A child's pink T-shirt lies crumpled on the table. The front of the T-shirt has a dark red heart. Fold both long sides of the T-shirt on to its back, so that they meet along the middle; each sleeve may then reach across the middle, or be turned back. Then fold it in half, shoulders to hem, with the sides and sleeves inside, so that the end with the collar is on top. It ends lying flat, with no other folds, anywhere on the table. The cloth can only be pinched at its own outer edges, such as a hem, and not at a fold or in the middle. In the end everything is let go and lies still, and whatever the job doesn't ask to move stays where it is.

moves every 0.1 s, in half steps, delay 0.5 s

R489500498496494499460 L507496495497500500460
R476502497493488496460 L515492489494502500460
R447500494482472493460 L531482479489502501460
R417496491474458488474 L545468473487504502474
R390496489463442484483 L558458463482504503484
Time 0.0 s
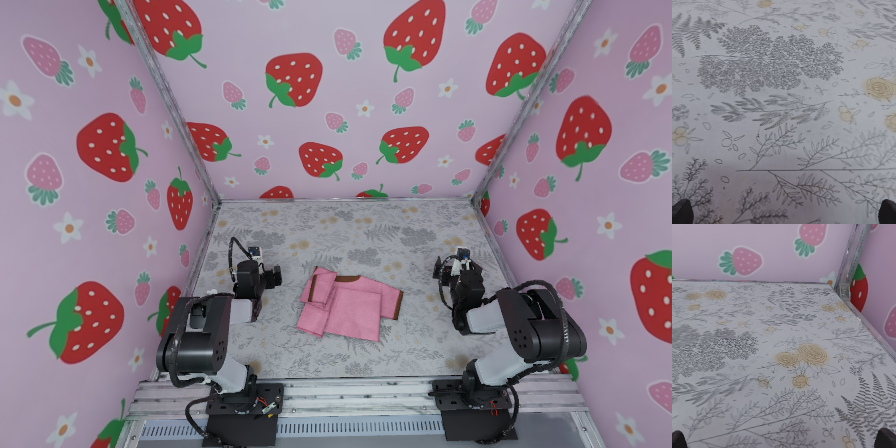C550 R600705372521524595597487482085 L437715372495554584600496509085

R374504489455434482500 L561456458476502503500
R368520481446430480500 L569456449470502503500
R366532471440428477500 L570462439464500505500
R368536462439426476500 L569470430459500507500
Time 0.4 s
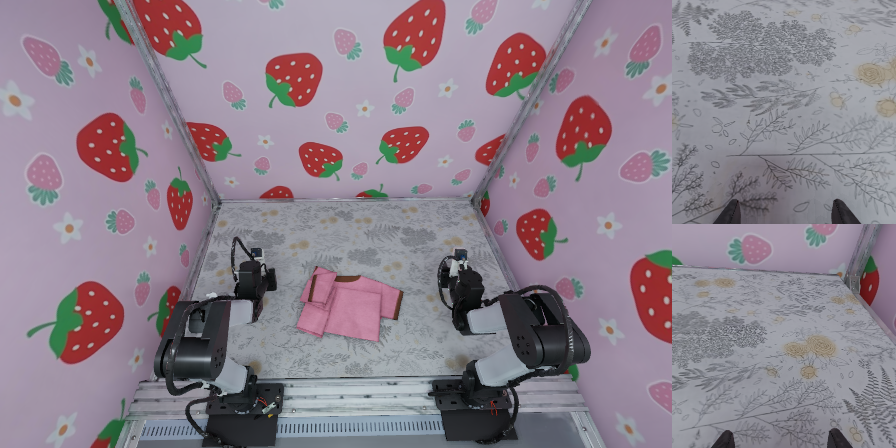C550 R593704370510531595598483496032 L443713368499559581600496505033

R371532459440426477500 L566476425457498507500
R374542456439426476500 L559494424458496509500
R376552450439424476500 L552506426461496508500
R387562447440428477500 L541524435465494509500
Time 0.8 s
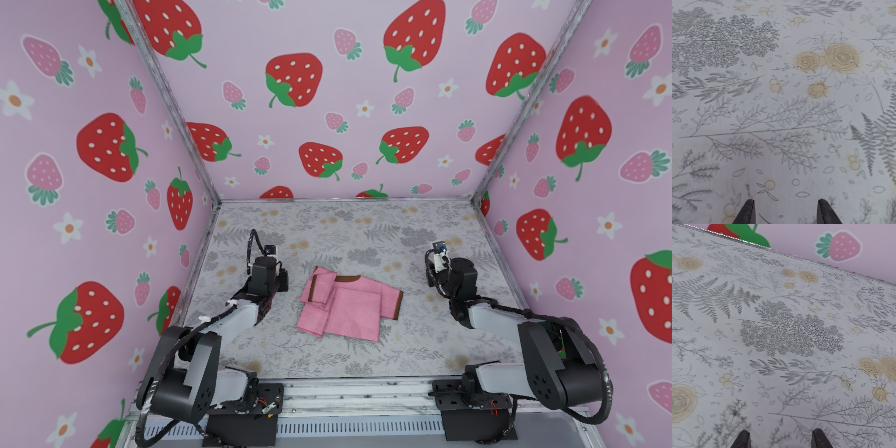C550 R573703370482551584592477533030 L458705361504567574600496498032

R398564446445430478500 L533534444468494509500
R419558450452440482500 L524532457475494510500
R434550453459448486500 L519526469482496508500
R456532459468460491500 L513514482489496506500
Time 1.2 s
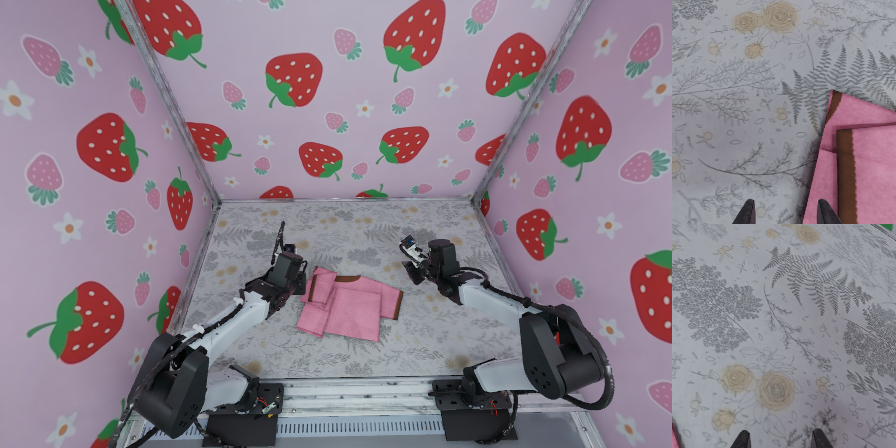C550 R556705368464570562574481565030 L470702353507578562600496495032

R471520464476470495500 L509508489493496505500
R482510469483480498500 L504498498497496503500
R488504474487486499500 L502494501
R490500478490490499500 L500492503
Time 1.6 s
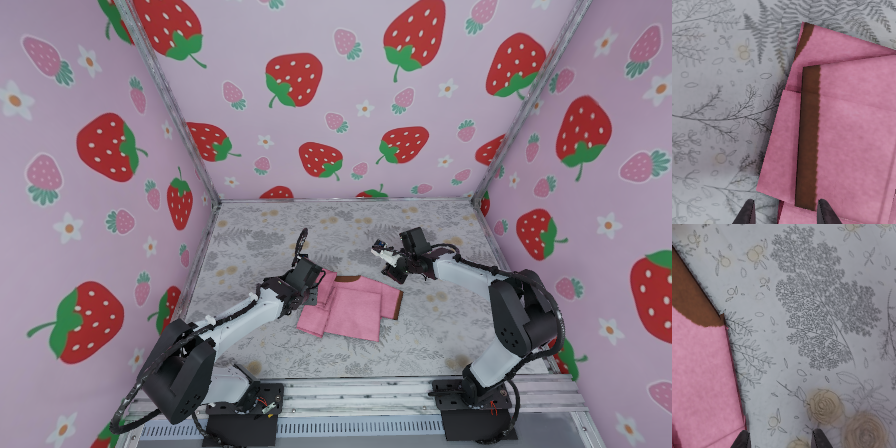C550 R541714365458586529547493588030 L477709344504587548600498494032

R492500482492492501500 L499492502
R492498485493494502500 L500490503
R492500485493494502500 L500490503
R492500488494496500500 L497492503
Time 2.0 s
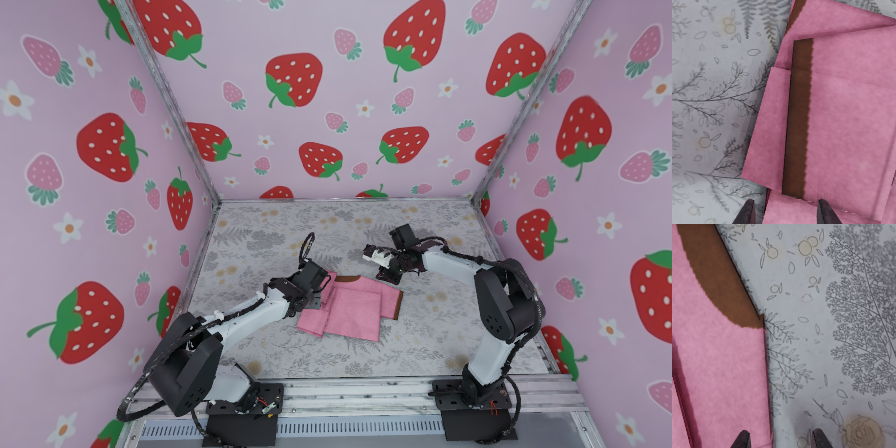C550 R539716363457588521540498591030 L478711343504588546600498496032

R494500492 L496498502
R498500496 L494502498
L496500499
hold
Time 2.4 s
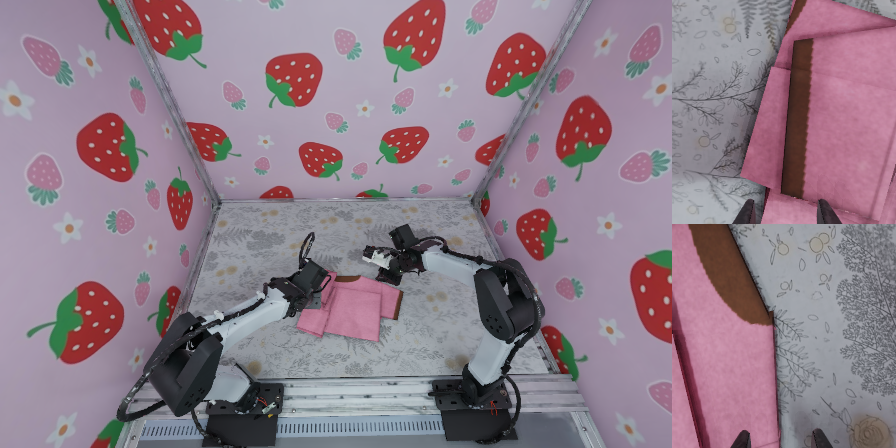C550 R539716362457588519539499592030 L478710343504588547600498496032

hold
hold
hold
R497510503500498500500 L503504508500504500500
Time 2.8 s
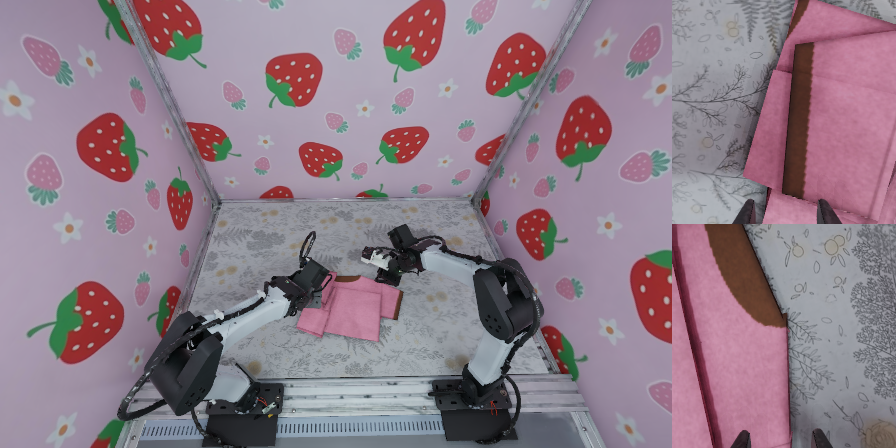C550 R538716360457589517538501593030 L477710343502589546600500496032

R496518505 L507510517500508500500
R493526505502496501500 L510518522500510500500
R492524506 L514518523501512498500
R489520506504496501500 L513514525501512496500
R492522503 L512510523502512494500
R492524501502496501500 L513510522502512494500
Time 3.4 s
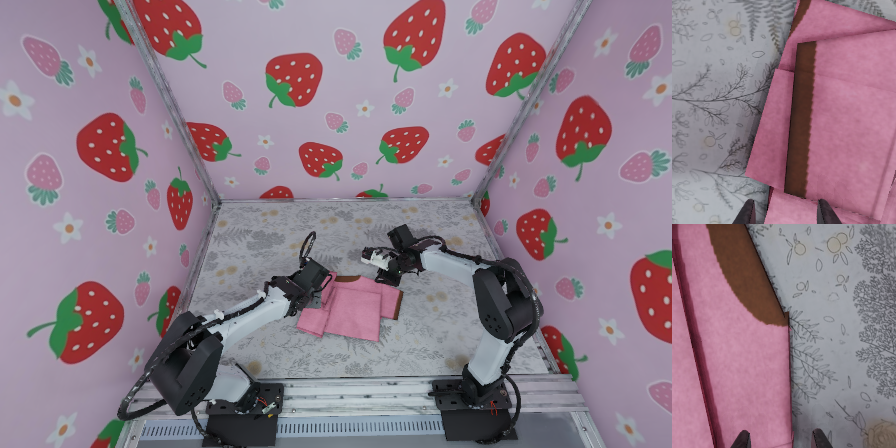C550 R538718360457589515537502593030 L478711343501589546600501495032

R493518499 L512508516501510493500
R494518498 L511510515500506494500
R494518498 L510512516500504494500
R495518496 L508510515500504494500
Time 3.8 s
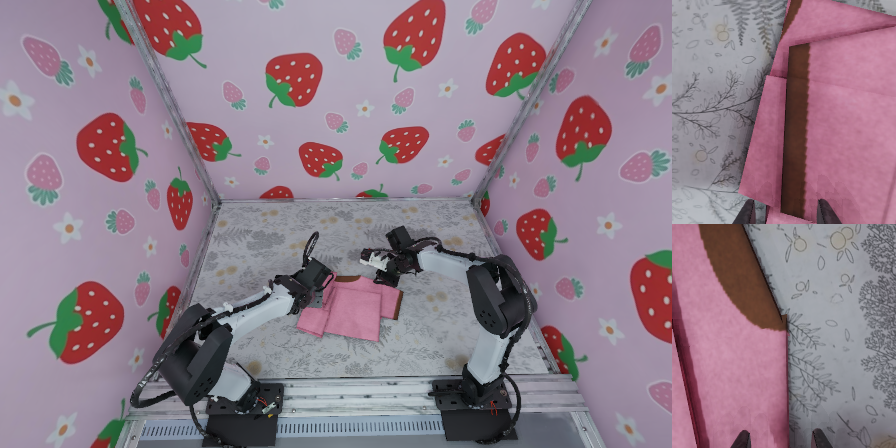C550 R537721361457589515536502593030 L478713346502589546600503490032

R497518492 L508504512501504493500
R498514490 L506500511502504494500
R498512490 L508498509502504494500
R499512489 L506500508502502494500
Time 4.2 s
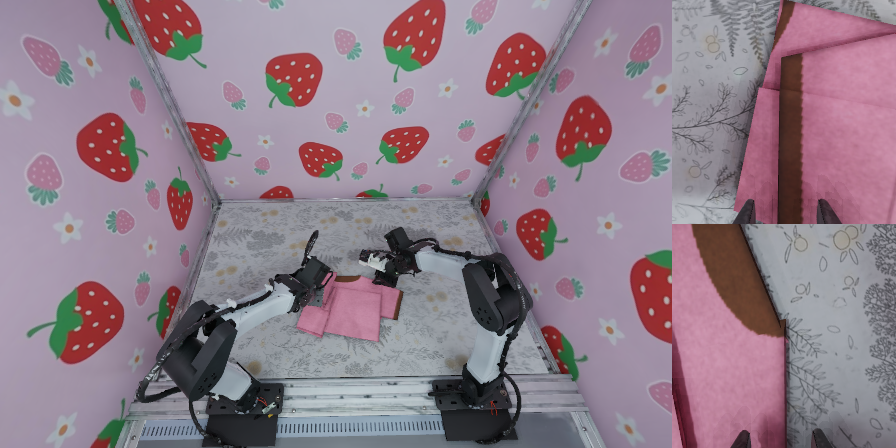C550 R537722362456588516535501594030 L479714347503589545599503488032

R501512490 L505500507500502494500
R499510492 L505500504
R500504497
hold
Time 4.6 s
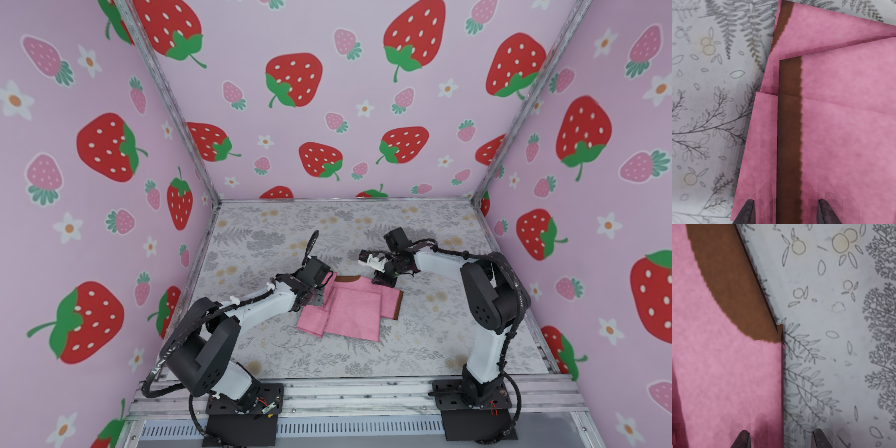C550 R536723363456588516535501594030 L479715348503589546599502488032

hold
hold
L499504502
L499506502
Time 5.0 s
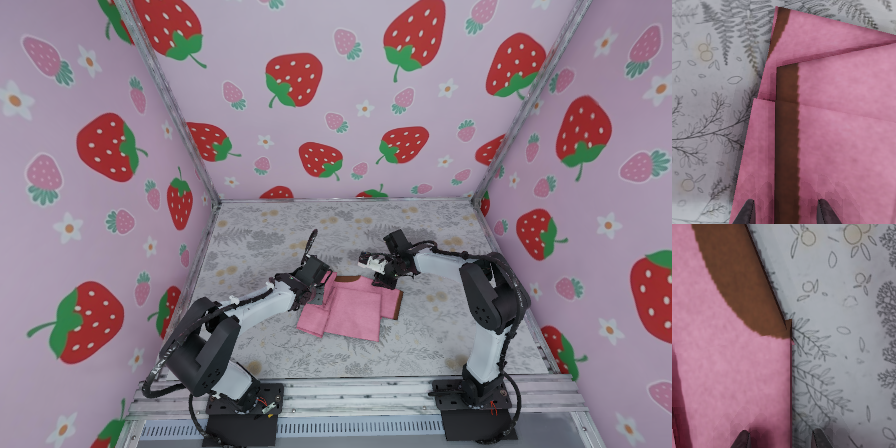C550 R536724361456588515535501594030 L480715348506589546599500487032

L499508502
L500508500
L498510499
L497512497
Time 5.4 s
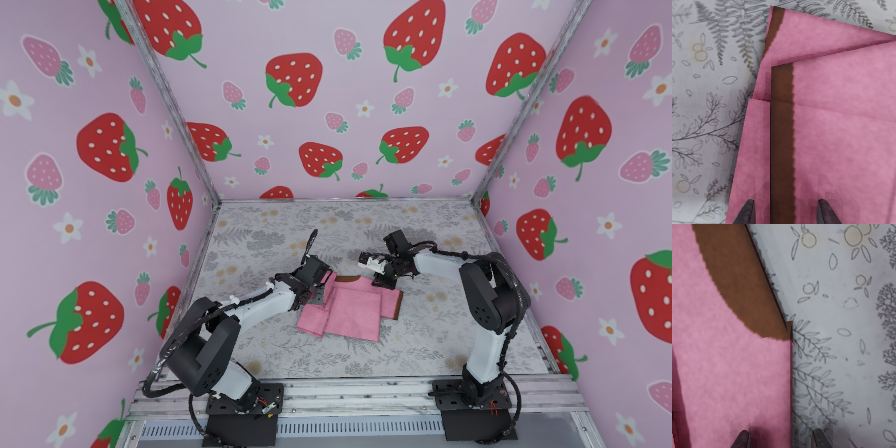C550 R536724361456588516535501594030 L480715348506589545599500487032

L497514495
L495514493
L494518492
L492520491
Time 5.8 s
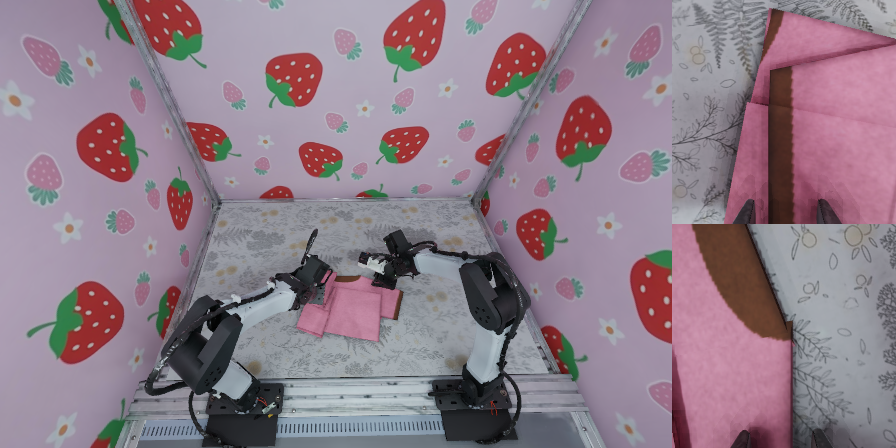C550 R536724361456588515535501594030 L480715349507589546599499487032

L492522488
L491524486
L489524485
L489526485
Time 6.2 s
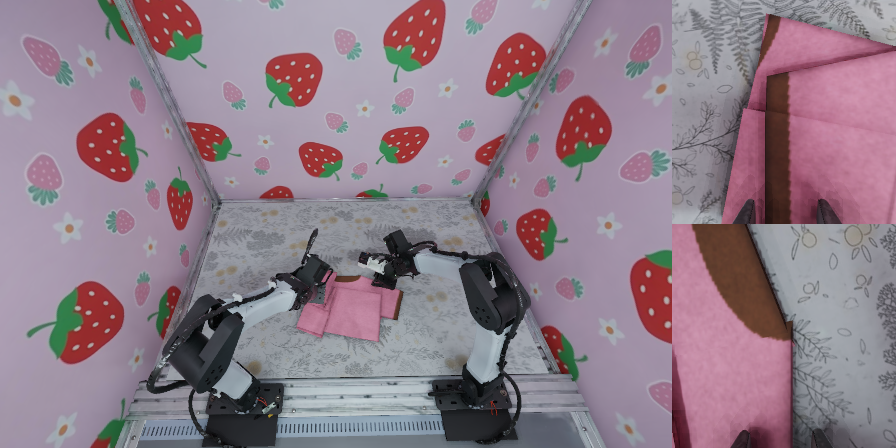C550 R536724361456588515535501594030 L481716350507588547599499487032

L489526485
L489526485
L488526484
L488528484496500505500
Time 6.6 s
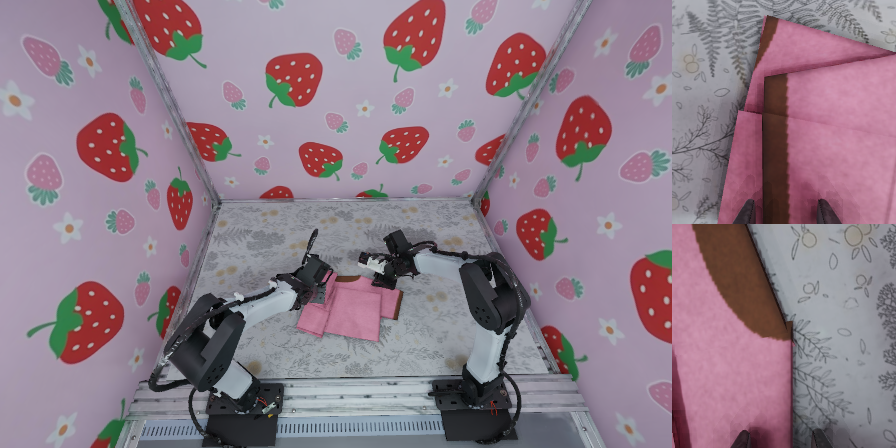C550 R536724361456588515535501594030 L481716350508588547599499487032

L486530483496500505500
L486530483495500506500
L500500500500500500500
L500500500
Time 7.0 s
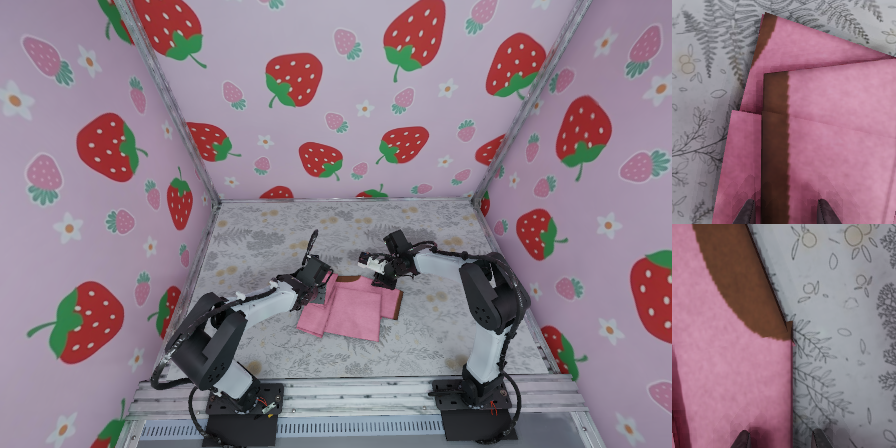C550 R536724361456588515535501594030 L482717351508587548599498487032

hold
hold
L497502497
R500500500500500500469 L497504497499500502469
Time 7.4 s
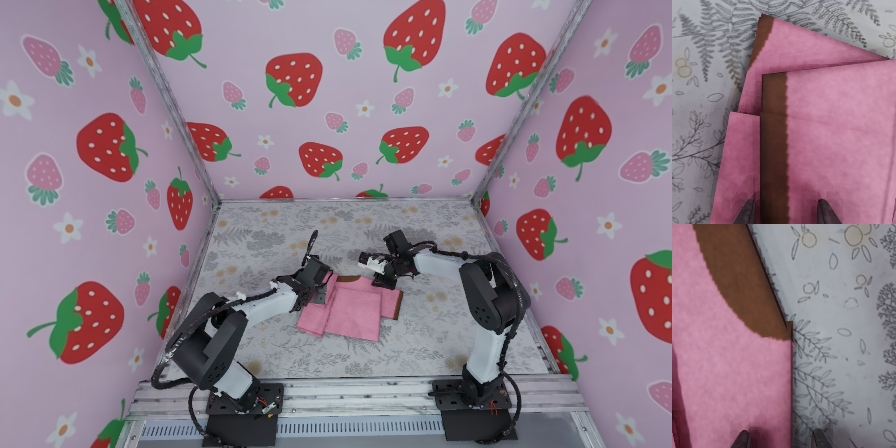C550 R536724361456588515535501594030 L482718351509587549599497487032

R500500500500500500469 L497502497499500502469
R500500500500500500488 L498504496499500502487
R500500500500500500489 L498504496499500502489
R500500500500500500489 L498504496499500502489
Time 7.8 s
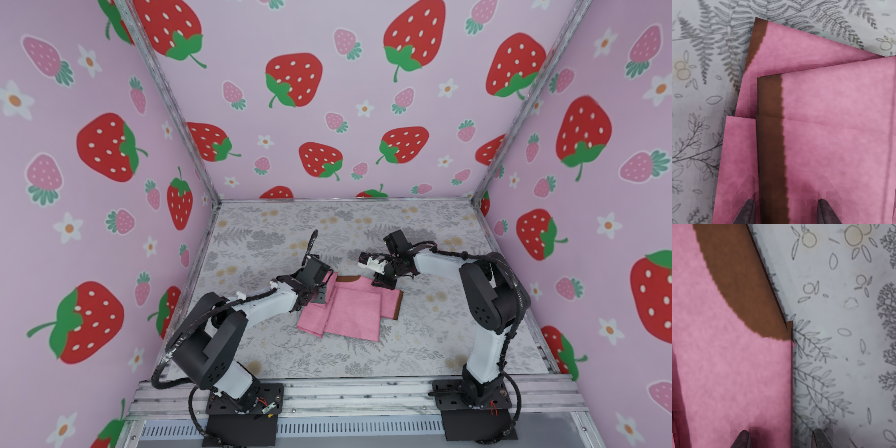C550 R536724361456588515535501594030 L482717351509587549599497487032

R500500500500500500489 L498502496499500502489
L498502496
L498502496
L498502496
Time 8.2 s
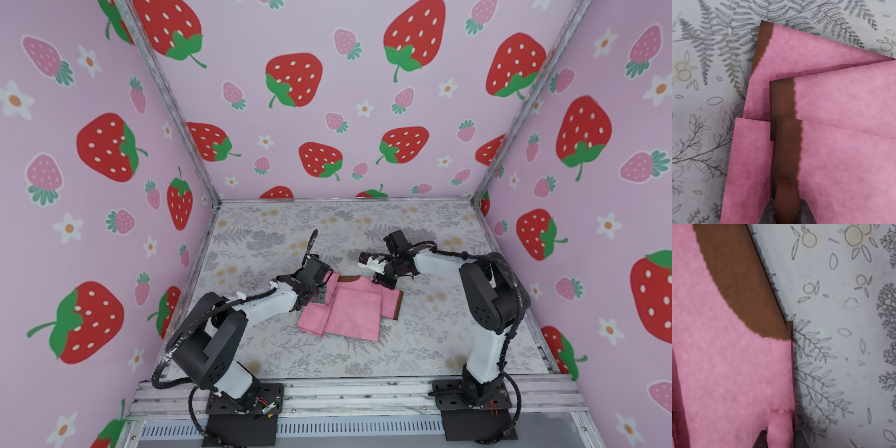C550 R536724361456588515535501594011 L482717352509587549599497487012

L498502496
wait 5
L489494488499500504490
L479486476498498506490
L481454476505502504490
L487426481516504500490
L503394487524512497490
L515378489528518495490
L497372500523516498490
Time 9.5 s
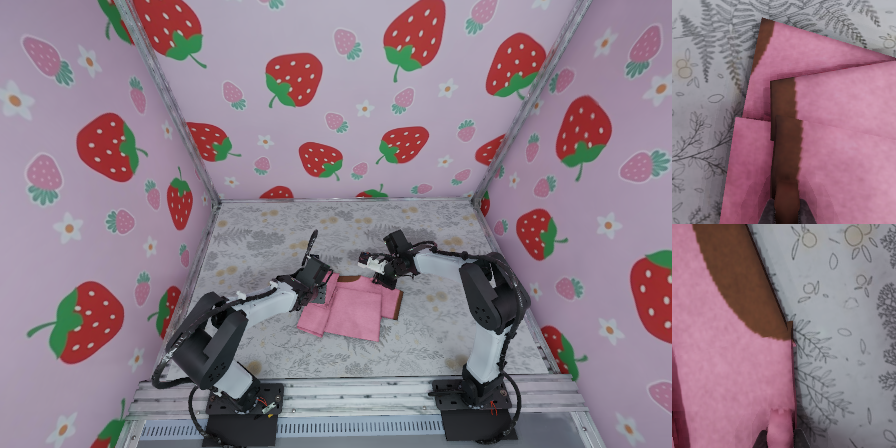C550 R536724361456588515535501594012 L481717351508587548599498487012

L476364516517512499490
L451366526510508501490
L435374526504506501490
L421422524500506500490
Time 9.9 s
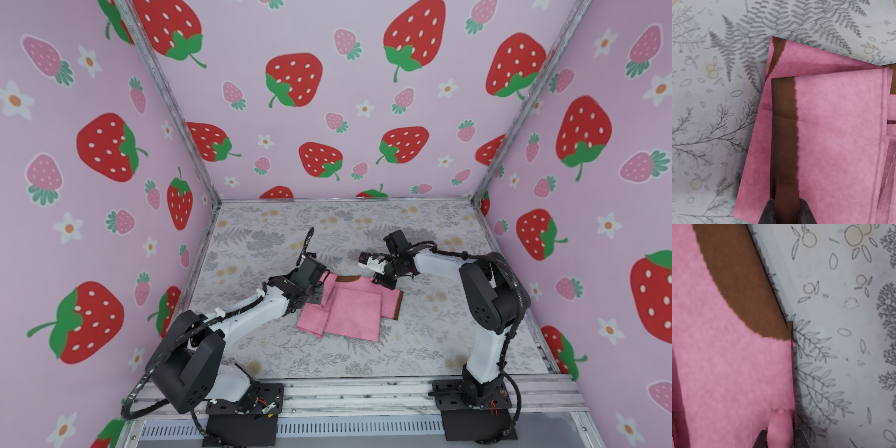C550 R536724361456588515535501594012 L481703347512583555598498481012

L411466523498506499490
L404516525498506499490
L410538530501508498490
L424562529507510495490
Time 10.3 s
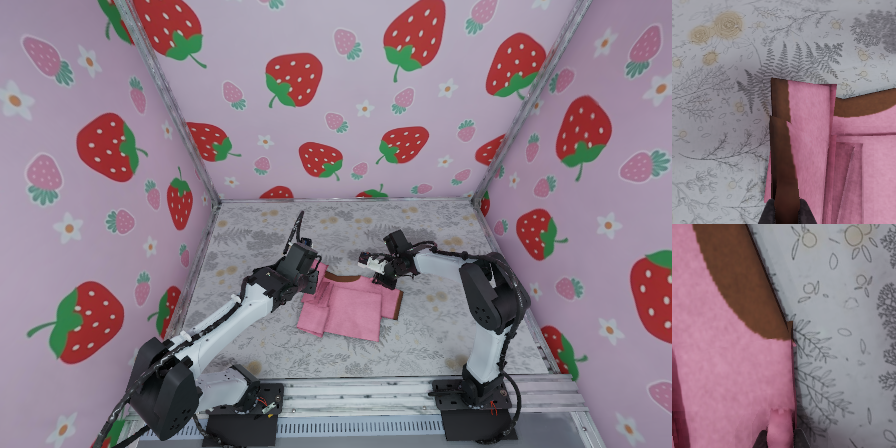C550 R536724361456588515535501594012 L474685352512579560598499481012

R500498500 L437570535517512493490
R499472492502502501490 L456564538528514490490
R500446484502504504490 L470552543536518489490
R498400469503508508490 L494494543540526490490
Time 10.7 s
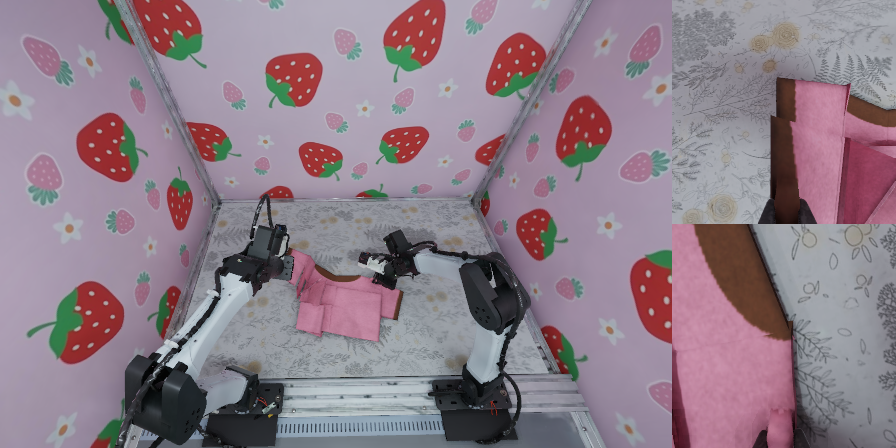C550 R536724361456588515535501594012 L454687355508583555599499486012

R496356459505512515490 L513446543542532491490
R492334445508514518490 L527410539539536492490
R491338434505516518490 L529398528535536493490
R488350423501516514490 L527390521531536495490
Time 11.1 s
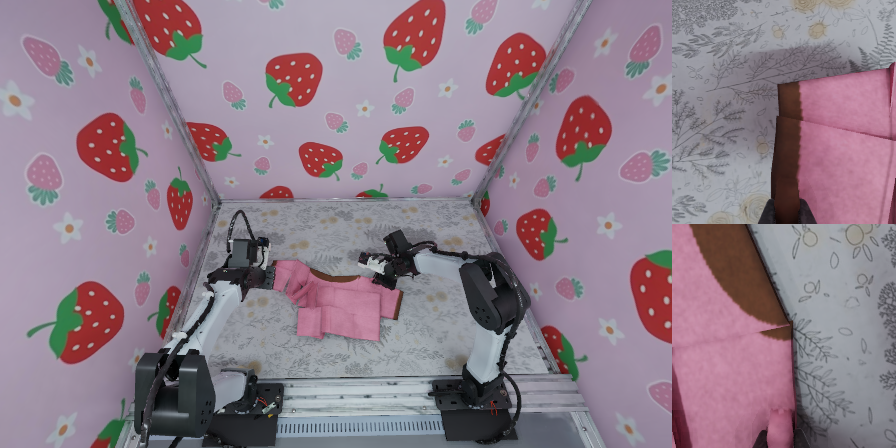C550 R536722360456588515535502594011 L444703355512582556599496485012

R487358420498514514490 L526394510525534495490
R483358422501514511490 L523406501520532496490
R482352423505516512490 L521414494514530496490
R477354419506516511490 L515418495514528496490
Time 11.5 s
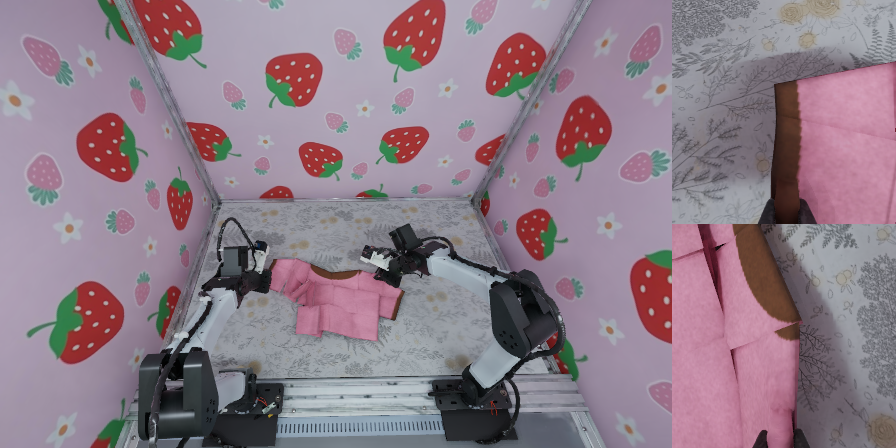C550 R534699352449583522538499592011 L445697358522575562596495472012

R477360417506518508490 L512418495511528496490
R476360421505524507490 L511406494511530496490
R478360425506530505490 L509396492510532495490
R481360430506536505490 L508386491510532495490
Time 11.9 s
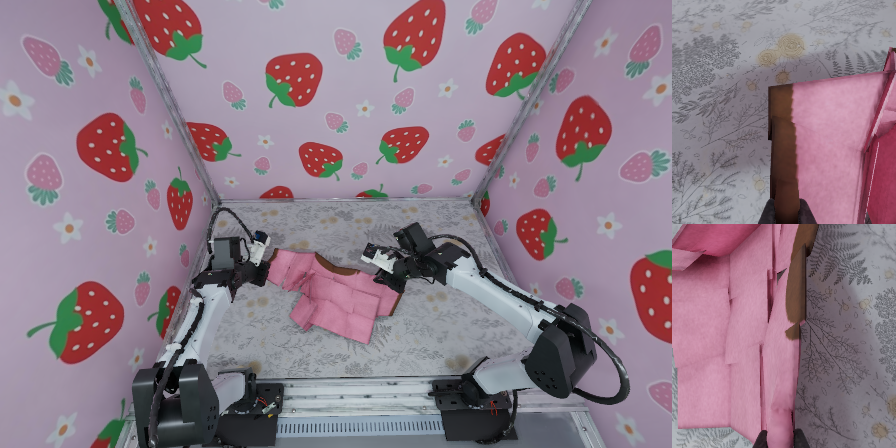C550 R530681339444580522539502592012 L447687358530572562592496461012

R483362435506540505490 L509382487507534495490
R480370440501542508490 L511382481507534498490
R479378442498542511490 L513382476510532501490
R480382440495540524490 L512386468516528506490
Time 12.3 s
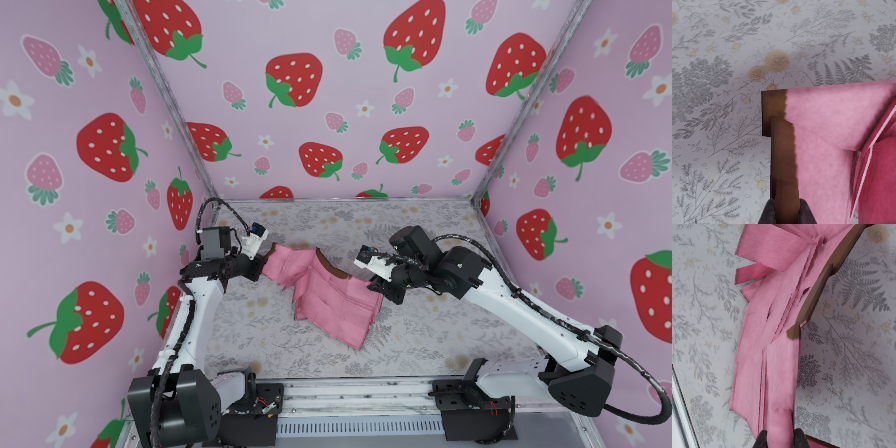C550 R520658321442578524540502591012 L446672358537571561587497450012

R480378438493538536490 L512386465522526508490
R480374438492538549490 L506384463532522509490
R472366438490540557490 L502382464539520507490
R468370445487534563490 L493384459543516500490
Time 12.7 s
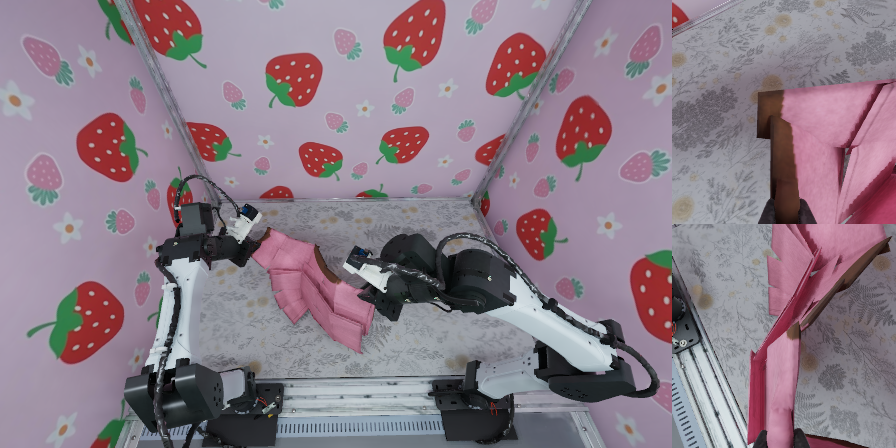C550 R513640308441576528546504588012 L445656358542570559581501441012

R466368454486532568490 L491376452548512494490
R471376472489524565490 L491380450543512487490
R470372479490518566490 L498386451537514485490
R478388494493516557490 L507412464526516485490
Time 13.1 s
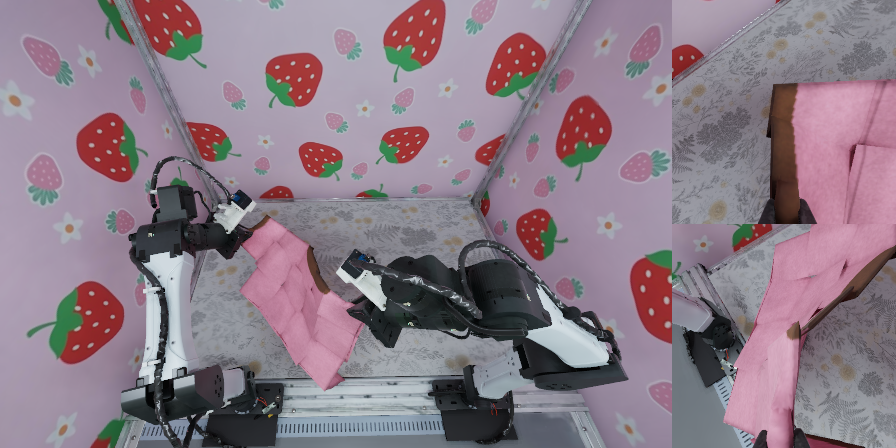C550 R506621289429564528551520584012 L443638353542564564576515436012

R483400501494514550490 L514438475517518486490
R492416509496514541490 L517466486509516487490
R498426514497512534490 L518476492508514491490
R501436517498512530490 L518480495509512492490
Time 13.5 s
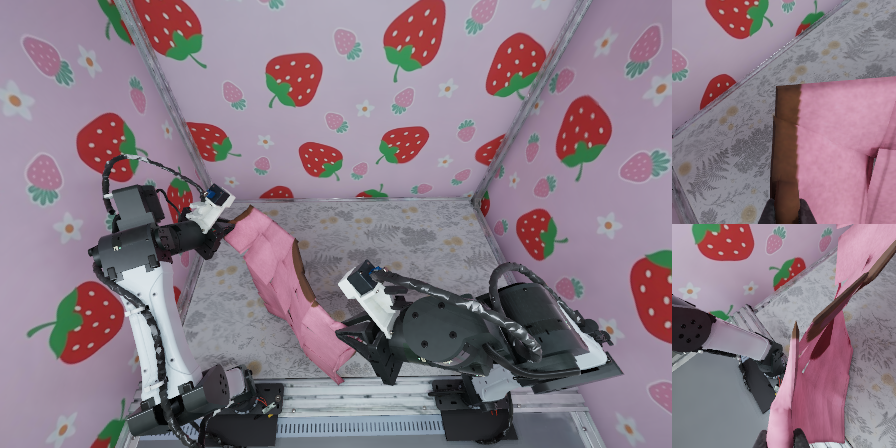C550 R500611279418550528549534581012 L437622347542551575577524441012

R505440518498512527490 L515476495511510496490
R505442518498512527490 L514476496511508496490
R505444518499512526490 L513476498513508498490
R507448517497510524490 L510480501511506496490
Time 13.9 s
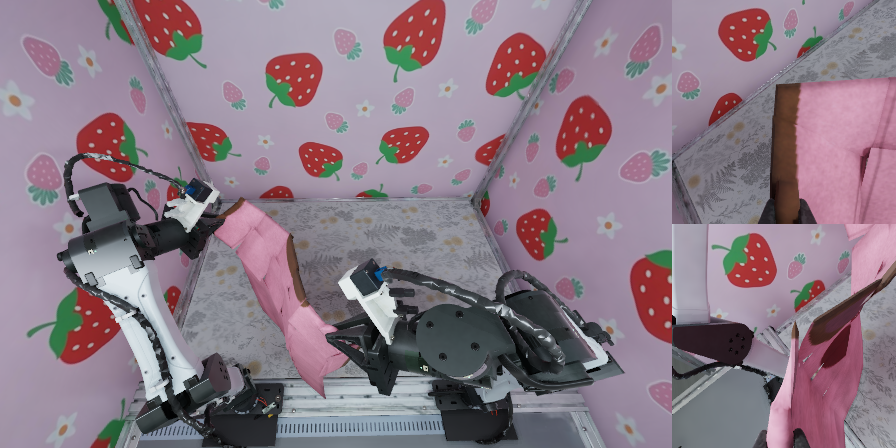C550 R498606278415544528546539580012 L437619345546549574576521439012

R508458512497508519490 L507484501510504498490
R509470508498504514490 L503488500507502501490
R505484504499502507490 L500492500
R500494500 L500496500
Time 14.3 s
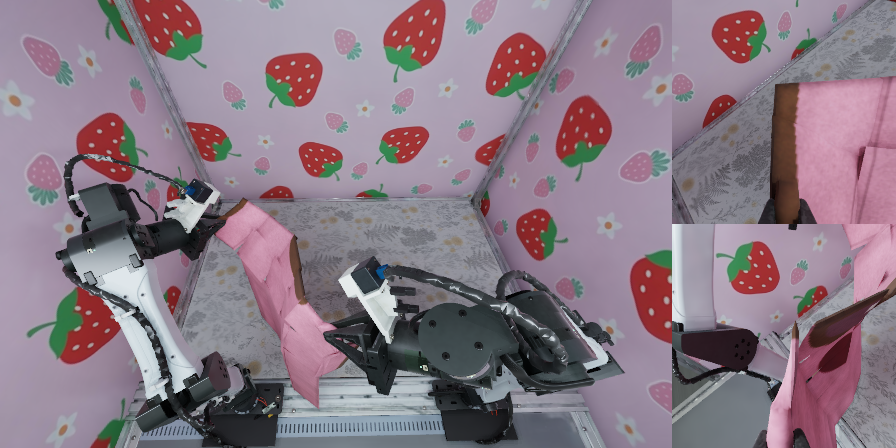C550 R497604279414541529546541579012 L439618345548548574575521438012

R497504497
R495506496
R495506496
R495506496
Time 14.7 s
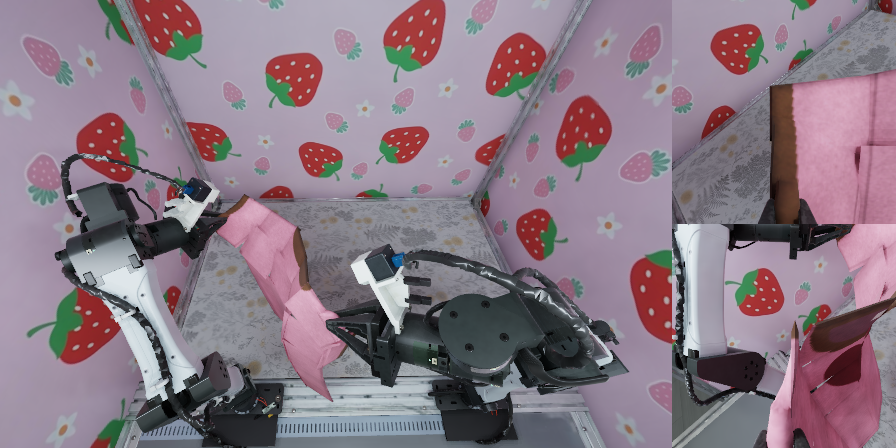C550 R499599280411533532545545577012 L439616345550545574574521437012

R495506496 L499504502
R497508497 L499504502
R496510499
R498508499
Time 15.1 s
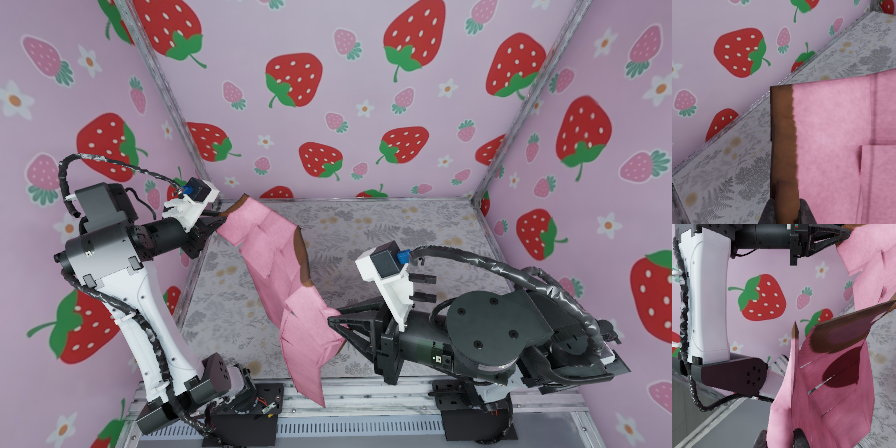C550 R499598280411532532545546577012 L439615345550544575574524437012

R498508499
R498508499 L497504500
R500506500 L497504500
R500504500 L499504502
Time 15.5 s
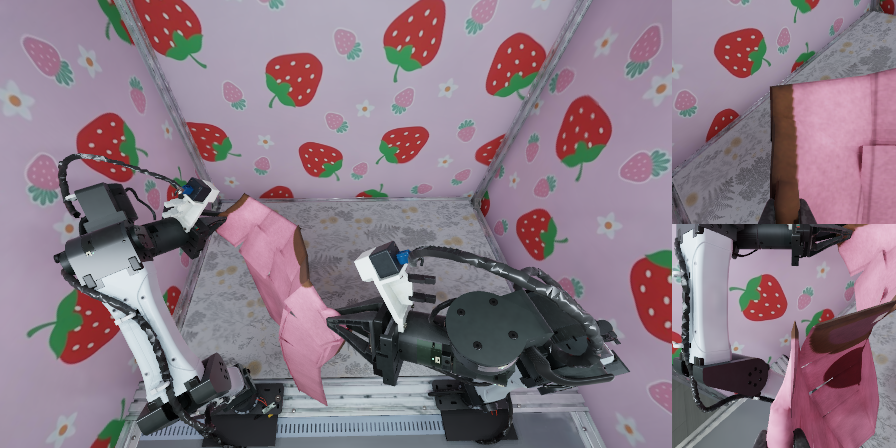C550 R498598280411532532545546577012 L439615345550544575574524437012

R500504500
hold
L497504500
hold
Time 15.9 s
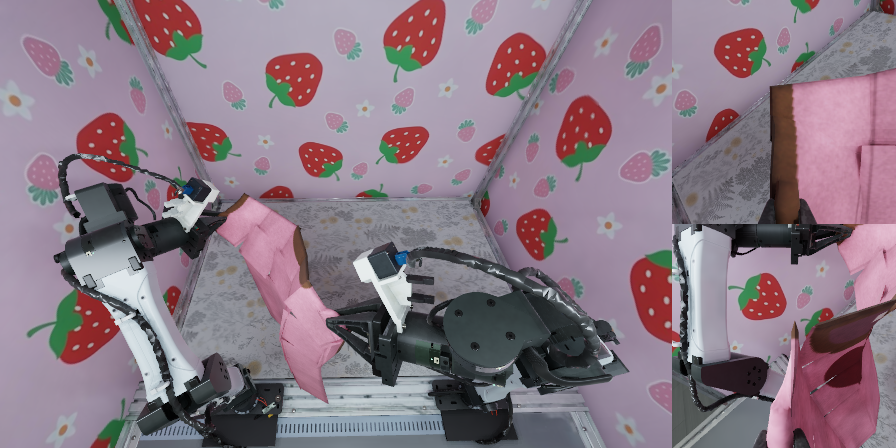C550 R498598280411533532545545577012 L439615345550544575574524437012

hold
hold
hold
hold
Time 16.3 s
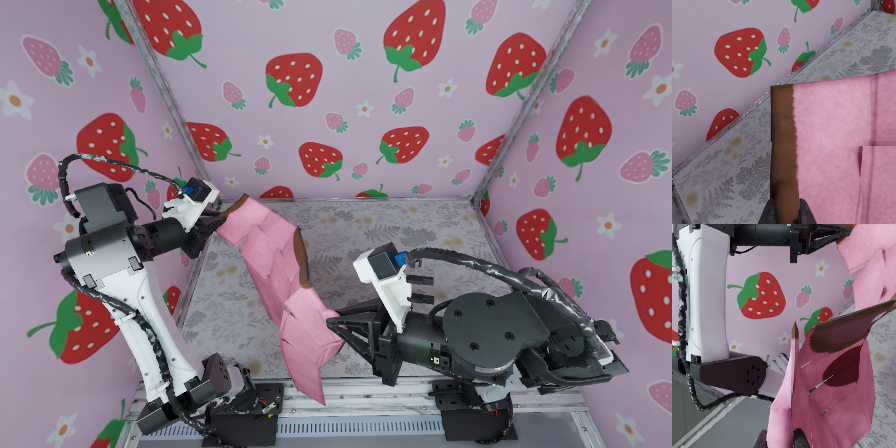C550 R498599280411533532545545577012 L439615345549544575574524437012

hold
hold
hold
hold
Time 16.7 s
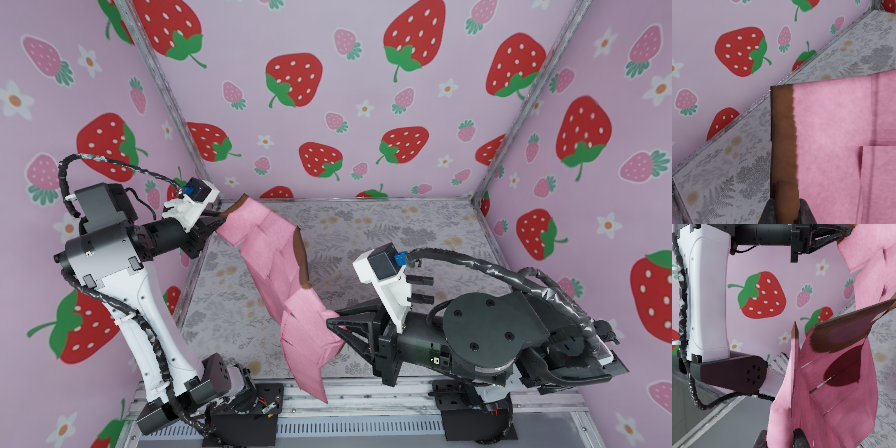C550 R498599280411534532545545577012 L439615345549544575574524437012

hold
hold
hold
hold
hold
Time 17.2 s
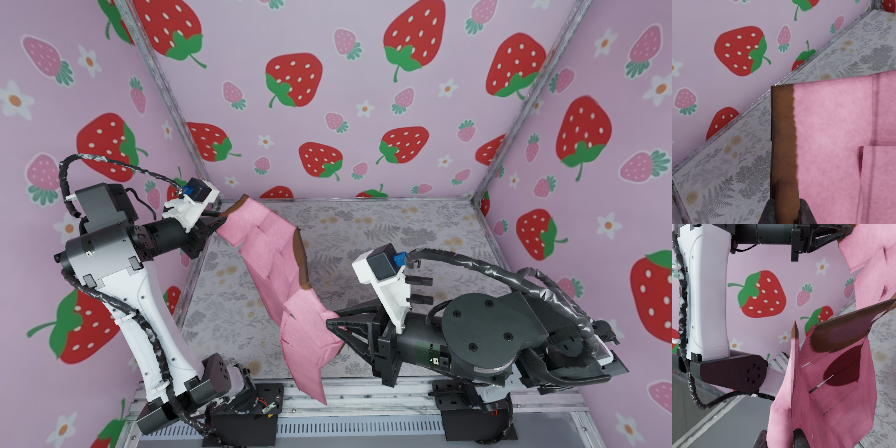C550 R498599280411534532545545577012 L439616345549545575574523437012

hold
hold
hold
hold
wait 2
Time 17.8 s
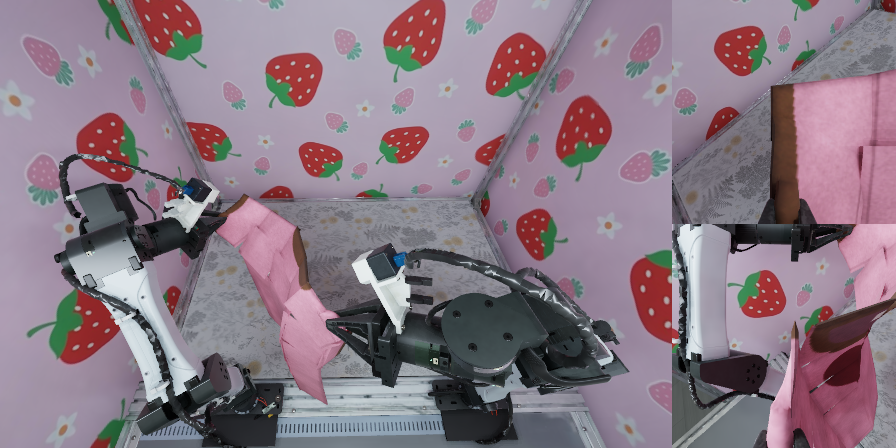C550 R498599280411534532545545577012 L439616345549545575574523437012

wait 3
R505510507500502494490 L505512504498502496490
R509522514502504489490 L509524508498504493490
R532544536503508476490 L530544529496508489490
R552562559505510467490 L551550548499512489490
R575580579506510457490 L570556566501512490490
R591586585507508453490 L568556580502506491490
R598584583504502453490 L564556588507500495490
R593590576501498453490 L560556592511496496490
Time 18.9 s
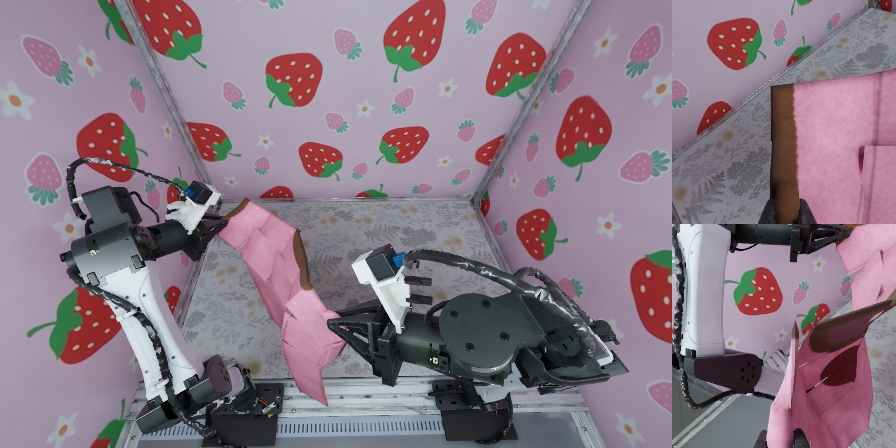C550 R500603283415539535550541576012 L442624346554547570573514434012

R587598571497492458490 L559552591516492500490
R582600564493488462490 L560548592518490500490
R578596560492486472490 L560544595521490500490
R573586556492484482490 L558548598521488500490
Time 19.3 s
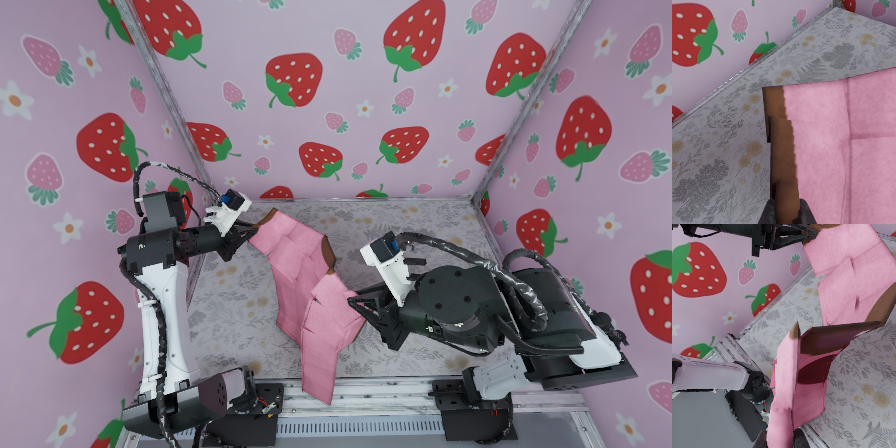C550 R511614298427554542564530571011 L455638354563549560568504426012

R567582554494482492490 L558552601520488501490
R560574555497482497490 L561550598521490500490
R556572557502480504490 L562546596521490500490
R552570559505480507490 L562546596521490497490
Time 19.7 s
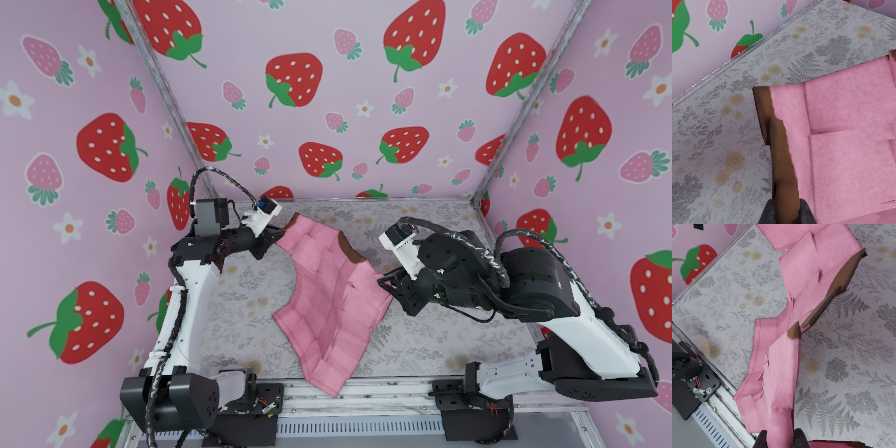C550 R527631313444571543573518566011 L467653363564550558566502425012

R552572562506480508490 L563546595521490497490
R550568562506478508490 L565546593521492497490
R553568564509480508490 L566544589521492497490
R553572564508480507490 L565540586521494497490
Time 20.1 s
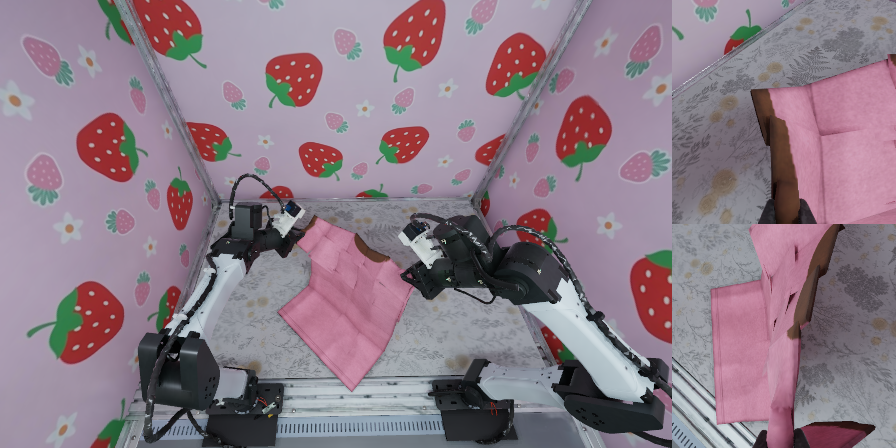C550 R545650327452578539577517562011 L480670376563552559567503426012

R546578575505482504490 L554526590522494496490
R540580585503486503490 L542510595522494496490
R533582593503488503490 L533492603525494495490
R532586594502492501490 L531488604525494495490
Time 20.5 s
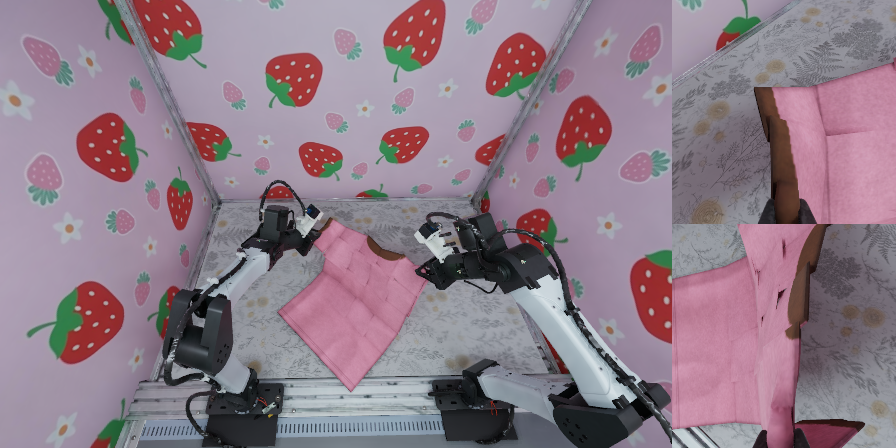C550 R559664338452578539578518560011 L490686386561553559568503426012

R529590594500494500490 L532496600520496499490
R529596592498496499490 L531506596514498502490
R526602589498498499490 L528512596510496506490
R526606586497498497490 L524520598504494511490
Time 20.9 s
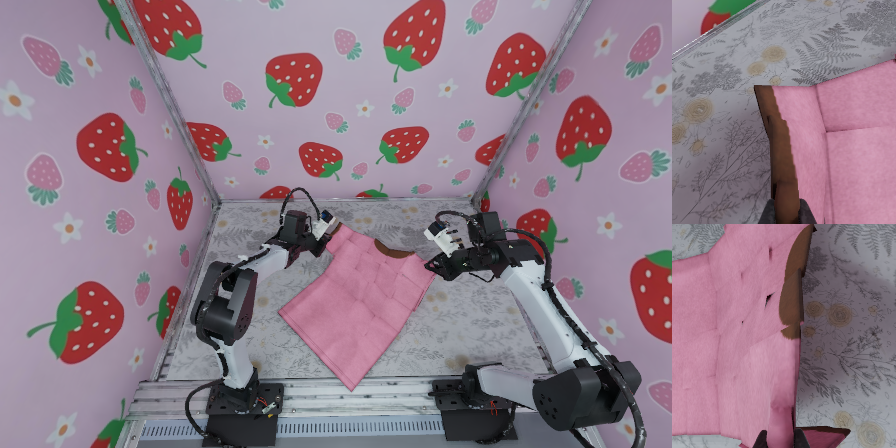C550 R569679352453580537578519559011 L496698397560554559569504427012

R516610575495498496490 L515530590498494517490
R509612569494498495490 L505540579493494520490
R501594557497498492490 L494540559493494520490
R495578546497498492490 L489538546491494519490
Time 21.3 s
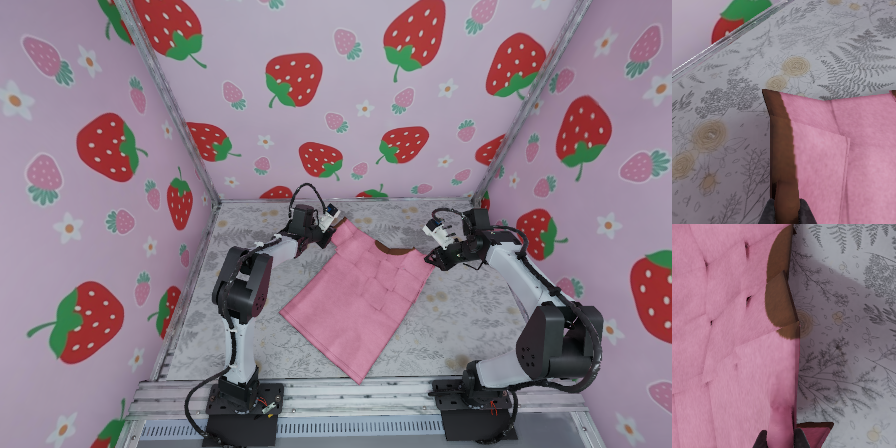C550 R574696366455582535580519558011 L500704410558554561570506429012

R495570514491500492490 L487526531495496514490
R494564495484500494490 L488514526499498513490
R499550480480502496490 L493502518503498508490
R497536476483500498490 L497492519506500505490
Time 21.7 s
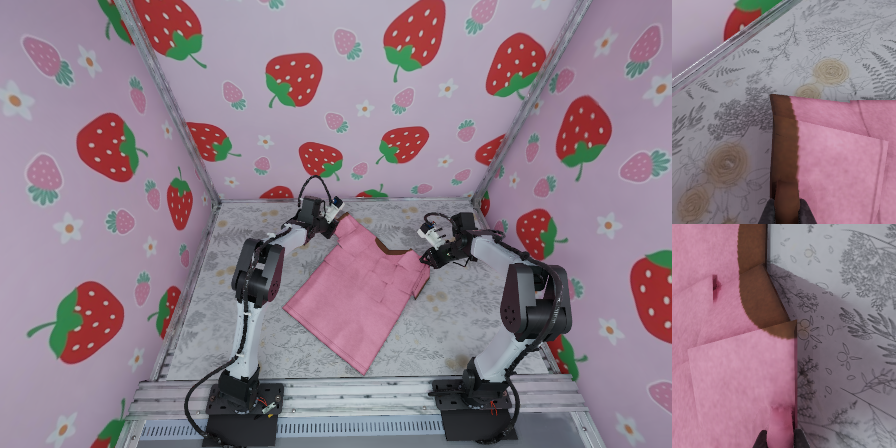C550 R576711377457583534580518557012 L501710421553560560571507430012

R494522479487500499490 L498488517507500504490
R494516479489500501490 L500484518509500502490
R493516478487500502490 L501484520509500502490
R491516479487498502490 L501484520509500502490
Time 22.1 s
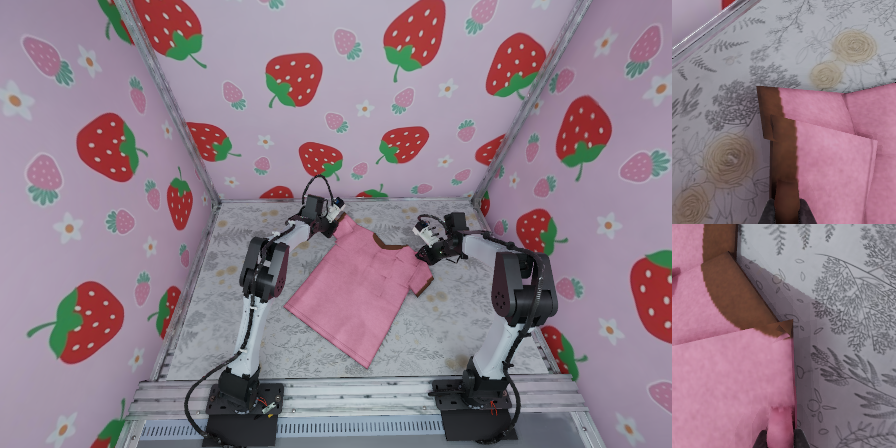C550 R576718382460584535581515557012 L500716423548567557571508430012

R491516479489498501490 L501486517507500501490
R493514483490498502490 L499492510
R496510489493500502490 L500496506
R499506492
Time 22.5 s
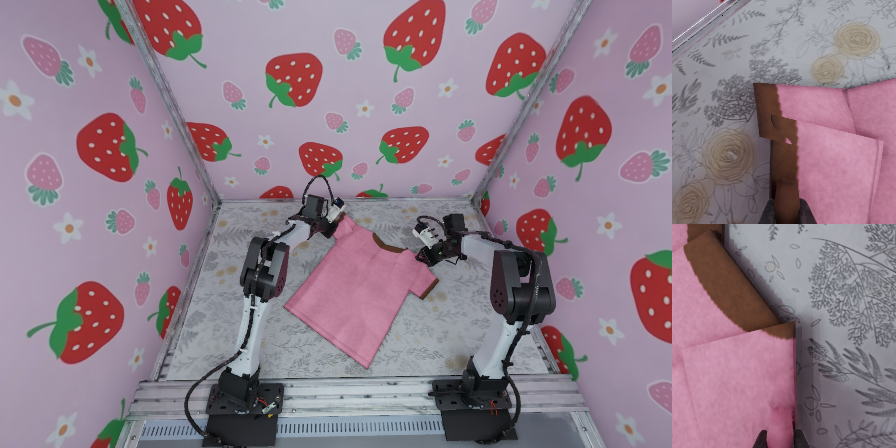C550 R576719381460585535581515557012 L500715423548567557571509430012

R498502496
L500496503
L502496501
hold
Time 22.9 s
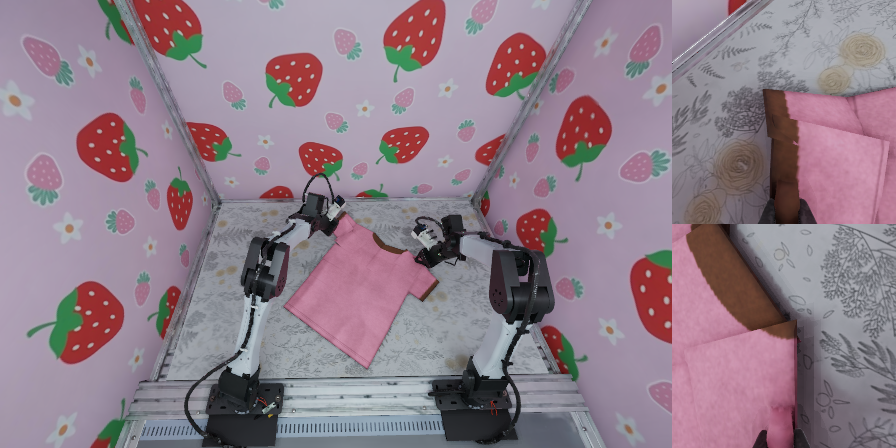C550 R576720379460586531581517557012 L500714425548566558571510430012

hold
hold
hold
hold
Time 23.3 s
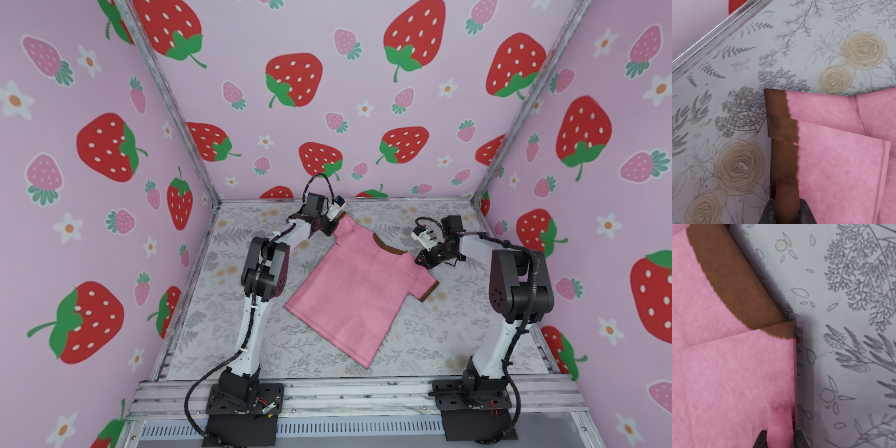C550 R576721379460587530581518556013 L500714425547566558571511430012

R499498502502498501519 L504484498500500503490
R502498501500500500519 L508474494499500504490
R503486503501500498516 L519438482499502513490
R507474504 L528412468499502520490
R519436506504504498500 L544384446502504531490
R528396511507506498500 L556360430507504538490
R547358498518514497500 L558350412508506533490
R565336480527522497500 L552350404509506529490
R579348446532534494500 L545376393506506521490
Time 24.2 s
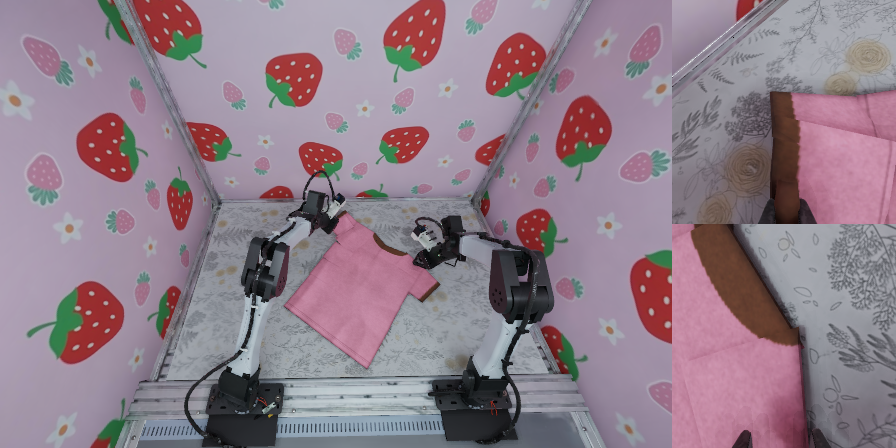C550 R575721378460587528581519556029 L502709425543569558570515430012

R584374422533542492500 L540398387502506515490
R586414410529546491500 L547446379501506511490
R591430420532548491500 L554490372499508510490
R581464443530542489500 L551534380502504513490
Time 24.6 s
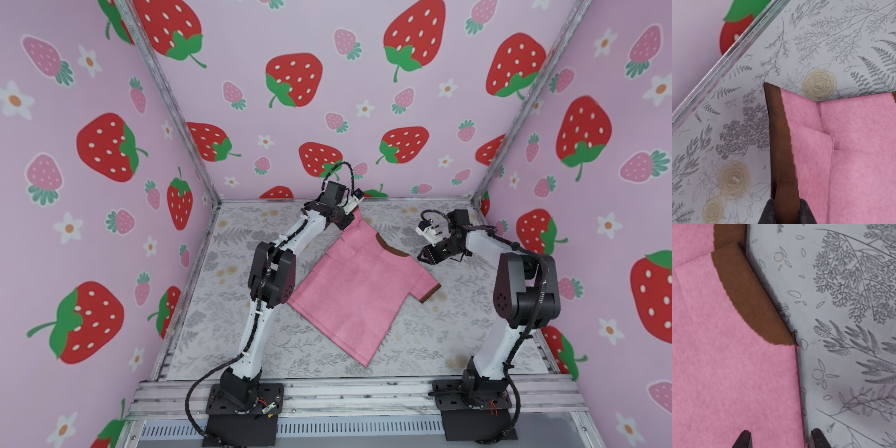C550 R580706378461585536584516552029 L515692416538571559564527428012

R572492460529538488500 L550550400512500511490
R553502482525528490500 L534560434522494511490
R544498498522522490500 L519558460530492511490
R535480515520514489500 L508552485535490509490
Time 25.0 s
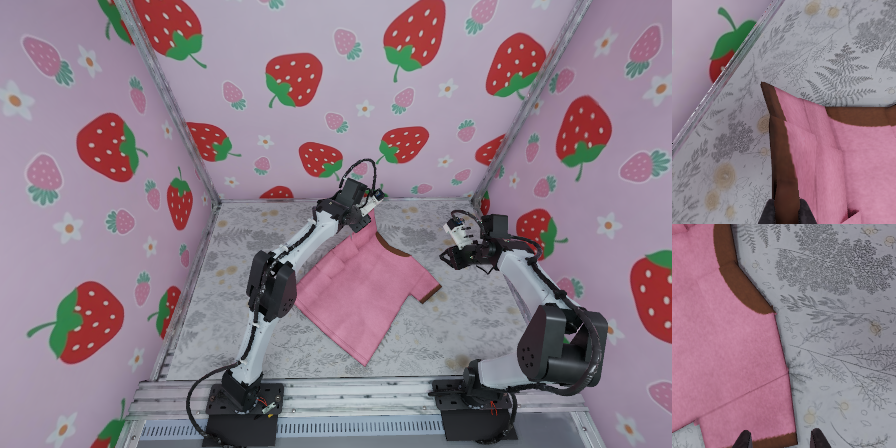C550 R591691363472579555593509536029 L525682398537572558556532424012

R527472521519510490500 L501550496539492510490
R523470520516508490500 L497540503535492509490
R522474517514508491500 L498538506532494509490
R521476513514508491500 L495530509523494507490
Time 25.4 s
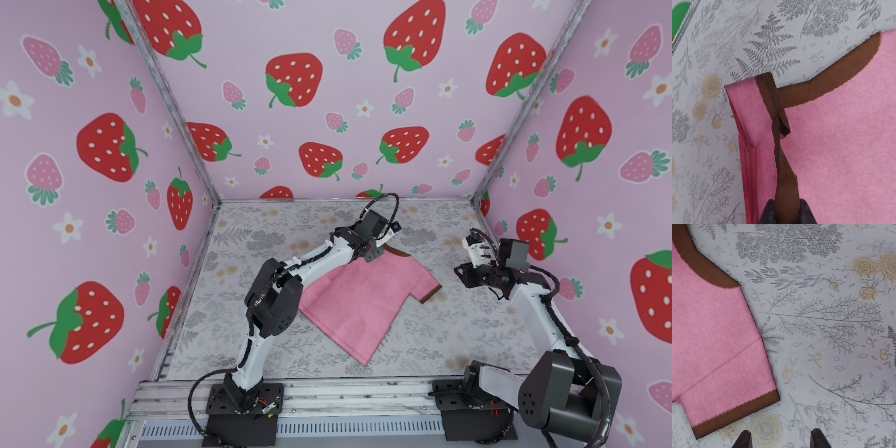C550 R598694354481576562597506523029 L533698382532574559549540423012

R521476513514506491500 L490532505516494509490
R516478512509506492500 L489526501509496508490
R512486508507504495500 L490518496505496507490
R506492505 L490516494502498507490
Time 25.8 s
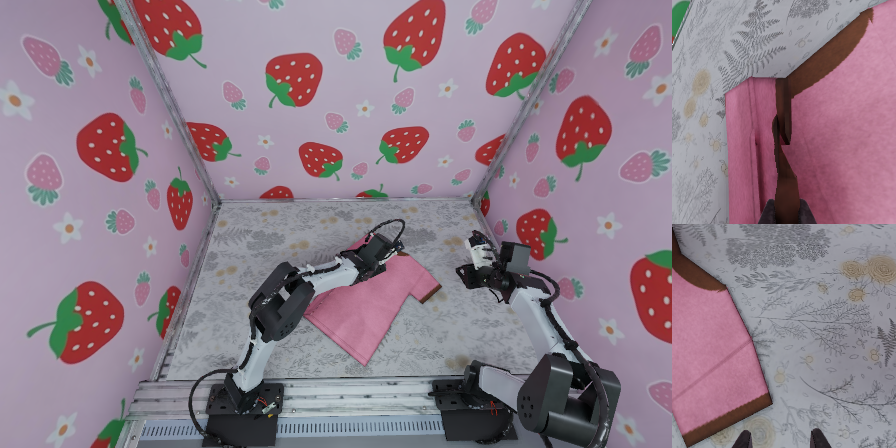C550 R599694355482574565598505521029 L535706381529566570548553430012

R503494505 L489520491499498507490
R500494503 L488522489499498507490
R500496500 L489522488499498507490
L491520489498498506490
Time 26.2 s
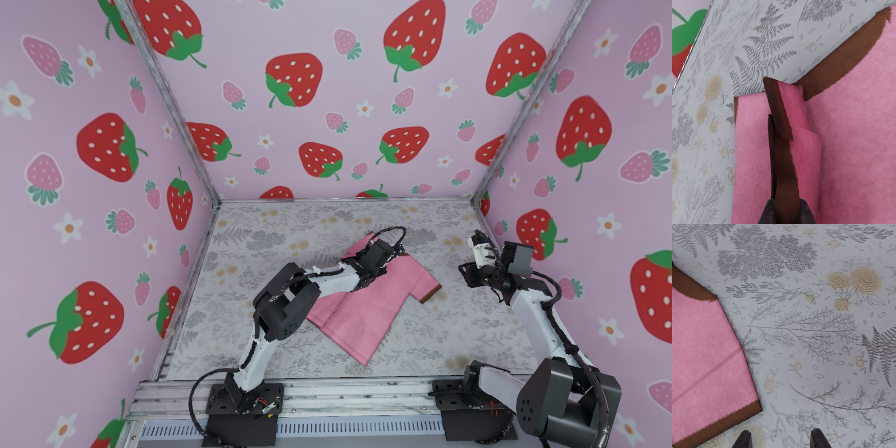C550 R601692356486572568598501519029 L535708383527561575549558435012

L492514493
L494510495
L494510495
L495508496
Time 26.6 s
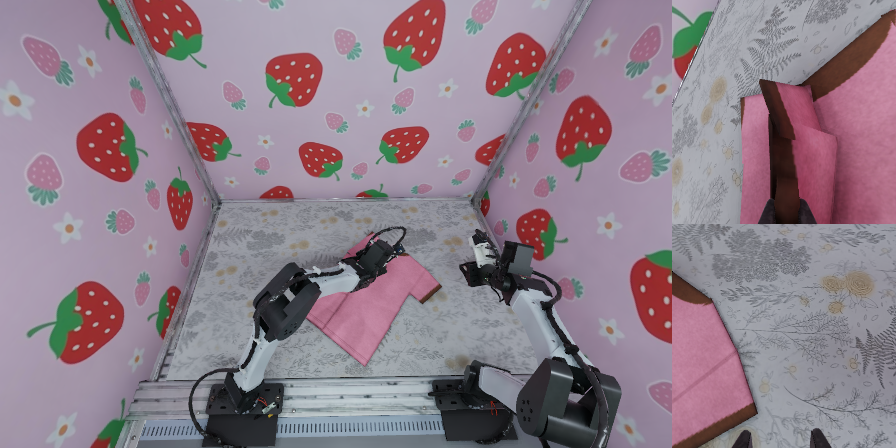C550 R601691357487571569598500518029 L534709382526560575548559436012

L498506496
L500504497
L500504497
L500504497
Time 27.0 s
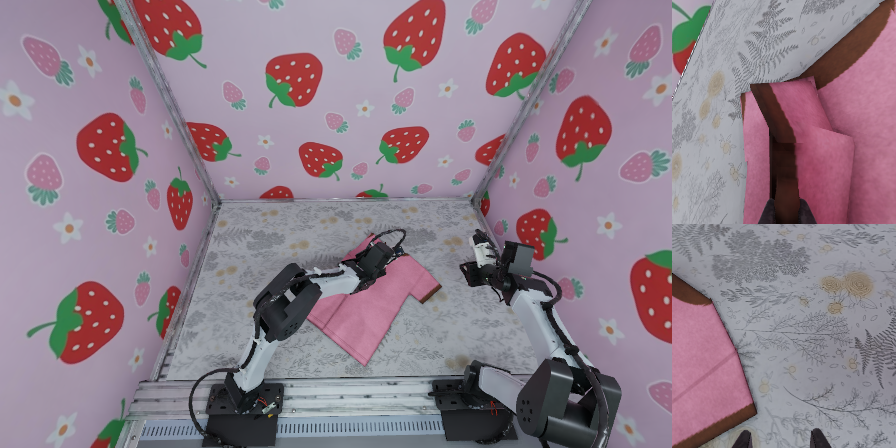C550 R601691357487571569598500518029 L534710382525561576548560436012

L500504497
L500504497
hold
hold
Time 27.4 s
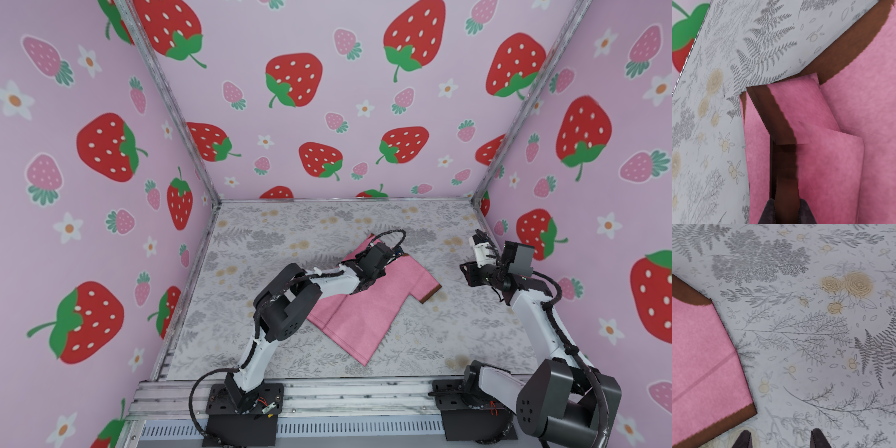C550 R601691357487571569598500518029 L533710382525561575548560436012

hold
hold
hold
hold
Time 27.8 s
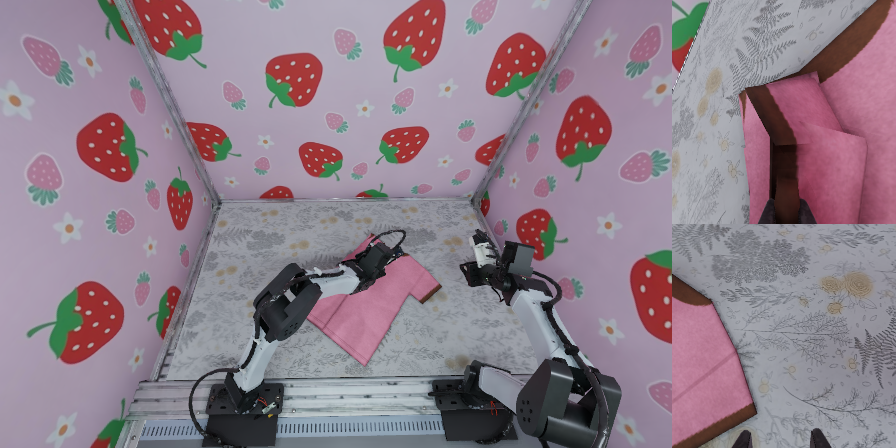C550 R601691357487571569598500518029 L533710382525561575548560436012

hold
L502500501500500500519
L502500501500500500519
L502500501500500500516
L503494503
L505488504
L505488504
L508486491
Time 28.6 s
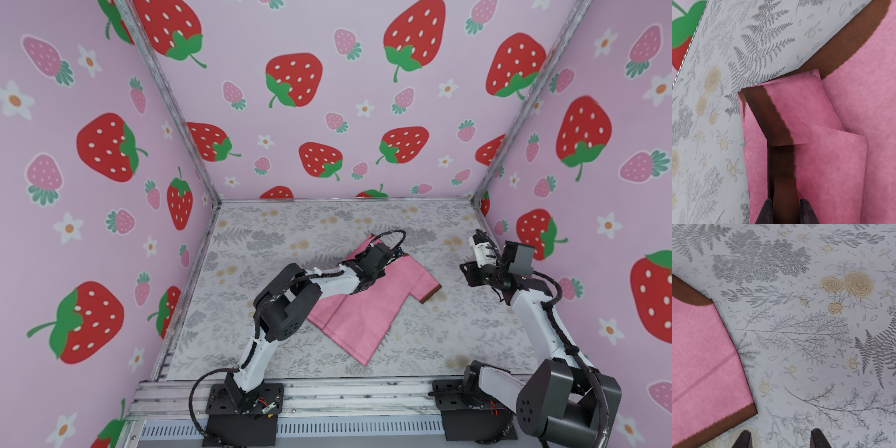C550 R601691357487571569598500518029 L533711381524562575547560435028

L514482478501500496500
L525470444497496495500
L531458416491494495500
L528416413474482490500
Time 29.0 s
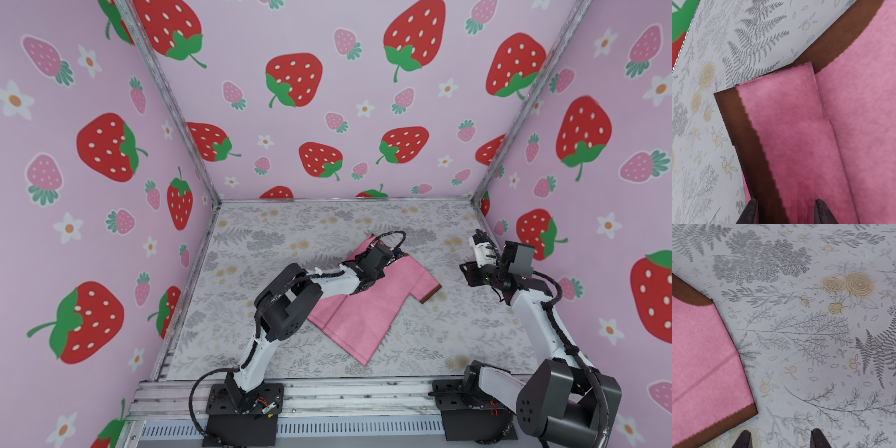C550 R601691357487571569598500518029 L533712381524563574547560435029

L525374423459472486500
L530414426445460481500
L532484411433454479500
L521584396421456490500
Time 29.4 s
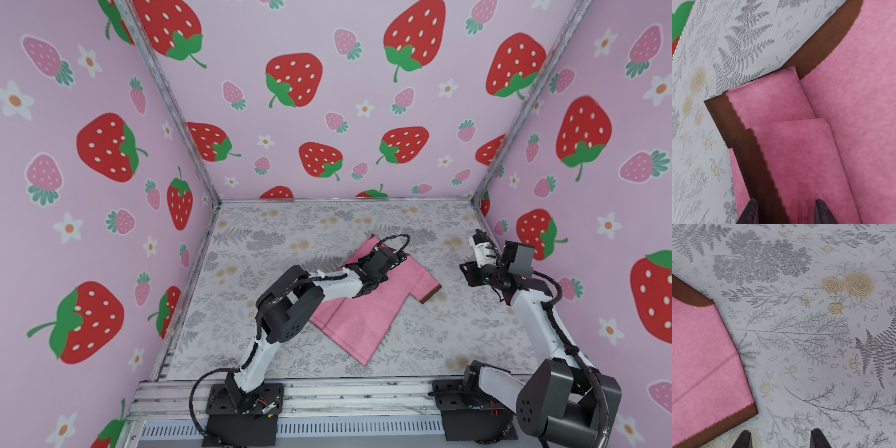C550 R601691357487571569598500518029 L537712374525564573547558433029

L520650385413460499500
L513640397423464500500
L513590418439466494500
L512536447458472490500
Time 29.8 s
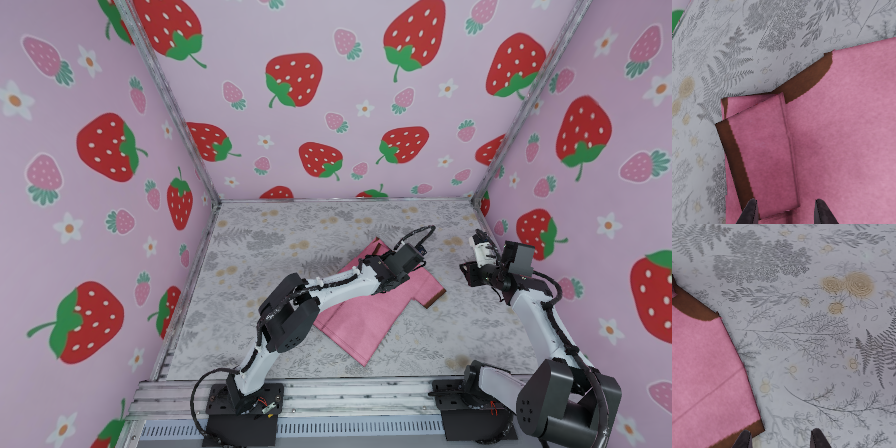C550 R601691357487571569598500518029 L550694363527574561565533431029

L516510466471480491500
L506504478483488496500
L499504486489494501500
L492506491492496503500
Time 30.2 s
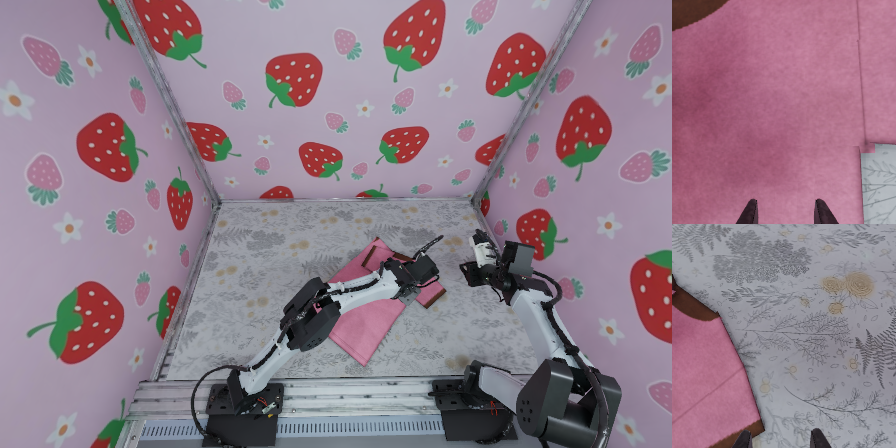C550 R601691357487571569598500518029 L553716348518591536574511434029

L492504493495498503500
L493502496
L493500496
L494500498
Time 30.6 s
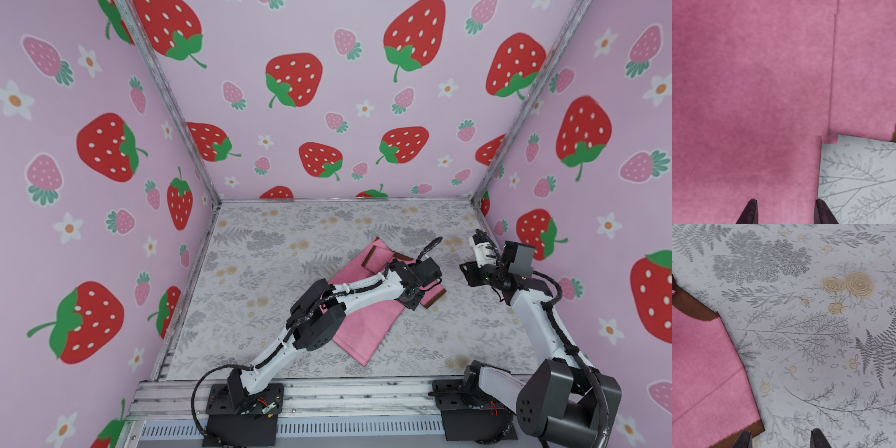C550 R601691357487571569598500518029 L556717345521594528580500440029

L496500499
hold
hold
hold
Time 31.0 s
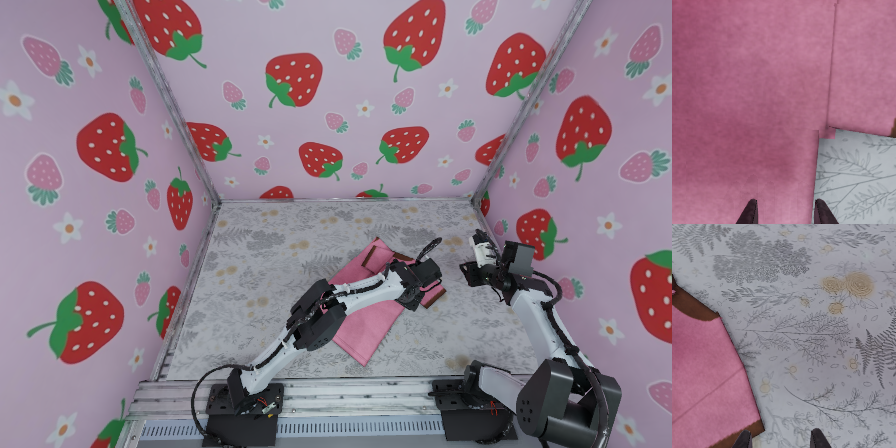C550 R601691357487571569598500518029 L556717344520594527580500440029

hold
L501500487500506500500
L500500473500510500500
L499500465500514500500
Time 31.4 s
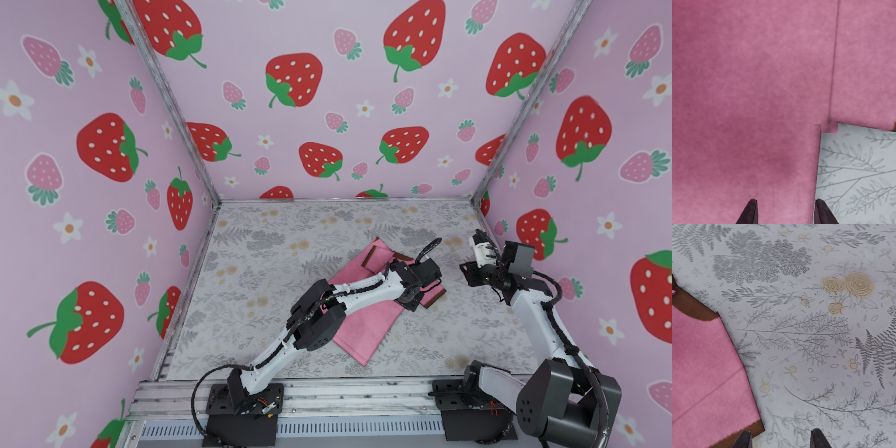C550 R601691357487571569598500518029 L555717344520594526580500440029

L499496459501516498500
L505478473504514495500
L509462489505510491500
L511454502508506488500
L507454504506504490500
L507456504506504490500
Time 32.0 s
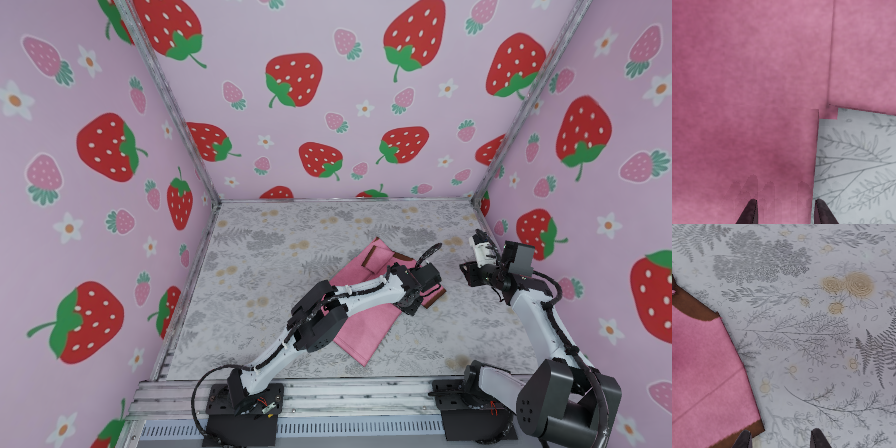C550 R601691357487571569598500518029 L554723338516596523577502437029

L503460503505504491500
L503466503504502493500
L502480501
hold
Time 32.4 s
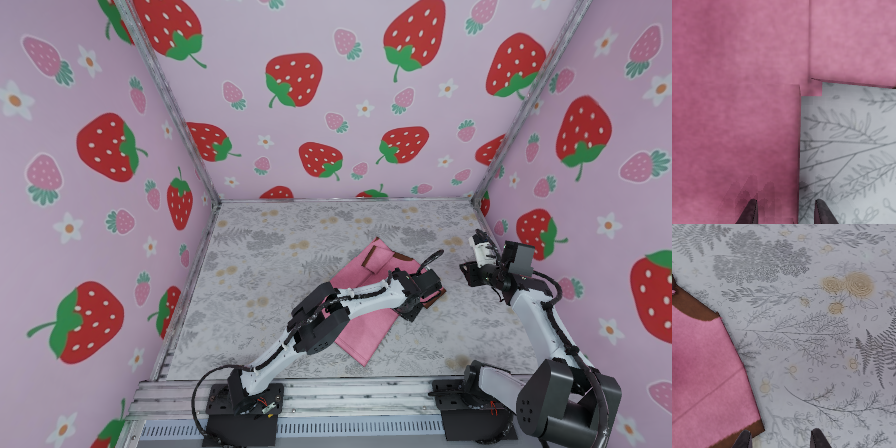C550 R601691357487571569598500518029 L555722337517596523576501435029

L498508499
L497508500
L497508500
L497508500
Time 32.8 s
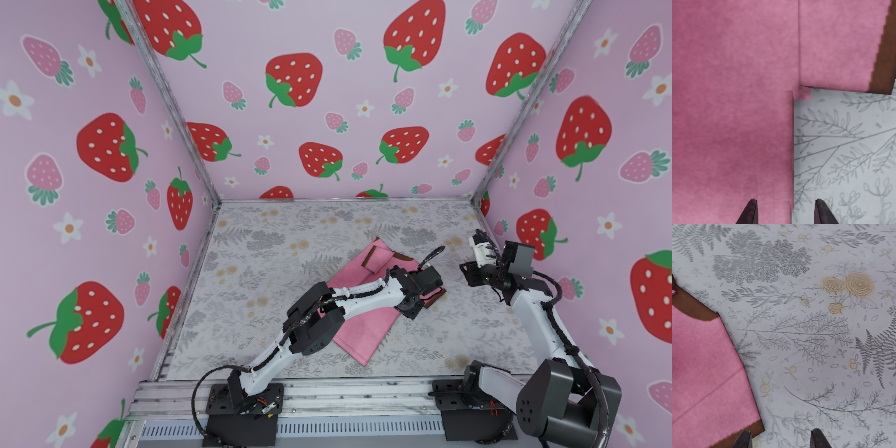C550 R601691357487571569598500518029 L555716338522594525575500434029

L498508499
L500506500
L500506500
L500506500
L500506500
L500506500
L500504500
L500506500
L500504500
L500504500
L500504500
L500504500
L503508505
L508514509
L517520517
L521520521
L521516521
L514508517
L508506515
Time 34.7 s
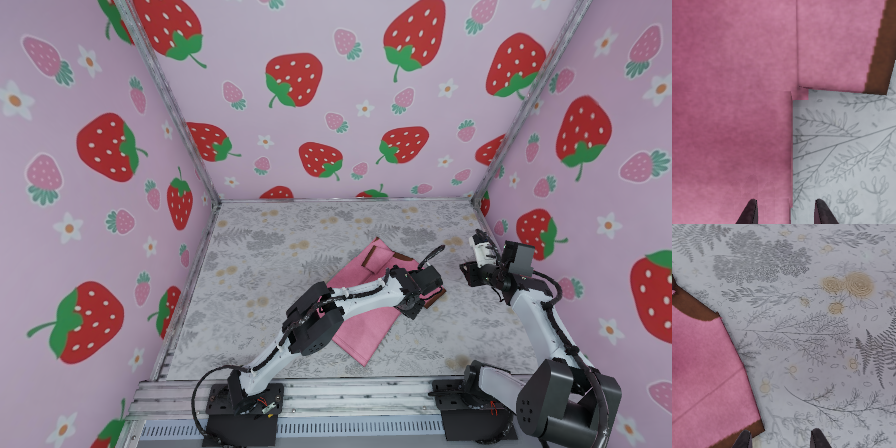C550 R601691357487571569598500518029 L556718338521595524575500434029

L504508514
L499512513
L502514513
L502510513
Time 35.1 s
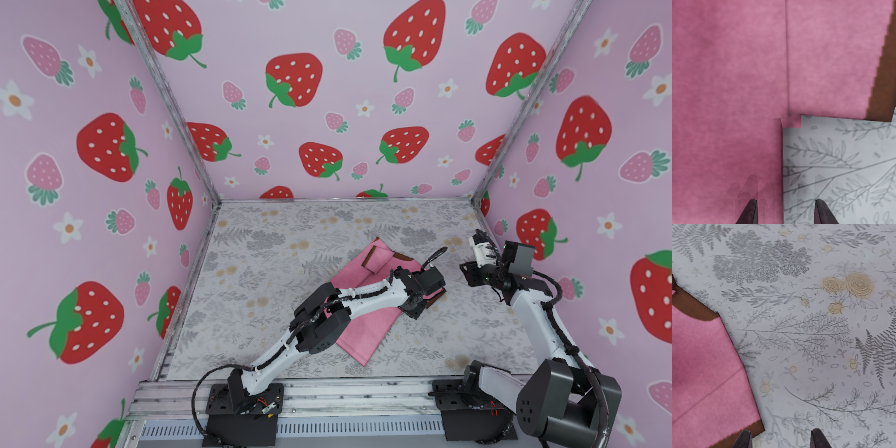C550 R601691357487571569598500518029 L559722340522595524575500434029

L504510514
L504514514
L502514513
L502514513
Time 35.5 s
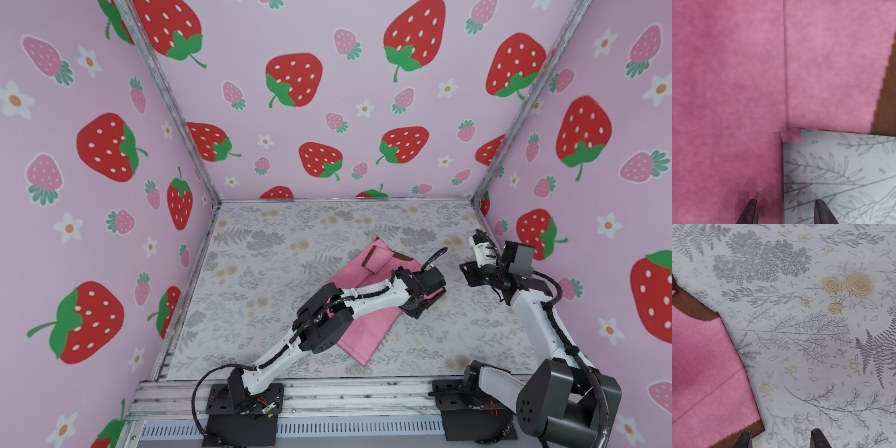C550 R601691357487571569598500518029 L560724340521595524575500434029

L501514511
L501514511
L501514511
L501514511
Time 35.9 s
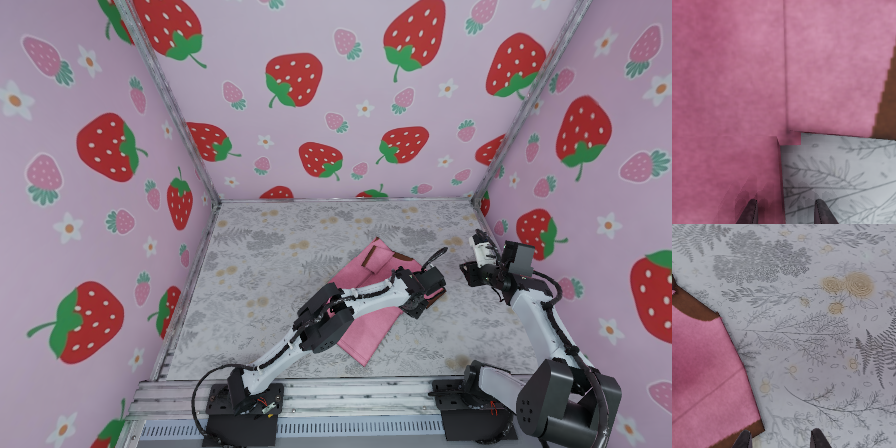C550 R601691357487571569598500518029 L560724341521595524575500434029

L499514510
L499514507
L496514505
L496514502
L496514502
L496514502500498503471
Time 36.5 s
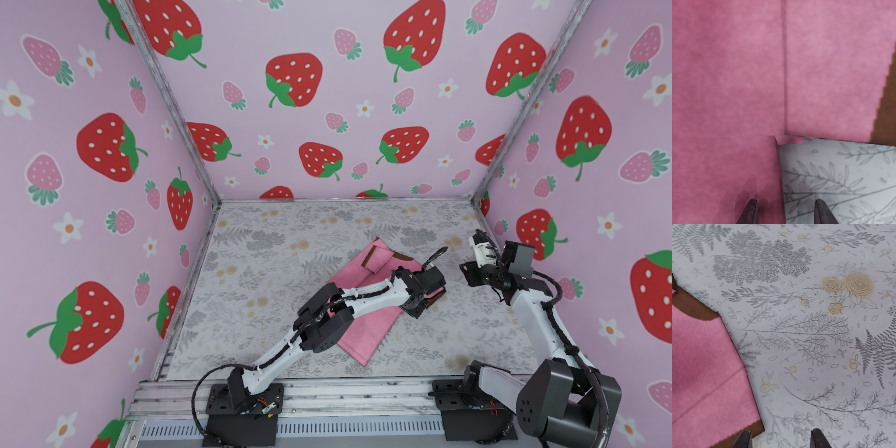C550 R601691357487571569598500518029 L561724342523594524575499434029

L494514500500498503471
L495512496500500503488
L495514493497500503489
L495514493497500503489
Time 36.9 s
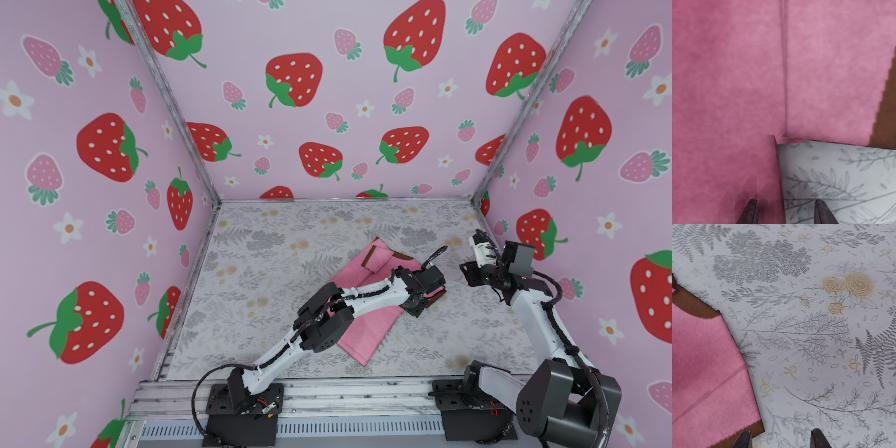C550 R601691357487571569598500518029 L561724342523594525575499434021

L495512493497500503489
L495512493
L495514493
L495512493
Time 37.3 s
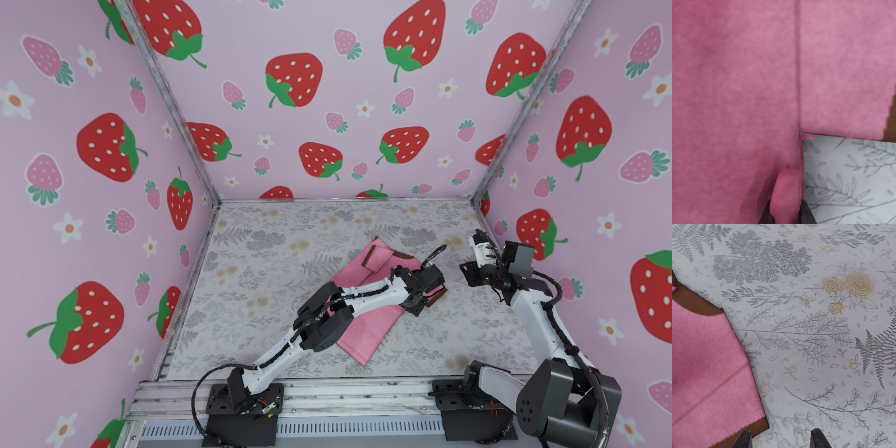C550 R601691357487571569598500518029 L561724343523594526575500434012

L495512493
L495512493
L495512493
L495512493
L495512493
L495512493
L495512493
L495512493
L495512493
L494502495496500499490
L491492498493500496490
L483454504482500484490
L477418512471500472490
L463376521463500460490
L458338527458500450490
L450312533459502443490
L443308535460504439490
L428344543459506438490
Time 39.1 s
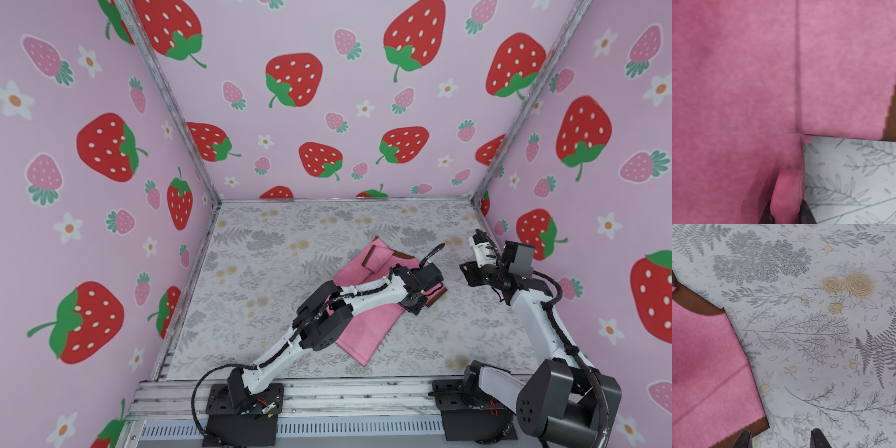C550 R601691357487571569598500518029 L559723345529594516576488436012

L417378550458508439490
L418434545459510438490
L425474538457512436490
L455520512459514438490
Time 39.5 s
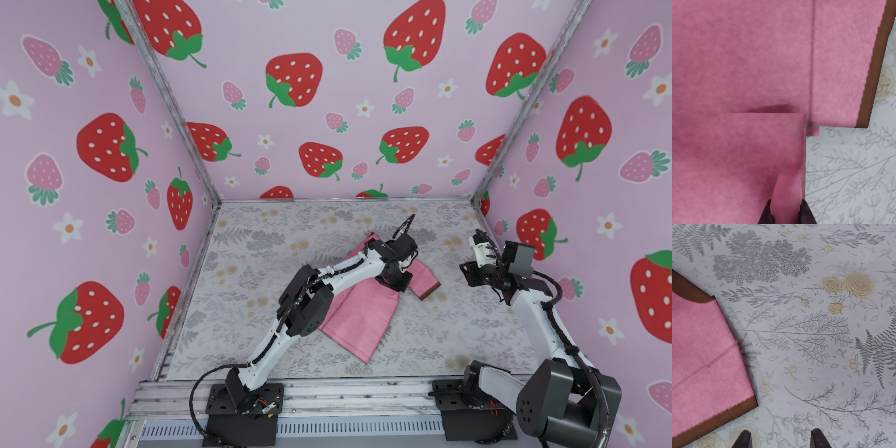C550 R601691357487571569598500518029 L551709354547589501574462445012

L487548494462514440490
L513544476469514447490
L529518472478512452490
L531486479490510462490
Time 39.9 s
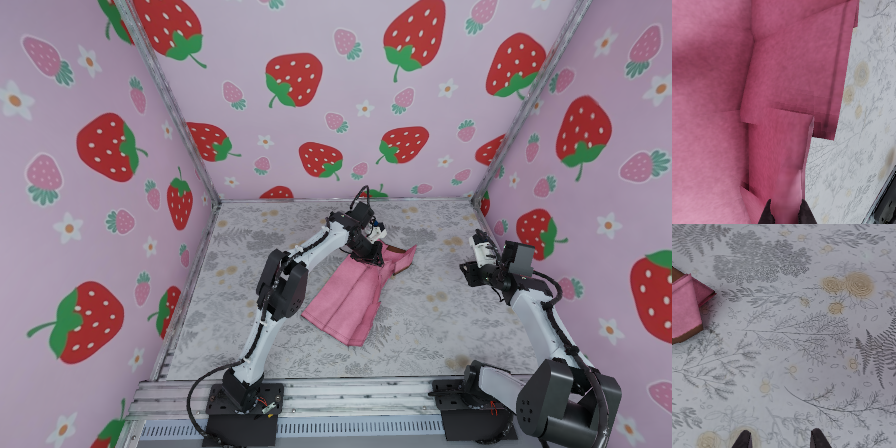C550 R601691357487571569598500518029 L532703369571569485560430461012

L520482486494506473490
L515476486495504482490
L512474486495504488490
L510472485495504490490
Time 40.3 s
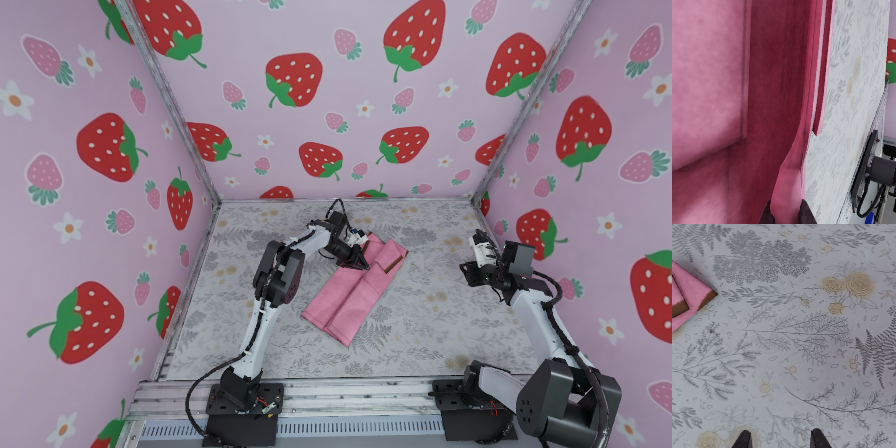C550 R601691357487571569598500518029 L530717369583549473543413474012

L510470485495504493490
L509470484495502493490
L509470484495502493490
L505472488497502495490
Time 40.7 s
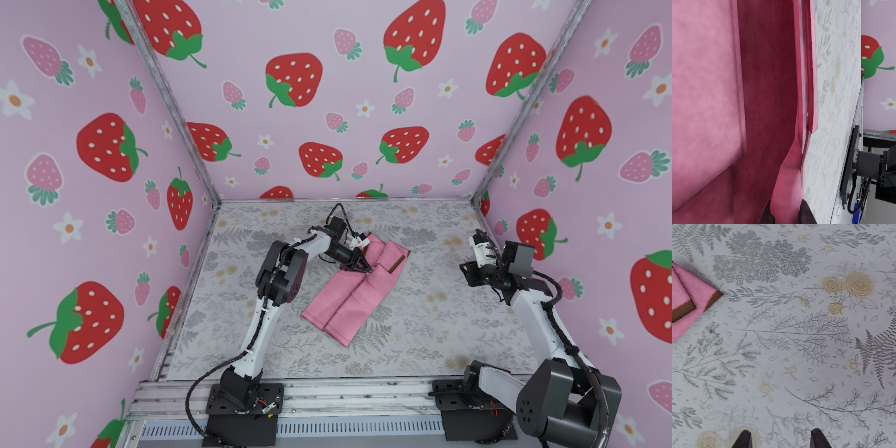C550 R601691357487571569598500518029 L532717369585544472537411474012

L507470492
L505470494
L504472495
L505474497
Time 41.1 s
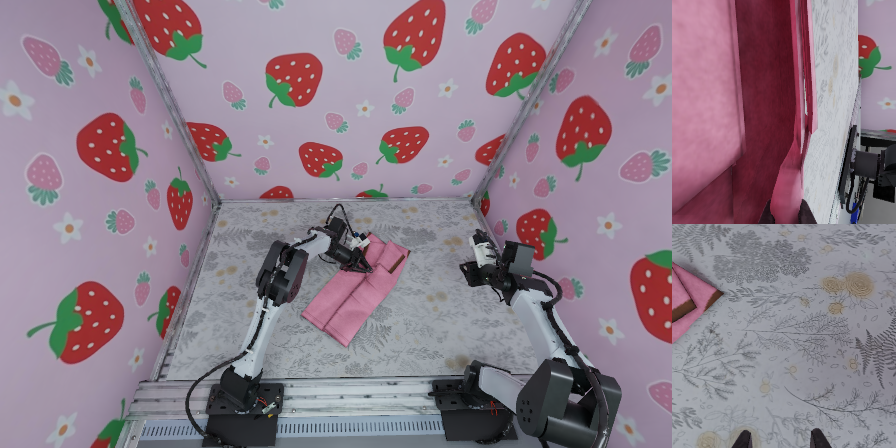C550 R601691357487571569598500518029 L532718368586542471536410476012

L504478498
L504488498
L500496500
hold
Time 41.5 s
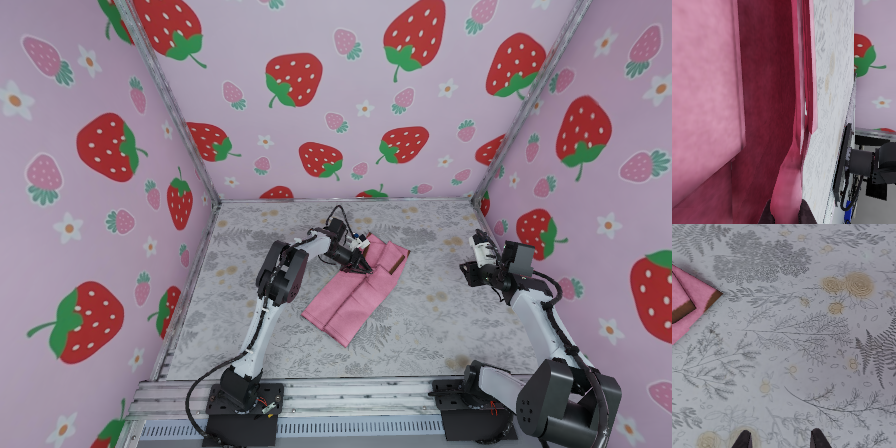C550 R601691357487571569598500518029 L532717367586541470535409477012

hold
hold
hold
R492504509500494497500 L499500502500500500519
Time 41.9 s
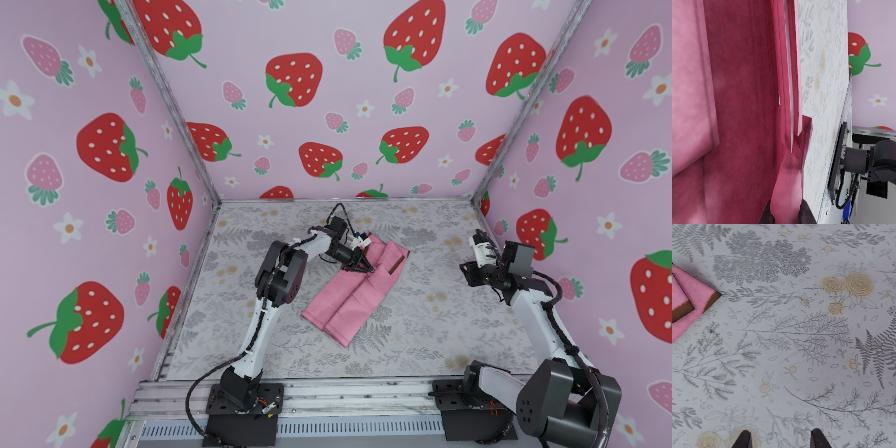C550 R601691357487571569598500518029 L533714367586541470534409476012

R484510518500486497500 L499500502500500500519
R462522544501468493500 L488498511502498501516
R439532567502452489500 L474494520503496503500
R415538591505432486500 L442484545508494507500
R406538601507424482500 L411474568513490509500
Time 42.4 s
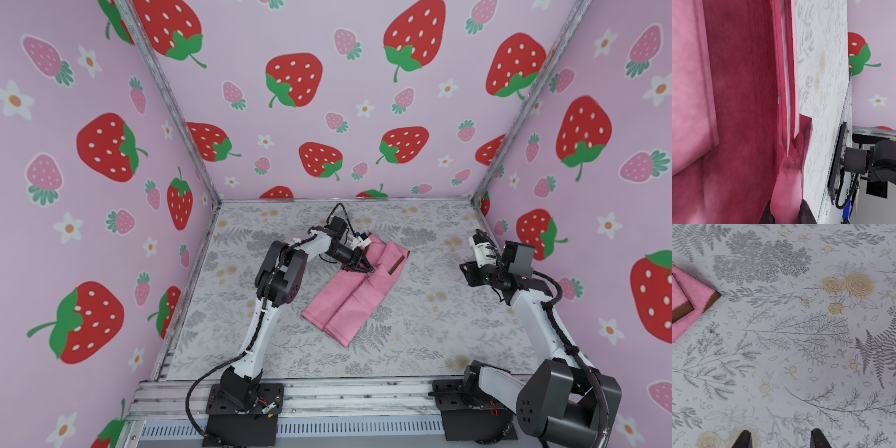C550 R601691357487571569598500518029 L533714367586541470534409476014

R404540607510418482500 L405432569523480520500
R399544603511414481500 L410412549525474532500
R406552590510416482500 L398412507527470542500
R412558577509418484500 L383422483531468546500
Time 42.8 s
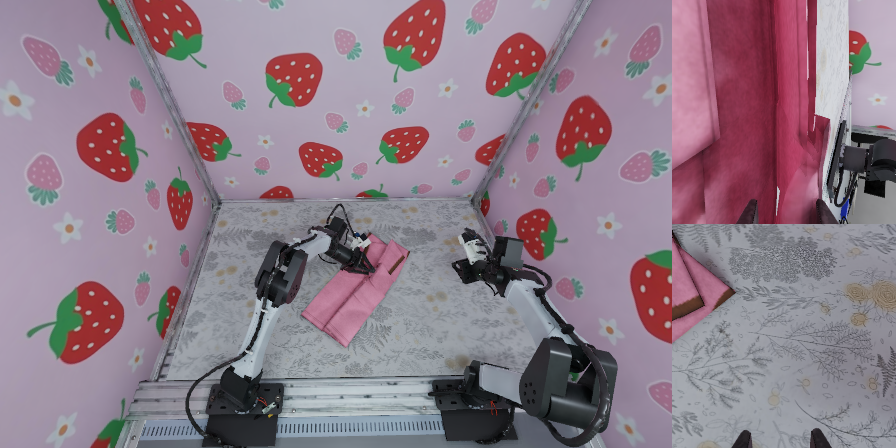C550 R594697364477574563593498537029 L531714367586541469535409477029

R426560552503430487500 L352464472530462550500
R437560533499440489500 L330496487532456552500
R452550509495454493500 L323512497533456553500
R464542495493466496500 L326510499533456553500
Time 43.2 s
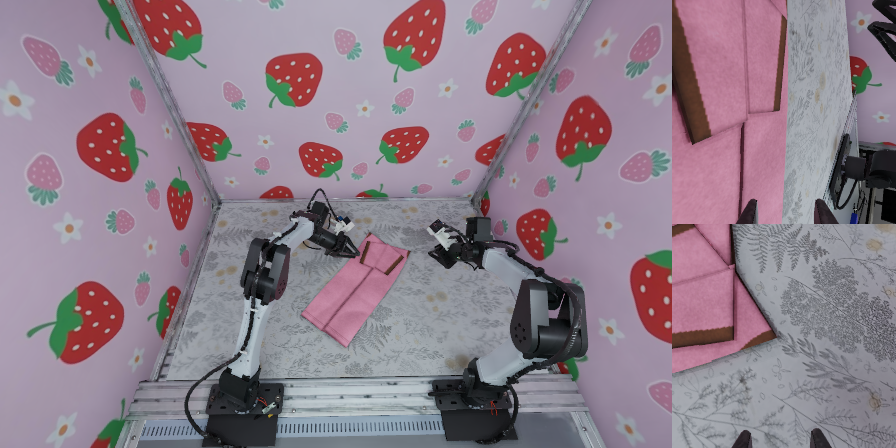C550 R580705385458575551567487573029 L515695375584552488546417469029

R476532485492478501500 L327502498536460553500
R482526479490486502500 L327496495538460554500
R483522477490490502500 L322494494538462554500
R484522478489492504500 L321494492536462556500
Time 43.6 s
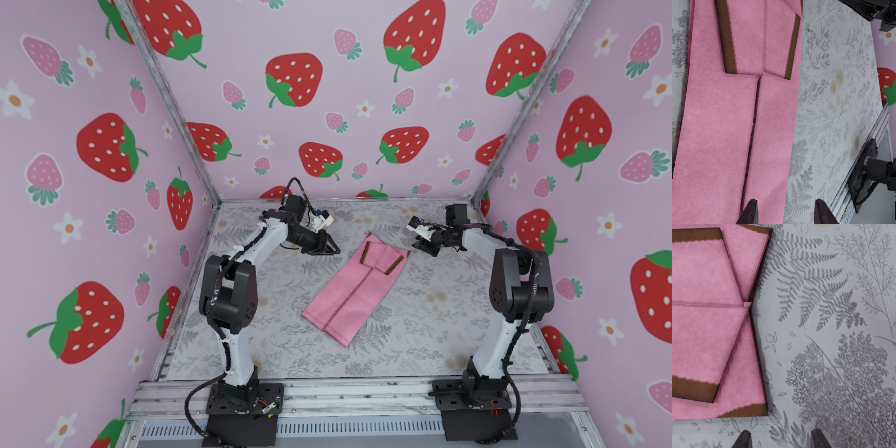C550 R573711394451576543546481587029 L494687367574566508565431469029

R484522478487494502500 L318506493535462554500
R484522478487494502500 L316520488534462556500
R488520484490496502500 L324540489532462555500
R492514488493496502500 L331550493531464553500
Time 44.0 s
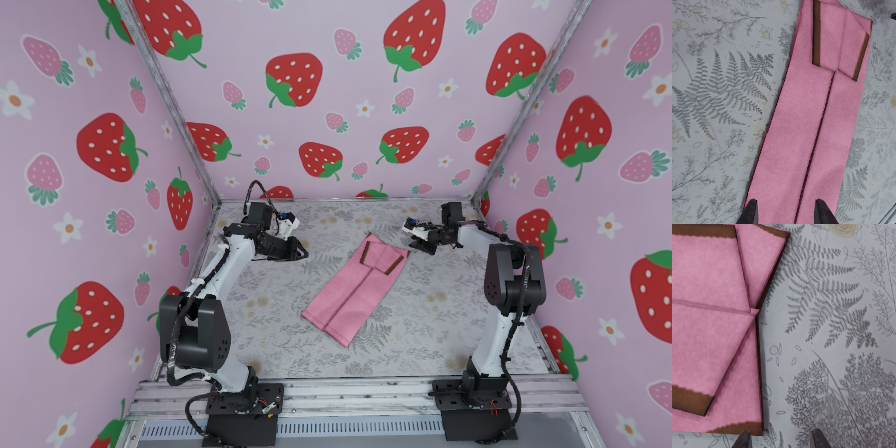C550 R572712395450576540540479589029 L470682362556576534583451474029

R497506495 L353546502530470548500
L369536510528474543500
L401518520524482537500
L422508522521486531500
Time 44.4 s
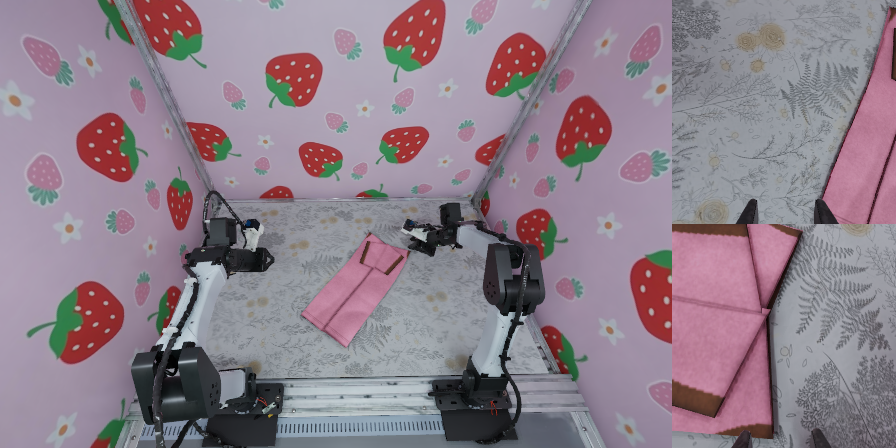C550 R571715393448578536537483591029 L441684355527578557596475488029

L444498525516490524500
L456500520510492519500
L463498518507492517500
L467502516504492514500
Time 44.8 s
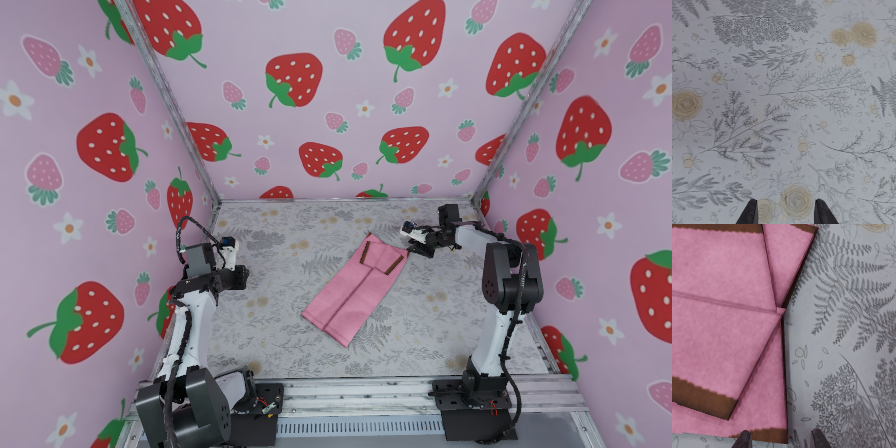C550 R570715392448578535537484592029 L426691352510574566599489497029

L467502514504490514500
L467504514502490513500
L472504510502492510500
L481506510500494506500
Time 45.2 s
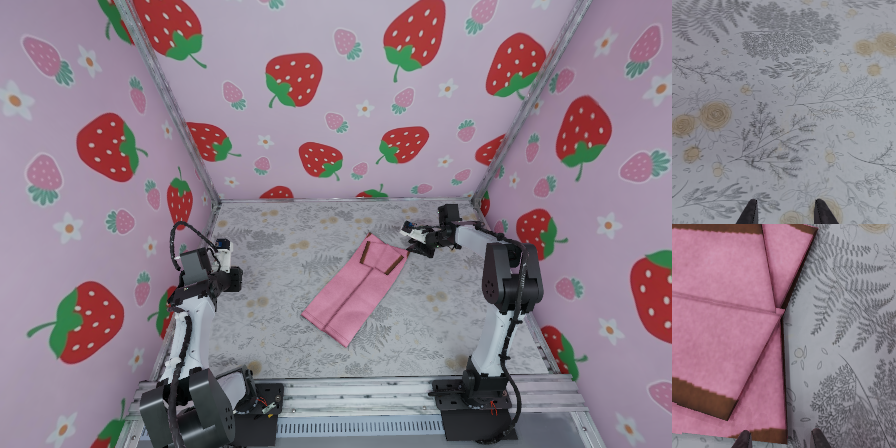C550 R570715392448578535537484592029 L424690353507572569600493497029

L490508505
L497506503
hold
hold
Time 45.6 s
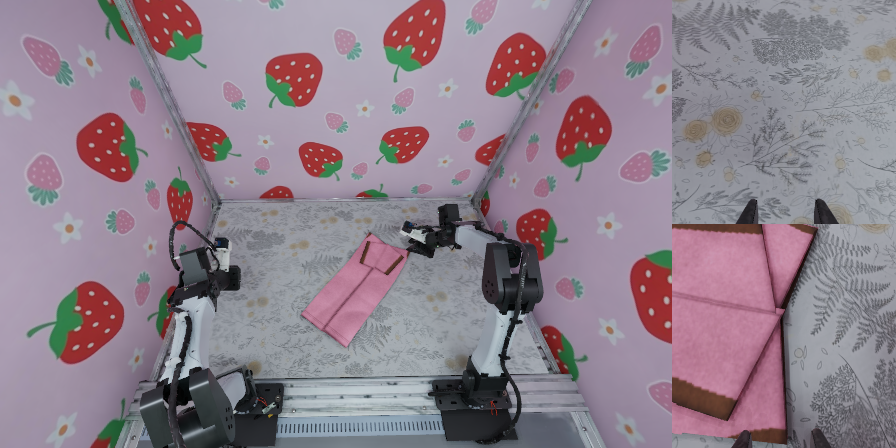C550 R570715392448578535537484592029 L421690354502571570600497500029

hold
hold
R502510501500496500500
R500520503500492500500
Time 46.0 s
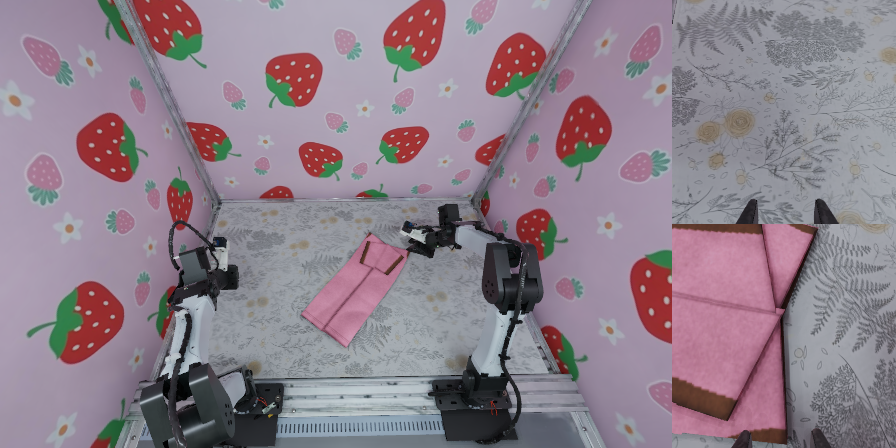C550 R570715392448578535537484592029 L419691355500571570600499501029

R499528504500490500500
R499528502500492500500
R499520502502494501500
R499514504504494501500
R498514506504494501500
R499510504
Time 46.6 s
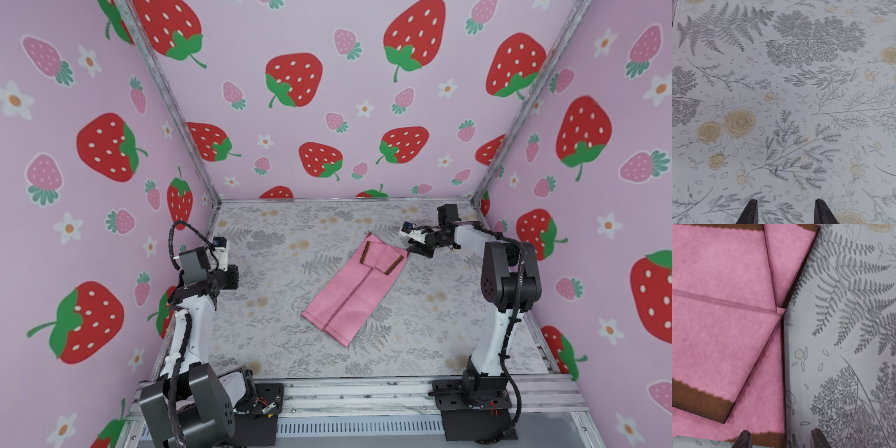C550 R570719393447578532534485593029 L419691355500571570600499501029

R498512506
R496510507
R496506507
R498504506
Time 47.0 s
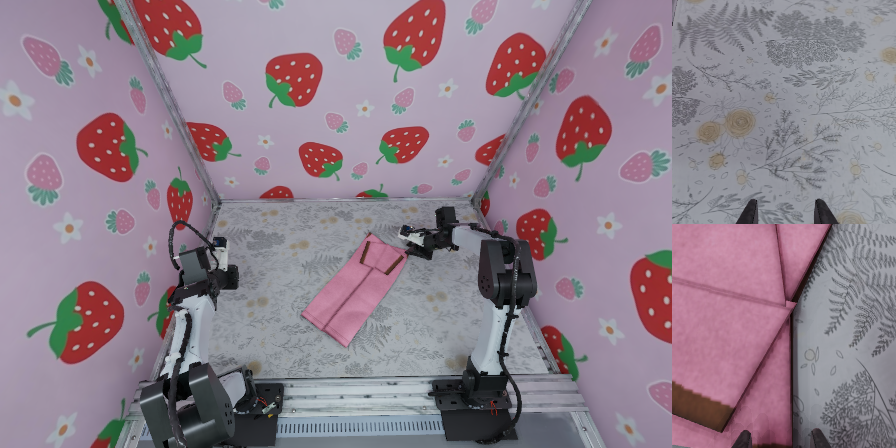C550 R570721393446578531531485594029 L419691355500571570600499501029

hold
hold
hold
hold
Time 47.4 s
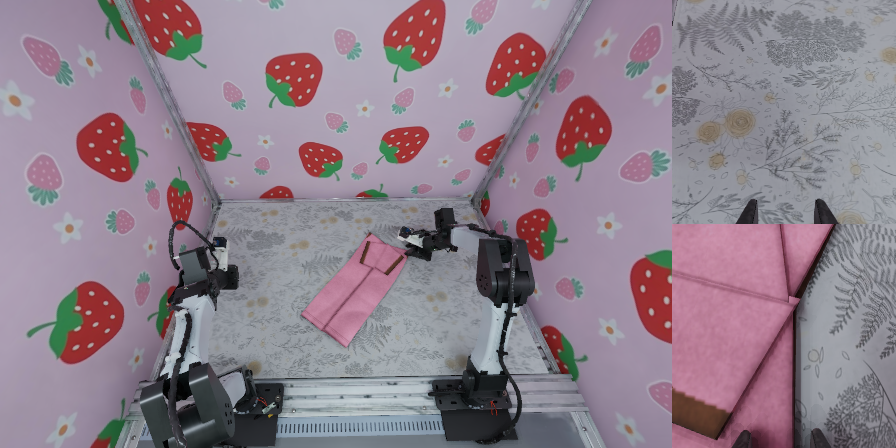C550 R569723393445578531531484594029 L419691355500571570600499501029

hold
hold
R500502497
R500502497
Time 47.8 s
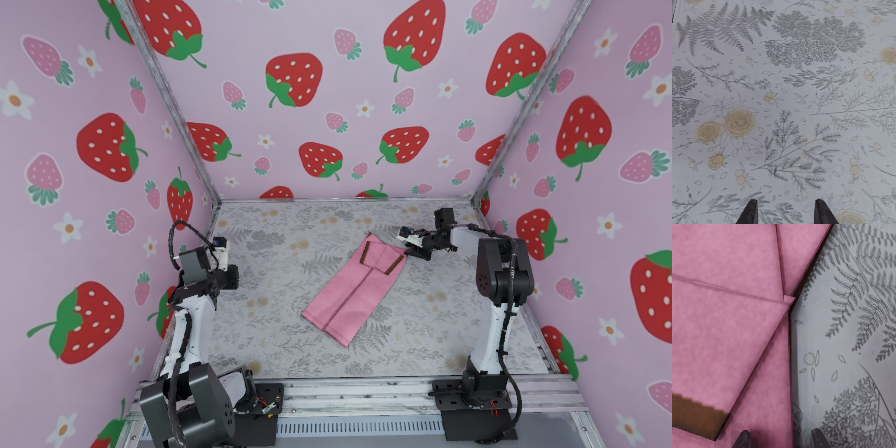C550 R569723394445578531531484594029 L420691355500571570600499501029

R500504497
R500504497
R500502497
R500502497
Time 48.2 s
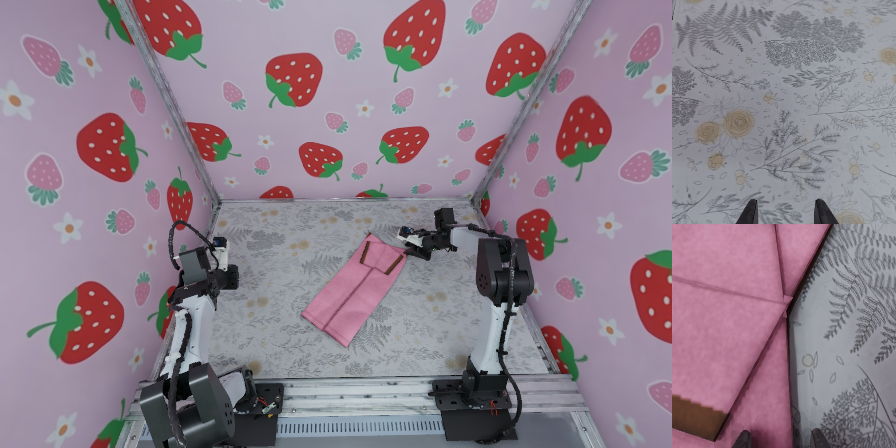C550 R569723394445577532530483594029 L420691355500571570600499501029

R500502497
R500502497
R500504497
R500502497
R501502496
R503502497
hold
R500502497
R500502497
R503502497
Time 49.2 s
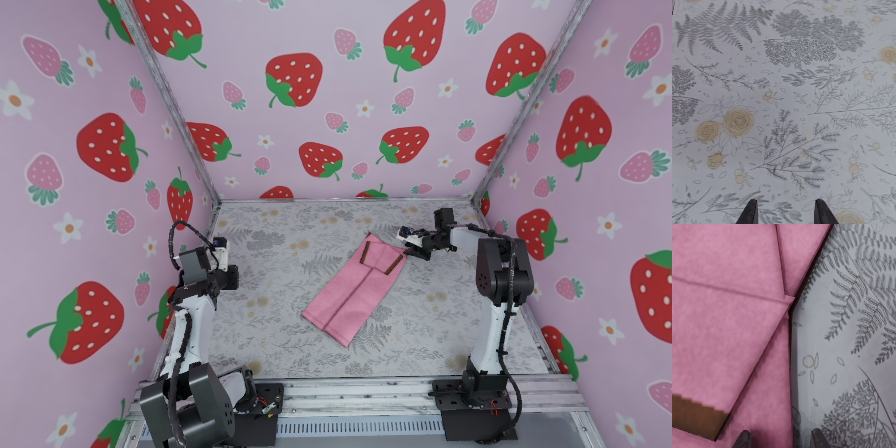C550 R569723394445577531530483594029 L420691355500571570600499501029

R503502497
R501502498
R500502497498500499470
R501502498500500500470
R501502498498500499488
R501500498500500500489
R502500501500502500489
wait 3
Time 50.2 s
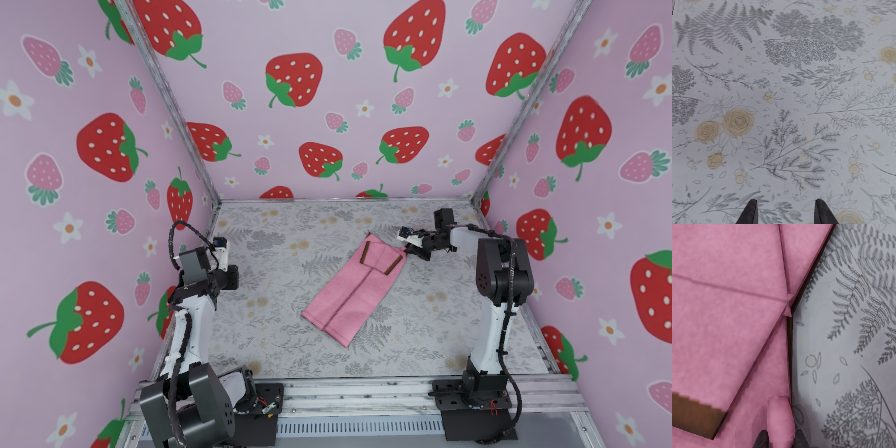C550 R569723394445577531530484594012 L420691355500571570600499501029

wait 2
R500490497
R498480496501502498490
R494448489507506498490
R489414482511510496490
R481372476517512493490
R476338482524514494490
R470330474527516494490
R469338465525518493490
R464354450522520493490
R462362443521522491490
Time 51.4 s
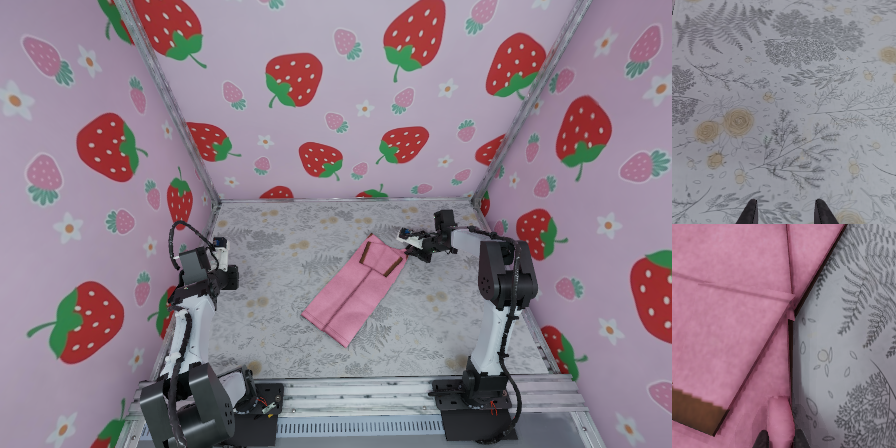C550 R567715390449578535533480592012 L420691355500571570600499501029

R457372433521524491490
R457376431522526493490
R454388422522528493490
R452396418525528493490
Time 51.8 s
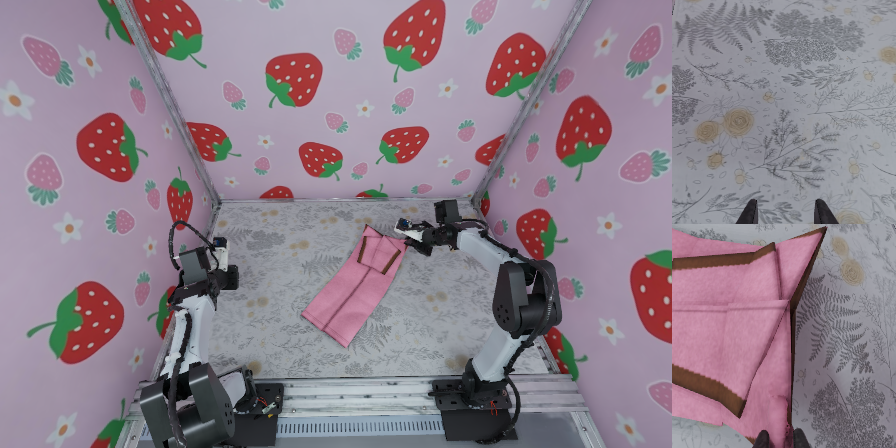C550 R561695384453576546536469588012 L420691355500571570600499501029

R449412413525530493490
R450424411525532493490
R450442411527534494490
R453454414528536495490
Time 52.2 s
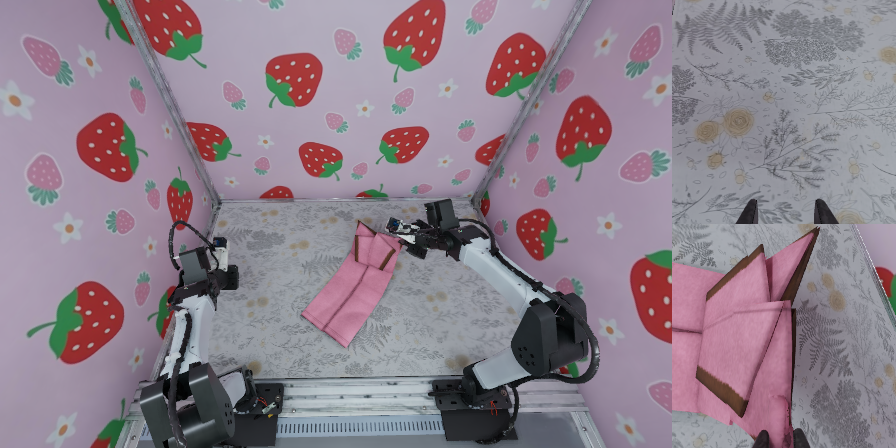C550 R549677369461574555538458582012 L420691355500571570600499501029

R455472415531538495490
R458484418531540498490
R458504426531542498490
R458524432530542497490
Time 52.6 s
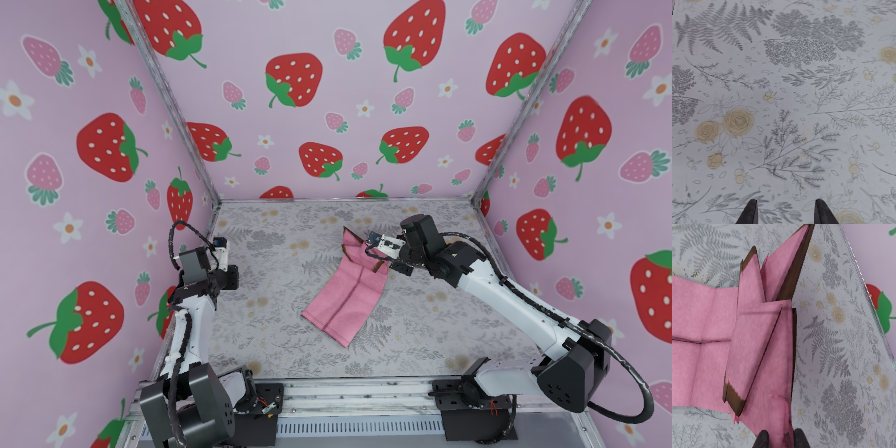C550 R535670351469572562537448577012 L420691355500571570600499501029

R462540440531542498490
R462544443534540501490
R464546453534538503490
R462548459534534506490
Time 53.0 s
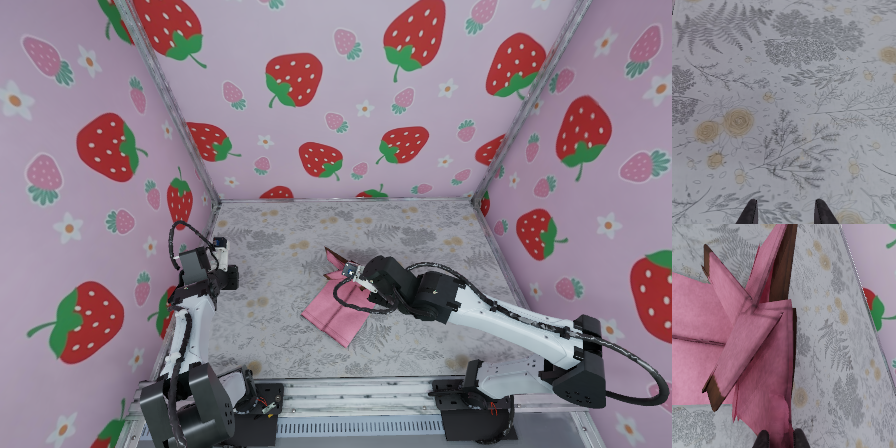C550 R524672334477568570537440571012 L420691355500571570600499501029

R465548467533530508490
R467548471530528508490
R473544479529524507490
R476542485527520505490
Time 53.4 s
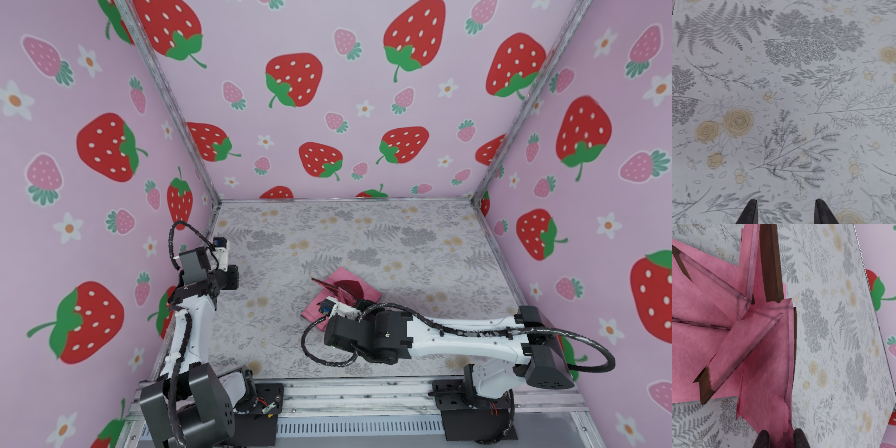C550 R515690319496562578536428559012 L420691355500571570600499501029

R484528494524514505490
R487518497522512506490
R490506499516508506490
R490502499513506503490
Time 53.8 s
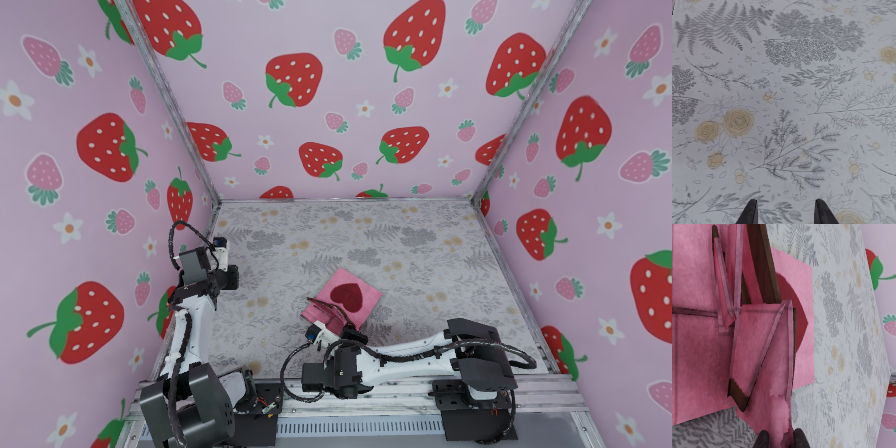C550 R510704312506556583539422549012 L420691355500571570600499501029

R493496499507504504490
R494494500506502502490
R496490502
R496490502
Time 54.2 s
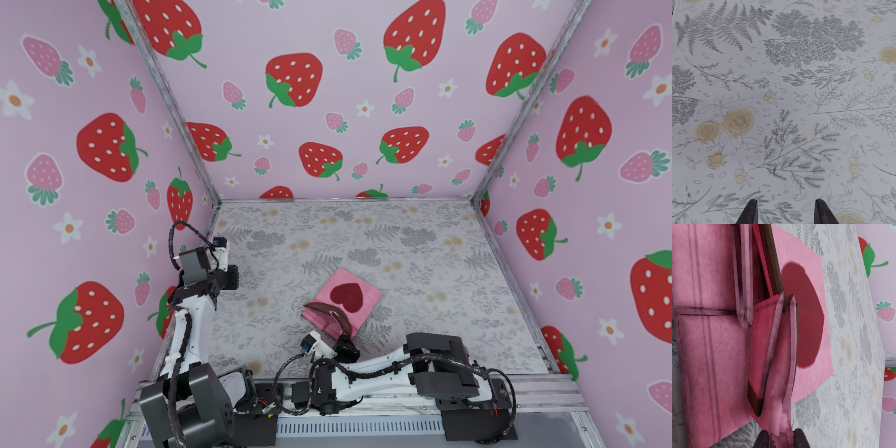C550 R508711311511548587541418540012 L420691355500571570600499501029

R496490502
R496490502
R496490502
R496490502
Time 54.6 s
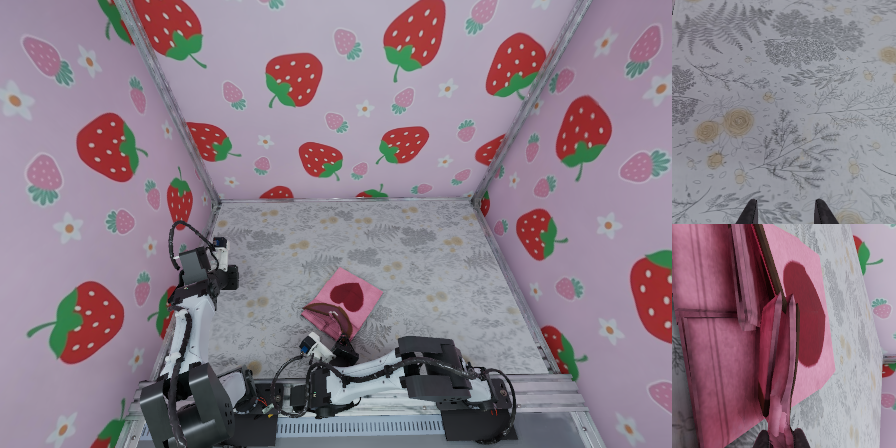C550 R508712310512547588542418538012 L420691355500571570600499501029

R496492502
R497492503
R499494502
R499496502
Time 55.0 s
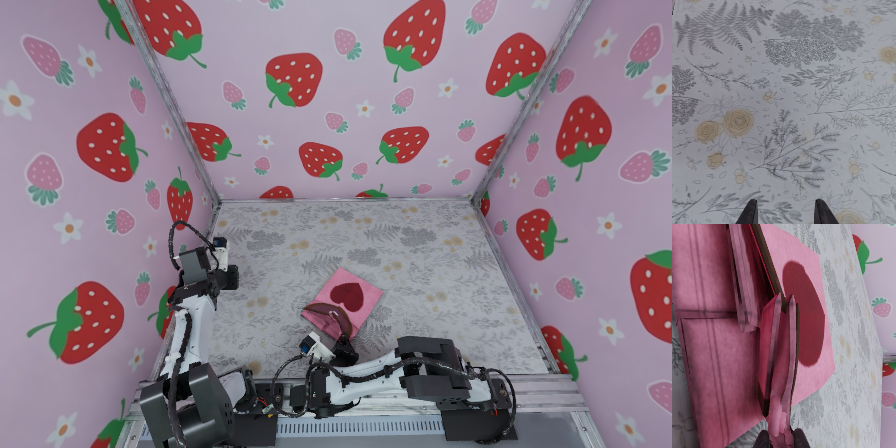C550 R508711310512547588543418538012 L420691355500571570600499501029

R499496502
hold
hold
hold
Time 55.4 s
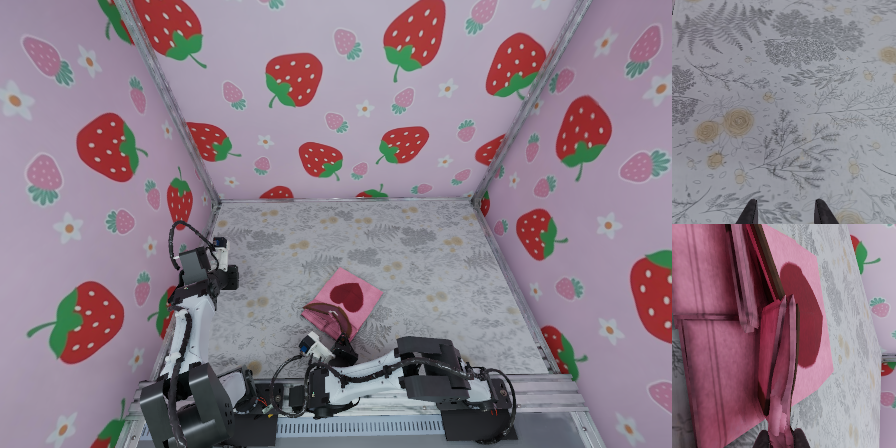C550 R507711310512546588543418537012 L420691355500571570600499501029

hold
hold
hold
R500500500500500500519
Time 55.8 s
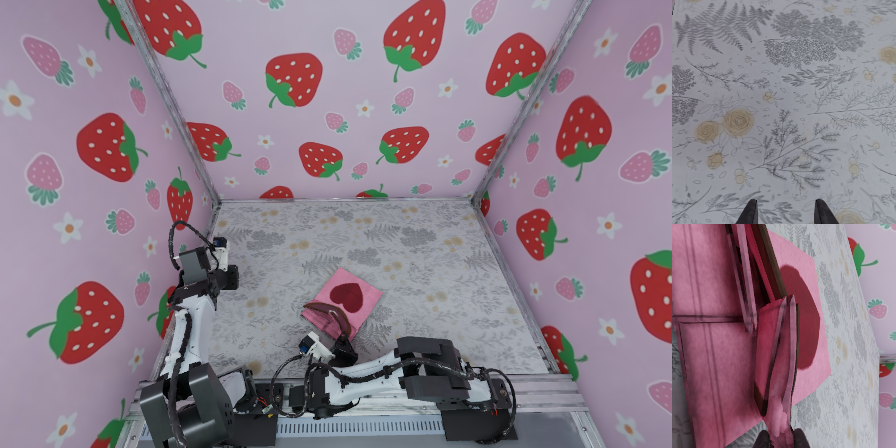C550 R507711311512545589543417536012 L420691355500571570600499501029

R500500500500500500519
R500500500500500500516
hold
hold
hold
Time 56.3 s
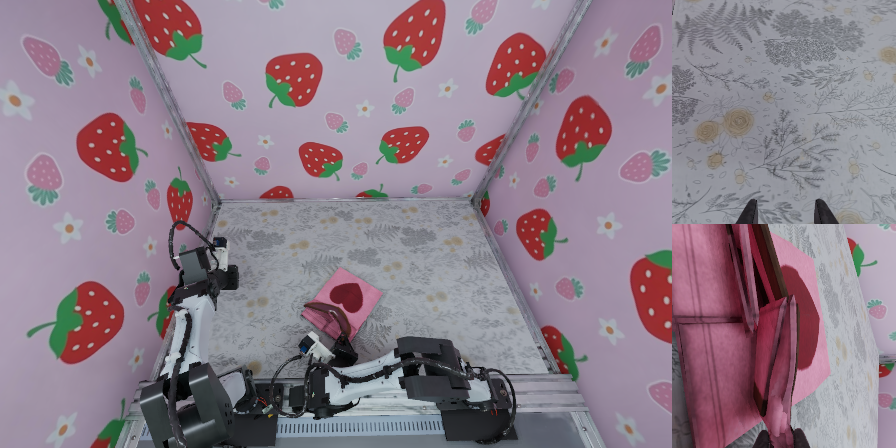C550 R507711311512545589543417536021 L420691355500571570600499501029

R492498488
R481496476499502502500
R469474454498502506500
R465454437496506507500
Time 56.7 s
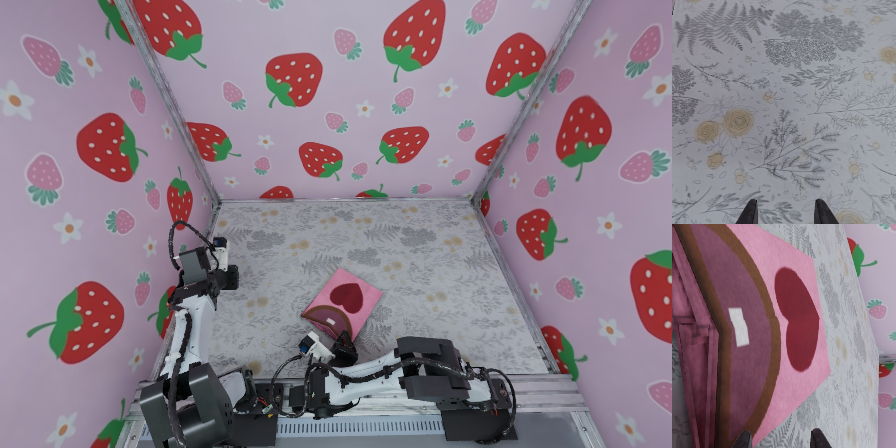C550 R507711311512545589543417536029 L420691355500571570600499501029

R519428472492510512500
R576414513490514515500
R628418551487518515500
R632414565483520525500
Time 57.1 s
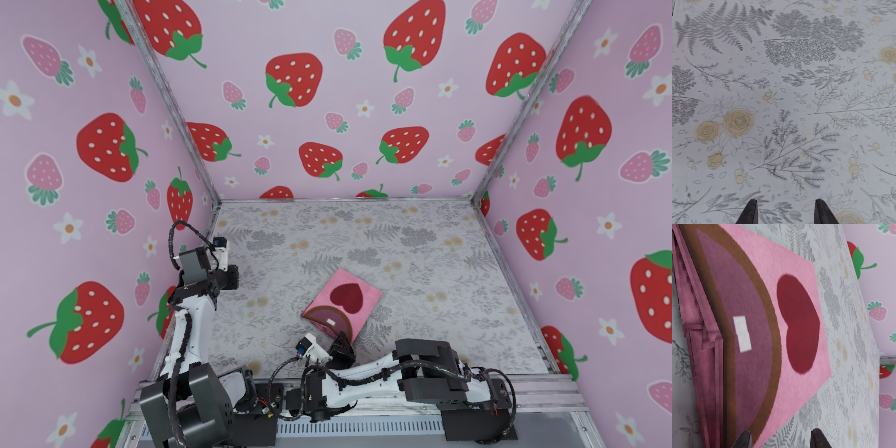C550 R503709308510545589544418536029 L420691355500571570600499501029

R606456555485516527500
R582504540485510524500
R548536524487504515500
R526540512488502514500
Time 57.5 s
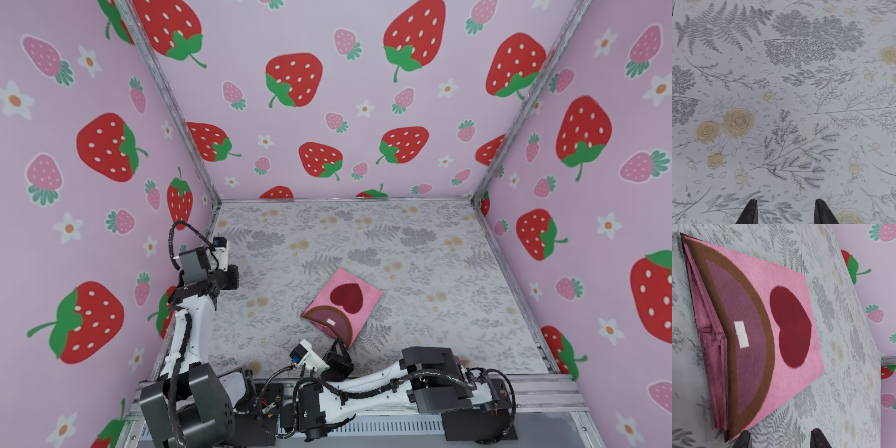C550 R508698306509546589550421536029 L420691355500571570600499501029

R505524504490500515500
R498514499491500513500
R498506499491502511500
R500506497492502509500
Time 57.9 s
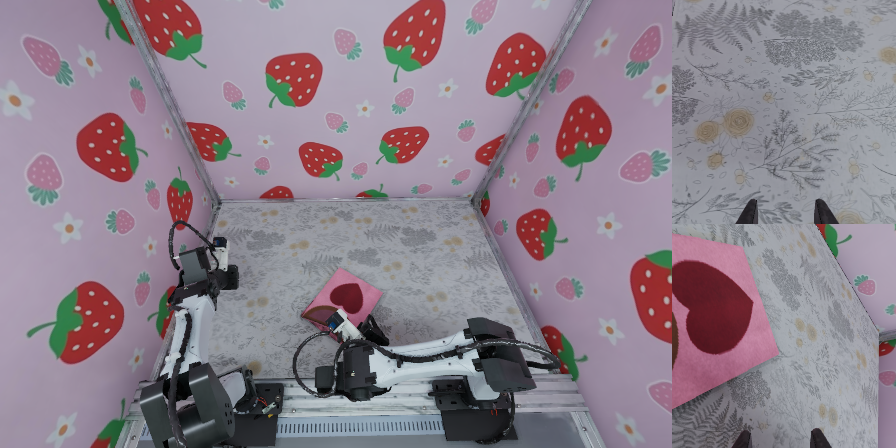C550 R525691315512549586559427534029 L420691355500571570600499501029

R501506498491502508500
R501506498491502508500
R504504498493502508500
R504504498496500505500
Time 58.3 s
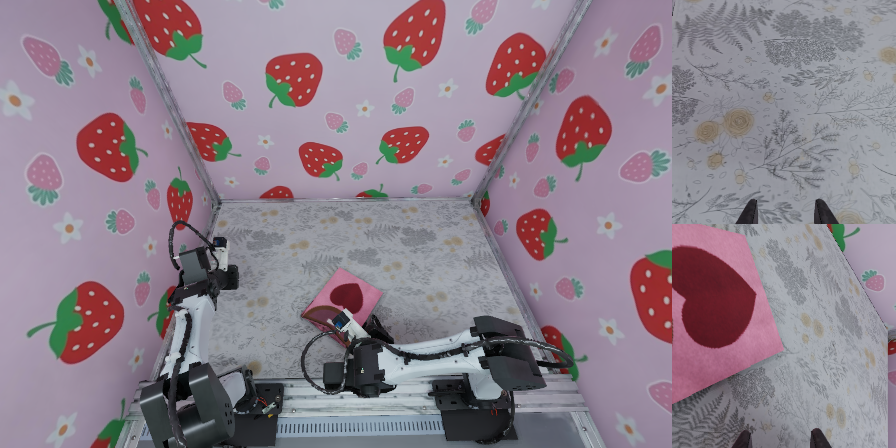C550 R525694315510550586561429535029 L420691355500571570600499501029

R501504498
hold
hold
hold
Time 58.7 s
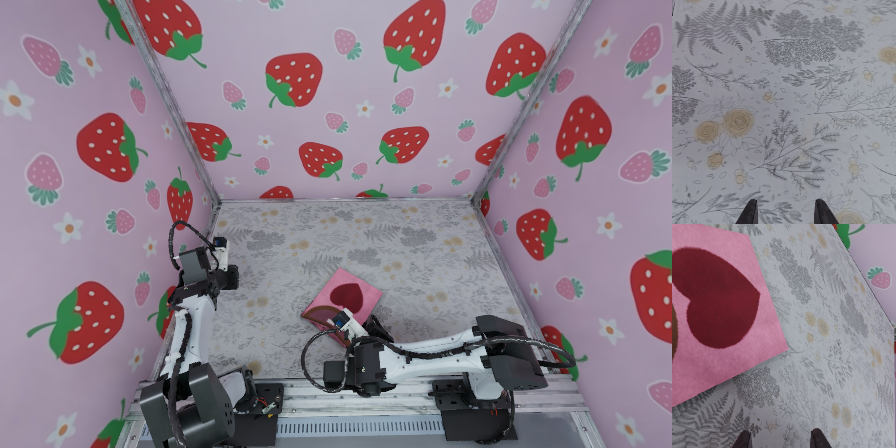C550 R525694315509553584564432536029 L420691355500571570600499501029

hold
hold
hold
hold
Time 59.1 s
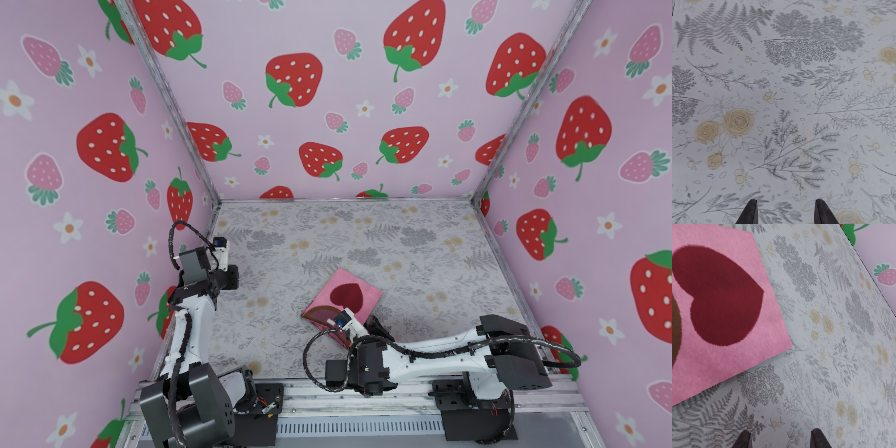C550 R526695315508554584564433537029 L420691355500571570600499501029

hold
hold
hold
hold
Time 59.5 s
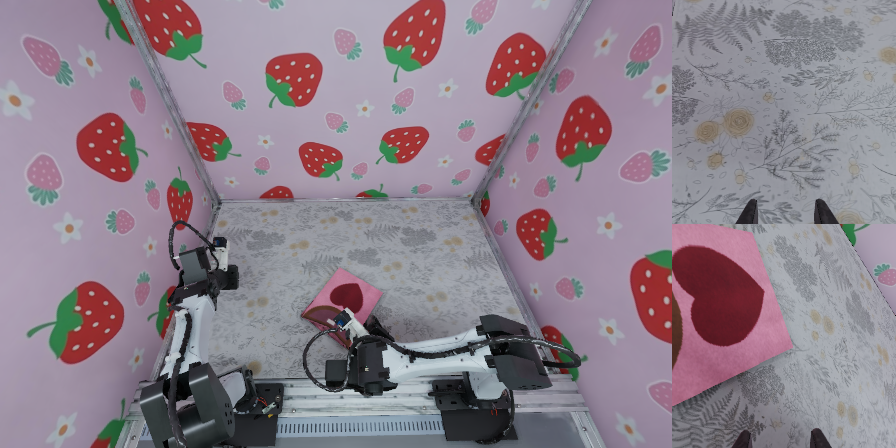C550 R526695315508554584564433537029 L420691355500571570600499501029

hold
hold
hold
hold
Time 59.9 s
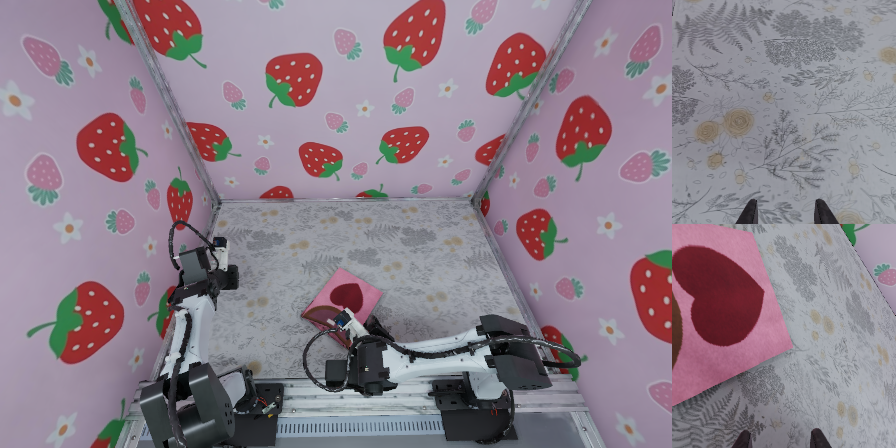C550 R526695315508554584564433537029 L420691355500571570600499501029

done
